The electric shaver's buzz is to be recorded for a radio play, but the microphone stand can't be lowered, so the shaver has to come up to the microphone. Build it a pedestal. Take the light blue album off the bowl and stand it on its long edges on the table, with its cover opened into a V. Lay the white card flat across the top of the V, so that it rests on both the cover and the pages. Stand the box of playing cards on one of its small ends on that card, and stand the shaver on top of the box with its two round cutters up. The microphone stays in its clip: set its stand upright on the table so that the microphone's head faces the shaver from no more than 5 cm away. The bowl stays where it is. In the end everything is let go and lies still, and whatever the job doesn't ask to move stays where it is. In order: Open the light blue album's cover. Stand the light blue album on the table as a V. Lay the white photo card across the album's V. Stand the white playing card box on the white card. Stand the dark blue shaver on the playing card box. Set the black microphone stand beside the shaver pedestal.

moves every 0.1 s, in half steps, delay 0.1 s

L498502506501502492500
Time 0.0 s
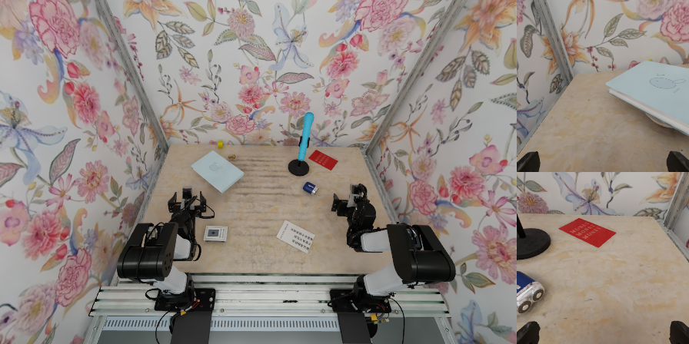C552 R598698375511523597599494491092 L432688370480511597597517518092

L495504513501506481500
L491508522502508467489
L492506533504514456489
L498504540505518448488
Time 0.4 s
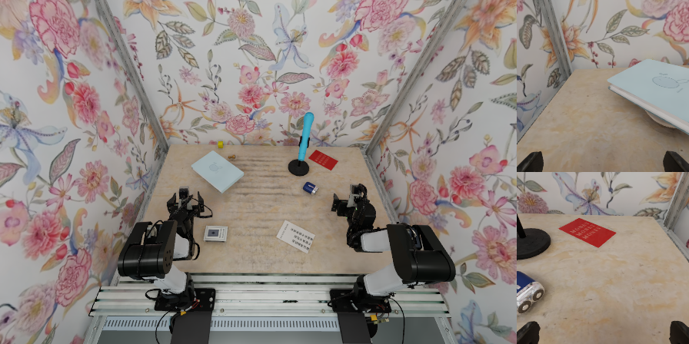C552 R598698375511523597599494491092 L429691372482513597598506517081

L499504540506520445493
L504504540504522444490
L505506538503522441493
L505500538505522442490
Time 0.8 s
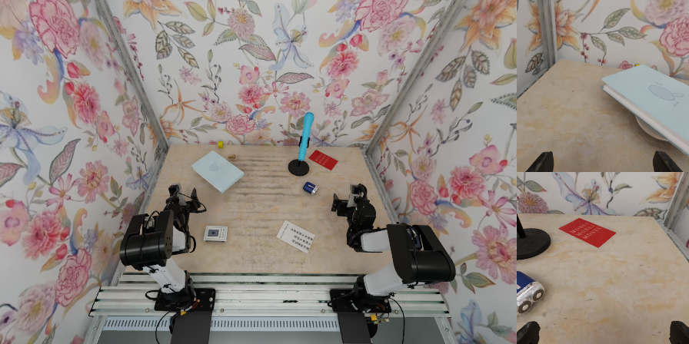C552 R598698375511523597599494491092 L427693377492516598597480512069

L505502538503524441493
L503502537501524441490
L503500536501524442493
L503500536501524442491
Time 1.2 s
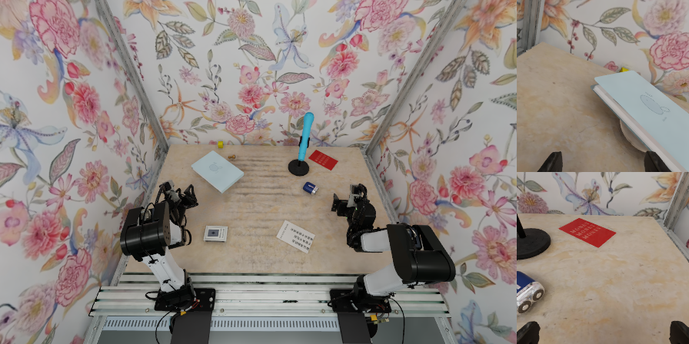C552 R598698375511523597599494491092 L425694382503516599588453504056

L504504534499524442494
L502504533499524442490
L500500532498524444493
L500496534498524444491
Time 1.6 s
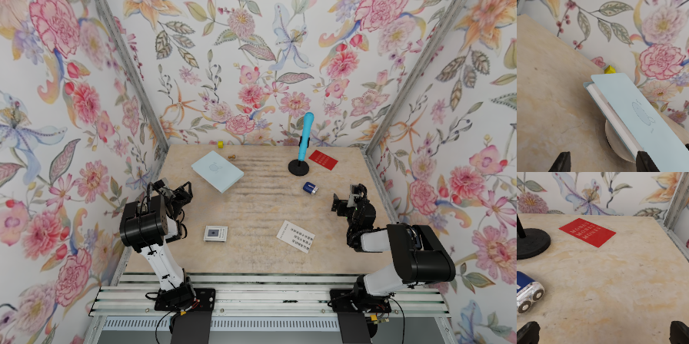C552 R598698375511523597599494491092 L424696387514516598574433500046

L498494533497526445494
L498496533497526445495
L497498531496526445500
L497498529493528446500
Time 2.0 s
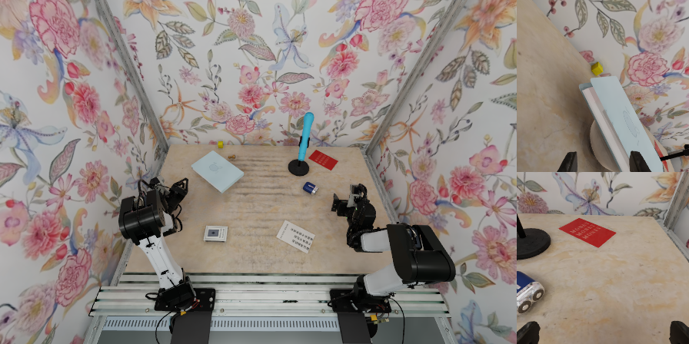C552 R598698375511523597599494491092 L422698393528512595550413496037

L497494529493528446500
L495494530492530448500
L496498528490530449500
L497500529489532451500
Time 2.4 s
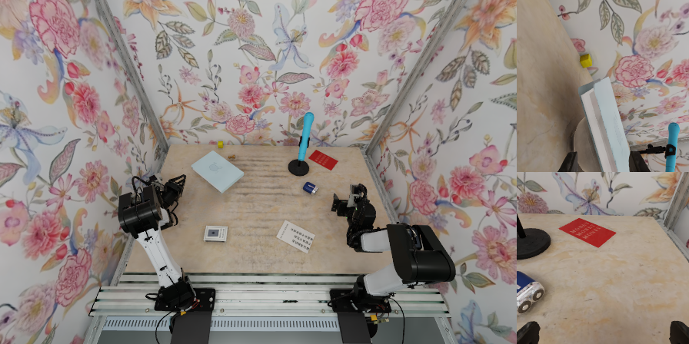C552 R598698375511523597599494491092 L420698398541507591525403496037

L498498527488530453500
L510496530490526464500
L519496529493520474500
L524494526496516483500
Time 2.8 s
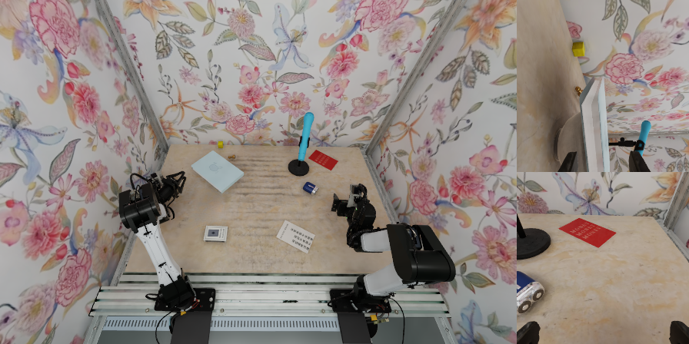C552 R598698375511523597599494491092 L418699403550503586506400500037

L520498521498512489500
L523500518500508494500
L520500516501506496500
L517498517
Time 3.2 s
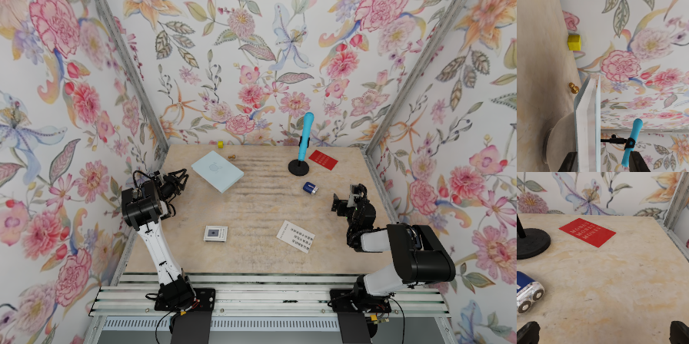C552 R598698375511523597599494491092 L421699406554502584499400502037

L514496520
L511496521
L508498518
L505500515
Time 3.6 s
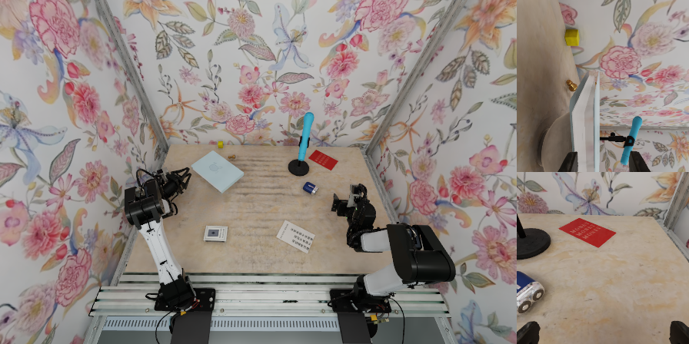C552 R598698375511523597599494491092 L424698408556501583499400501037

L500500511
L499502508
L499500508
L499500508
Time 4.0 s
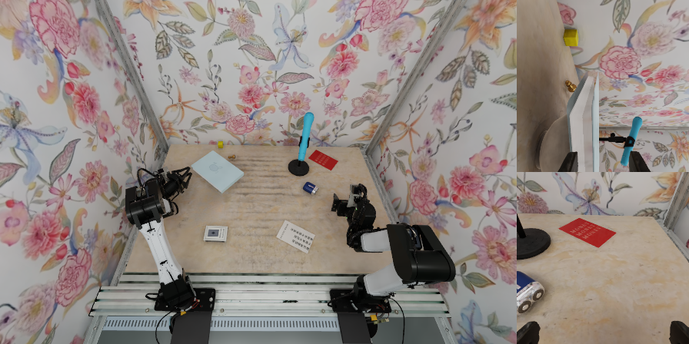C552 R598698375511523597599494491092 L424698408556501583499400501037

L500500506
hold
hold
hold
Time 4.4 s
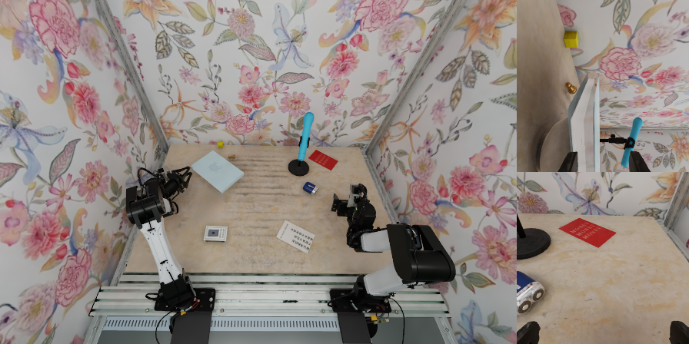C552 R598698375511523597599494491092 L424699409556500583499400501037

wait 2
L505498504
L509496505
L515496512
L518496515
L513498516
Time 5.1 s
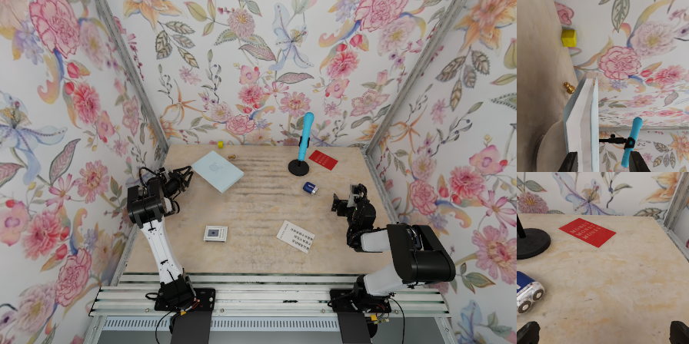C552 R598698375511523597599494491092 L426697411556500583500400500037

L510502512
L503504508
L500506504
L499500504
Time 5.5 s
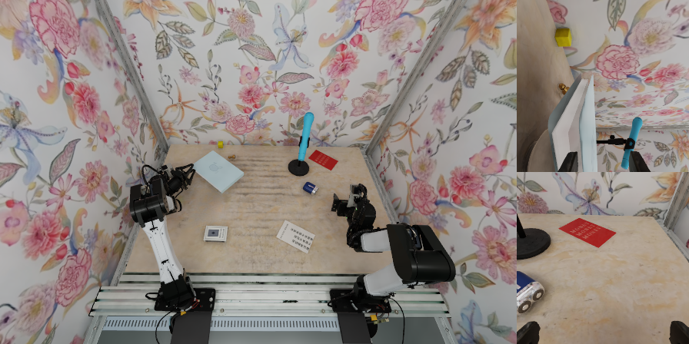C552 R598698375511523597599494491092 L428697412556499583500400499037

L500494504
L502488505
L506480507497498501500
L509468505503498508500
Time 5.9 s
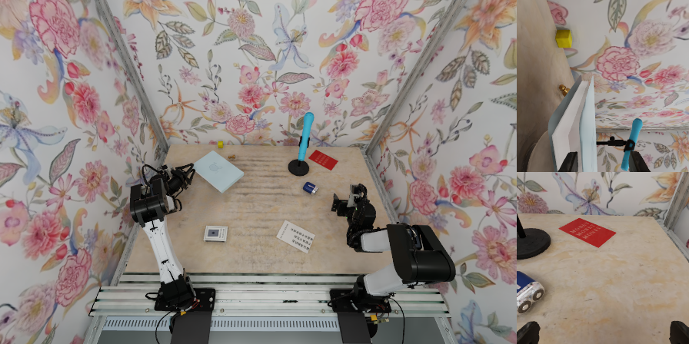C552 R598698375511523597599494491092 L428697413555499583500400499037

L511454504509500514500
L518432498520500525500
L517412494529500535500
L521394484537498542500
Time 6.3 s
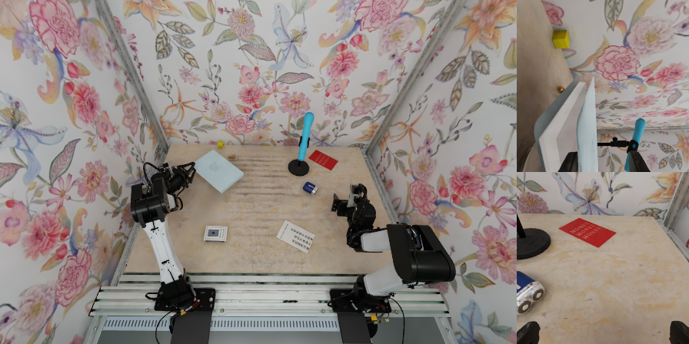C552 R598698375511523597599494491092 L429694414556500583505400496037

L526394478540498546500
L529402470540498547500
L532410467540498547500
L536416462538498547500
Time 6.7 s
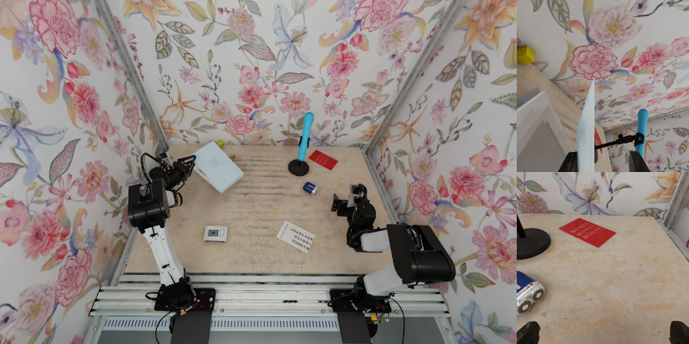C552 R598698375511523597599494491092 L434679411556495583528407475037

L540418457540498547500
L546422453540498547500
L548426452540498547500
L547436451537498544500
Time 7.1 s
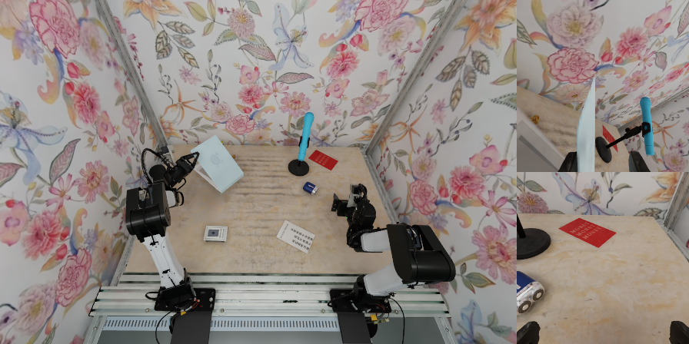C552 R598698375511523597599494491092 L440668406557491581547422459037

L545442451535498543500
L532458461528498534500
L522470470520498527500
L502488477511496517500
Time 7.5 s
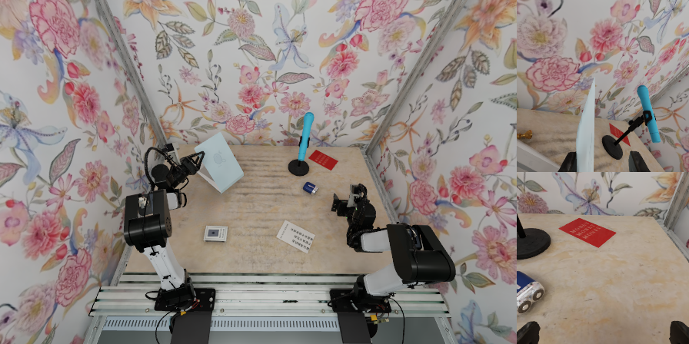C552 R598698375511523597599494491092 L446661401560489580559438448037

L488498480505496510500
L470506473500498504500
L457510466
L450524468492500493500
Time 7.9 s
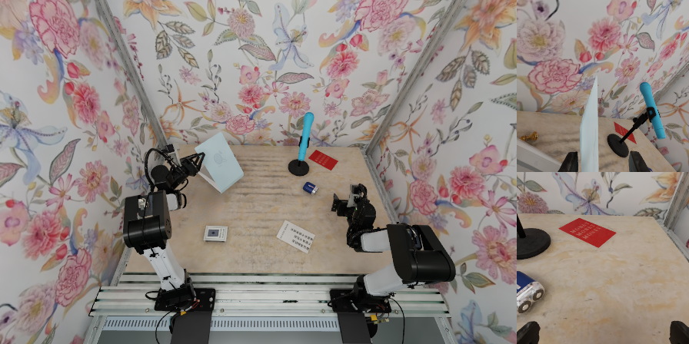C552 R598698375511523597599494491092 L443662400558490581561440448037

L456538475482502485500
L469558490473506475508
L473576503464508467508
L475584510459508461510
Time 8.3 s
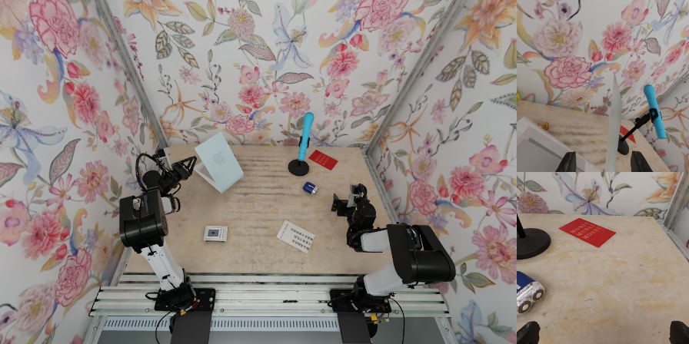C552 R598698375511523597599494491092 L436670398557493582555430455044

L472576513460508459506
L471562515464508460508
L468556516466508461506
L469558514466510461507
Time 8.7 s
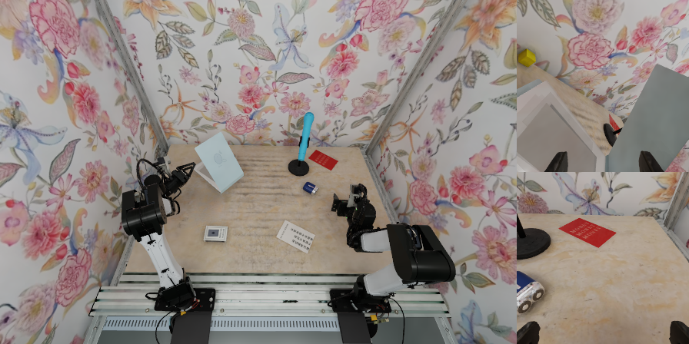C552 R598698375511523597599494491092 L432683402558498582537412471054

L469562514465512459500
L469564514465512459500
L472558511468512462500
L481542505475512471500
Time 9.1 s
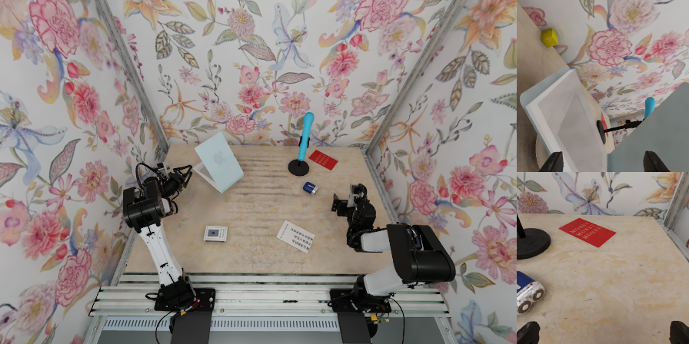C552 R598698375511523597599494491092 L427693405560500580520403485058

L487532506481512476500
L492524505484512481500
L493524506487510484500
L494522504488508487500
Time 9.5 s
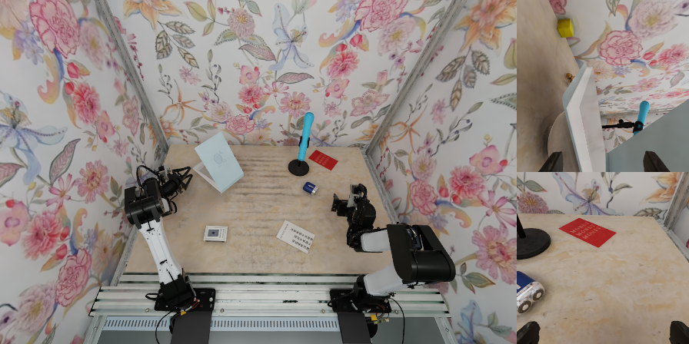C552 R598698375511523597599494491092 L425699408564500577507400495058

L493520502490506488500
L497516503491506490500
L501512503494504493500
L502508505495504496500
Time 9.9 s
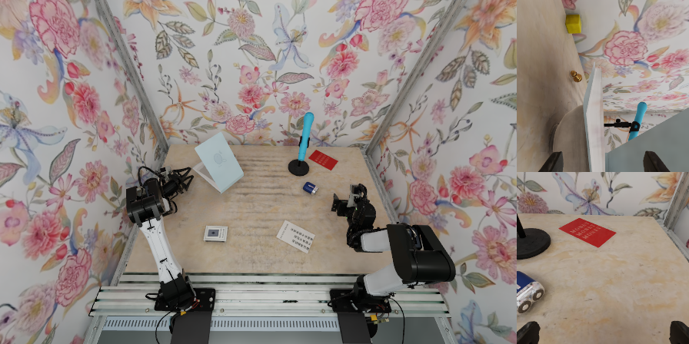C552 R598698375511523597599494491092 L424702409565500576501400499058

L506508507495504496500
L506508507
L504508501
L505508498
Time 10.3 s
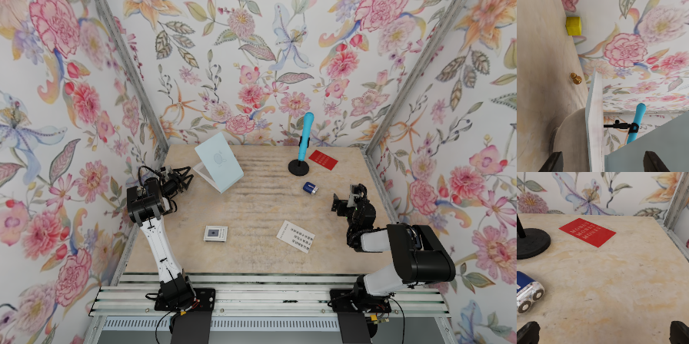C552 R598698375511523597599494491092 L424702410565500576501400499058

L503508497
L503508497
L501508496
L501508496
L503508497
L501506496
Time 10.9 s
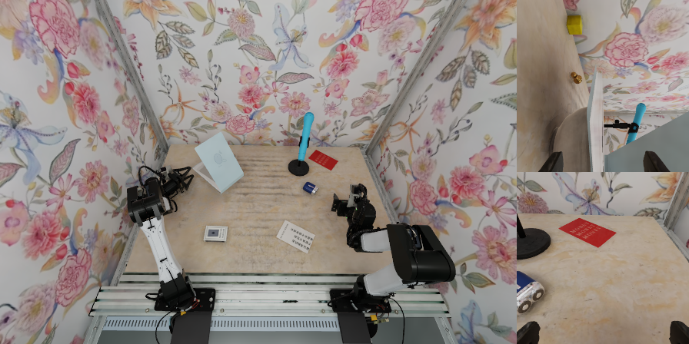C552 R598698375511523597599494491092 L424703410566500576500400500058

L501504498
hold
hold
hold
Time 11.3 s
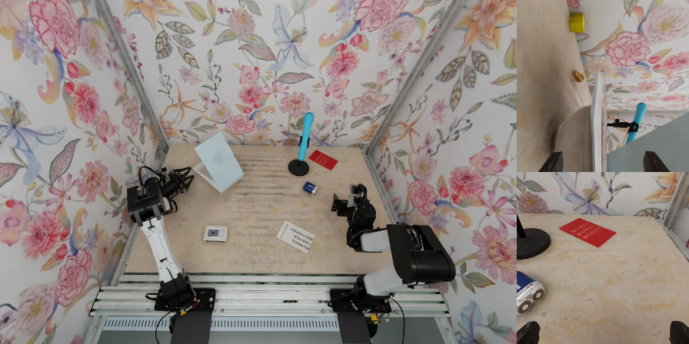C552 R598698375511523597599494491092 L425703410566501575500400501058

hold
L505500504
L511500511
L516500519
L522500528
L520496531
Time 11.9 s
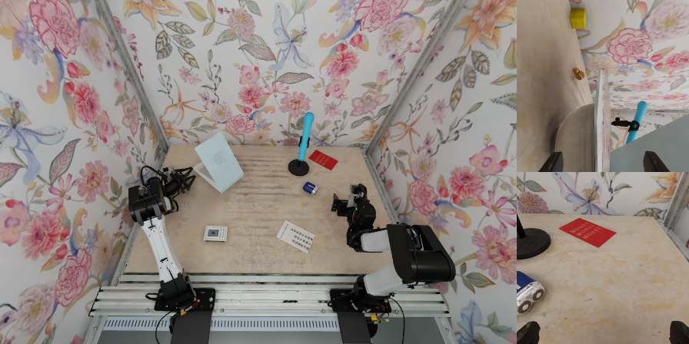C552 R598698375511523597599494491092 L428704411568501574499400502058

L518494532
L510494530
L507494526
L501496520
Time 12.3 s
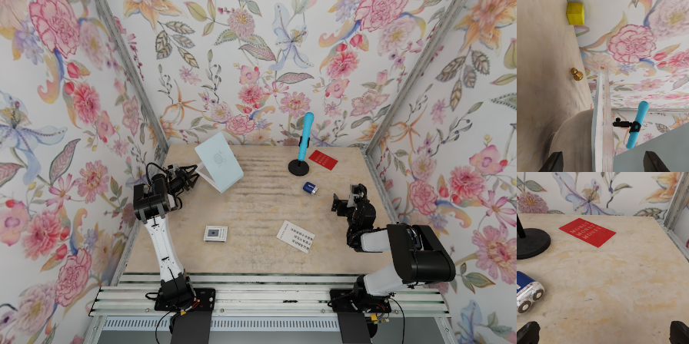C552 R598698375511523597599494491092 L431704415568501573499400502058

L497496514
L494496510
L492494510
L493494508504496501460
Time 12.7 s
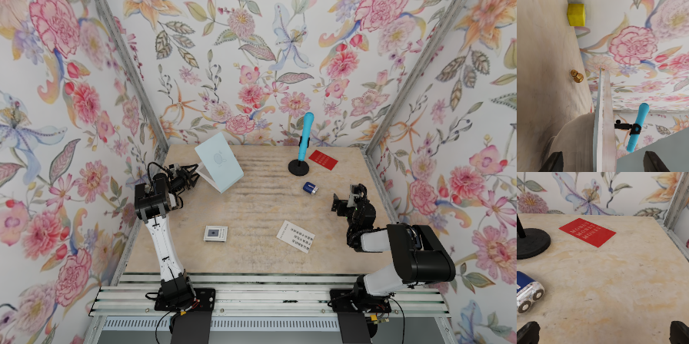C552 R598698375511523597599494491092 L431704415568501574499400502058

L495494507504498501460
L496498505502498501461
L499498502502500501480
L499496502502500501491
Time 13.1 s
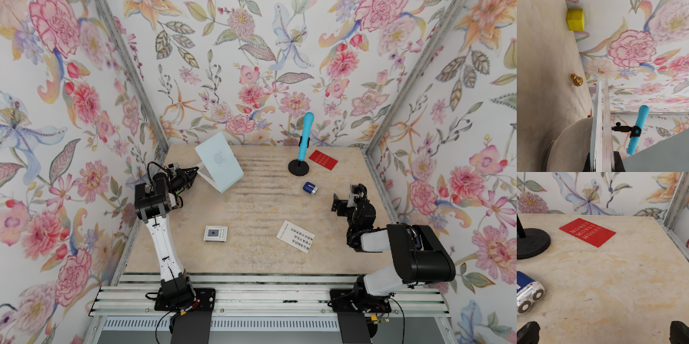C552 R598698375511523597599494491092 L431704416567501575499400502010

L500492500502500501491
L500492500502500501491
L500480500
L500466500
L500444500
L501422498
L501424498
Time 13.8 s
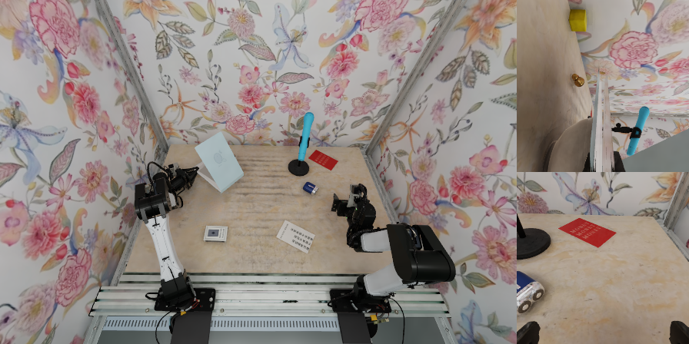C552 R598698375511523597599494491092 L431703417567502575499400504010

L501434496506502502491
L501456496506502502491
L502470494
L504468495
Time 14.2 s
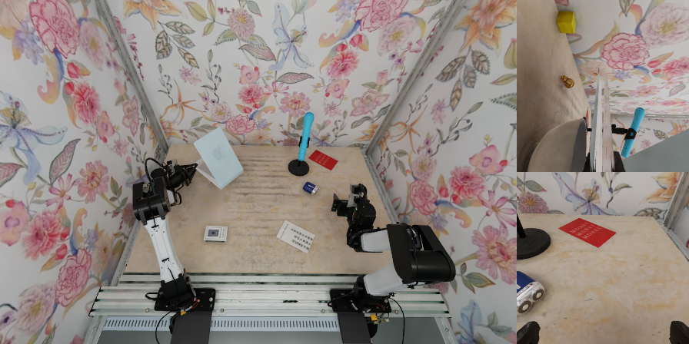C552 R598698375511523597599494491092 L430699417566502575499400504010

L504468495506502502491
L504468495506502502491
L504470495506502502491
L503482497
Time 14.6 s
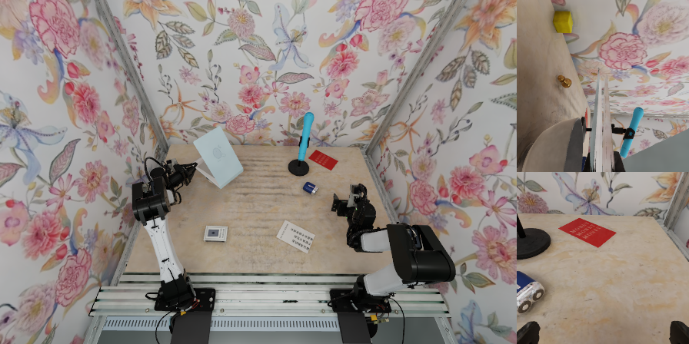C552 R598698375511523597599494491092 L431695417566501575500400502010

L503496497
L501506498
L501508498
L500506500
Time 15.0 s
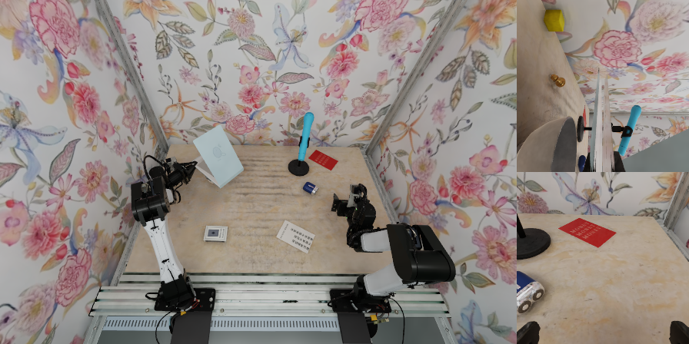C552 R598698375511523597599494491092 L431694417567501574500400501010

L500504500
L500504500
L500506500
L500504500
L499504502
L499504502
L511490500493502502491
L522474500483504504491
L545450494469508509491
L566422491461510513491
L582418482453510516491
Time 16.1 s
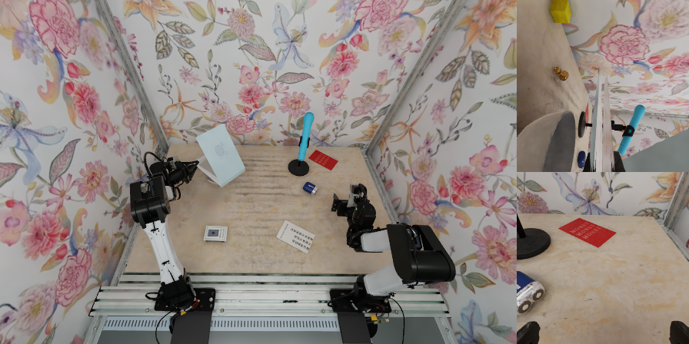C552 R598698375511523597599494491092 L436688416569511571503401512010

L586434477447506516491
L579468466440502518491
L572492457435498518491
L547508460447496514491
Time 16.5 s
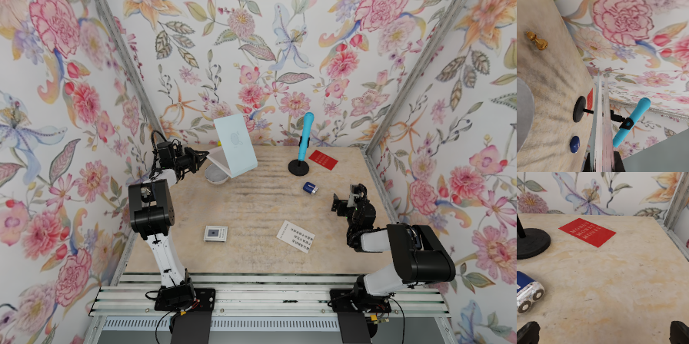C552 R598698375511523597599494491092 L449676414570528565512405528010

L546504453449494517491
L551494447451494522491
L535482458463494518491
L540472451466496521491
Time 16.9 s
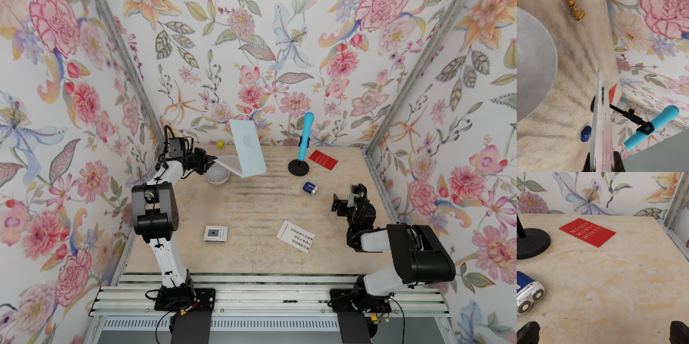C552 R598698375511523597599494491092 L460677408565552555521418553010

L544476442464494522491
L545482434459492529491
L542484424455492532491
L536486417455490534491
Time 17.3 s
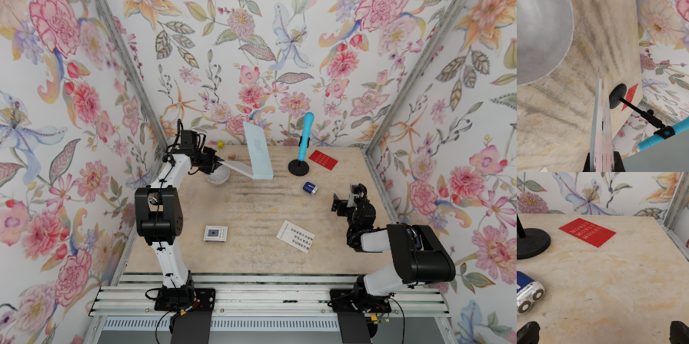C552 R598698375511523597599494491092 L467676403557567547530429564010

L527492414454486536491
L514498409453484540491
L508502407454484540491
L502508406456484543491
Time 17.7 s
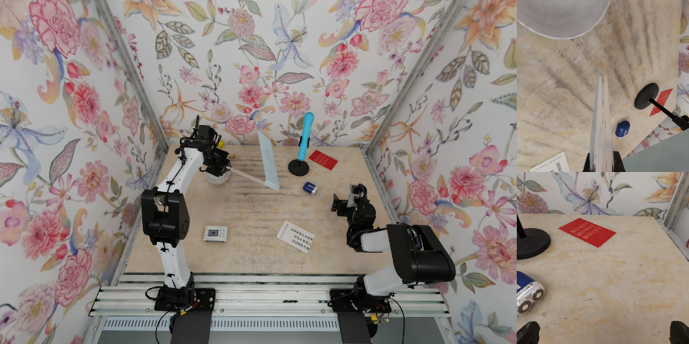C552 R598698375511523597599494491092 L475675393542584534539449577010

L495518406455482545491
L487526405453482544491
L483532410456482543491
L479534427461484534491
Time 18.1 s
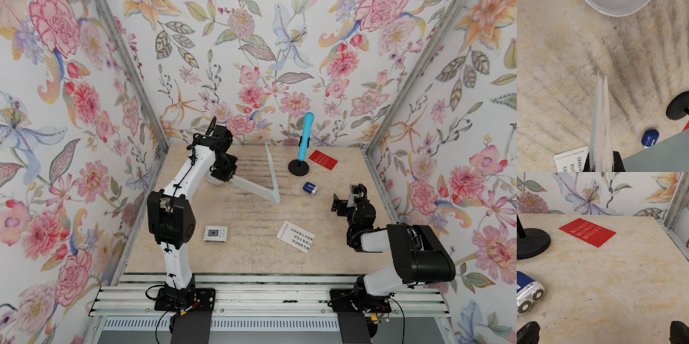C552 R598698375511523597599494491092 L478674380521596520544472586010

L476540439464486531491
L479536449468488526491
L481532454472490523491
L483528459475492520491
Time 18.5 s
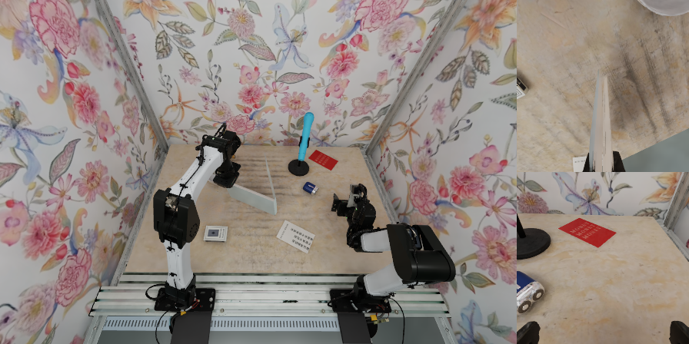C552 R598698375511523597599494491092 L477679375510599511542485590010

L488522463477494515491
L490524466480496514490
L488528470480496512491
L487532472480496512491
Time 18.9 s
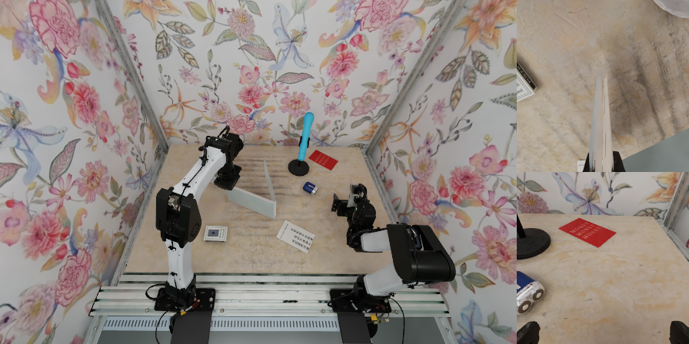C552 R598698375511523597599494491092 L477680373506599508541490591010

L486536469480498512490
L487536472480498512491
L489530474481498510491
L490522477484498509490
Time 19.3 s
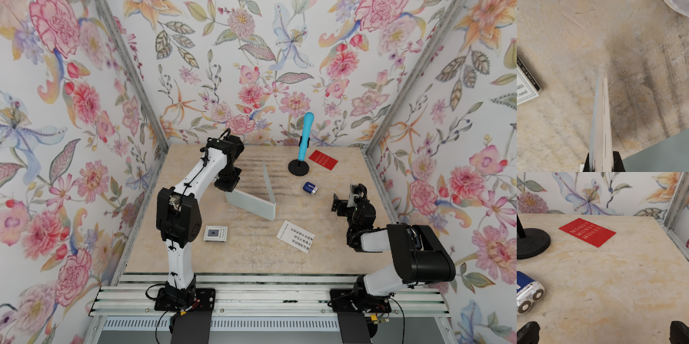C552 R598698375511523597599494491092 L477682372505600506540493591010

L490520477484498507491
L490520477484498507490
L490520477484498507491
L491518479484498507490
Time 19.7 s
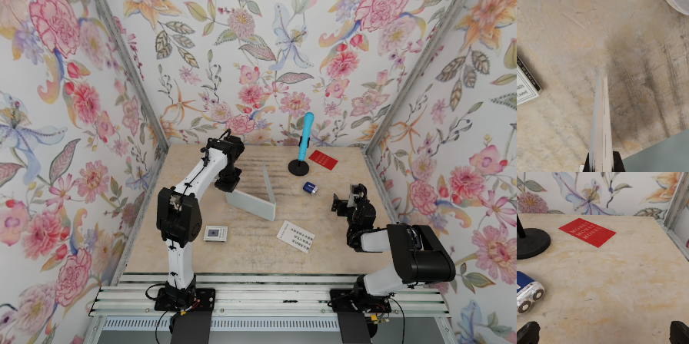C552 R598698375511523597599494491092 L477683371504600505540494591010

L492514482487500506490
L493506484492500503491
L497498492
L498496495
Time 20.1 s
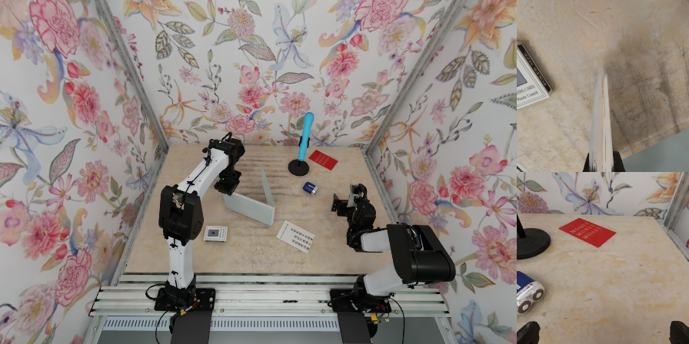C552 R598698375511523597599494491092 L476686369501600499540501592010

L499496497
L500496500
L500494500
L500494500
L500494500
L500494500
L500494500
L500494500
L502494501
L501500503
L501504503
L501512503
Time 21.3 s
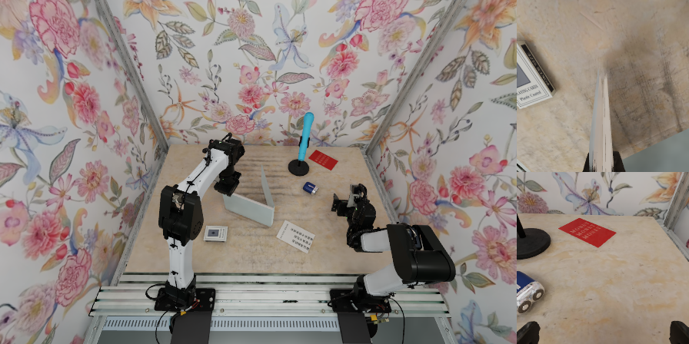C552 R598698375511523597599494491092 L475686368501600498540502592010

L502516505
L503516508
L505510510
L505508510
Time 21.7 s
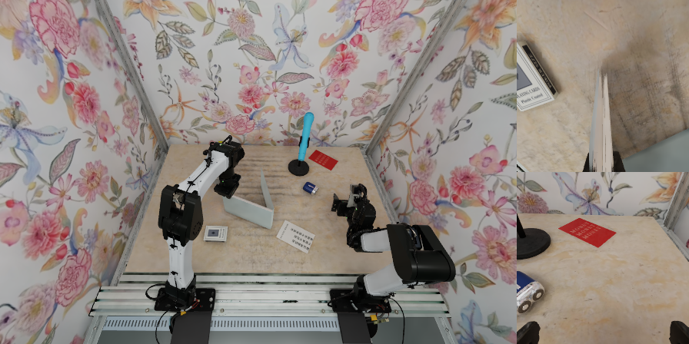C552 R598698375511523597599494491092 L475689368501600497540502592010

L503512510
L503510508
L503508508
L503508508502500501540
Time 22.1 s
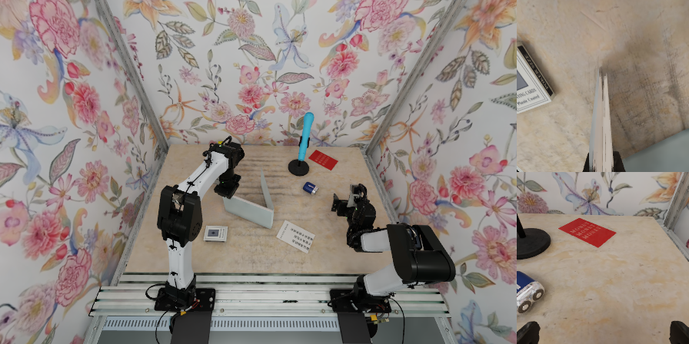C552 R598698375511523597599494491092 L475689368501600498540501592010

L503508508502500501540
L503508510502500501531
L502508507502500501506
L500508506
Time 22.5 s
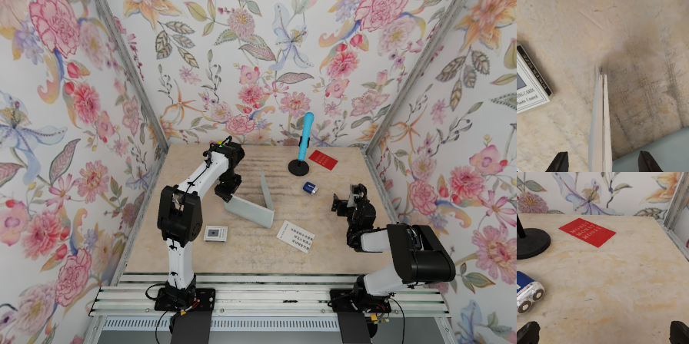C552 R598698375511523597599494491092 L476689368502600499540500592052

L500508504
L499506502
L498506499
L498506499
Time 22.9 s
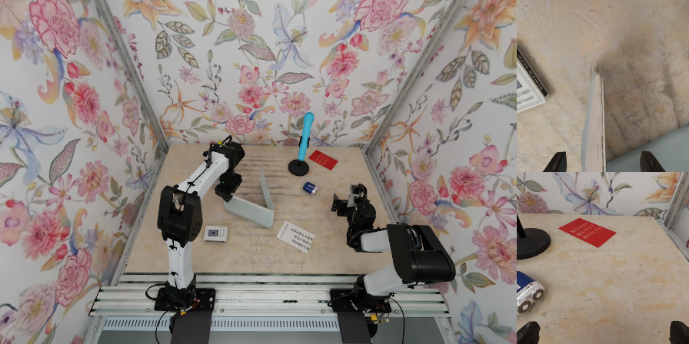C552 R598698375511523597599494491092 L476689369501600500540499592053

L498506499
L498506499
L498506499
L498506499
L498506499
L500504500
L500504500
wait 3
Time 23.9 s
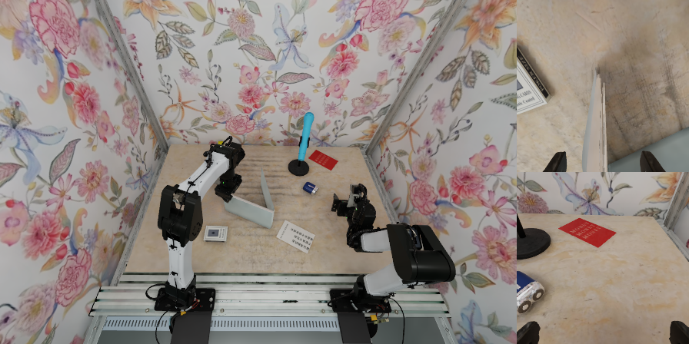C552 R598698375511523597599494491092 L476690369501600499540500592053

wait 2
R488504493495494496500 L500480500
R475506486488488493500 L500460500
R457510473479480488500 L502434494501502503500
R439514464472472483500 L504416484504502506500
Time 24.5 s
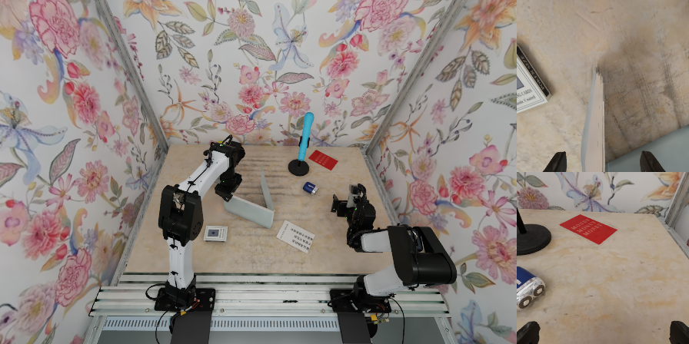C552 R596697374509526596599491493092 L476686370501600501540499592053

R427526457467466481500 L509426461509506516500
R424540452460464480500 L510440440513510527500
R424546447459462480500 L509452426521512534509
R424540447459462480500 L503450426531514536508
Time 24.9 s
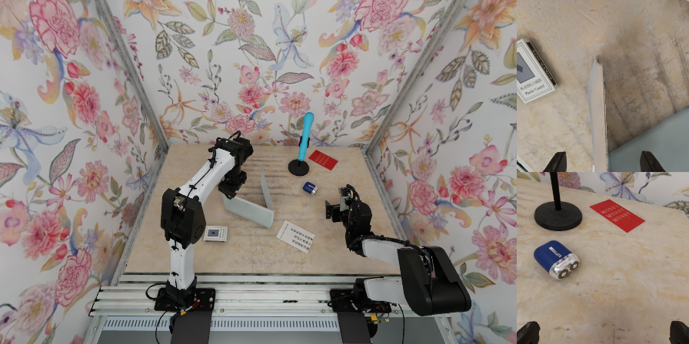C552 R586699368497537593598483510092 L480680365493600504545499589055

R424534447460460480500 L492458437540514535508
R425532445461460479500 L489466451545514534505
R427530444461462479500 L488476463548516531507
R429528440461462479500 L489482472549518528505
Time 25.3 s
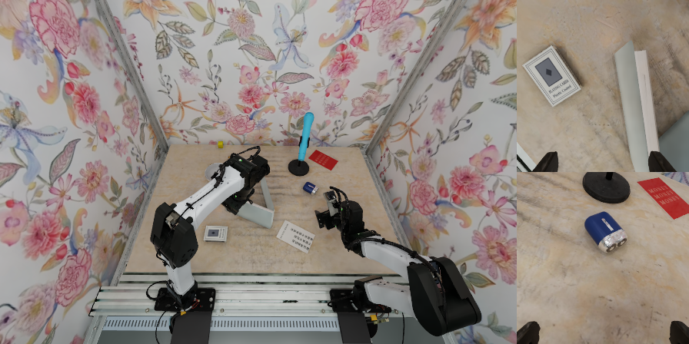C552 R573703360482555581591477536092 L482677350474594522558497581067

R432524442461462479500 L490488477550518526507
R437522441463464479500 L491490479553520523505
R438520440464464477500 L494496483554522521507
R440526438462464477500 L494500483552524520505
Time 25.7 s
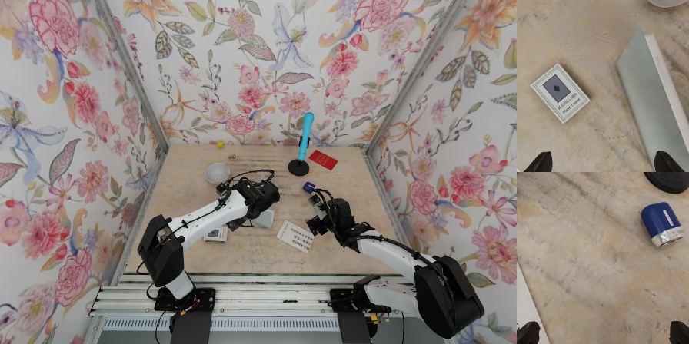C552 R561704352473569567579476556092 L481681341465583544571493570076

R443526437460464476500 L495504485551526518515
R446524439460464476500 L496510483551528518513
R447522437460464476500 L495516481549528517507
R450520436460466476500 L496518481550530515500
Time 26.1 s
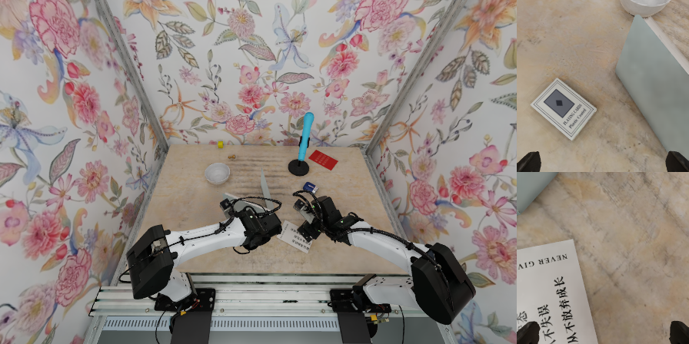C552 R551706346471582549564479574092 L480688334464568564583492555090

R460518442464470477500 L497522480549532512500
R471516448467474479500 L496526477547532512500
R487514461475484486500 L497526475544534508500
R499510470484490492500 L498524478541532505500
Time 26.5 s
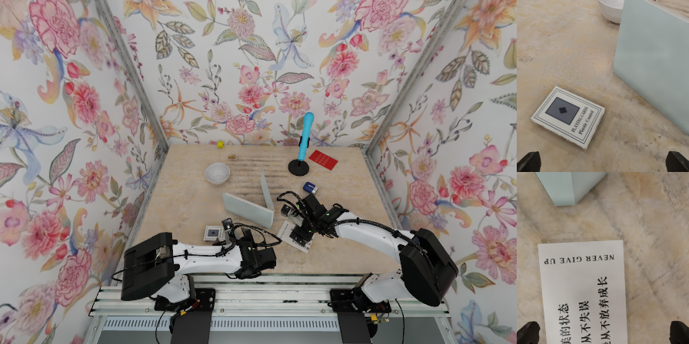C552 R545707340473590534552484584092 L477697328472551581594496535090

R504506478489496496500 L501512487532524501500
R502502484491496496500 L504508491529520498500
R501502485493496497500 L505508491524518499500
R499500487493496497500 L498512489523518502500
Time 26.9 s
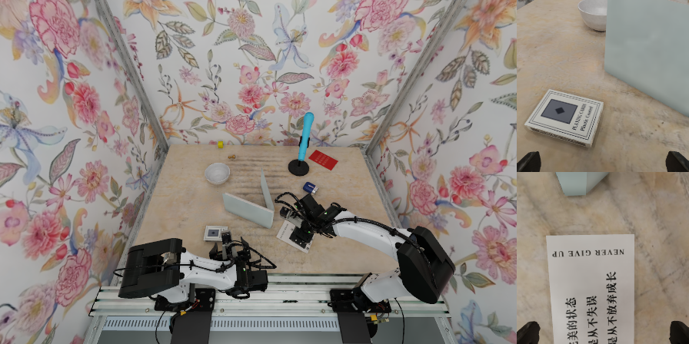C552 R545708339475591531551485585092 L476702324482539590598496521090

R497500490 L498510489519516501500
R498500495 L500502494515512499500
L500500496513510499500
L500500496511510498500
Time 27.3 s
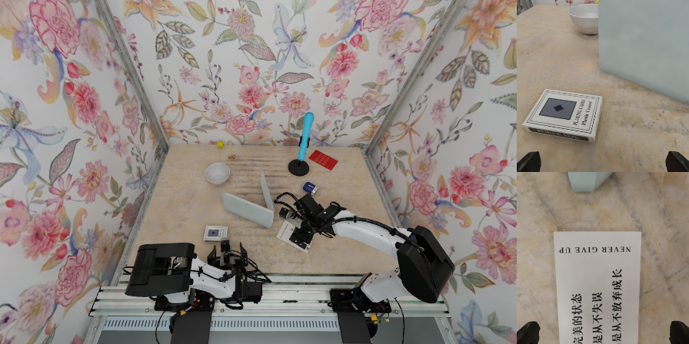C552 R545708338475592529549486586092 L475705322488534593599498514090

L498502495513510501500
L496504494512510502500
L498502495510510502500
L499498497509508499500
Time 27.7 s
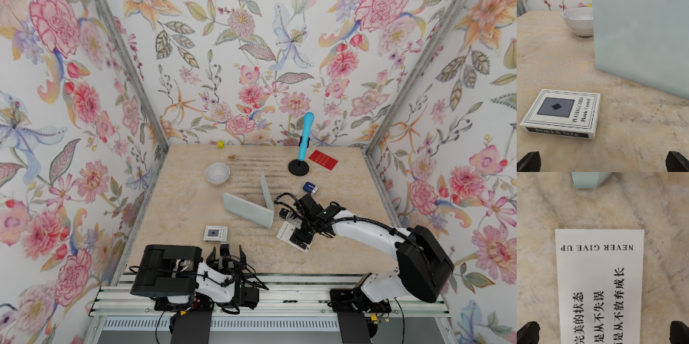C552 R545708337475593528549487586092 L474707320493530595600500508090

L500494500507504498500
L501492503505502498500
L501492503
L501490503
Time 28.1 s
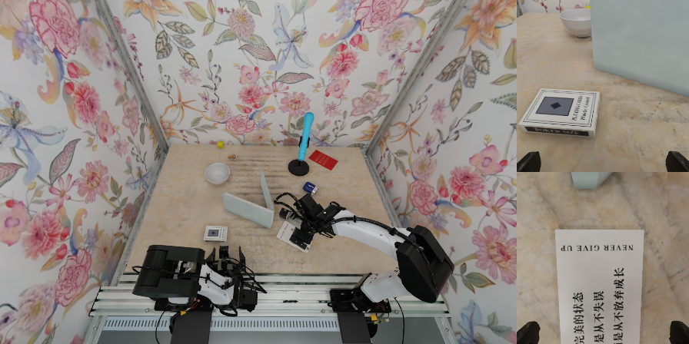C552 R545708337475593528549487586092 L475707320494530595600499506090

L499490502
L499492502
L497494501
L497496501
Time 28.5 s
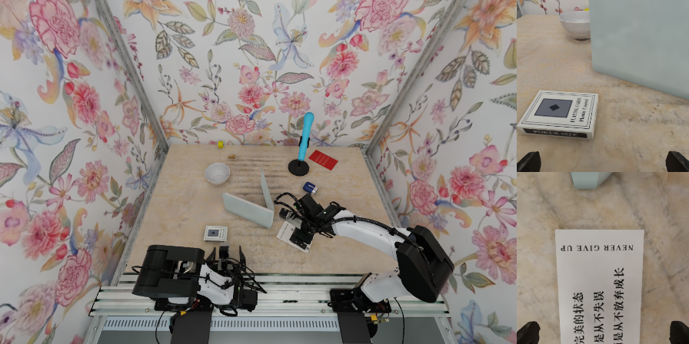C552 R545708337475593528549487586092 L475707320495528596600498506090

hold
hold
hold
hold
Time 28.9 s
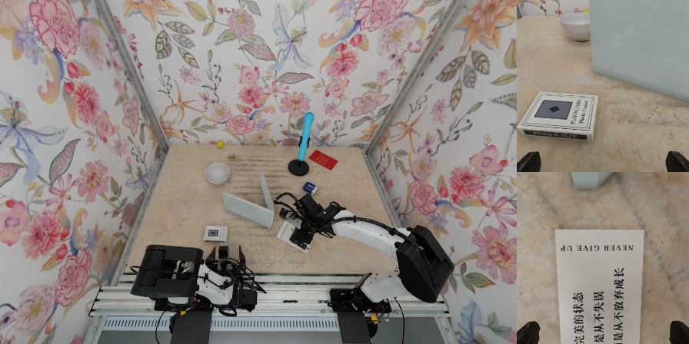C552 R545708337475593528549487586092 L475706321495528596600498506090

R498514499
R498528499
R499542497
R501550492500500500500
R504548489
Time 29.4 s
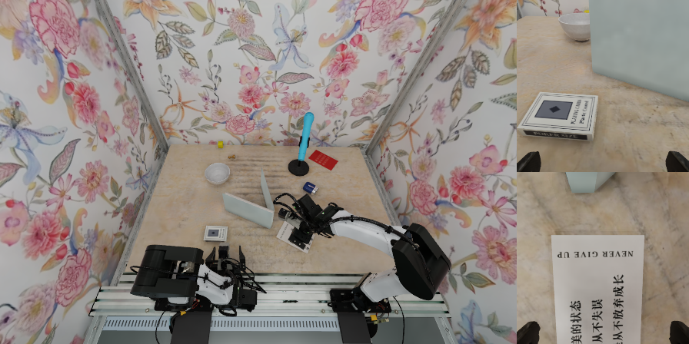C552 R545712338475592529549487586092 L475706321495528596600498506090

R501534492
R500528494
R502526494
R505528491
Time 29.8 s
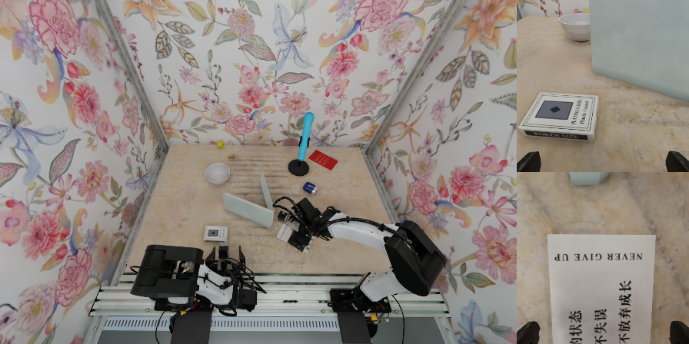C552 R544715338474592530549486586092 L475706321495528596600499506090

R506530490
R506530490
R509528488
R509526488
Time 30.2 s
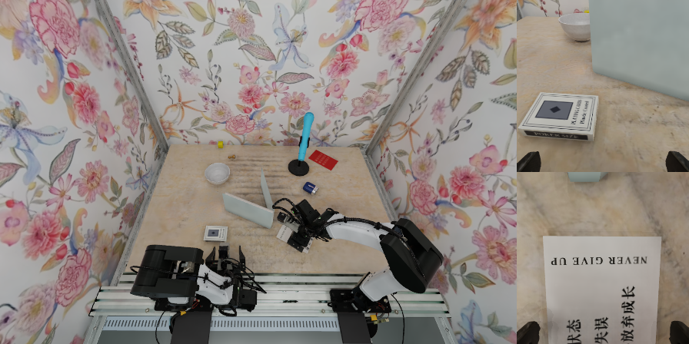C552 R544718338474592530549486586092 L475706321495528596600499506090

R507520488
R507518488
R509516488
R509516487
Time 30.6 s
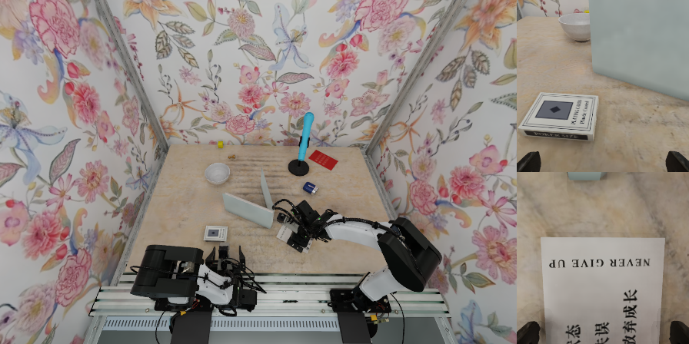C552 R543718339473591530549486586092 L475706321495528596600499506090

R509516487
R511516487
R509512488
R507508492
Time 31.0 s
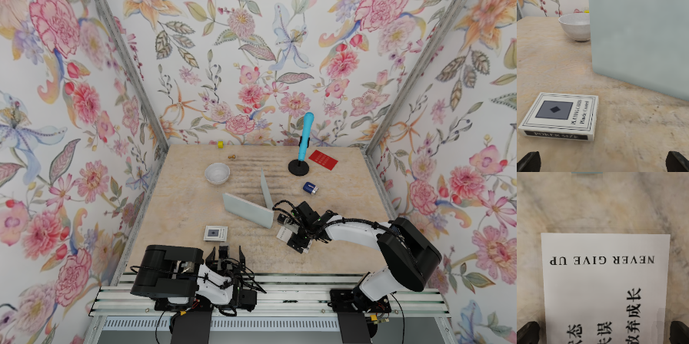C552 R544719338473592530549486586092 L475706321495528596600499506090

R507508492
R507508492
R507508492
R507508492
R507508492
R507508492
R507508492
R507508492
R507508492
R507504492
R508500495
R510498497
R513496501
R514496503
R515498506
R515498510496498500500
R517500513494498500500
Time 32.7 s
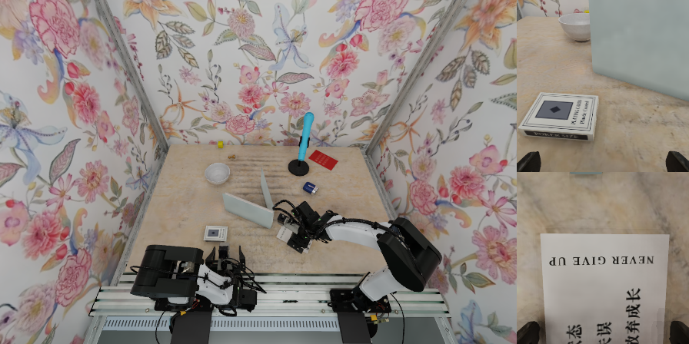C552 R544719338473592530549487586092 L475706321495528596600499506090

R513500511491498501500
R511500511490498503500
R510500512491498501500
R512500513491498501500
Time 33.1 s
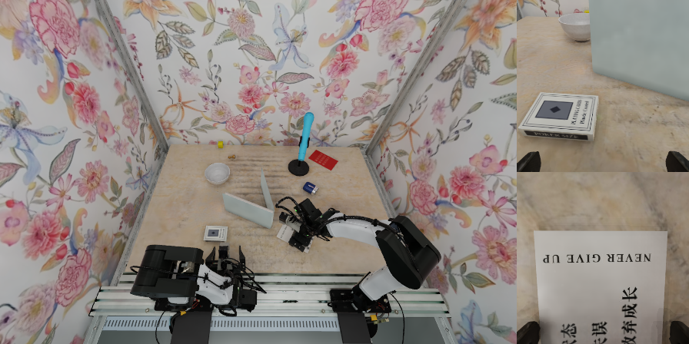C552 R545720339470592526549491587092 L475706321495528596600499506090

R512500513491498501500
R512500513491498501500
R512500513491498501500
R512502513494498500500
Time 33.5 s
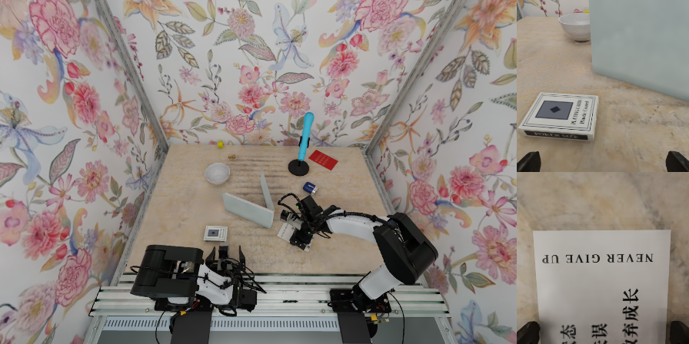C552 R546721340468592521549497587092 L475706321495528596600499506090

R512502513
R510502512
R509502510
R510502508
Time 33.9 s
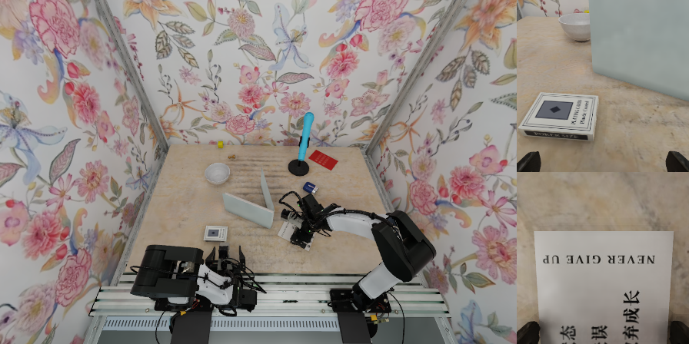C552 R546721341467592520549499587092 L475706321495528596600499506090

R510502508
R510502508
R509502505
R508502501
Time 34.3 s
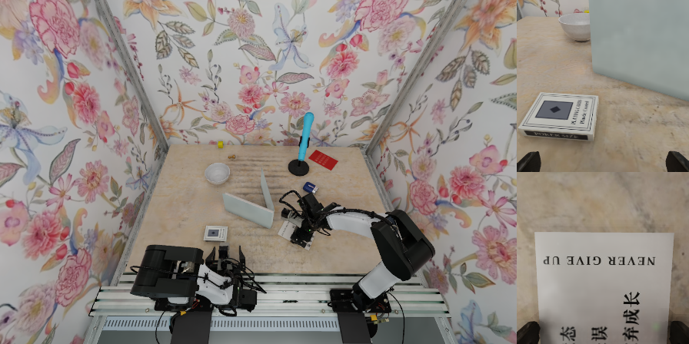C552 R546721342467592520549499587092 L475706321495528596600499506090

R507502498
R507502498
R505500498
R503500497
R503500499501502498491
R503500499501500498491
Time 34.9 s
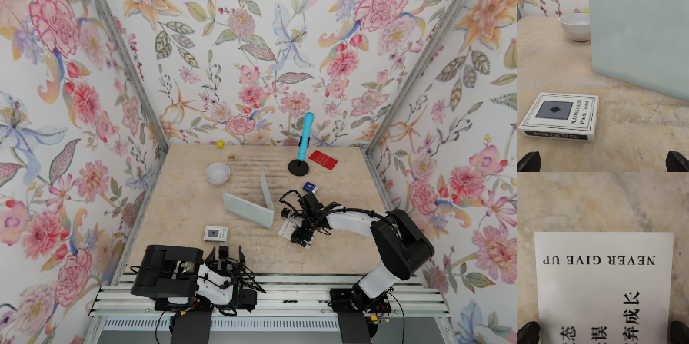C552 R547721342467592520548499587090 L475706321495528596600499506090

R503500499500500500493
R503500499500500500494
R503500499500500500494
R503500499500500500504
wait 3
R501488498
R501474498
R501454498
R498434499
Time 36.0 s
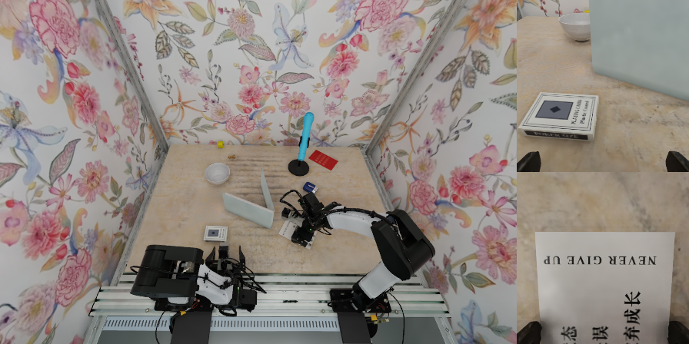C552 R549720341470594518549499587089 L475706321495528596600499506091

R490438505
R483450511506500507500
R484468509504500506500
R481476510503498508500
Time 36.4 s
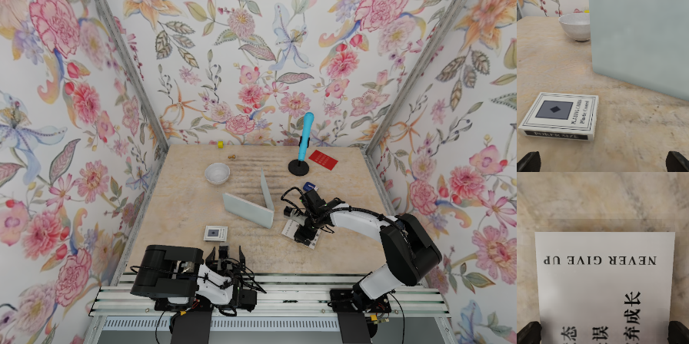C552 R550716340473595517549499587089 L475706321495528596600499506091

R478474513507498509500
R475474516508498512500
R477476515506498511500
R479480511505498508500
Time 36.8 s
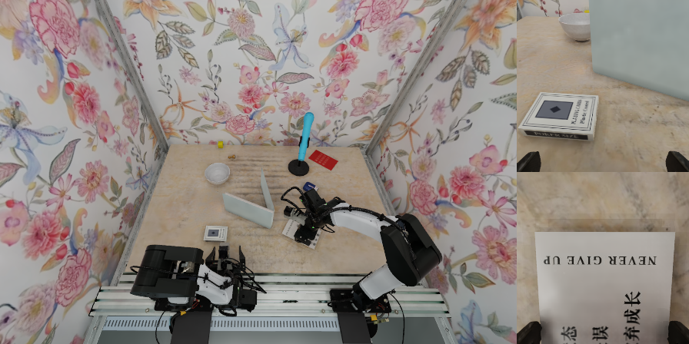C552 R550715341473595517549498587089 L475706321495528596600499506091

R482486508505498508500
R489494502502498505500
R494498500
R497502497
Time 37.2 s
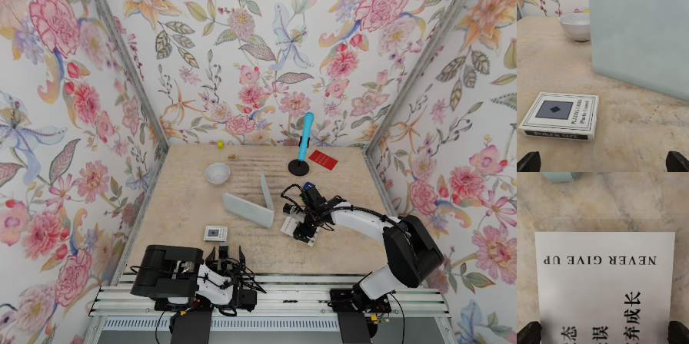C552 R548712343469593520549498587089 L475706321495528596600499506091

R499504497
R499504497
R501504498
R501504496
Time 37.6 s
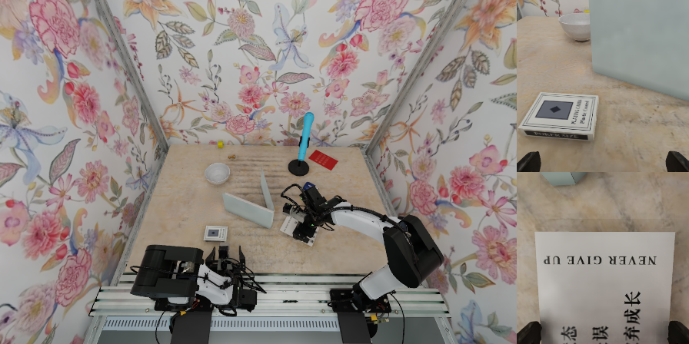C552 R548712343469593520549498587089 L475706321495528596600499506091

R501504496
R503504497
R503504497
R503504497
R521488502498504495500
R539470504498506489500
R560436510499510480500
R575404522503512475500
R568382530506514474500
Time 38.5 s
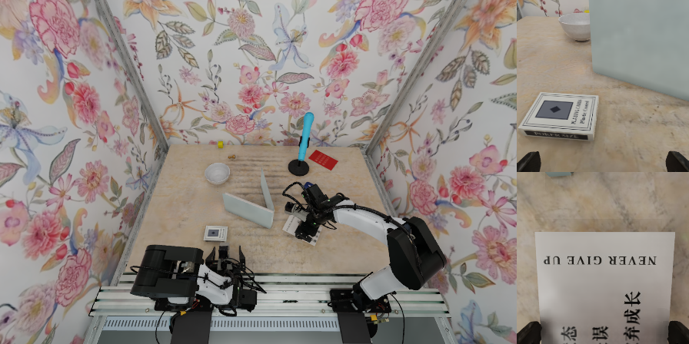C552 R552705344473594521552496585089 L475706321495528596600499506091

R558378522504514472500
R525386518505512476500
R502392516505512481500
R468408518504512489500
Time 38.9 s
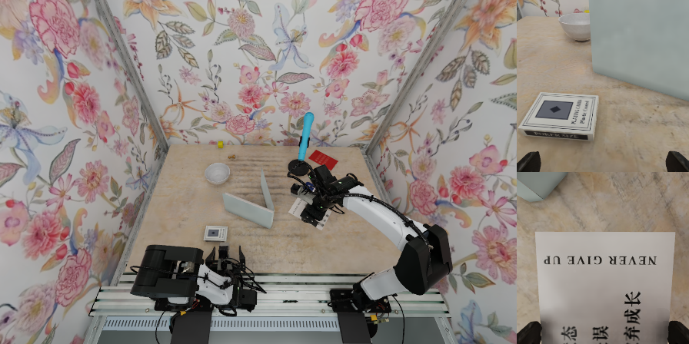C552 R554683351480593531556486581089 L475706321495528596600499506091

R442426518503508493500
R434456515500506496500
R437474514496506499500
R440482511497504501500
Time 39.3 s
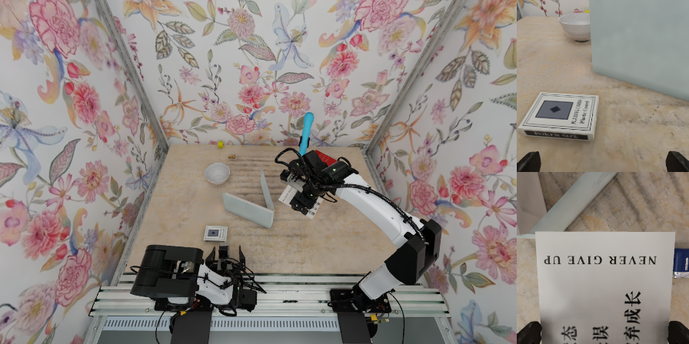C552 R542673354478592534556484581089 L475706321495528596600499506091

R436488512496500500500
R427494511495496502500
R423500511494494504500
R422516507490490505500
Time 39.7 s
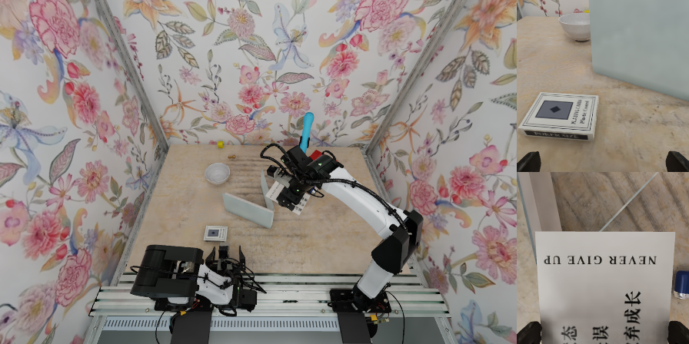C552 R530670356474591532554486583089 L475706321495528596600499506091

R424524503486486503500
R427528500486484503500
R451522498489488502500
R467528496489488500500
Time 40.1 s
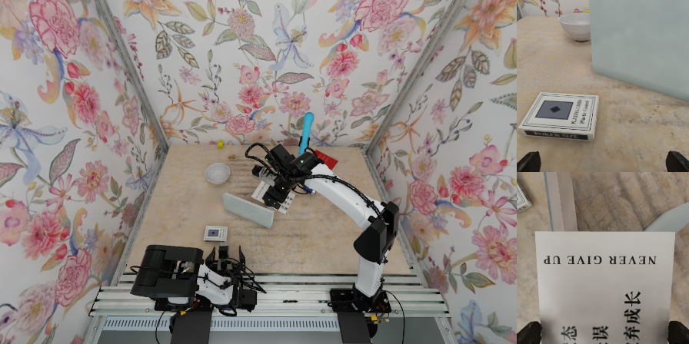C552 R517673357469591526549492587089 L475706321495528596600499506091

R475528497491490501500
R474532501492488499500
R472532500494488500500
R477530504496490500500
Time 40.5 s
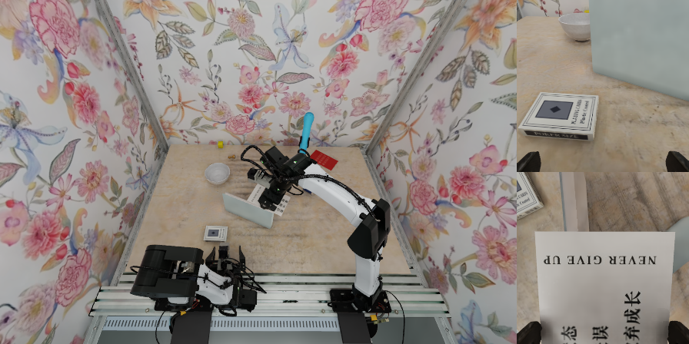C552 R513677356468593519545497589089 L475706321495528596600499506091

R483524504498494499500
R489522506
R492528505
R494530504
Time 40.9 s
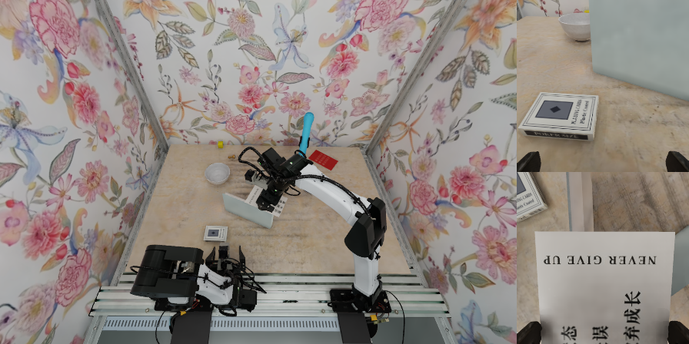C552 R512678357466592519544498590089 L475706321495528596600499506091

R497534503
R497532503
R497528503
R497522503
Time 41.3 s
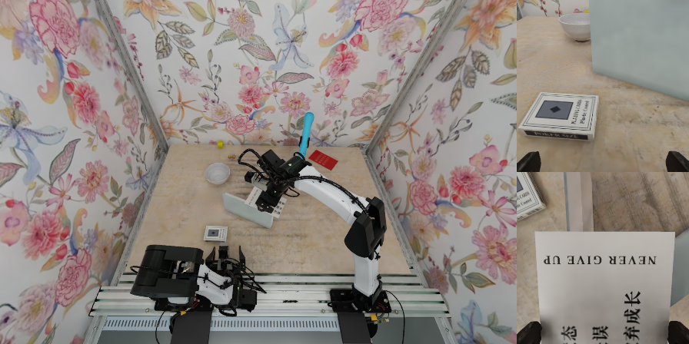C552 R512681357467593518544498590089 L475706321495528596600499506091

R497518503
R499518504
R499518502499496497514
R499518502
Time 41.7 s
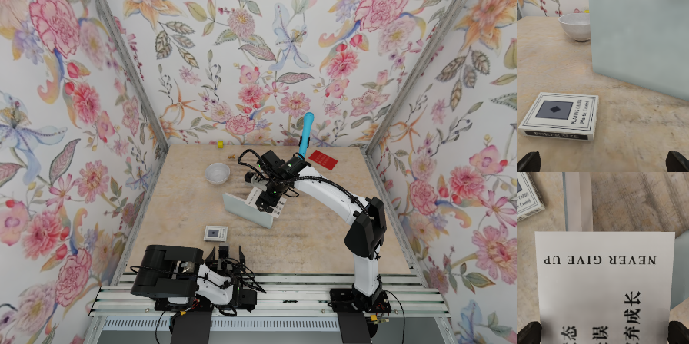C552 R511681357466592519544498590090 L475706321495528596600499506091

R499516502
R499514502
R500508500
hold
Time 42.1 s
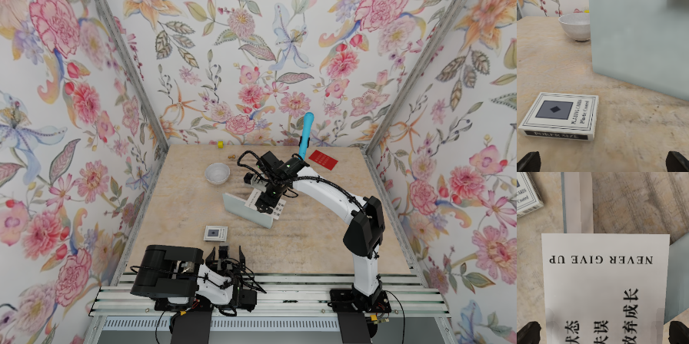C552 R511683357467593518542498591091 L475706321495528596600499506091

hold
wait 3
L507476505494504504500
L515454510486508508500
L519432518477512508500
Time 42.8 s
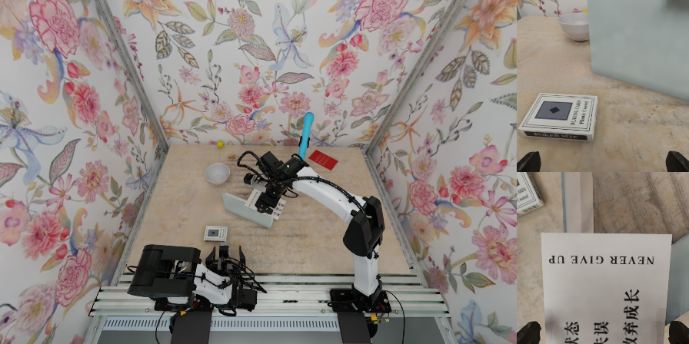C552 R511683357467593518542498591091 L475705321496529596600498505091

L518426526472516517500
L521438523472520522500
L528436528472528522500
L530436533473534520500
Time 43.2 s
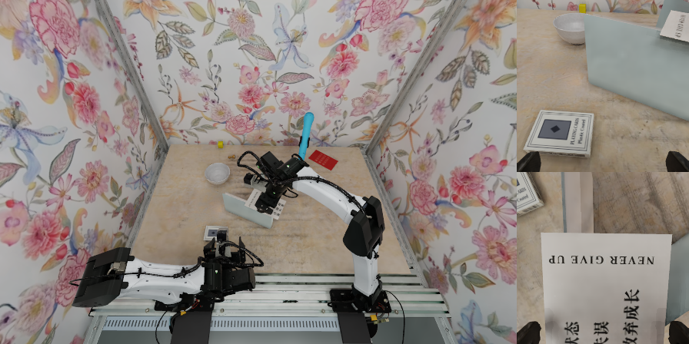C552 R511683357467593518542498591091 L475692325499542591600500501091

L529432535473534513500
L537424538480540507500
L541420537483546504500
L540418541487548501500
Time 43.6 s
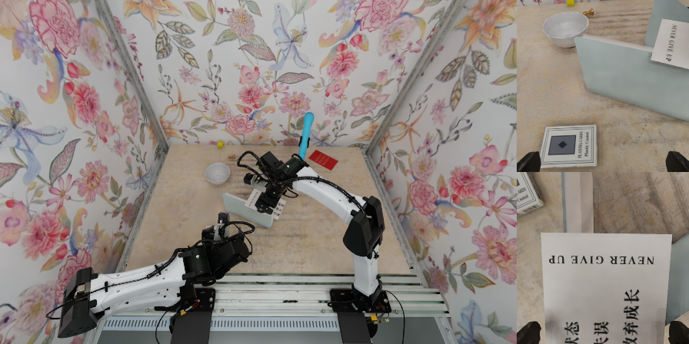C552 R511683357467593518542498591091 L474682332504555584600505492091

L544408543492552499500
L547402546499556497500
L546408541503556497500
L546410543505560498500
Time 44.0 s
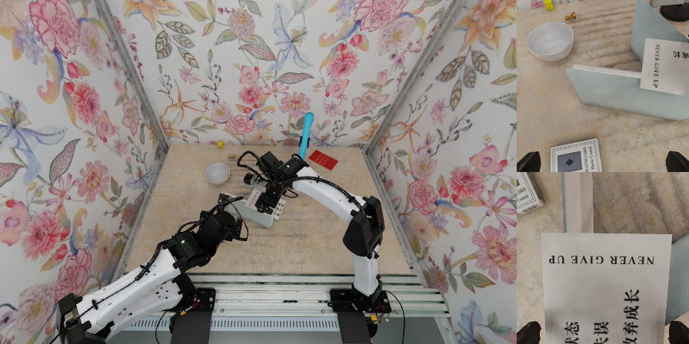C552 R511683357467593518542498591091 L475672338515560579597505477091

L546408548506564500500
L543420538509554499500
L541420537511558498500
L536424540511564500500
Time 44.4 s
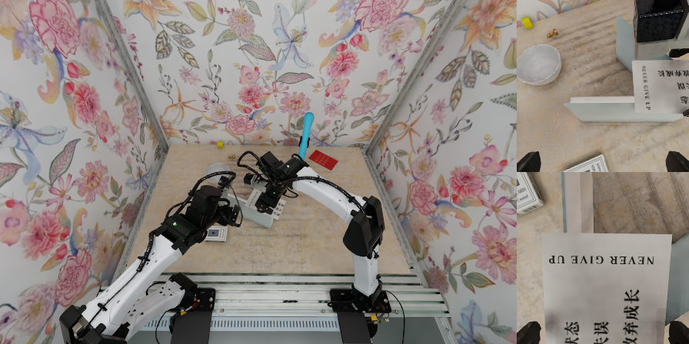C552 R511683357467593518542498591091 L476664346531564570589507455091

L527416551514566497500
L527418553515570495500
L530432544516576493500
L527438540514576491500
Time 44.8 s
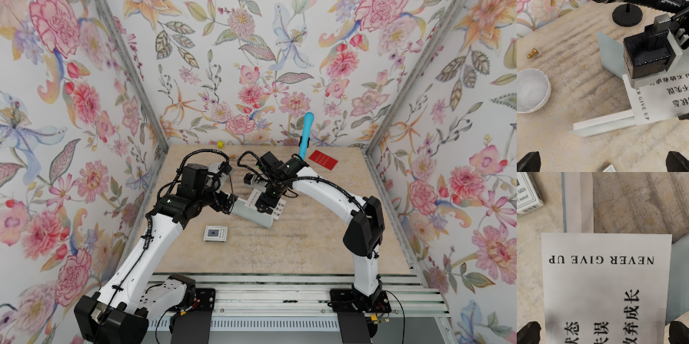C552 R511683357467593518542498591091 L474657356546566560576506435091

L524444537515576484500
L521448534516574480500
L518452531516570474500
L515454527519568469500
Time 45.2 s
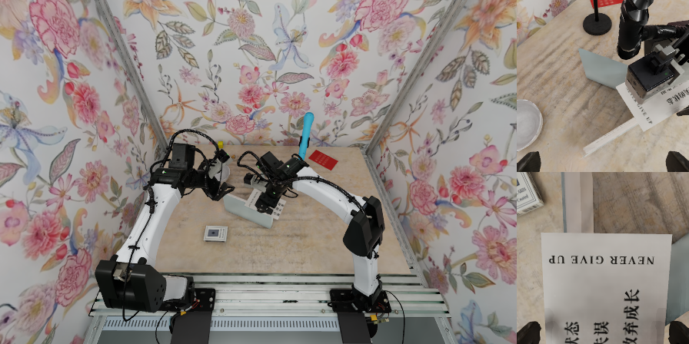C552 R511683357467593518542498591091 L473654365564564542555500416091

L514456525519564462500
L514456525520560459500
L514458525521554452500
L514458525522548448500
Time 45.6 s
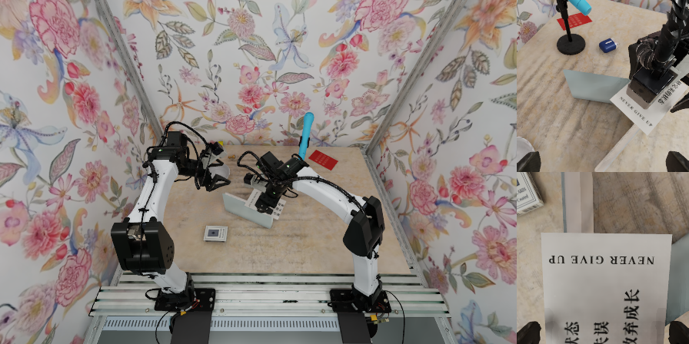C552 R511683357467593518542498591091 L472653371581553524531495405091

L512460520521538450500
L511460517520530454500
L510458508518520464500
L507460503515512472500
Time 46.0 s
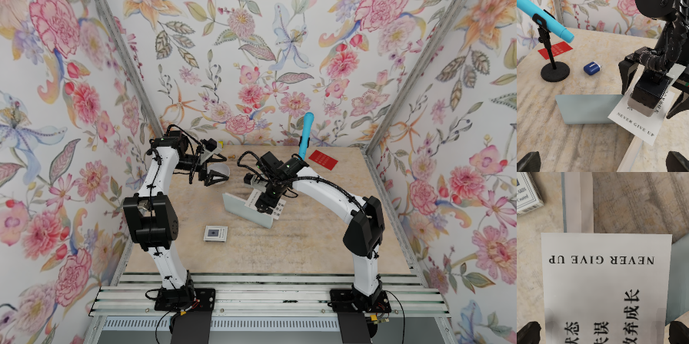C552 R511683357467593518542498591091 L473653375592537512515495401091

L506464500512506479500
L503468503511504483500
L502472507509502487500
L501474509509500487500
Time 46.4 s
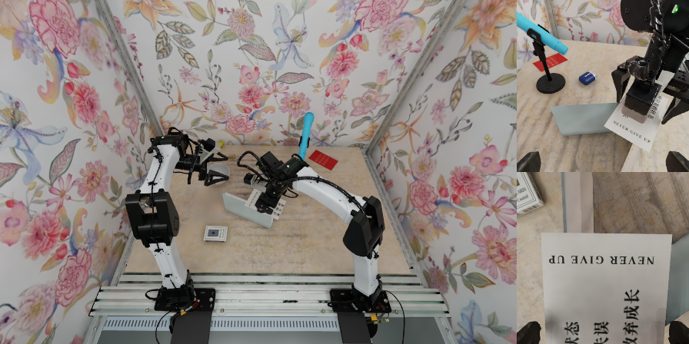C552 R511683357467593518542498591091 L474651374594534510512497401091

R500490500 L501482509506500490500
R500482500 L500488506505500491500
R501456496 L500494506504500495500
R498432495499502502500 L500498504
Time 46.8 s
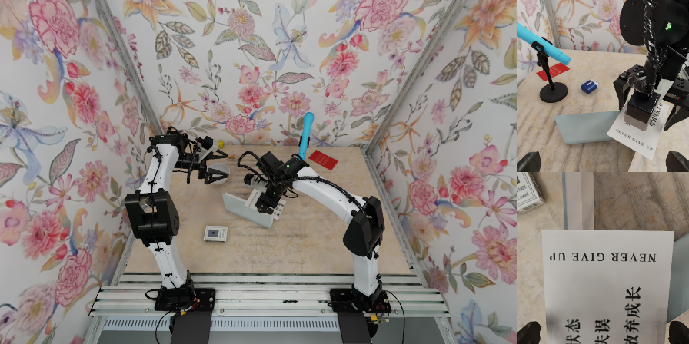C552 R512683356468593517542498591091 L474649375595529511512499401091

R493422474497502503500
R492434450490500503500
R494458438487500499500
R483466427487496499500
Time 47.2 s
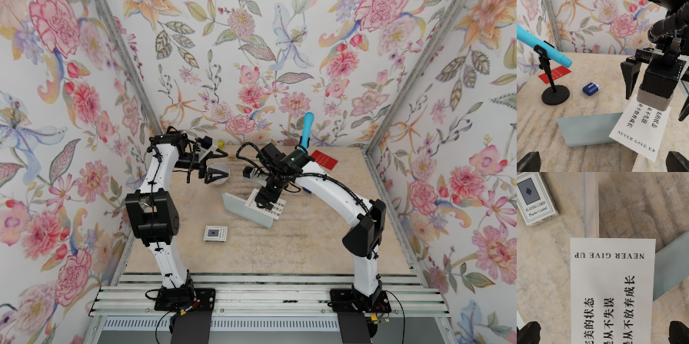C552 R510671352465592516541500591091 L474649376595527512512500401091

R472464423489492502500
R463460419492490505500
R450472425493486506500
R442490435494482504500
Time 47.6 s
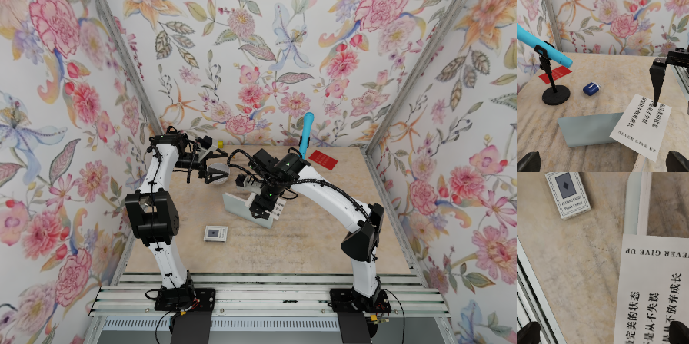C552 R504668340464593509535504594091 L474649376595527512512500401091

R434498443496480505500
R452508464497486501500
R448528474498484499500
R443536480500482500500
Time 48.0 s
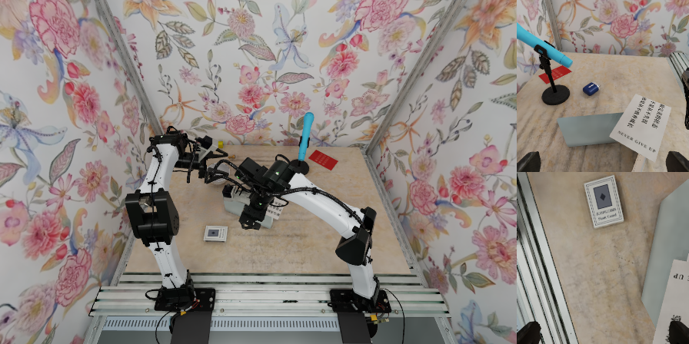C552 R495669332463593504525506597091 L474649376595527512512500401091

R427542478504478501500
R440530483503482503500
R437534491504482506500
R435540501508482507500
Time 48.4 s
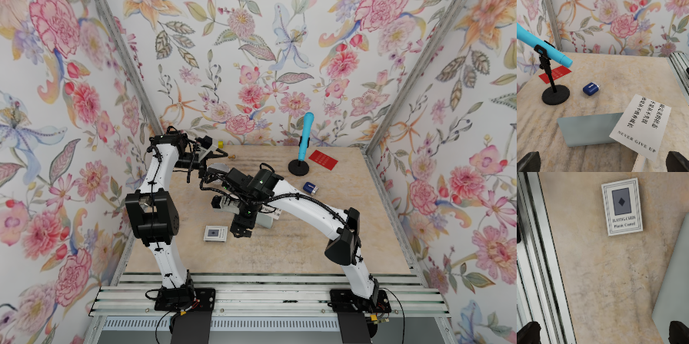C552 R488676328465594499516507598091 L474649376595527512512500401091

R425550505510480508500
R440544507508486507500
R443548510508486507500
R445550520510488508500
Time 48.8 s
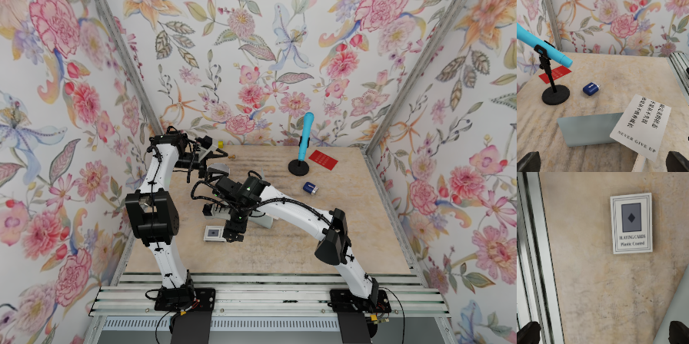C552 R480684329464593498509505599091 L474649376595527512512500401091

R441564526510488508500
R451558522507490505500
R457558528509494505500
R461548534510496508500
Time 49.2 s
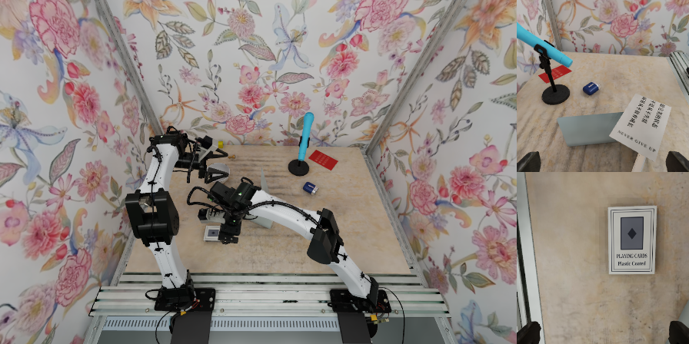C552 R475695331464593498505504600091 L474649376595528512512500401091

R462544539512498509500
R469552537509498505500
R478550530506498500500
R486542531506500500500
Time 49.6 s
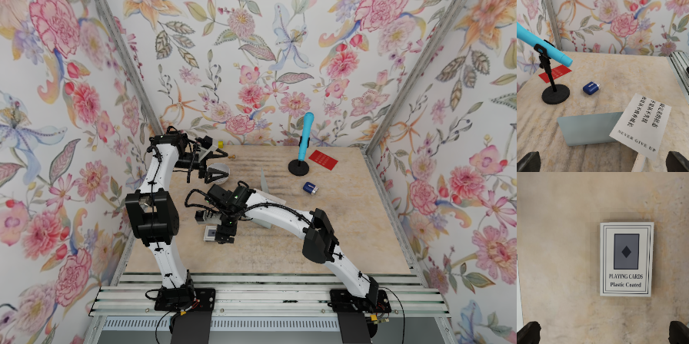C552 R471699333461592499503502600091 L474649376595528512512500401091

R489532534507502503500
R488522536509502504500
R493524536507504503500
R496530533506504500500
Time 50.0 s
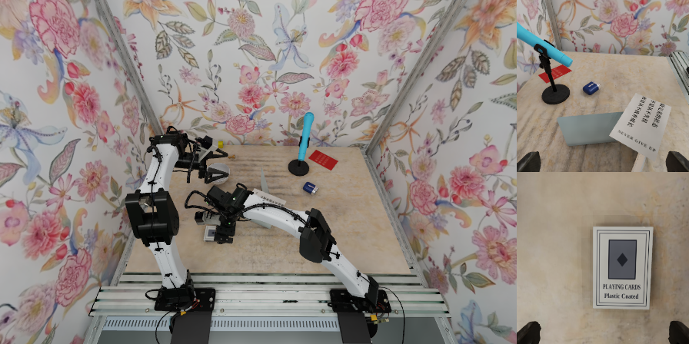C552 R469703335460592500503501600091 L474649376595528512512500401091

R497534531505502498500
R499536530505502498500
R500534528505502498500
R498522527506502500500
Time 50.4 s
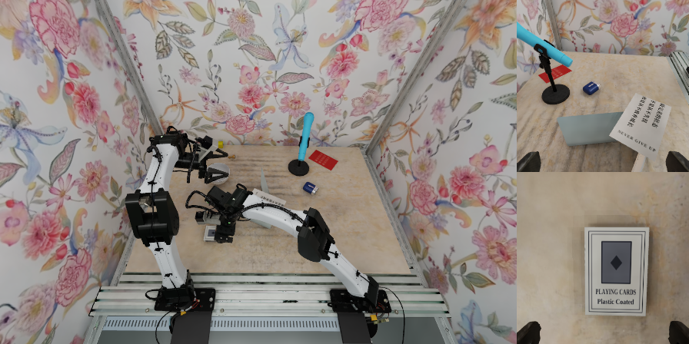C552 R469706337460592501503501600091 L474649376595528512512500401091

R500516523506502500500
R501516520505502498500
R502516518505502498500
R501514520505504498500
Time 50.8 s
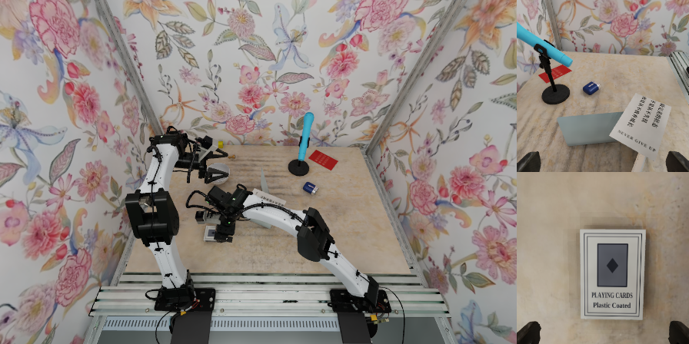C552 R469706338460591501503500600091 L474649376595528512512500401091

R502514518
R501510513
R499504508
hold
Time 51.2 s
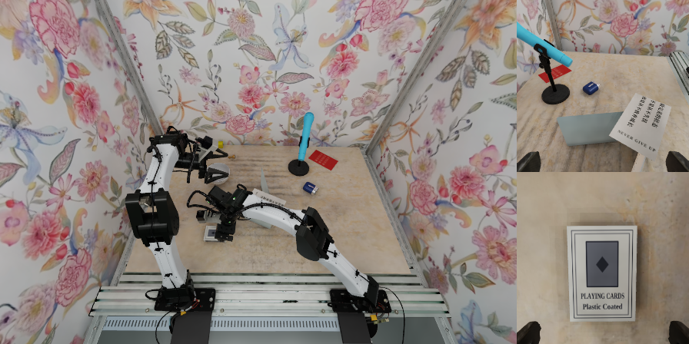C552 R469708340461592503504498600091 L474649376595528512512500401091

hold
R496496499
R496496499
R496496499
R496494499
R496494499
R499496497
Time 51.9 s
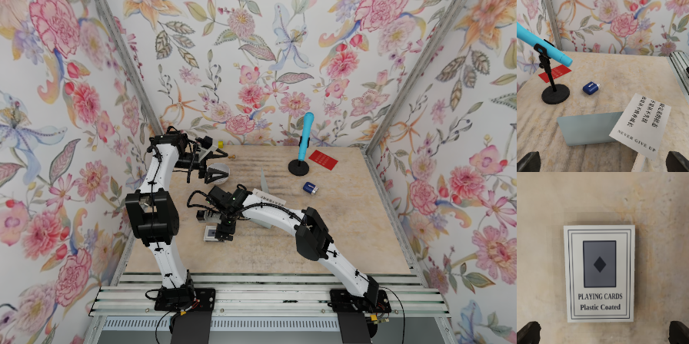C552 R469708340461592504505498600091 L474649376595528512512500401091

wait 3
R497512497
R493526495
R488544493498498499500
R487564491
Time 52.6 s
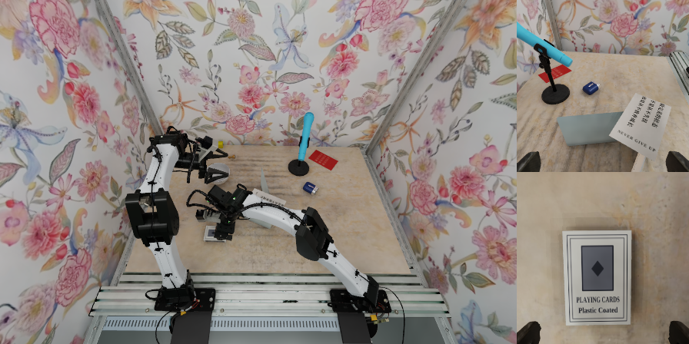C552 R467709341459591505505497600091 L474649376595528512512500401091

R488570491
R489566489
R489546489
R489532489
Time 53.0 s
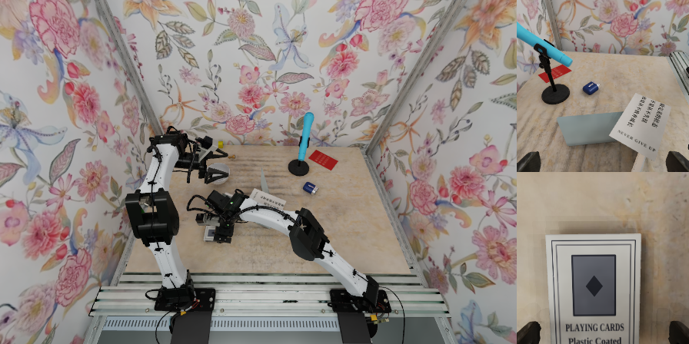C552 R466718341460592504504498600091 L474649376595528512512500401091

R493520491
R497518490
R499514491
R500512489
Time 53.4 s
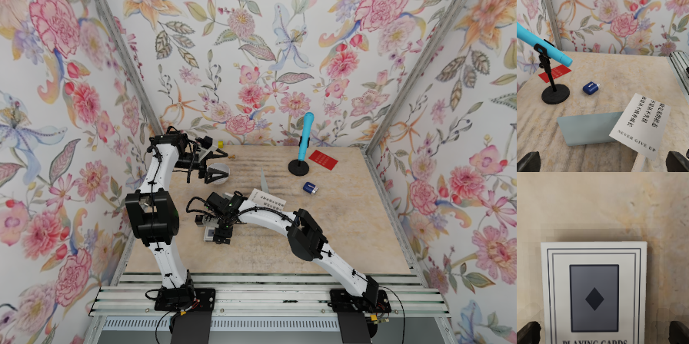C552 R465719341459591504504497600091 L474649376595528512512500401091

R502514490
R502514490
R502514490497498497494
R503512493497498497494
R503506497499500497488
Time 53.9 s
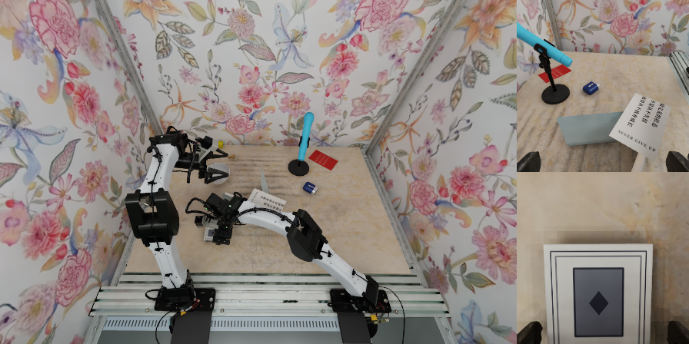C552 R465721340460592504504498600086 L474649376595528512512500401091

R503500499498500499488
R503500499498500499488
R503498499498500499488
R503498499498500499488
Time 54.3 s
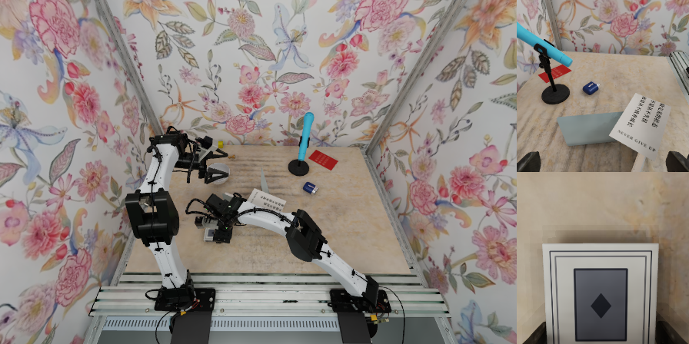C552 R465721340460592503504498600067 L474649376595528512512500401091

R503498499500500500488
R502498501500500500488
R502498501500500500494
R502498501500500500494
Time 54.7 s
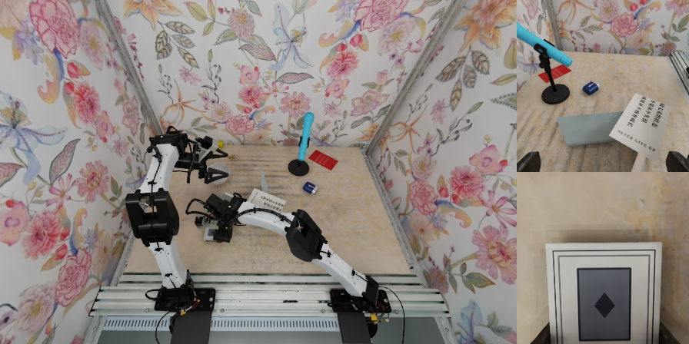C552 R465721340460592503504498600064 L474649376595528512512500401091

R503488499500500500494
R503474499500500500504
R503456499
R500436500
R497438503
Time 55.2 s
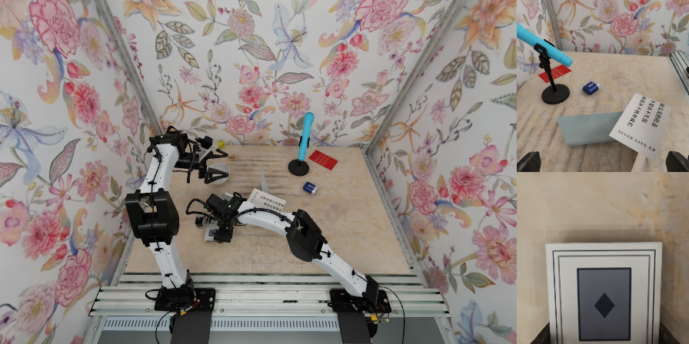C552 R466719339463593502504499600064 L474649376595528512512500401091

R492452505
R497476501
R497482501
R494480504
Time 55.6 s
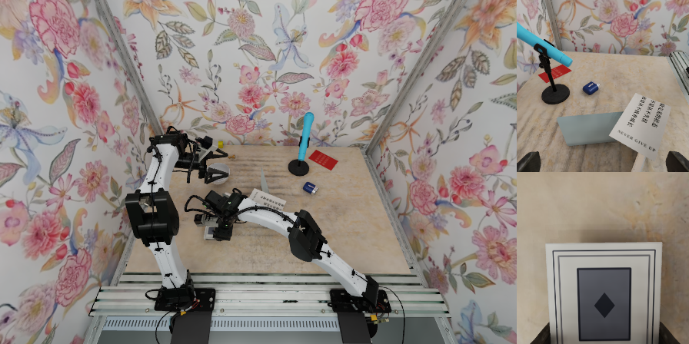C552 R466715339463593502504499600064 L474649376595528512512500401091

R492480503
R492480505
R492480505
R492480505
R492482503
R495486502
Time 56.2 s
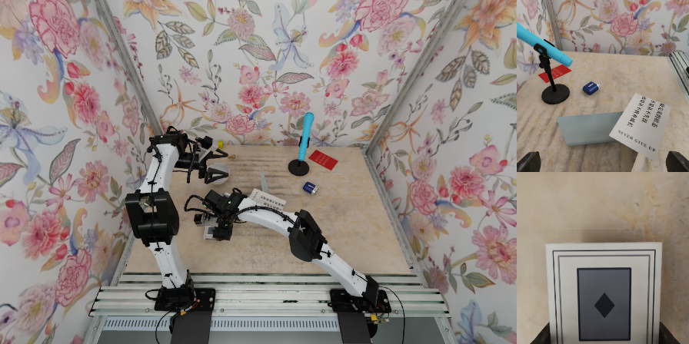C552 R466714340462592502504499600064 L474649376595528512512500401091

R497488501
R497490503
R497490501
R497490501
R497490501
R497490501
R497490501
R497490501
R497492501
R497494501
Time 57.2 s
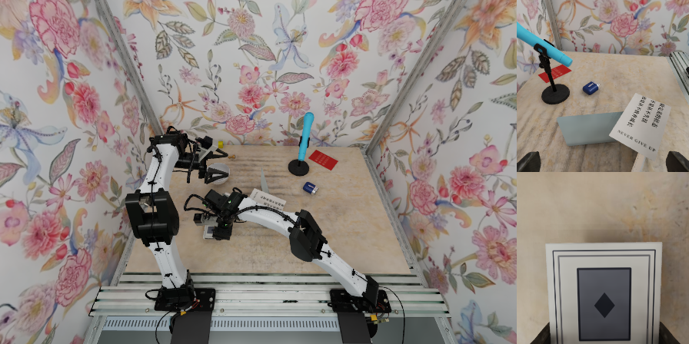C552 R466713340461592503504499600064 L474649376595528512512499401091

hold
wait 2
R508490497506494496500
R517478494512488492500
R535456488524480483500
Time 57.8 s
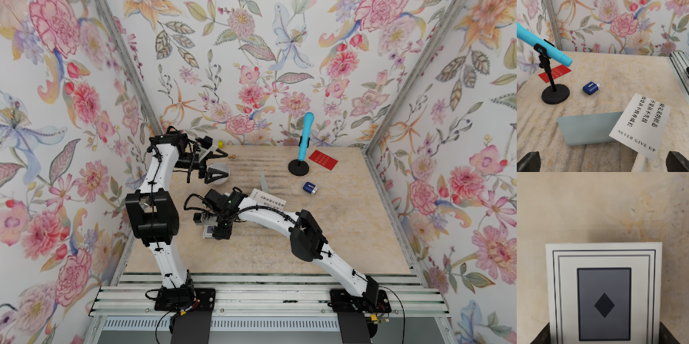C552 R465712340461592503503498600064 L474649376595528512512499401091

R550440483532472478500
R568430479539470472500
R580434481541470465500
R592440490543474461500
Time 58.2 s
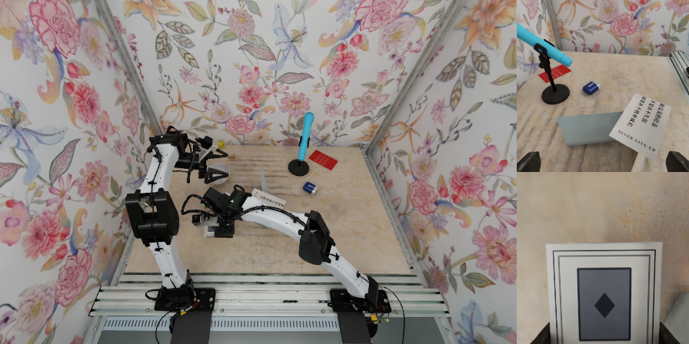C552 R471697337464592515490480597064 L474649376595528512512499401091

R597444499546476458500
R607446505547482456500
R607438511551484457500
R609432518552488460500
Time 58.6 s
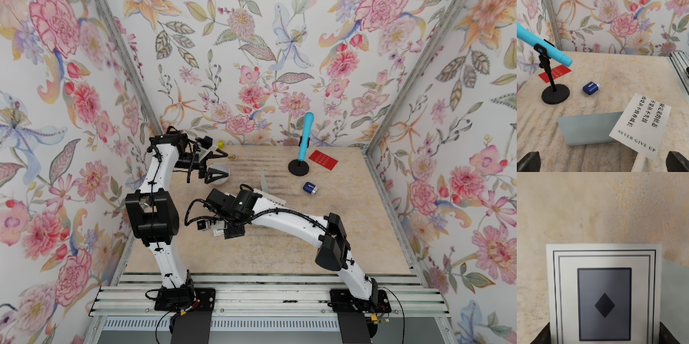C552 R482683336473591532476462589064 L474649376595528512512499401091

R609432523556492461500
R606436530556496461500
R602440535557498462500
R594448540556498460500
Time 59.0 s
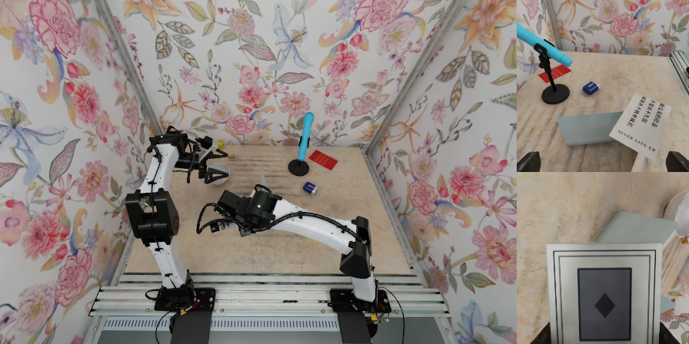C552 R496668338480582553468443576064 L474649376595528512512499401091

R588454545557498458500
R572462547554496454500
R560468549553494452500
R549476547548492448500
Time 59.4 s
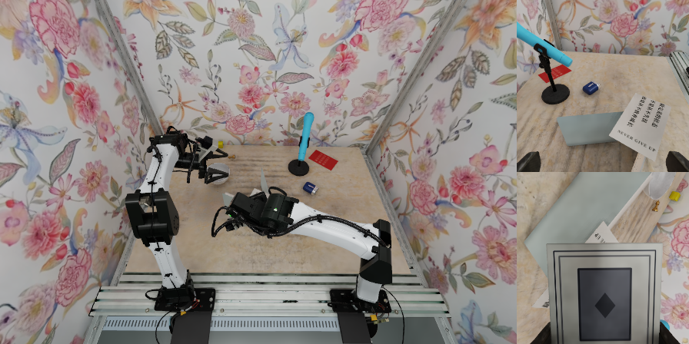C552 R508659343490570571457433561064 L474649376595528512512499401091

R542482546543490444500
R534488545538490440500
R528492543533488438500
R524498539528488434500
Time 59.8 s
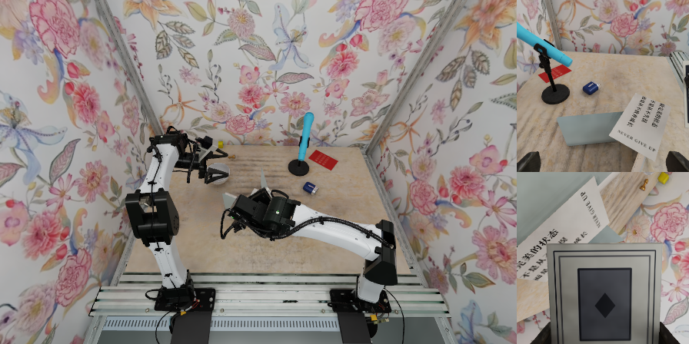C552 R511656347497560580441435548064 L474649376595528512512499401091

R521506540524488432500
R519516539521490429500
R517528541518492425500
R512536541513492421500
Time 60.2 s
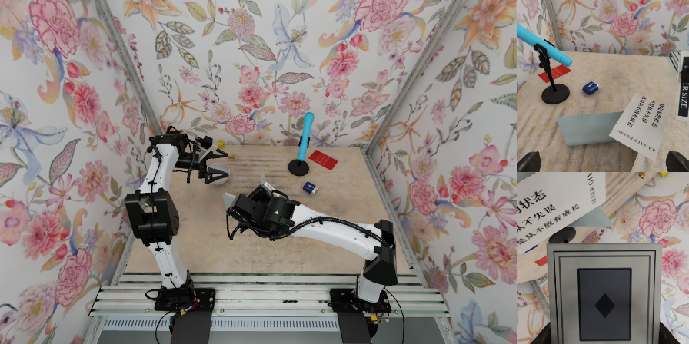C552 R512653350503553585424446536064 L474649376595528512512499401091

R510544540511492421500
R508544540507492419500
R507538537507492421500
R507542533506494429500
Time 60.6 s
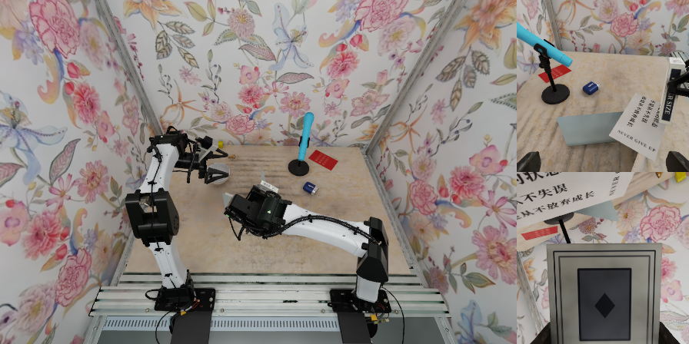C552 R511656355512548587408471528064 L474649376595528512512499401091

R506540530506496440500
R507536526506498451500
R509534521507500460500
R511540517507502464500
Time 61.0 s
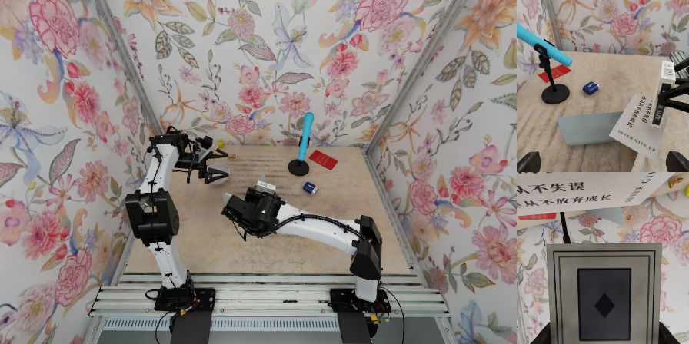C552 R510657357515546588404485524064 L474649376595528512512499401091

R513548516507504466500
R514550514506506468500
R514550514505506470500
R515546512504506472500
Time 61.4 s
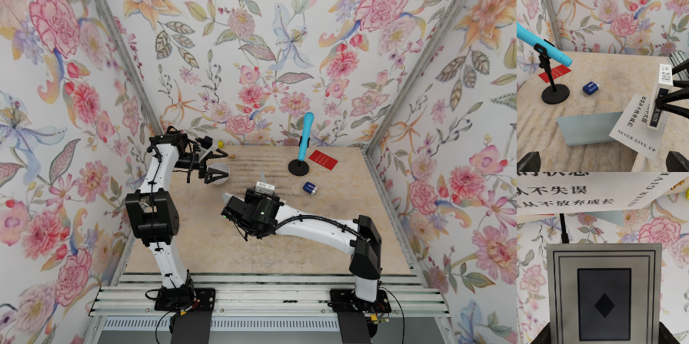C552 R509659358516544588403488523064 L474649376595528512512499401091

R515542512504506474500
R515538512504506474500
R515538512504506474500
R515538512504506474500
R517536513504506474500
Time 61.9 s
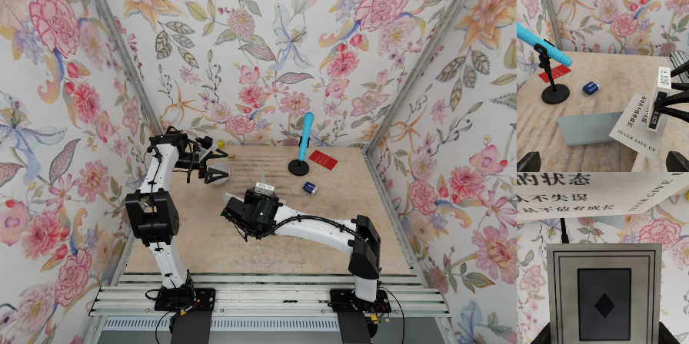C552 R509660358516544588403489523064 L474649376595528512512499401091

R515532510504506478500
R513516505504504484500
R508500501503502493500
R504494500
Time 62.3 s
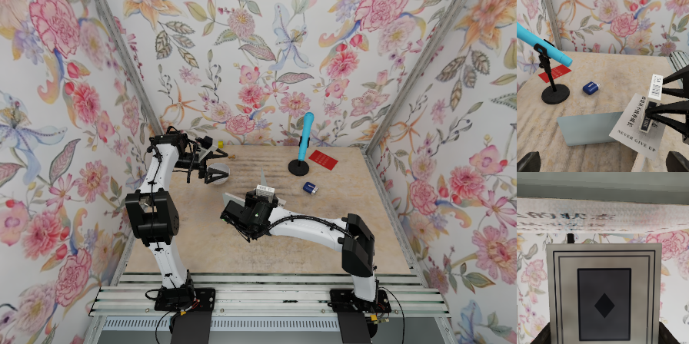C552 R511665359522541588403498525064 L474649376595528512512499401091

R503496499
hold
hold
hold
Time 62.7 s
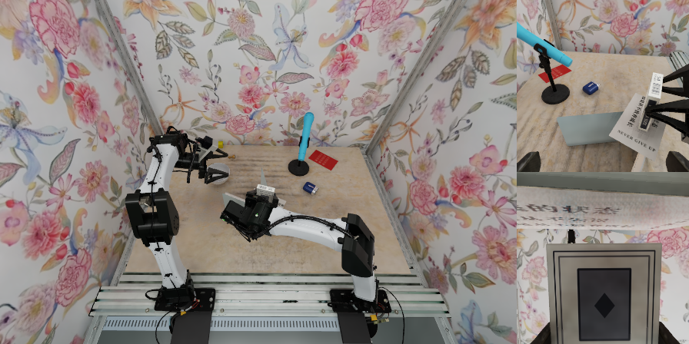C552 R511665359523540589403499525064 L474649376595528512512499401091

R500504500
R500508500
R500514500
R501520498
R498516499
R496514500
R496512500
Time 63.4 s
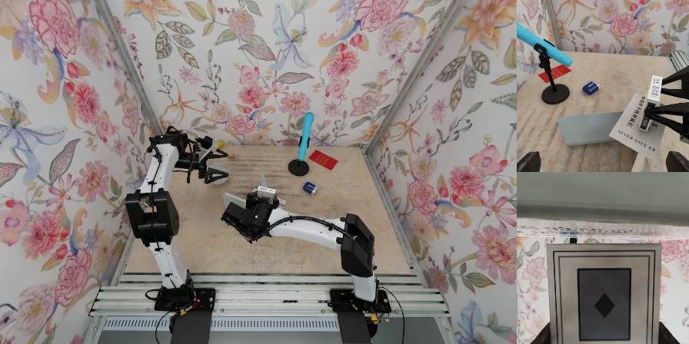C552 R512667359524540588403501525064 L474649376595528512512499401091

R496512500
R496510500
R496506500
R496506500
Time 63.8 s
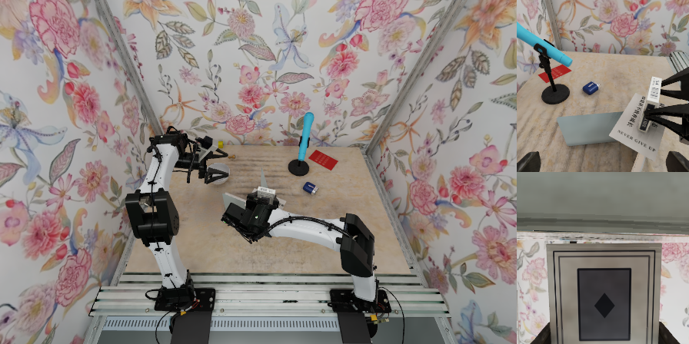C552 R512667359523540588403501525064 L474649376595528512512499401091

R496506500501500503528
R496504500501500503528
R498506499499500502517
R498506499
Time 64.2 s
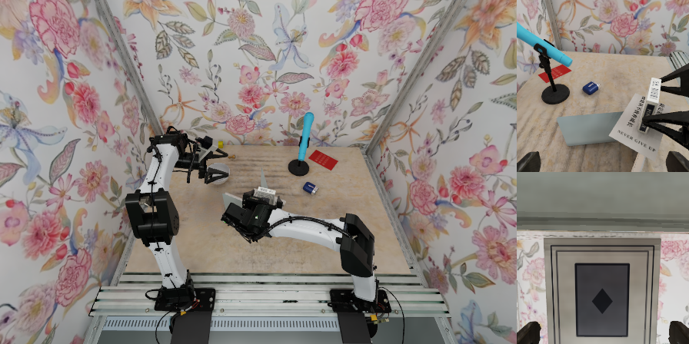C552 R511667359523540589403499526091 L474649376595528512512499401091

R499506497
R498506499
R498506499
R498506499
R498506499
R498506499
R498504499
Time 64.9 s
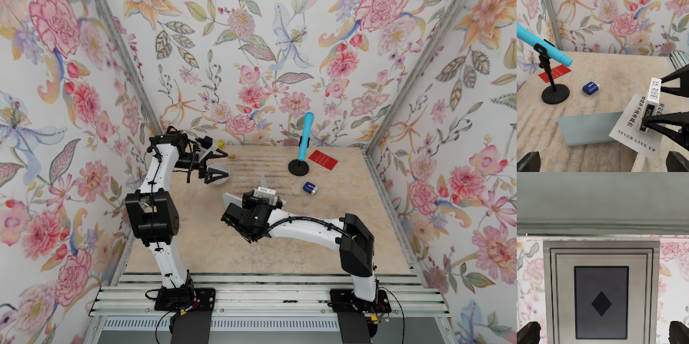C552 R511668359523540589403499526091 L474649376595528512512499401091

hold
hold
hold
R497492490
R496482483
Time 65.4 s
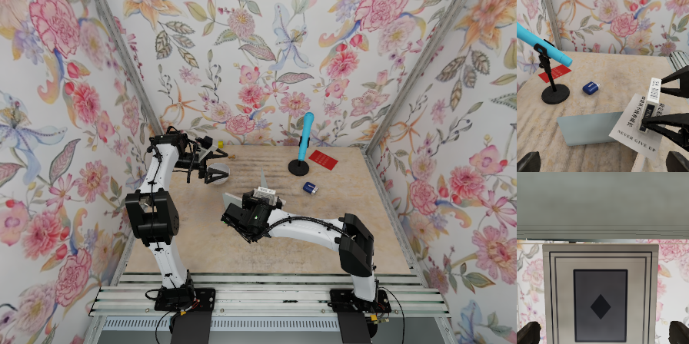C552 R511668359523540589403499526091 L474649376595528512512499401091

R489468462
R483454444
R489446427499500504500
R504446422495502507500
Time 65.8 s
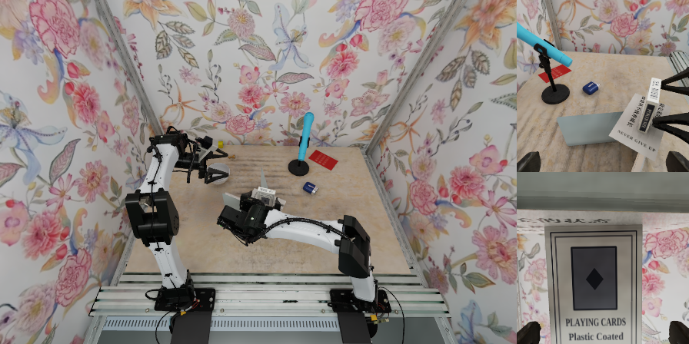C552 R508664354522541589403496525091 L474649376595528512512499401091

R537448443490508515500
R559450463486514525500
R578454481481518533500
R589444491479520543500
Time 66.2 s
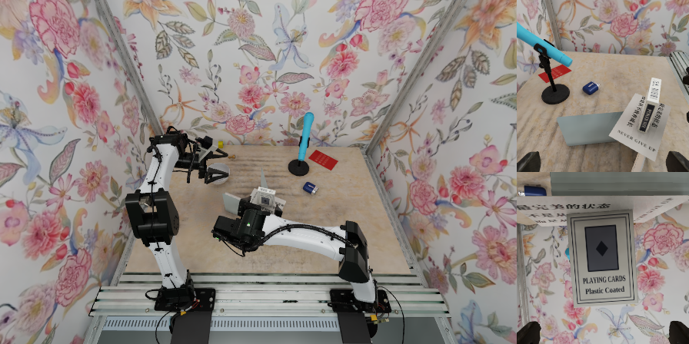C552 R510659346520547586404490528091 L474649376595528512512499401091

R597450503478524547500
R593468508476526546500
R584490509473526543500
R578504509472524540500
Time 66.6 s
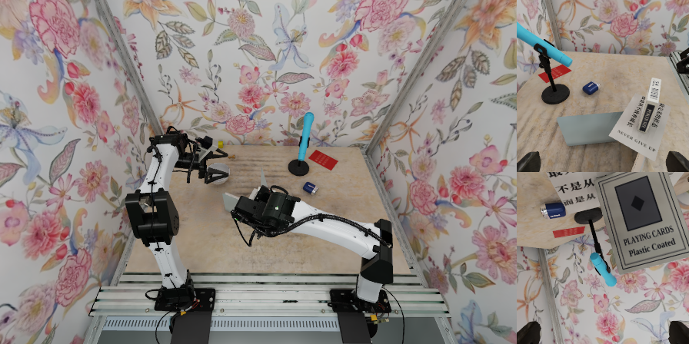C552 R526652348519561577415471544091 L474649376595528512512499401091

R574510509473526541500
R568508511476526546500
R559508514478526547500
R554510515479526550500
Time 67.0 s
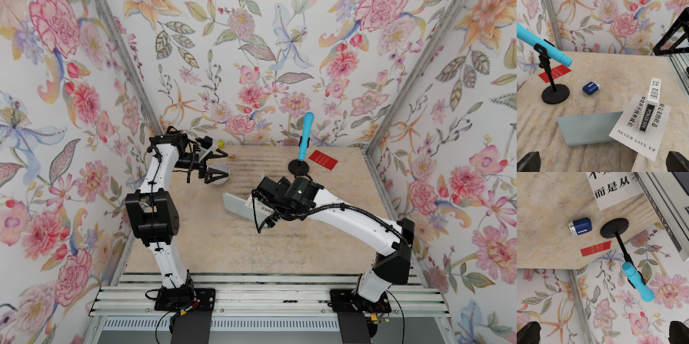C552 R538655351519573566427466559091 L474649376595528512512499401091

R547514518481528550500
R542516518481528550500
R536516523485528550500
R532518523485528550500
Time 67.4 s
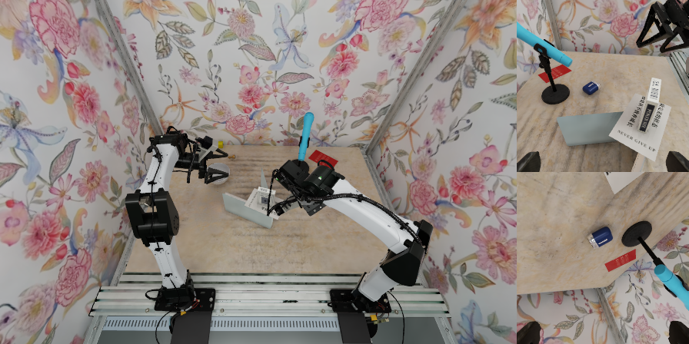C552 R548659356515583554446460575091 L474649376595528512512499401091

R529520526489528551500
R525518531491528552500
R523518535493528553500
R518516541494528554500
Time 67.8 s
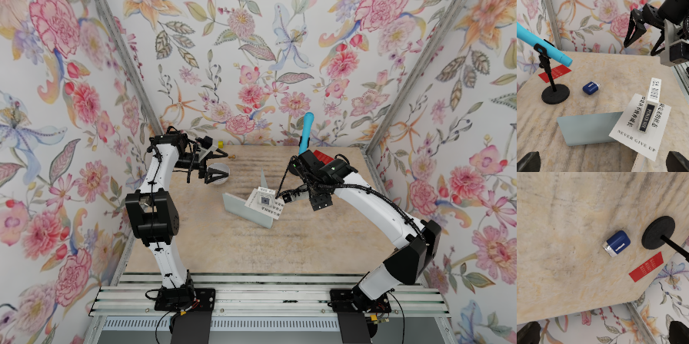C552 R558666361506590544472460587091 L474649376595528512512499401091

R515520544494530554500
R514524548494530554500
R511532554494530554500
R509542559493528551500
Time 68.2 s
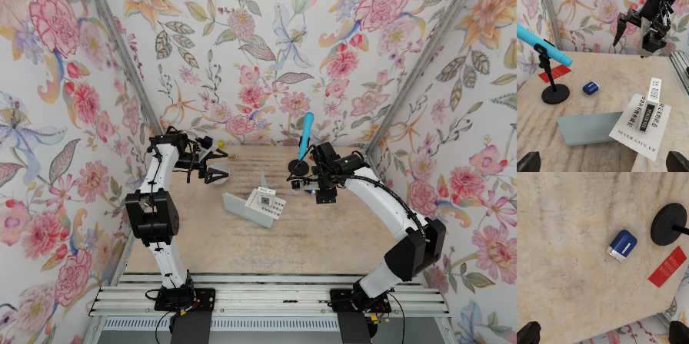C552 R565671368494592540499460592091 L474649376595528512512499401091

R508550563493528551500
R507550565493528551500
R497530548499520540500
R494530549500518539500
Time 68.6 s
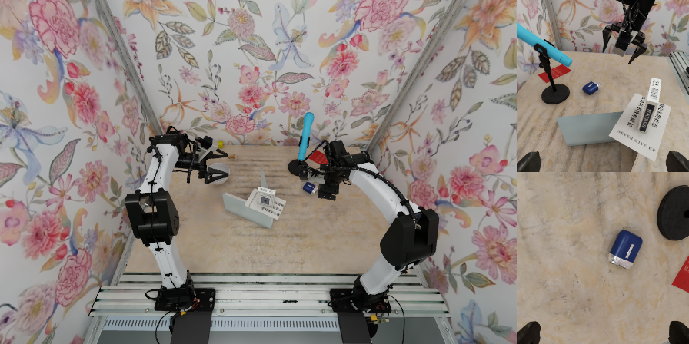C552 R570682376483592535522469592091 L474649376595528512512499401091

R493534551499520540500
R497532548499518536500
R505544549495520535500
R500548549495520536500
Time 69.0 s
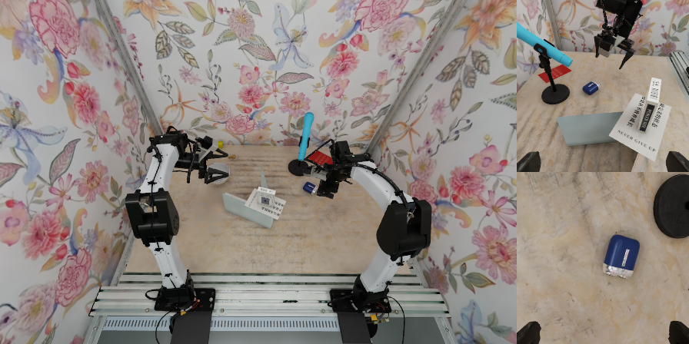C552 R572689382475591534536476590091 L474649376595528512512499401091

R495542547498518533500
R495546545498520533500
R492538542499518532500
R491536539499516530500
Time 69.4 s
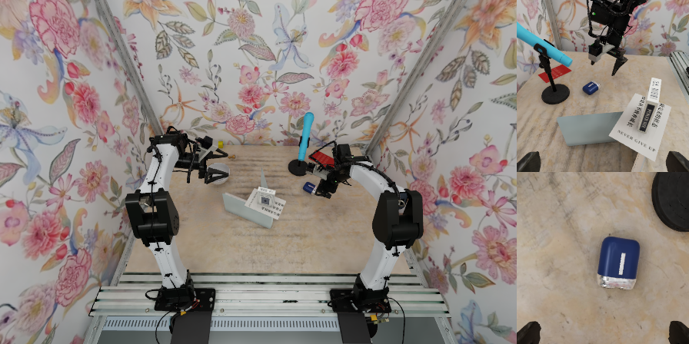C552 R574699388468589533548485586091 L474649376595528512512499401091

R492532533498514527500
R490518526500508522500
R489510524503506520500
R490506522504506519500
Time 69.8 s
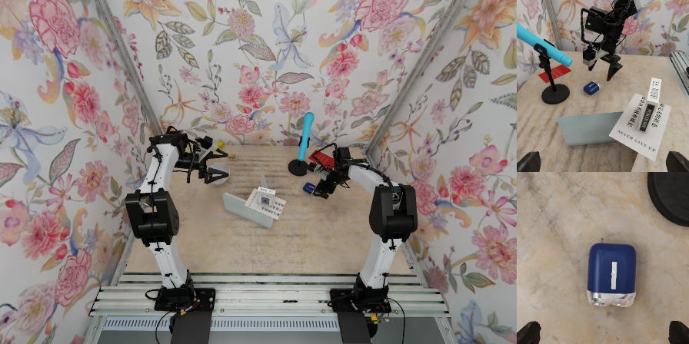C552 R574705390464588532555492583091 L474649376595528512512499401091

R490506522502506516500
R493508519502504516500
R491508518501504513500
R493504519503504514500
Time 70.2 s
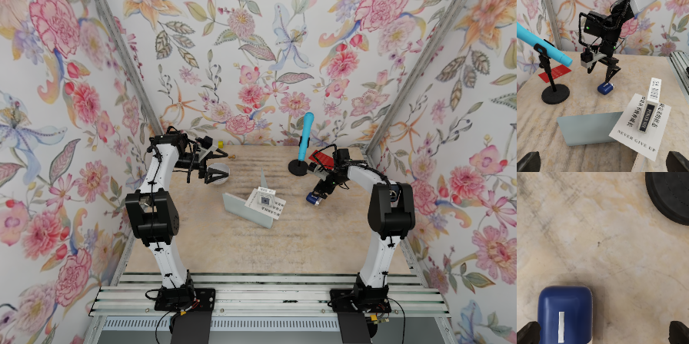C552 R574709392461587532558496582091 L474649376595528512512499401091

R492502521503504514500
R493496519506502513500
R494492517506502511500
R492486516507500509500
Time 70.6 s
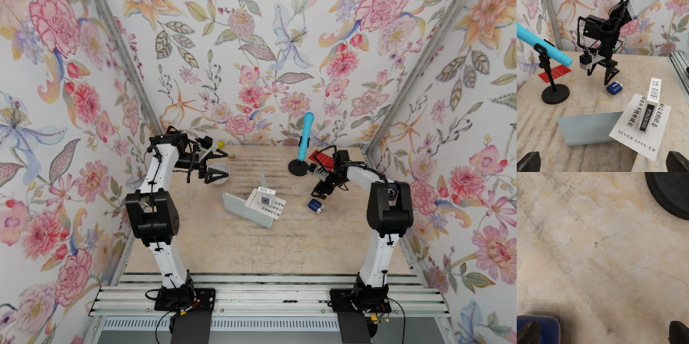C552 R574711392460586531559498580091 L474649376595528512512499401091

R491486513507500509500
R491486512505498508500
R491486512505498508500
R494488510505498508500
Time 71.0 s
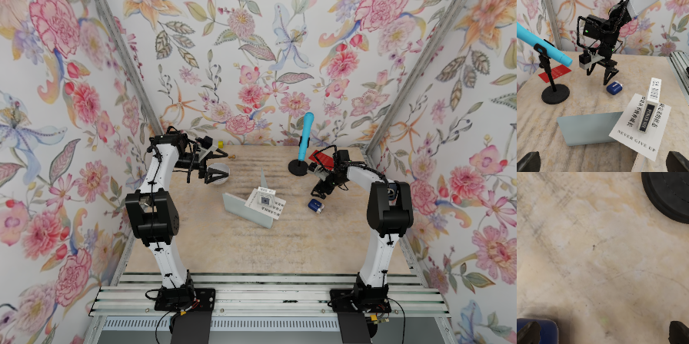C552 R574710393459586532560498580091 L474649376595528512512499401091

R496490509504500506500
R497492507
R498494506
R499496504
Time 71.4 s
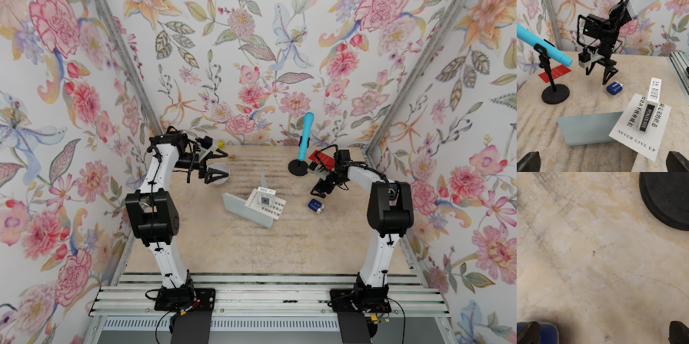C552 R573710394457584533560499580091 L474649376595528512512499401091

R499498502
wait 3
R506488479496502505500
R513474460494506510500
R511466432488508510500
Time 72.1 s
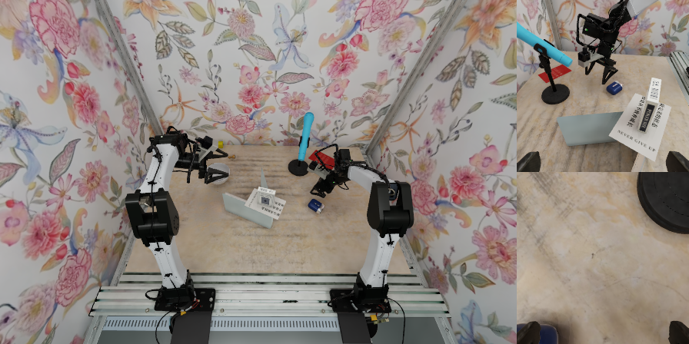C552 R573709394456583534560500580091 L474649376595528512512499401091

R508456411484510507500
R499454418488508504500
R495474425490504494500
R495500429491502486500
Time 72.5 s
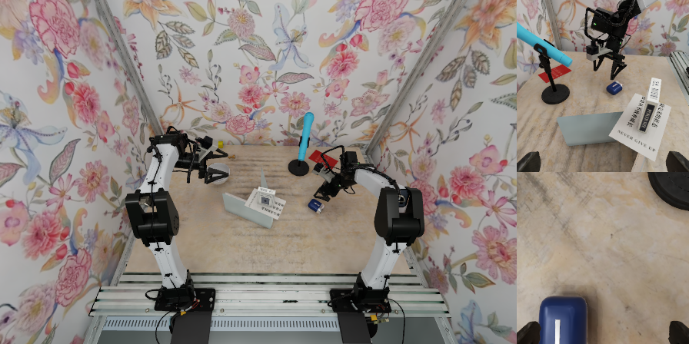C552 R575703384455583532564505577091 L474649376595528512512499401091

R496516432488500480500
R498516439490500477500
R503506458495500481500
R509506465496500481500
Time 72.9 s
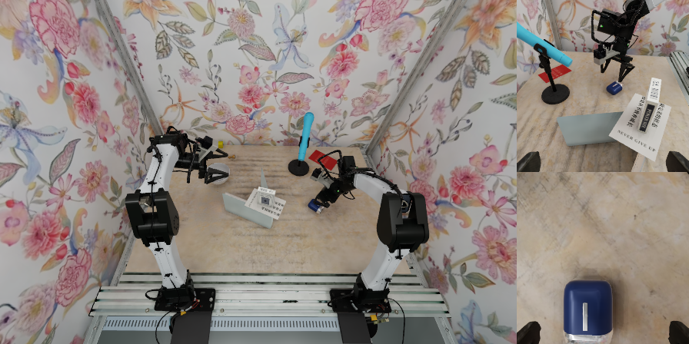C552 R573706377460587528564505577091 L474649376595528512512499401091

R510506468498500484500
R509510465498500484500
R507508466498498484500
R507506471499498485500
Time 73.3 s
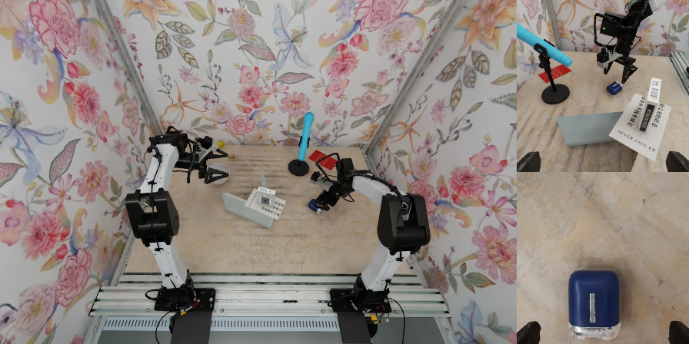C552 R574708373464590526564503577091 L474649376595528512512499401091

R507504475502498484500
R507502477501498485500
R506496483502498488500
R507494488503500493500
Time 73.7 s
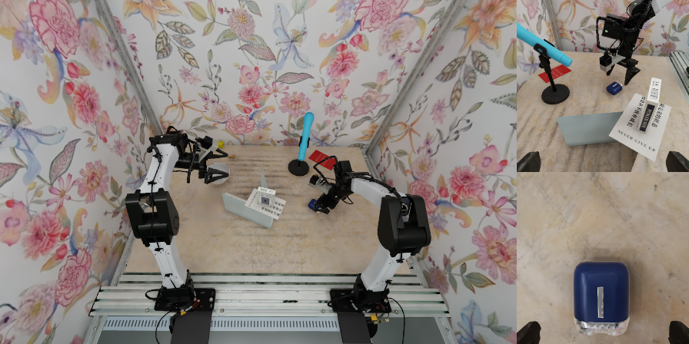C552 R574709372467591525564501577091 L474649376595528512512499401091

R507492488503500493500
R505492487503500493500
R505494487502500494500
R504494491
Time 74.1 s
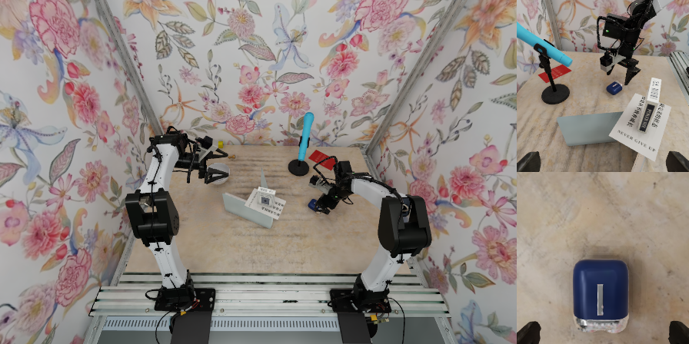C552 R575708371469591526564499577091 L474649376595528512512499401091

R502498494
R501502496
R500504496
hold
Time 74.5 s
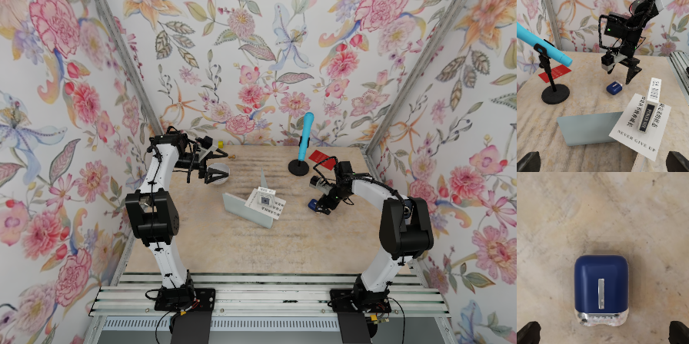C552 R575708370470592527564498577091 L474649376595528512512499401091

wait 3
R495512502
R492524505
R486542509
R484558513
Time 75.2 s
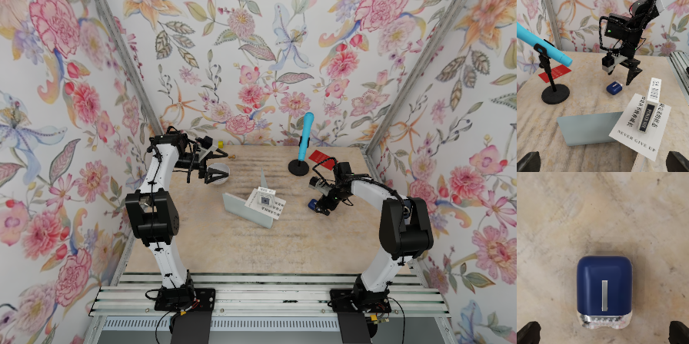C552 R575709370470592527563498577091 L474649376595528512512499401091

R485566516
R487568517
R492552516
R492540514
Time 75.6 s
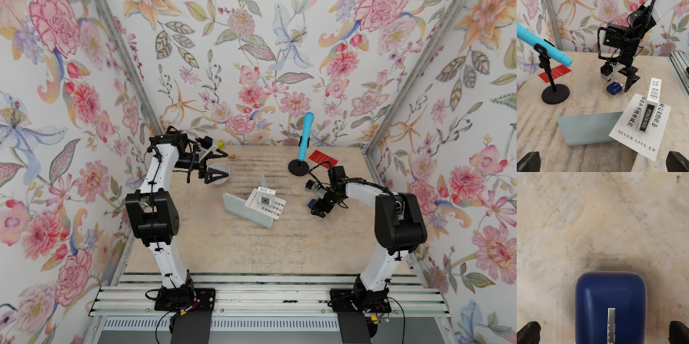C552 R572716371470592526563498578091 L474649376595528512512499401091

R496528511
R498524506
R501522503
R502522501
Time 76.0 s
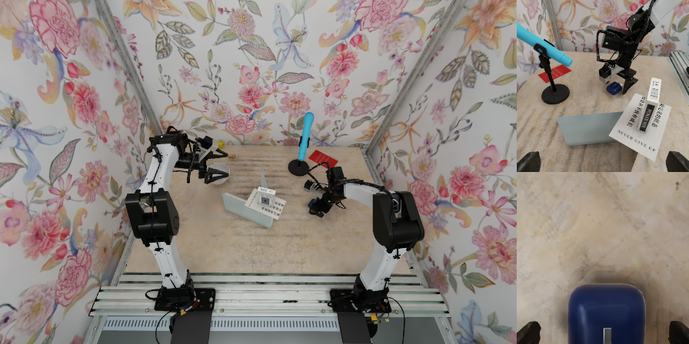C552 R571718373470591528563497577091 L474649376595528512512499401091

R501524498
R501524498
R501520498494500498494
R501512498496500499494
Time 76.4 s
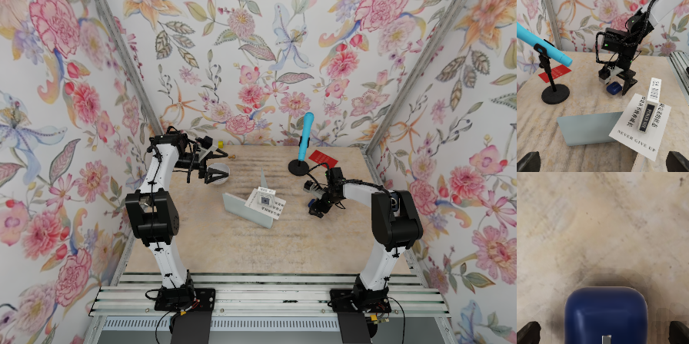C552 R571720373470592527563498577090 L474649376595528512512499401091

R499502502500500500488
R499498502500500500488
R499498502500500500488
R499498502500500500488
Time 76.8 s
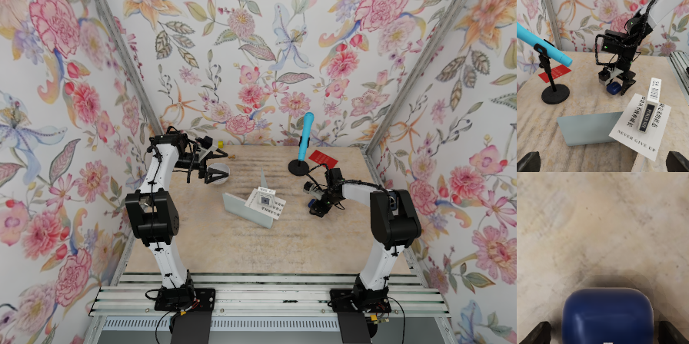C552 R571721373470592526563499577072 L474649376595528512512499401091

R499498502500500500488
R499498502500500500488
R501498503500500500488
R501498503500500500488
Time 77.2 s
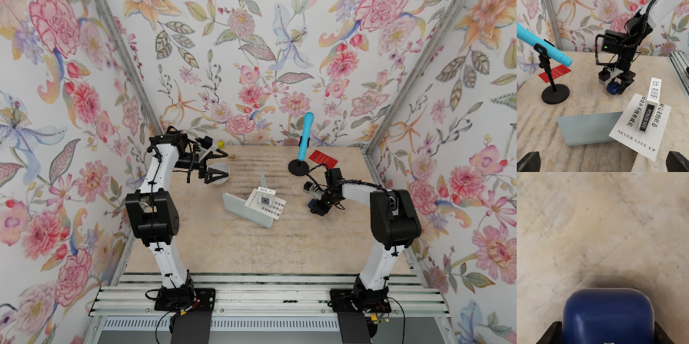C552 R571721372470592526563499577053 L474649376595528512512499401091

R501498503500500500488
R501498503500500500488
R501498503500500500494
R501498503502500501494
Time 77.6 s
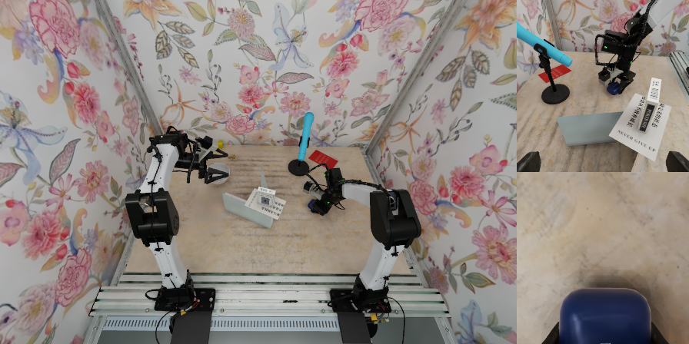C552 R571721373470592526563499577052 L474649376595528512512499401091

R500486500502500501494
R500474500502500501504
R500454500
R499436502
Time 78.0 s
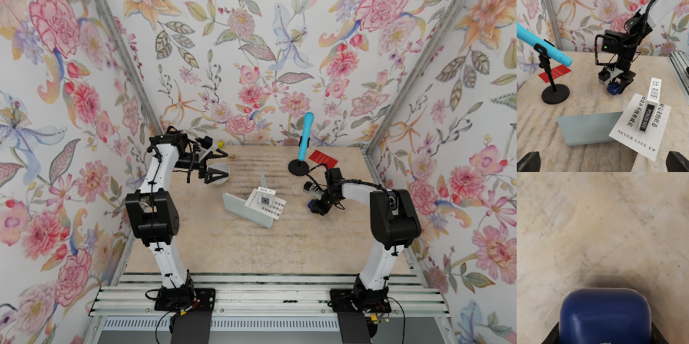C552 R571720372471592524563500577052 L474649376595528512512499401091

R500440504
R499450504506500500500
R500464500
R500472500
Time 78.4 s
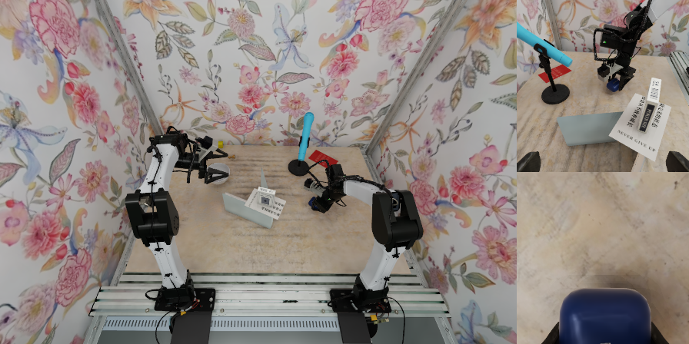C552 R571716373471593524564500577052 L474649376595528512512499401091

R499472502
R498472506508500501500
R498474506508500501500
R498482506
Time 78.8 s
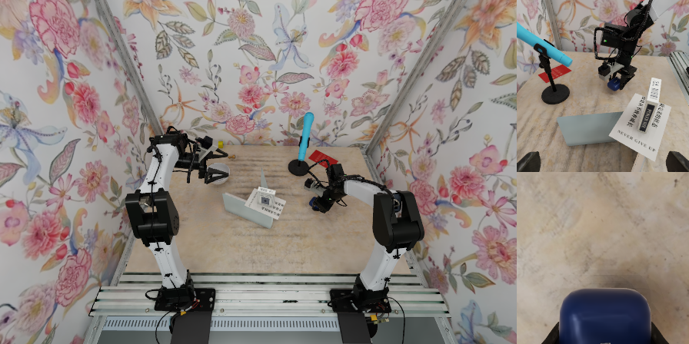C552 R572714372471592525564499577052 L474649376595528512512499401091

R499494502
hold
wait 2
R494484498500492494500
R493466497502486488500
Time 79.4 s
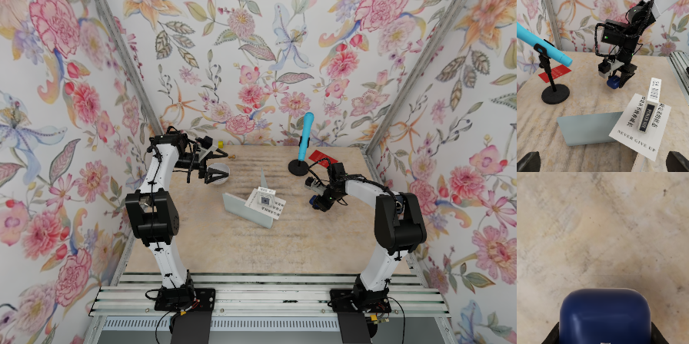C552 R572712373471592526563498577052 L474649376595528512512499401091

R485434494509476478500
R483410489511470470500
R482392480516468463500
R484388475515468461500
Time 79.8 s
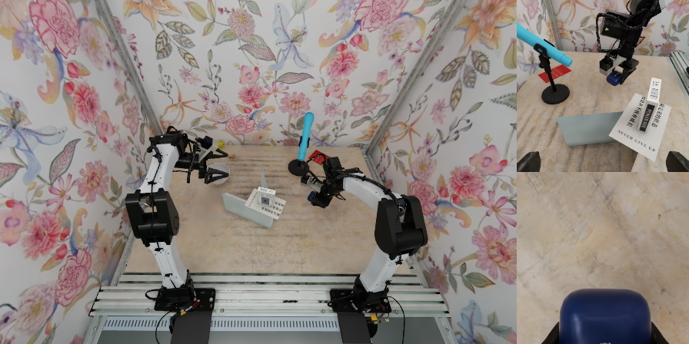C552 R567699373478593530552485584052 L474649376595528512512499401091

R487390467518470458500
R490392466519472456500
R488392465523476457500
R484390468527478459500
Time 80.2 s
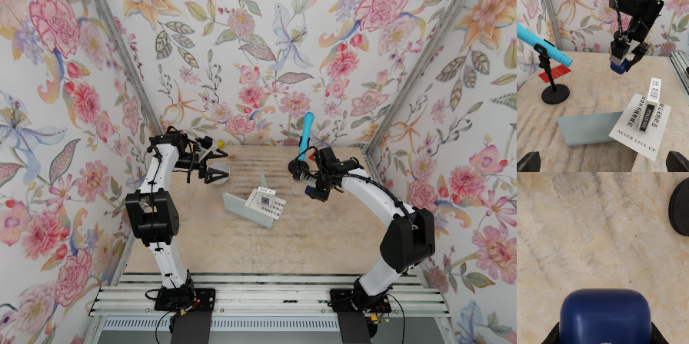C552 R560680370488591540533466588052 L474649376595528512512499401091

R483394472532480461500
R480398475534480462500
R479406481537480461500
R476410489538482461500
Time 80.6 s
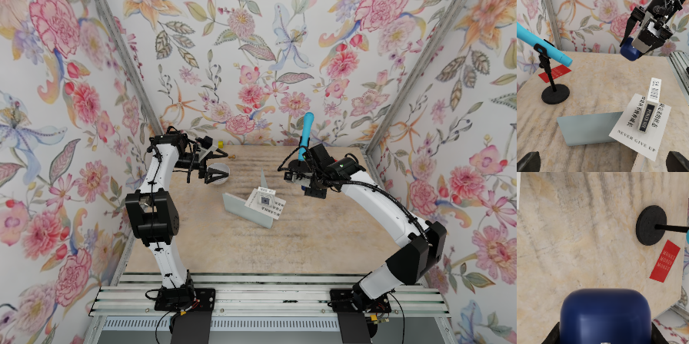C552 R553663365494584554514447584052 L474649376595528512512499401091

R474420494537482461500
R472426500535480460500
R473436504534480457500
R469448507531480454500
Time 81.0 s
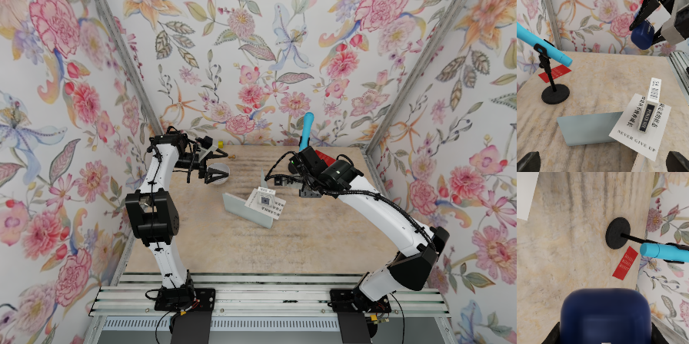C552 R546651362498575566496434575052 L474649376595528512512499401091

R469464509526480448500
R465476512523478445500
R466484515520480443500
R466486515518480443500
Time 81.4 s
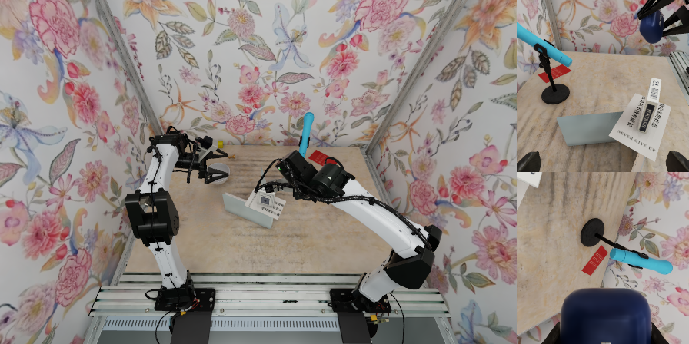C552 R538644361502566575469429563052 L474649376595528512512499401091

R466488515518480443500
R468492511517480440500
R470496512515480439500
R468498511515482439500
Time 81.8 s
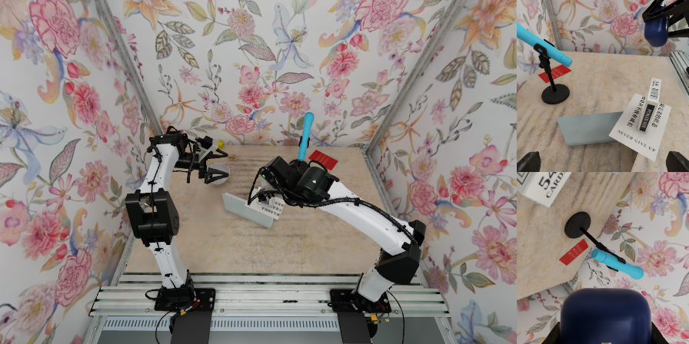C552 R530642361506560580445435553052 L474649376595528512512499401091

R468500511513482439500
R469502509512484436500
R469504509510484435500
R471506508510484435500
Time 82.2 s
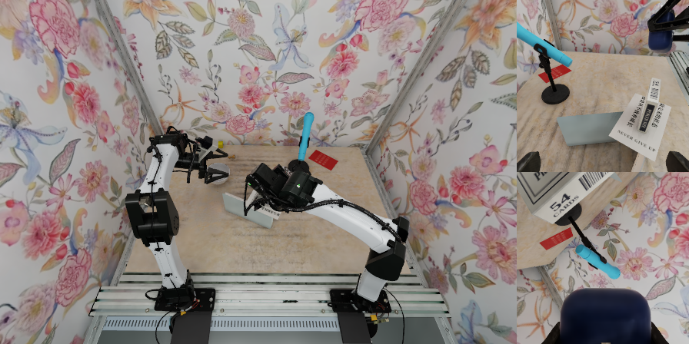C552 R523641361511555583425449543052 L474649376595528512512499401091

R474510507509484433500
R474510505509484433500
R473510504509486433500
R473510504509486433500
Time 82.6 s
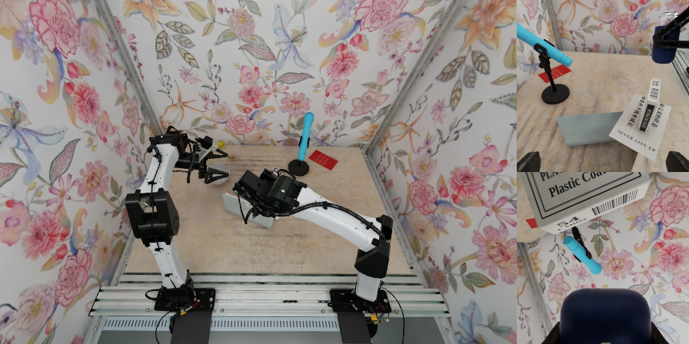C552 R518642360514550585412467534052 L474649376595528512512499401091

R484508507507492447500
R491512507507494453500
R495514507509496461500
R493518506507498464500
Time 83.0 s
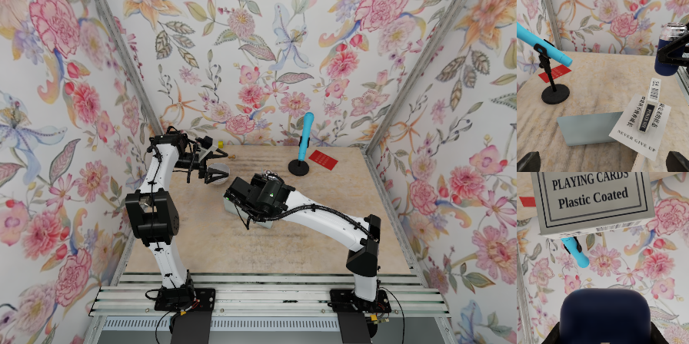C552 R514643360518546587405486527052 L474649376595528512512499401091

R493522508508498469500
R495530509506500472500
R498532510505502476500
R498534510506502479500
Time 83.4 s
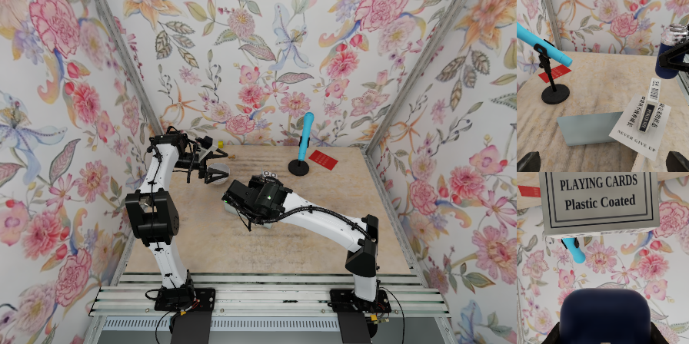C552 R513644359519544588404492525052 L474649376595528512512499401091

R499532508507502481500
R499530508507502481500
R499518508506502485500
R502508507507504488500
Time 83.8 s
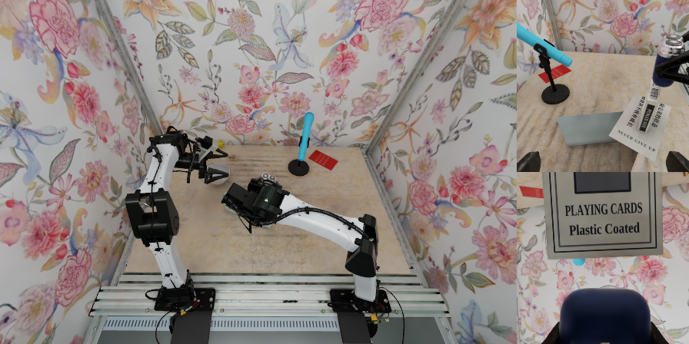C552 R512647360520544588403494524052 L474649376595528512512499401091

R502508507508504486500
R502508507508504486500
R502508507508504486500
R502510507505502487500
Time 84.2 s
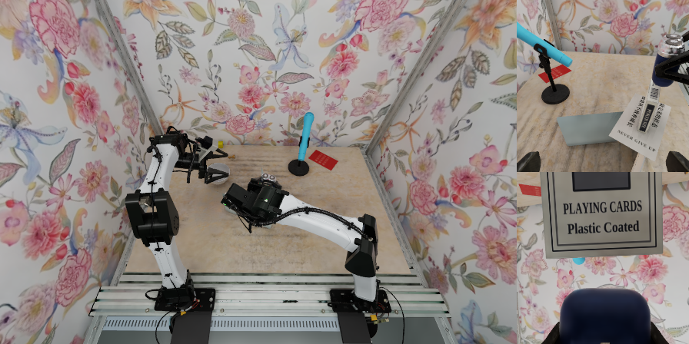C552 R512647360521542588403496525052 L474649376595528512512499401091

R500508504504502491500
R501504503
R502504501
R500504500
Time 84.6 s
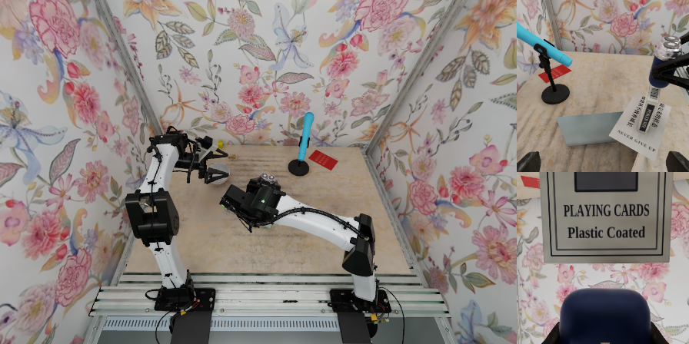C552 R512648360523540589403499526052 L474649376595528512512499401091

R500504500
R501504498
R500504500
R500504500
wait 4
R503506499
R503510499
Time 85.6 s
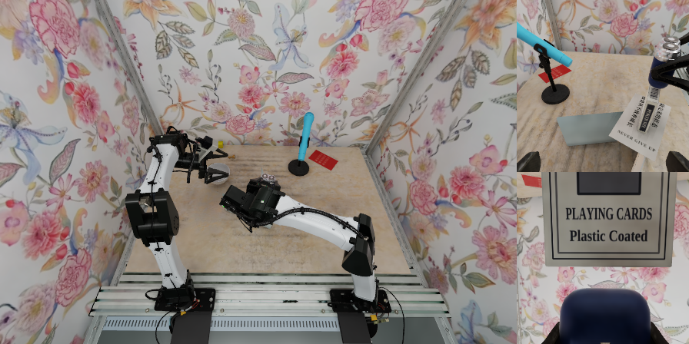C552 R512648360524540589403500526052 L474649376595528512512499401091

R504514500
R503508499
R503502499
R503496499500500506500
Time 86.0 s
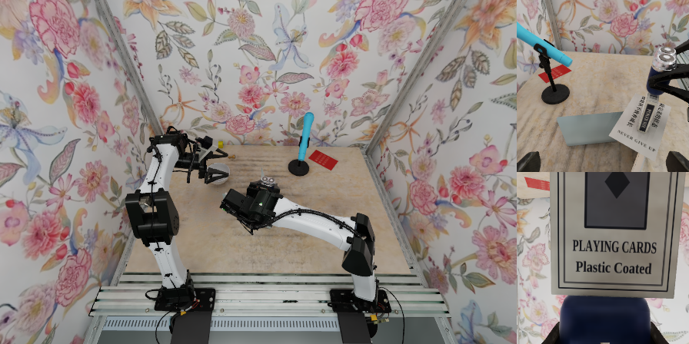C552 R513652361525539589404502526052 L474649376595528512512499401091

R503502499498498506500
R503502497497498507500
R501502496495498507500
R501502496493498506500
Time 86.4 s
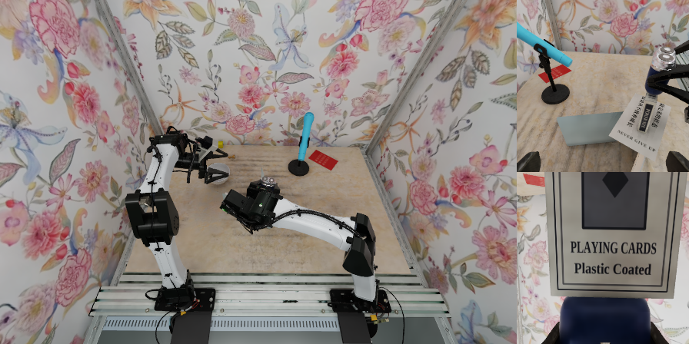C552 R513652361525537589404501527052 L474649376595528512512499401091

R501502496493498506500
R501502496493498506500
R501502496493498506500
R501502496494498504500
R501502496494498504500
R501500496494498504500
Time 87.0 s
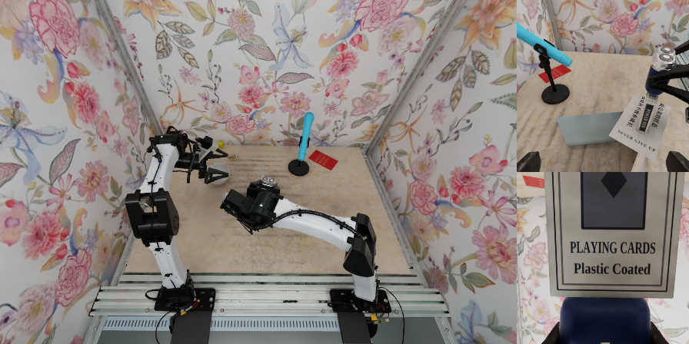C552 R513652361525538589404500526052 L474649376595528512512499401091

hold
hold
hold
hold
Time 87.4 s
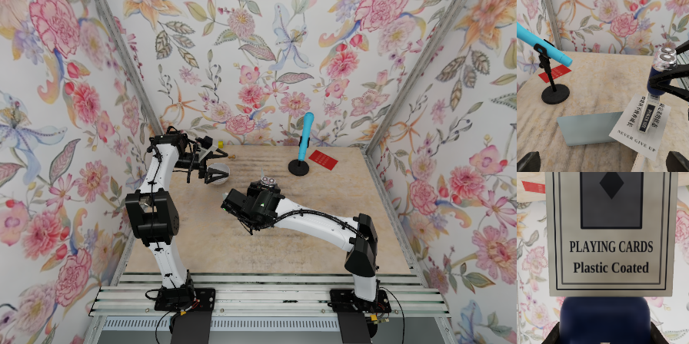C552 R513652360523540589403499525052 L474649376595528512512499401091

hold
R500500500500500500539
R500500500500500500539
R502496501503500499523
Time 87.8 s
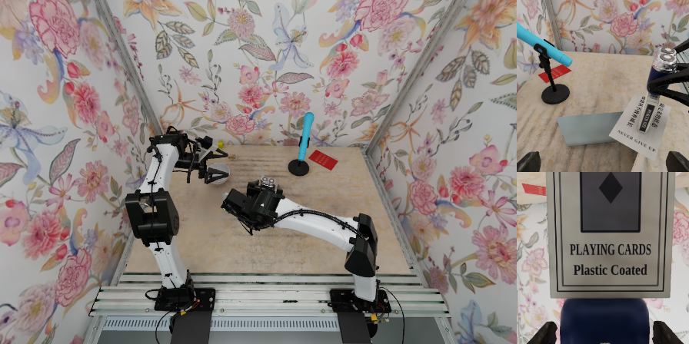C552 R513653360522542588403499525090 L474649376595528512512499401091

R501494503
R503494503
R503492503
R502492501
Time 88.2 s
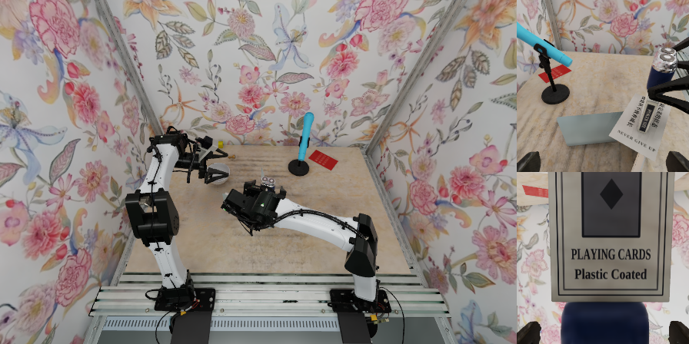C552 R513653360523542588403500525091 L474649376595528512512499401091

R502490501
R502490501
R503492503
R501494503
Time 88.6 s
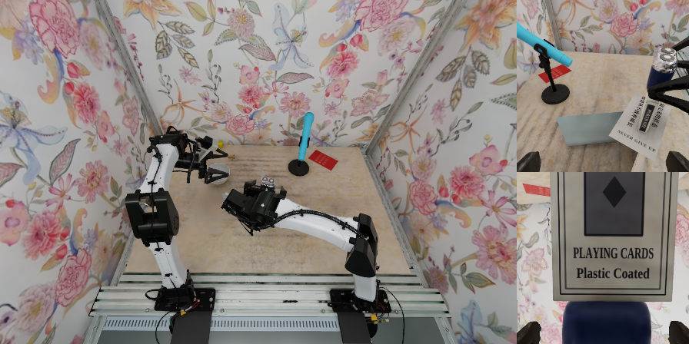C552 R513652360523541588403500525091 L474649376595528512512499401091

hold
hold
hold
hold
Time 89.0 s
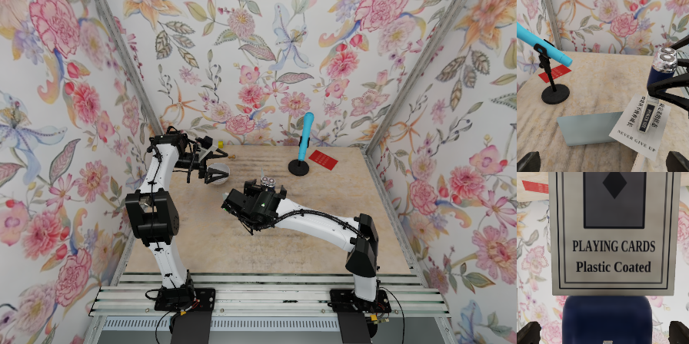C552 R513652360523540589403500525091 L474649376595528512512499401091

R497502486
R491502473
R486502447
R479502426
R482506440
R489512446499506504500
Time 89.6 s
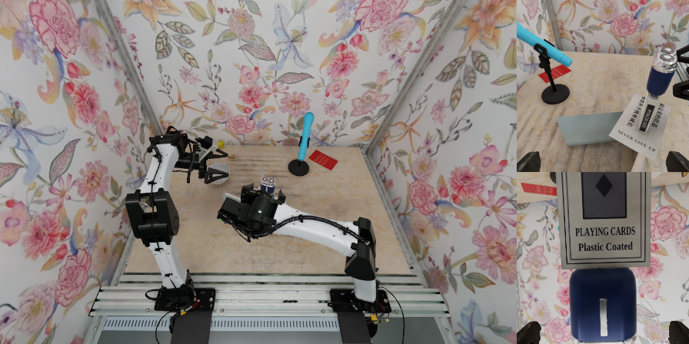C552 R509649350519540590403495522091 L474649376595528512512499401091

R495508451499510508500
R497492463501512524500
R499482470504512534500
R502476479505512543500
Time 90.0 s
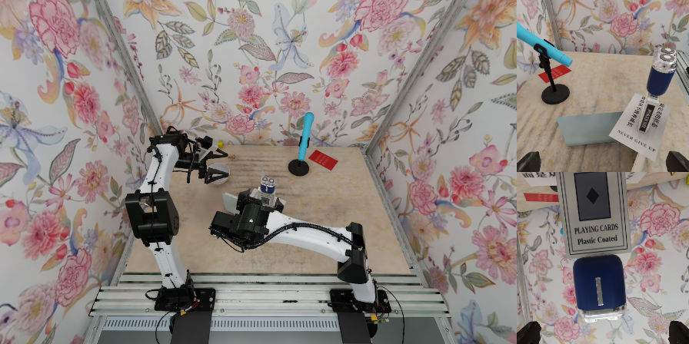C552 R508647345518540590404487525091 L474649376595528512512499401091

R502470488505512549500
R502462488503512553500
R502454488503512559500
R502450488502512563500
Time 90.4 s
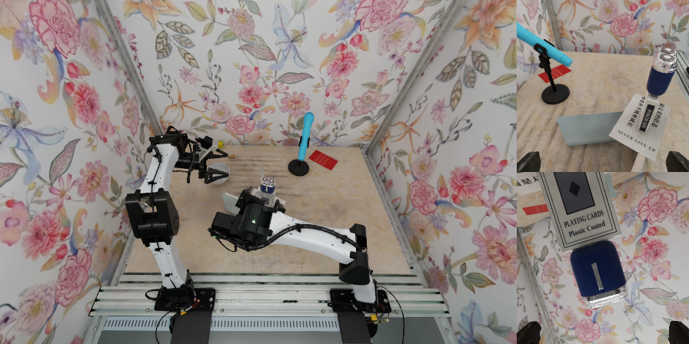C552 R509642343514539591412463530091 L474649376595528512512499401091

R502456490499512564500
R501460492497512563500
R500462494495512564500
R503464499495512564500
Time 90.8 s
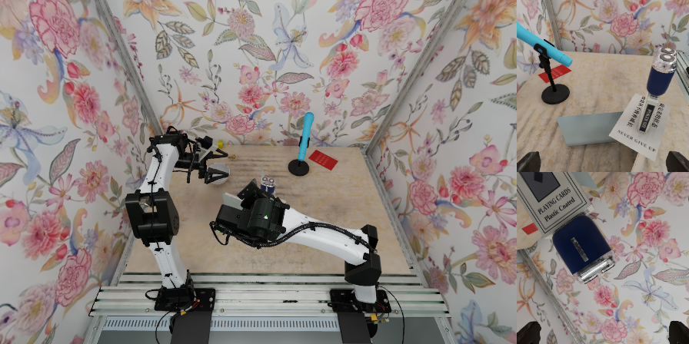C552 R510635342508540591427440533091 L474649376595528512512499401091

R504464501494512566500
R502464505491512567500
R502462511491514567500
R503464520491514569496
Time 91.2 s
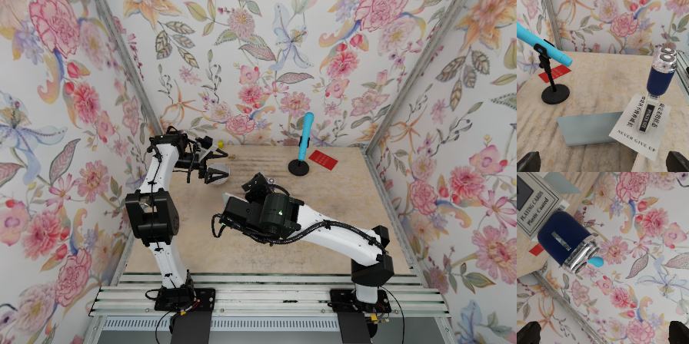C552 R512630343502542591447423537091 L474649376595528512512499401091

R502466522491514569500
R503468527489514568500
R500468532488514570500
R499470542488514570500
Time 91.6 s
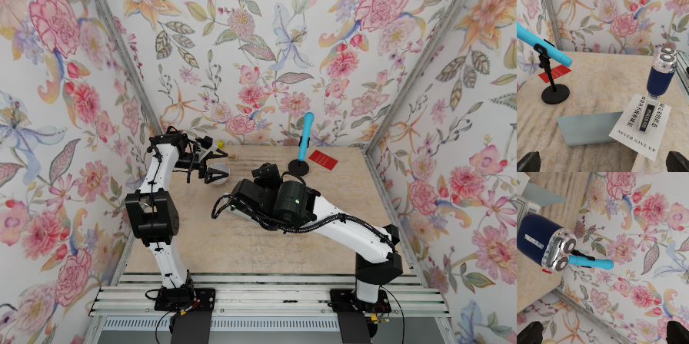C552 R515625347497544590473413542087 L474649376595528512512499401091

R498472549488512570500
R499472559490512571495
R497472569492512572495
R498478578492512570500
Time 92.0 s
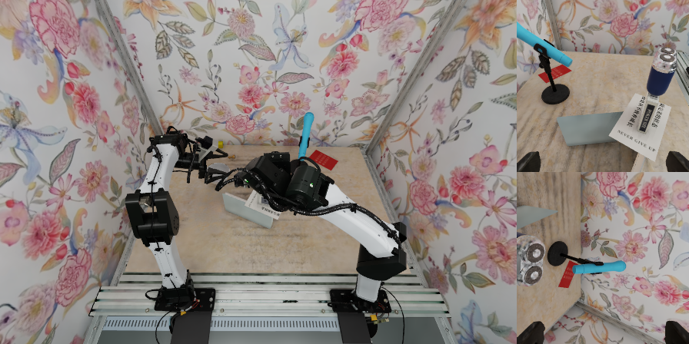C552 R518623354495546588497411546084 L474649376595528512512499401091

R496484584494512566500
R488488570495508558500
R488494570496508554500
R488502575498508551500
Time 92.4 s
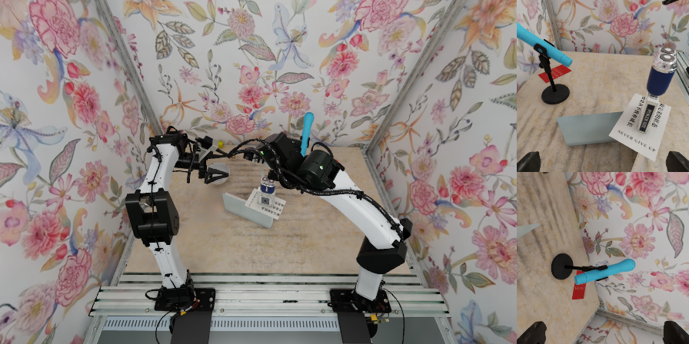C552 R523622367492547588524415547083 L474649376595528512512499401091

R493508585498510551500
R496522593497512548500
R495532592497512546500
R491542595498512544500
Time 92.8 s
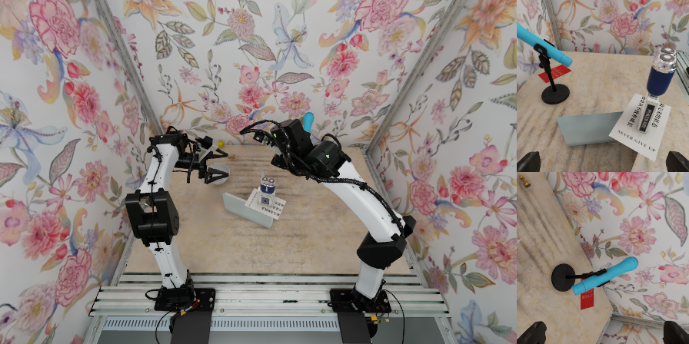C552 R529623379493545589544421543083 L474649376595528512512499401091

R479538571497506535500
R483538571499508536495
R491538574499512540495
R501544582499516540500
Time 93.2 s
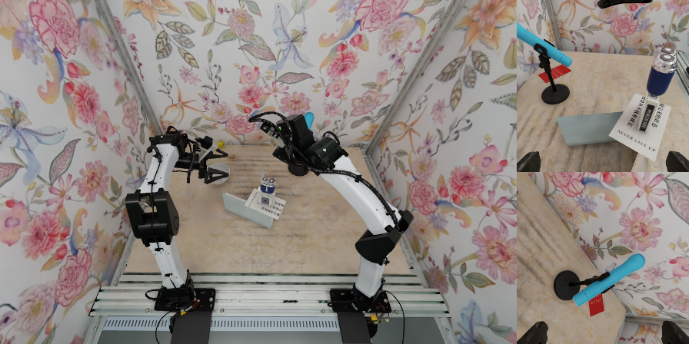C552 R531627387494545589554427541079 L474649376595528512512499401091

R509550587501520543500
R509558587500520545500
R503552576501518543500
R505552575502520546500
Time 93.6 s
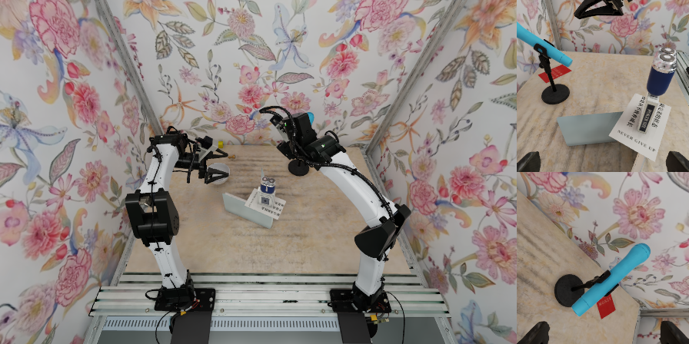C552 R537635398500545589570437532078 L474649376595528512512499401091

R508556574503524548500
R504550562503518542500
R510558564504522545500
R513562565505526549500
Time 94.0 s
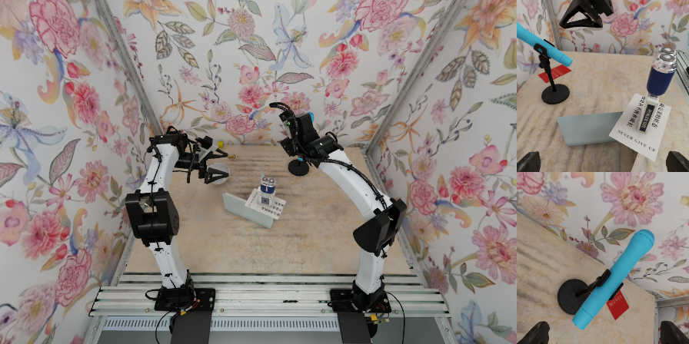C552 R542642405505545589582448521078 L474649376595528512512499401091

R517566567505530553500
R522572566507534554500
R520574559509534555500
R516568553510532553500
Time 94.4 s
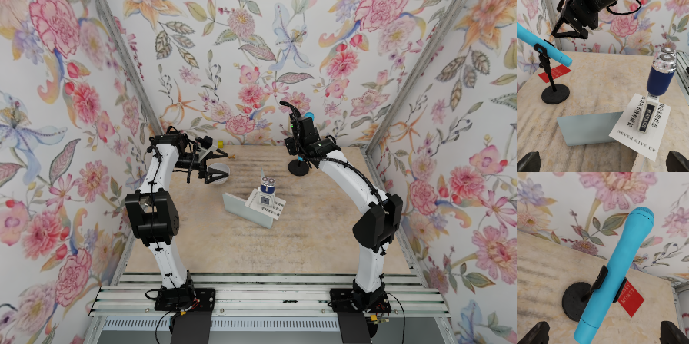C552 R548651411513545588593464505078 L474649376595528512512499401091

R509550544511526545500
R508540541510524540500
R508538535510522536500
R509540533509520533500
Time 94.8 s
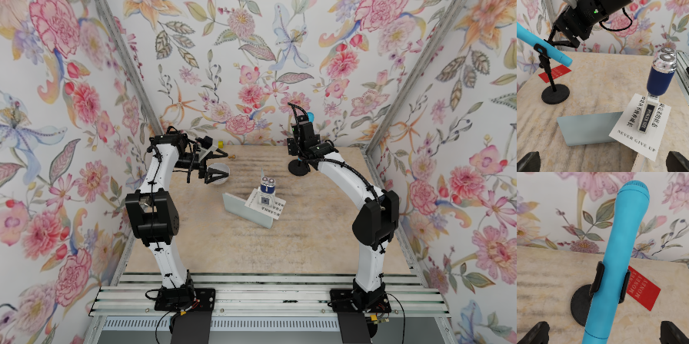C552 R550656414516545588598480492078 L474649376595528512512499401091

R509542531506518528500
R506536530506514524500
R503534527505514521500
R503534525505512519500
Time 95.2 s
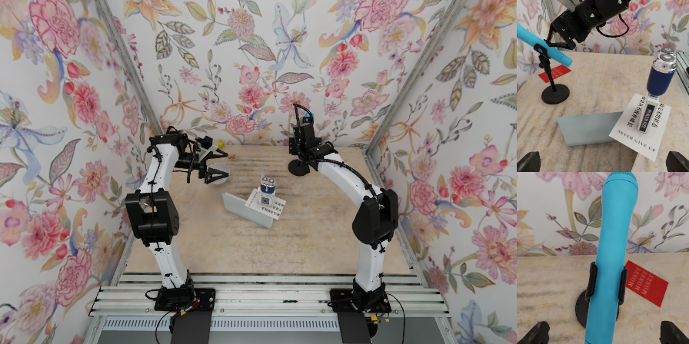C552 R552659416519545587598489485078 L474649376595528512512499401091

R505538526505514519500
R507540526504514519500
R505534526504510517500
R501528524503508514500
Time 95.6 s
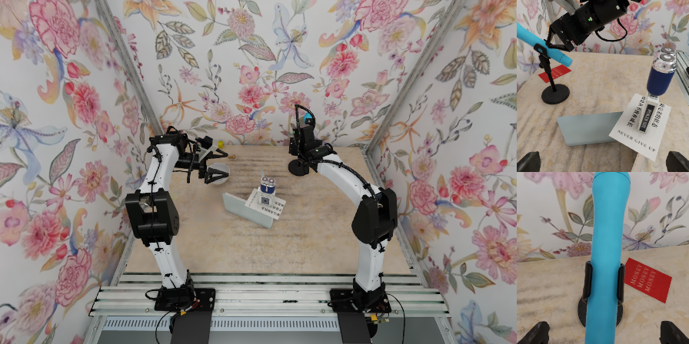C552 R553661416521545587598494480078 L474649376595528512512499401091

R498524521503504510500
R497522520503504510500
R497522520503502508500
R497522520502502507500
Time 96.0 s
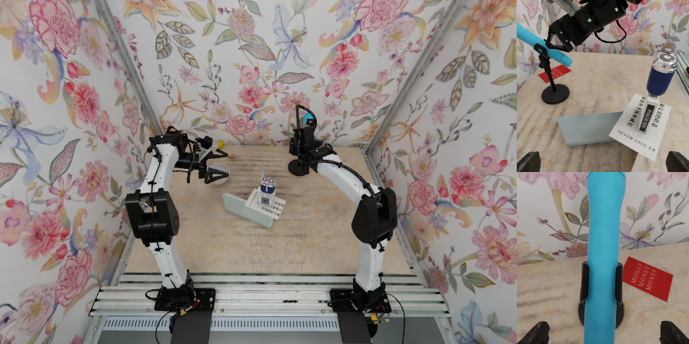C552 R553662417522544587597496478078 L474649376595528512512499401091

R497520518500502506500
R498514512
R495500507
R495484502505498504500
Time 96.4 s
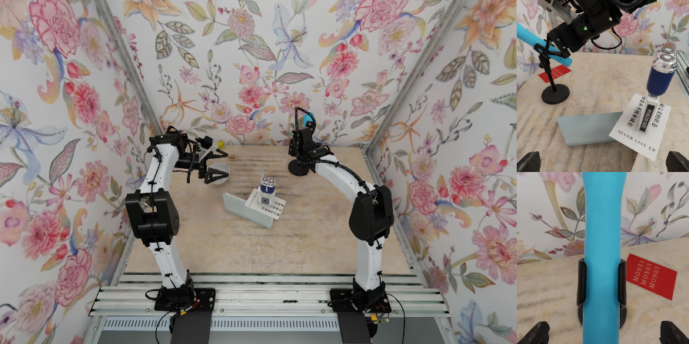C552 R553667419523546586597497476078 L474649376595528512512499401091

R495482502505496504500
R496484500
R498486499
R499488497
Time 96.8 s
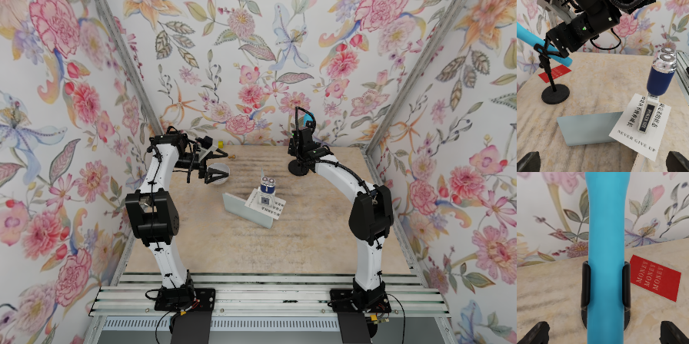C552 R552666420521545587597499477078 L474649376595528512512499401091

R501488498
R503488499
R503488499
R503488499
R501488498
R501488498
R501490498
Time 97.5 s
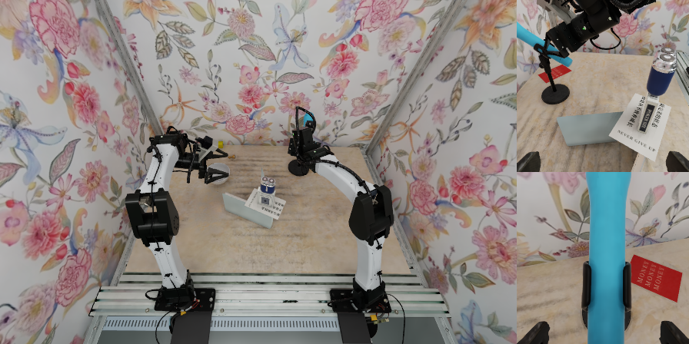C552 R552666420521545587597499477078 L474649376595528512512499401091

R501492498
hold
hold
hold
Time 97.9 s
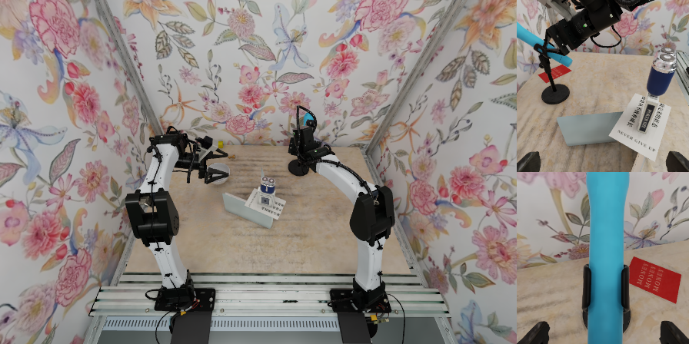C552 R553665419521545587597500477078 L474649376595528512512499401091

hold
R502508511
R506512524
R509522542500502500500
R513538556
R509564559493502495491
R506580552490500494491
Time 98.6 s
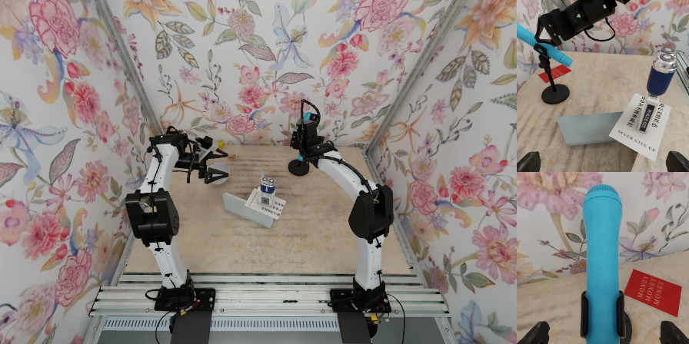C552 R555660425521540589597503476076 L474649376595528512512499401091

R500574539489498496490
R497560529491498496494
R497544520493498497500
R497542514493498497500
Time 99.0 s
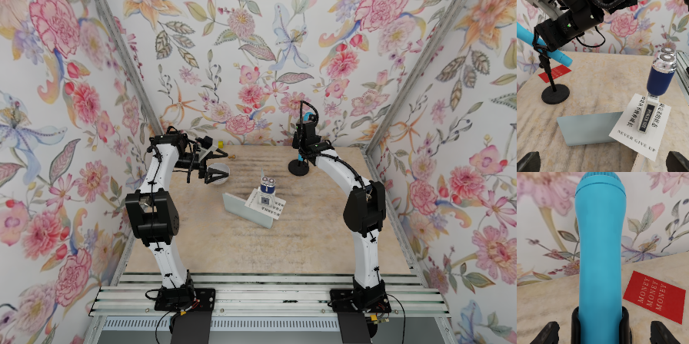C552 R556665430522541588597501476064 L474649376595528512512499401091

R496548509493498497500
R496552509491500496500
R496552509491500496500
R497552507491500496500
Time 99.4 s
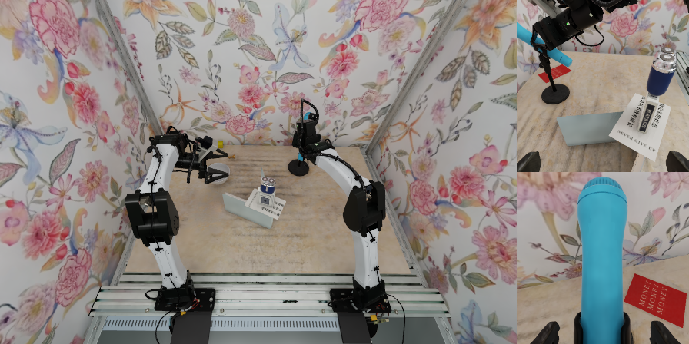C552 R556665431521541589597501476064 L474649376595528512512499401091

R498546506490500498460
R499530504494500498460
R500512500497500501460
R500512500498500499460
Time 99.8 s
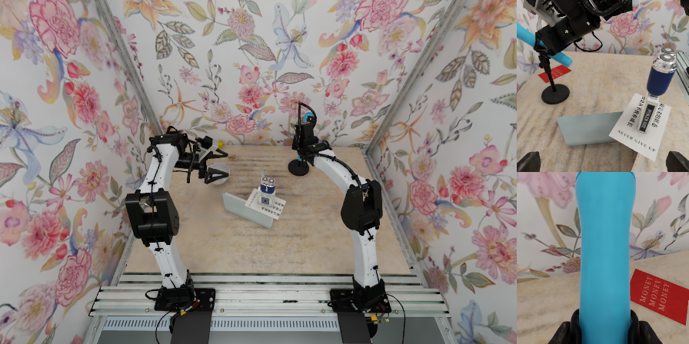C552 R556669431522543587597500476046 L474649376595528512512499401091

R500512500498500499460
R500504500
R500496500
R500476500
R501458498
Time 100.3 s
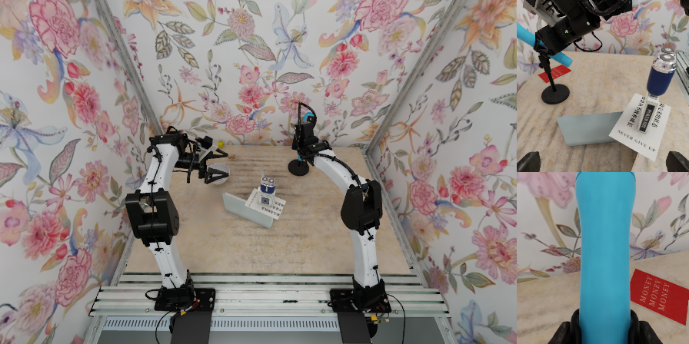C552 R556669432522544587597499476046 L474649376595528512512499401091

R501444496
R503432493
R501434492
R503436493507502503490
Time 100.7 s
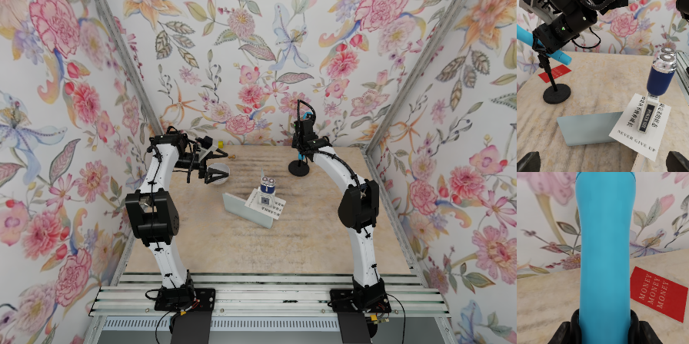C552 R555668432521548585597497477046 L474649376595528512512499401091

R504438495512502502490
R503438497514502503490
R503438499514502503490
R503438499514502503490
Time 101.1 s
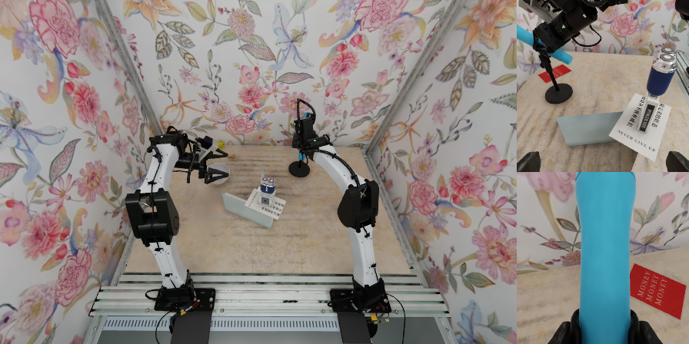C552 R555668431521549584597497477046 L474649376595528512512499401091

R503438499514502503490
R502440501514502503490
R501442503516502504490
R501444503516502504490
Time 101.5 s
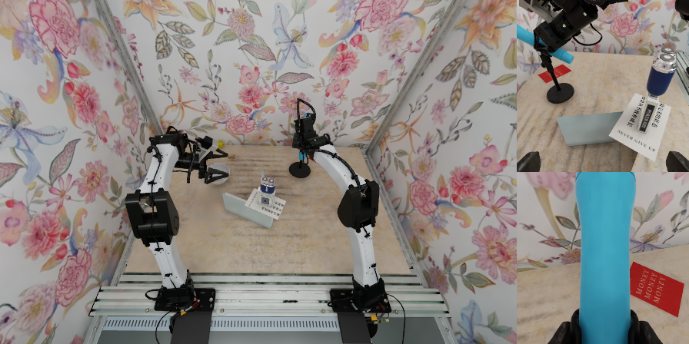C552 R556668430522551583597495478046 L474649376595528512512499401091

R500444504516502504490
R500446504516502504490
R500448504516502504490
R501456503514502503490
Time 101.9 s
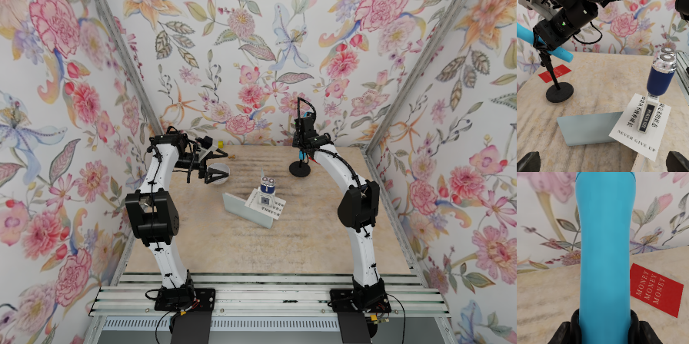C552 R555665431521549584597497477046 L474649376595528512512499401091

R501466503510502502490
R501478503508502501490
R501494503
R499504502
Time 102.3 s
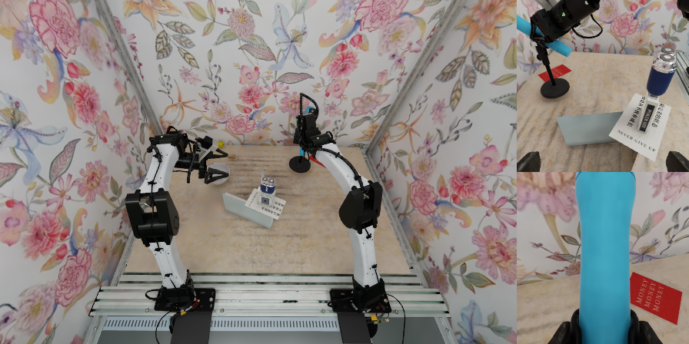C552 R556660431522545587597499476046 L474649376595528512512499401091

R497510501
R498512499
R500512500
R500512500
R500512500
R500512500
R500512500
R500512500
R499506480496494499490
R500498461496486499490
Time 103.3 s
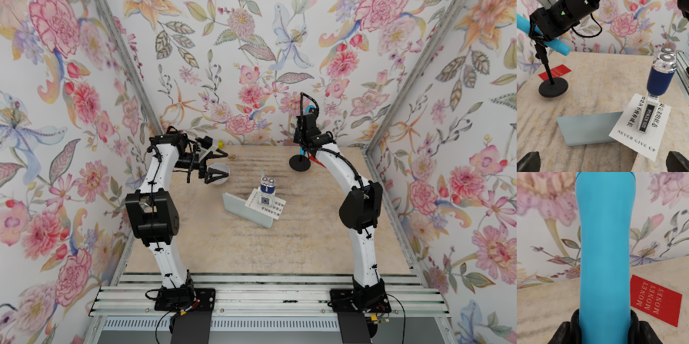C552 R556661431522544587597499476046 L474649376595528512512499401091

R499484435498478499490
R496460421502470501490
R490446438509470505490
R488442442512468507490
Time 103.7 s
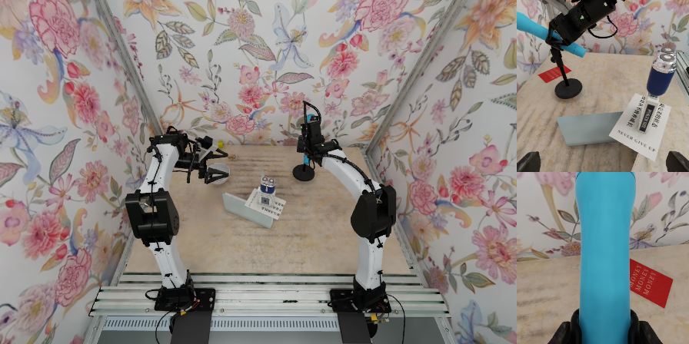C552 R558661418515549586599495485046 L474649376595528512512499401091

R486454441510466508490
R488476448506468507490
R491488441500468504490
R494492438501466503490
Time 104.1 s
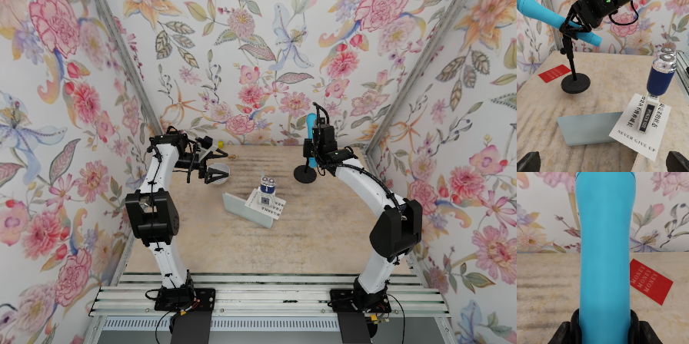C552 R558654407503545589600497498046 L474649376595528512512499401091

R494496444500468504490
R492492437500466504490
R488488436502464505490
R486494441502468505490
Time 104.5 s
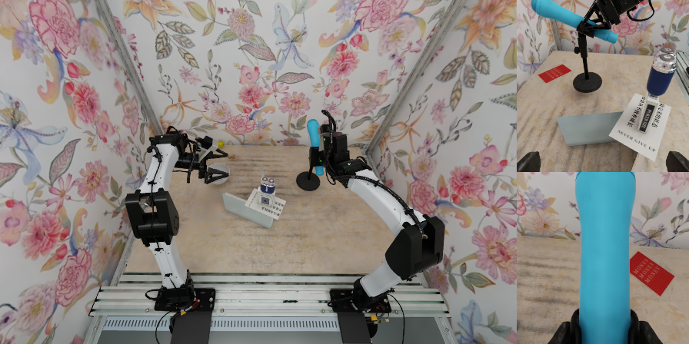C552 R561653395492546589599497510046 L474649376595528512512499401091

R486498437500466504490
R485502434500464504490
R486508441499466504490
R484510436499464504490
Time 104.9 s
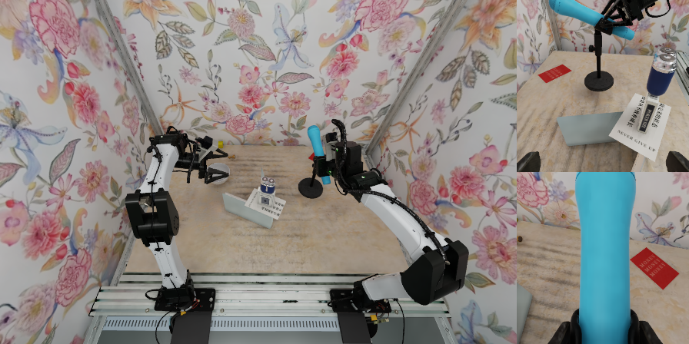C552 R562652383482544588598497522046 L474649376595528512512499401091

R482512431499462504490
R479516436497464503490
R475518431494462504490
R473522425492458503490
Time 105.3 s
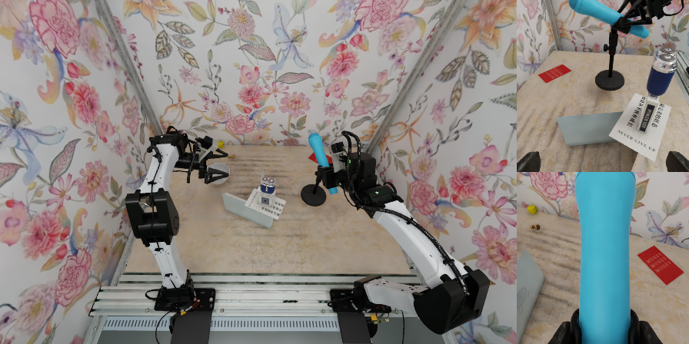C552 R563651374474542587595496531046 L474649376595528512512499401091

R475526432492462503490
R471532425490460503490
R468534421489458502490
R467534429488460504490
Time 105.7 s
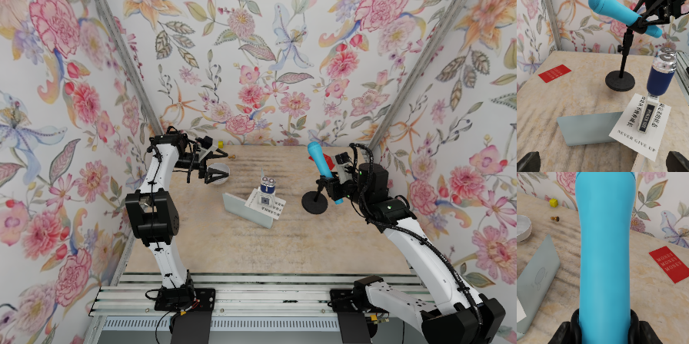C552 R563652361462541583590494544046 L474649376595528512512499401091

R463534424488458504490
R459536418488456504490
R460534427488458504490
R455536421486456503490
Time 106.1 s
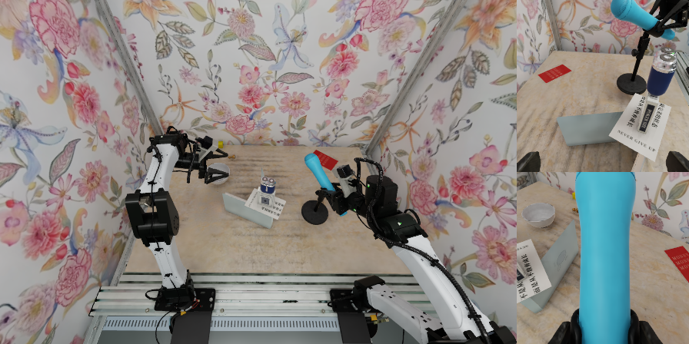C552 R562653351454541578584494553046 L474649376595528512512499401091

R449536416486452503490
R450536423486454503490
R447538426483456504490
R444536434483456504490
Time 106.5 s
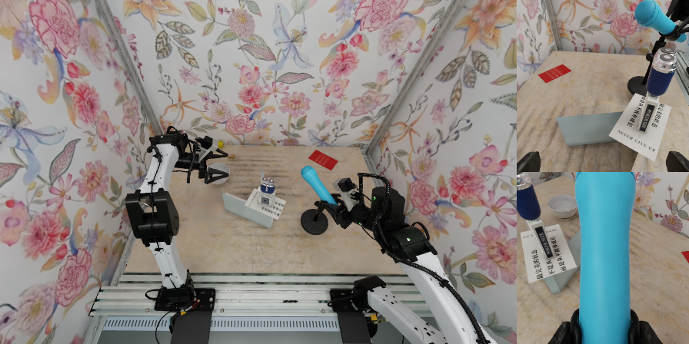C552 R560655339444541572576492564046 L474649376595528512512499401091

R445536438483458504490
R452532447483464504490
R453532461483468504490
R453532471483472504490
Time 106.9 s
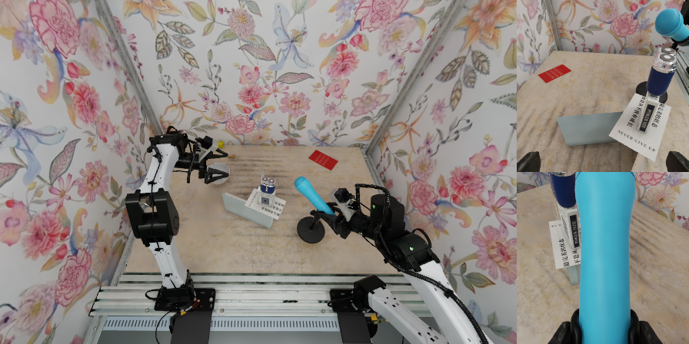C552 R557657333437542566570492571046 L474649376595528512512499401091

R453534478483474504490
R455532483485476505490
R464524488487482506490
R467518498489484506490
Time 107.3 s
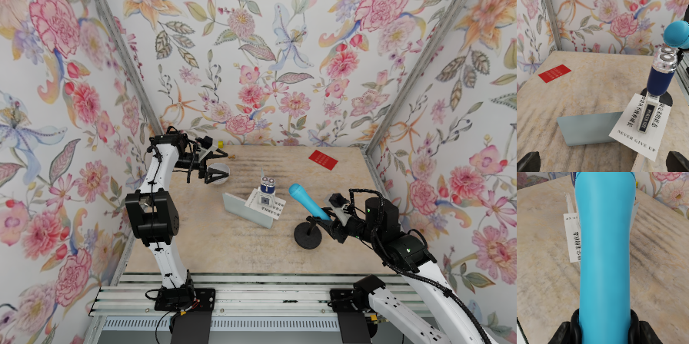C552 R553661330434545560564493576046 L474649376595528512512499401091

R465514502491486507490
R464516505491486507490
R464516505490488509490
R469516503488488508490
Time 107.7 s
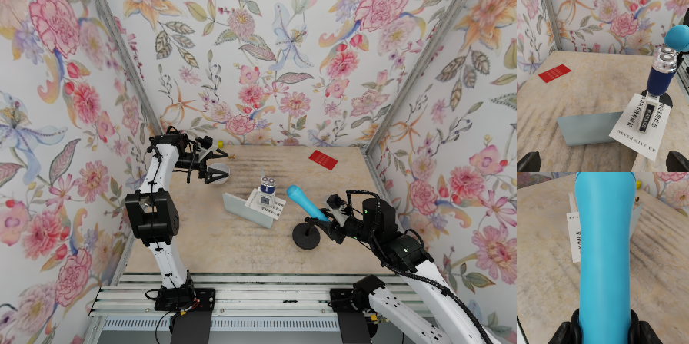C552 R552662331433544560564493577046 L474649376595528512512499401091

R473514503489488506490
R474510501489488506490
R474510501489488506490
R475510499489488506490
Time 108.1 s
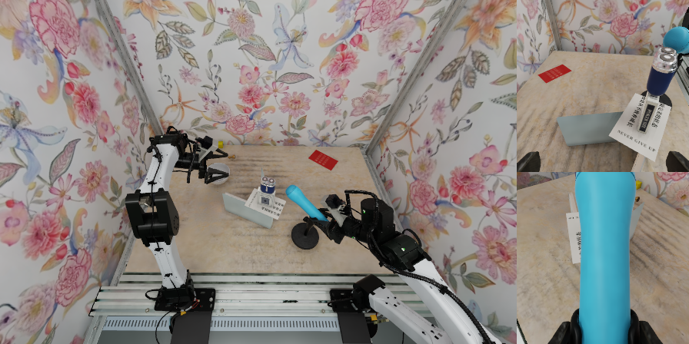C552 R551663331433544560564494577046 L474649376595528512512499401091

R478508496489488506490
R480502490493488506490
R483498487495490507490
R488496491498492506490
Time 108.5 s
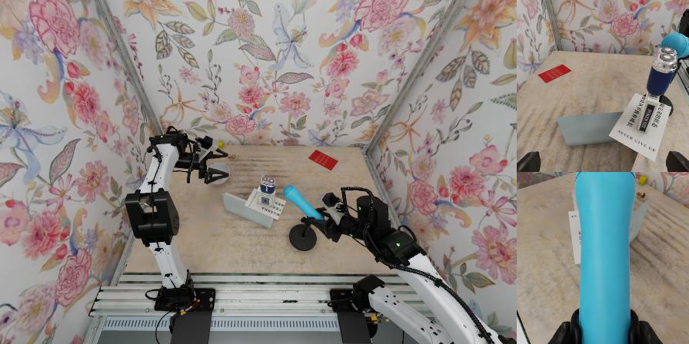C552 R549664332431545556562497579046 L474649376595528512512499401091

R494498493
R497500497
hold
R502504501
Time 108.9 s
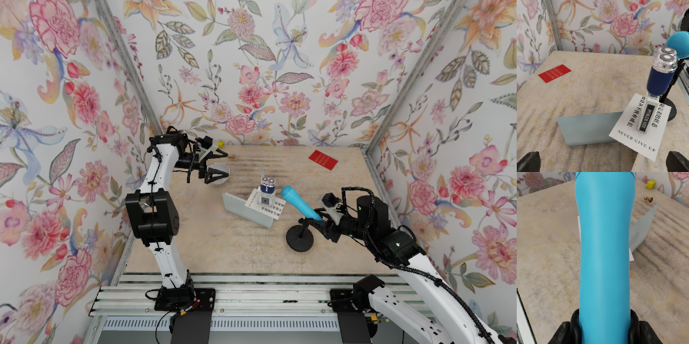C552 R548663331428544554559499580046 L474649376595528512512499401091

R504504501
R502504501
R502504501
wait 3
R498508499
R496512500
R492518503
R492518505
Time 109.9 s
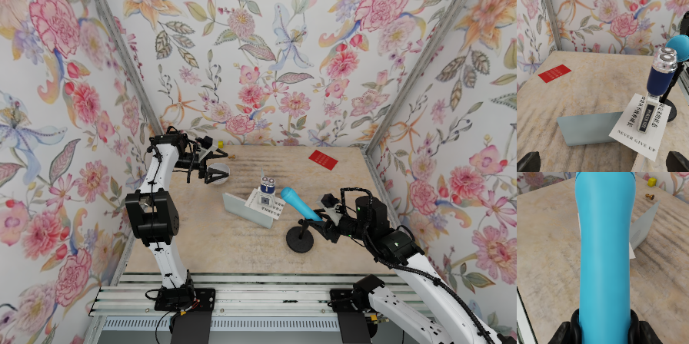C552 R548665331428545553559500581046 L474649376595528512512499401091

R493512508
R496508509
R498508512504506500490
R499506513504506500490
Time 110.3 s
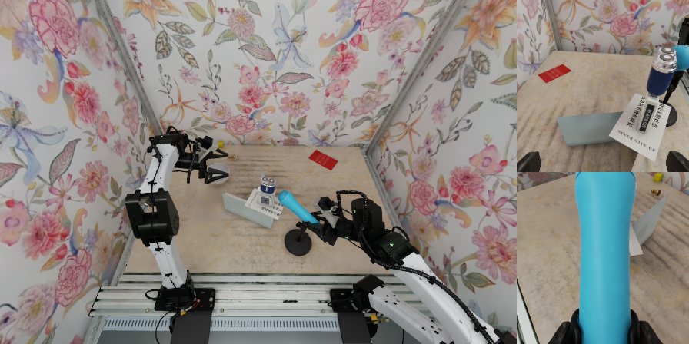C552 R547669330427545552558500582046 L474649376595528512512499401091

R500508511504506500490
R503508510503506499490
R503508508501506498533
R506508507501506498533
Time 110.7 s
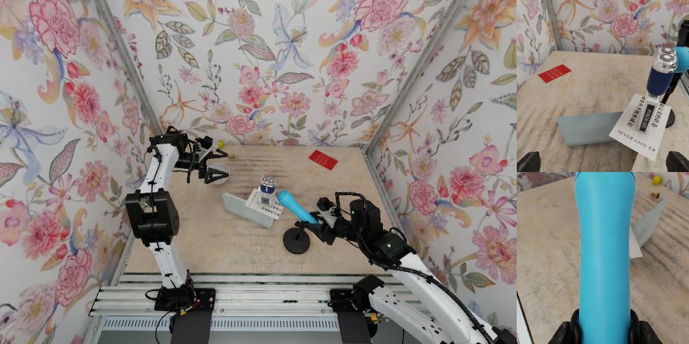C552 R546669331427543553558499582049 L474649376595528512512499401091

R507508505499506497528
R511536494487506491500
R515554489477506487500
R516562487473506485500
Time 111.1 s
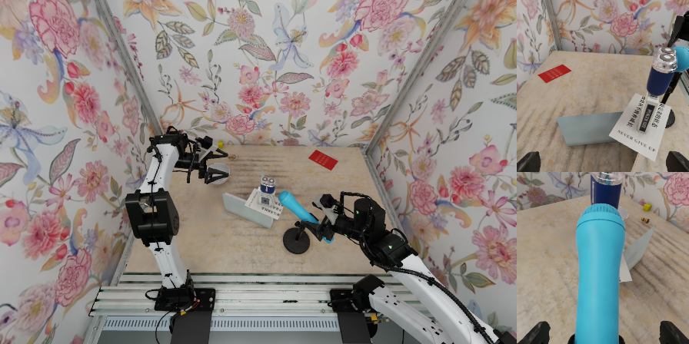C552 R544662334425533557558493581078 L474649376595528512512499401091

R516562487473506485500
R517558485475506486500
R515552484477504487500
R512546485481504488500
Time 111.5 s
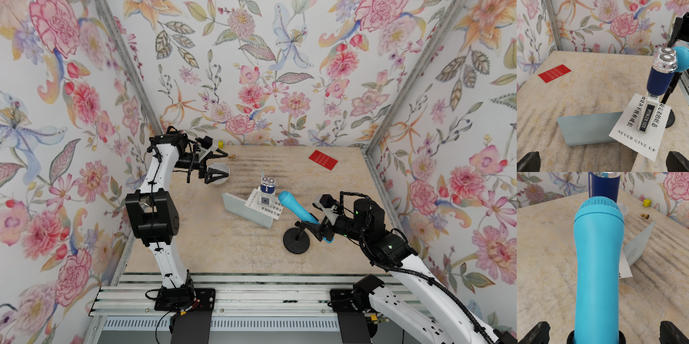C552 R545664333426537557559495580078 L474649376595528512512499401091

R509538487485502490500
R506528490490500494500
R505518493493500495500
R501510496
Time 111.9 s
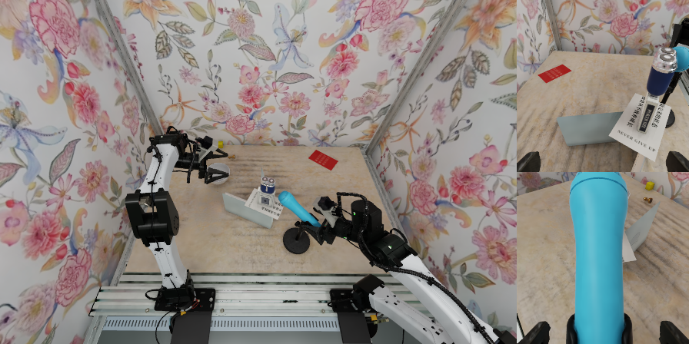C552 R547669332428543555560498580078 L474649376595528512512499401091

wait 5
R499496502
R499496502
R499496502
R499496502
R499496502
R506490496
R512484492
R522466483
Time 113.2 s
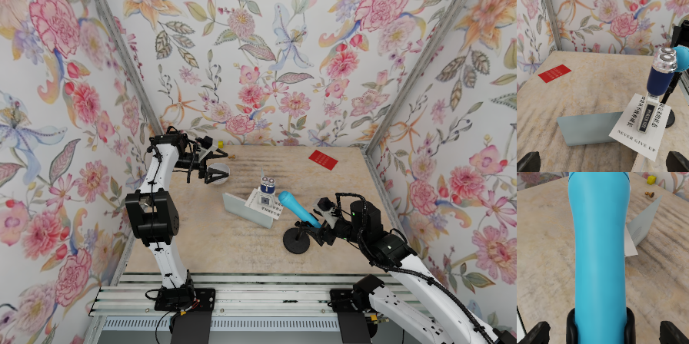C552 R547670331429544555560498580078 L474649376595528512512499401091

R528450477
R530418473501498503514
R527404470499496502514
R526406465498494499508
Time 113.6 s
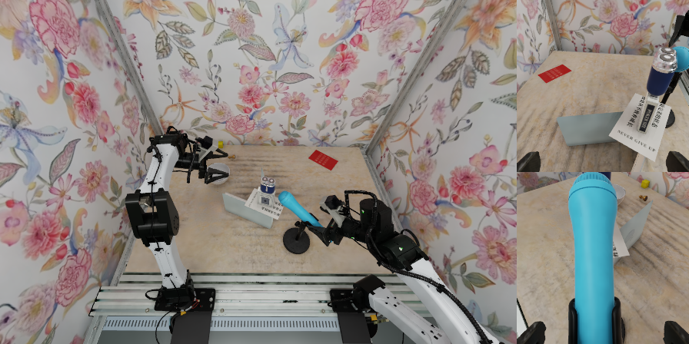C552 R552659330430542557562496578091 L474649376595528512512499401091

R525412463494494498500
R520436465491494496500
R517454468488494498500
R510480474488494498500
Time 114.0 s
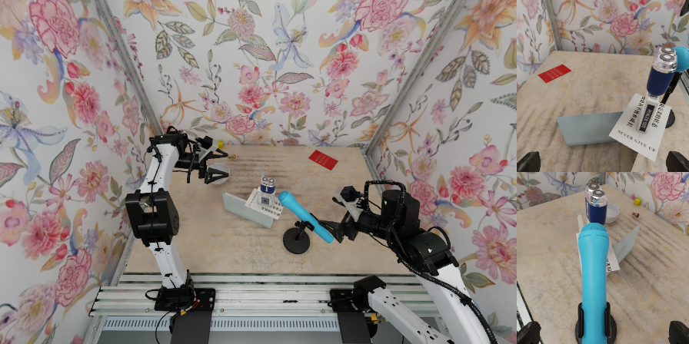C552 R555645327430540558562494578091 L474649376595528512512499401091

R504494478490494498500
R500500483494494500500
R499498487496496500500
R500494489
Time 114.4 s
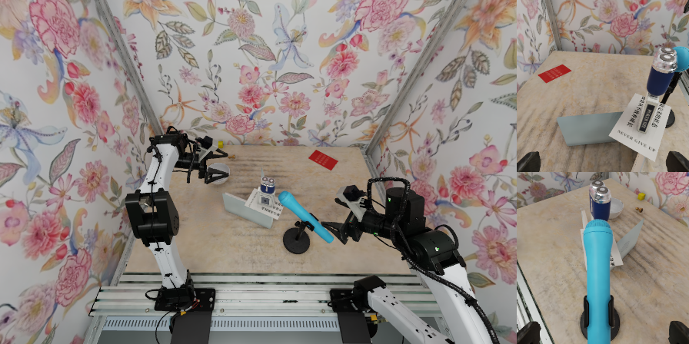C552 R556644325429544556561496579091 L474649376595528512512499401091

R499492491
R500492494
R500492496
hold
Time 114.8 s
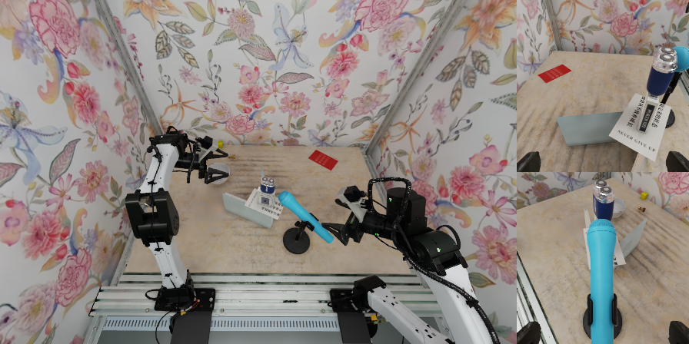C552 R556644324429544555560497580091 L474649376595528512512499401091

hold
hold
hold
hold
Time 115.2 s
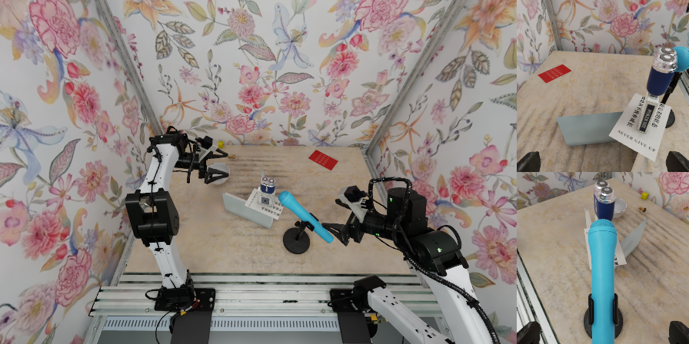C552 R556644324429544555560498580091 L474649376595528512512499401091

hold
hold
hold
hold
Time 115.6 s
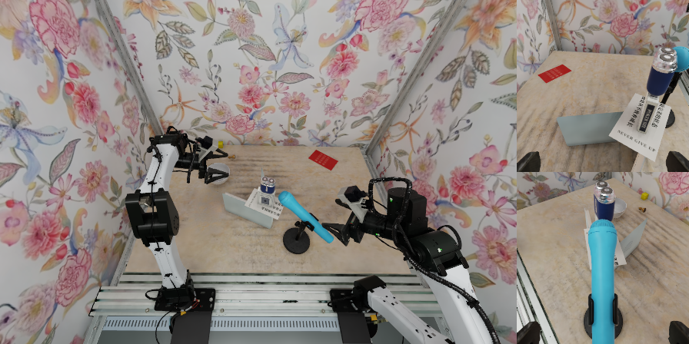C552 R556644324429544555560498580091 L474649376595528512512499401091

hold
hold
hold
hold
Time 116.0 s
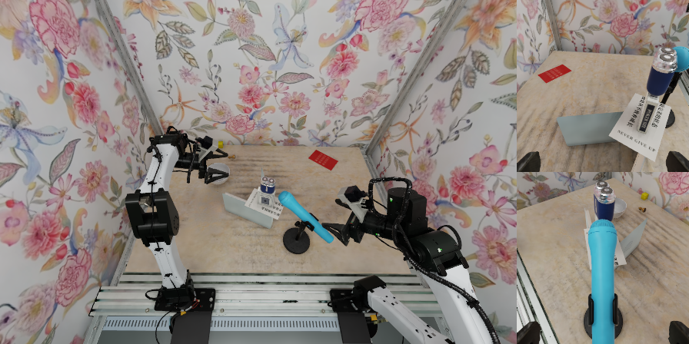C552 R556644324429544555560498580091 L474649376595528512512499401091

hold
hold
hold
hold
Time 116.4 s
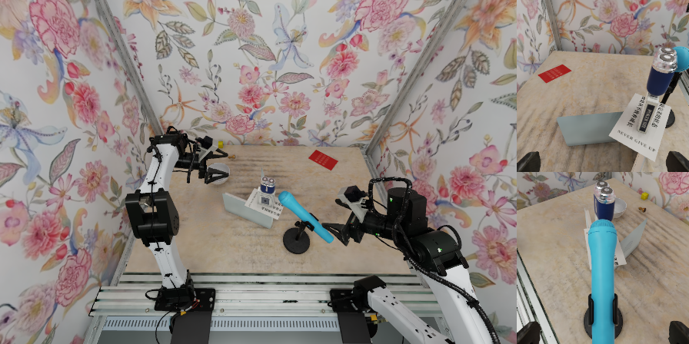C552 R556644324429544555560498580091 L474649376595528512512499401091

done
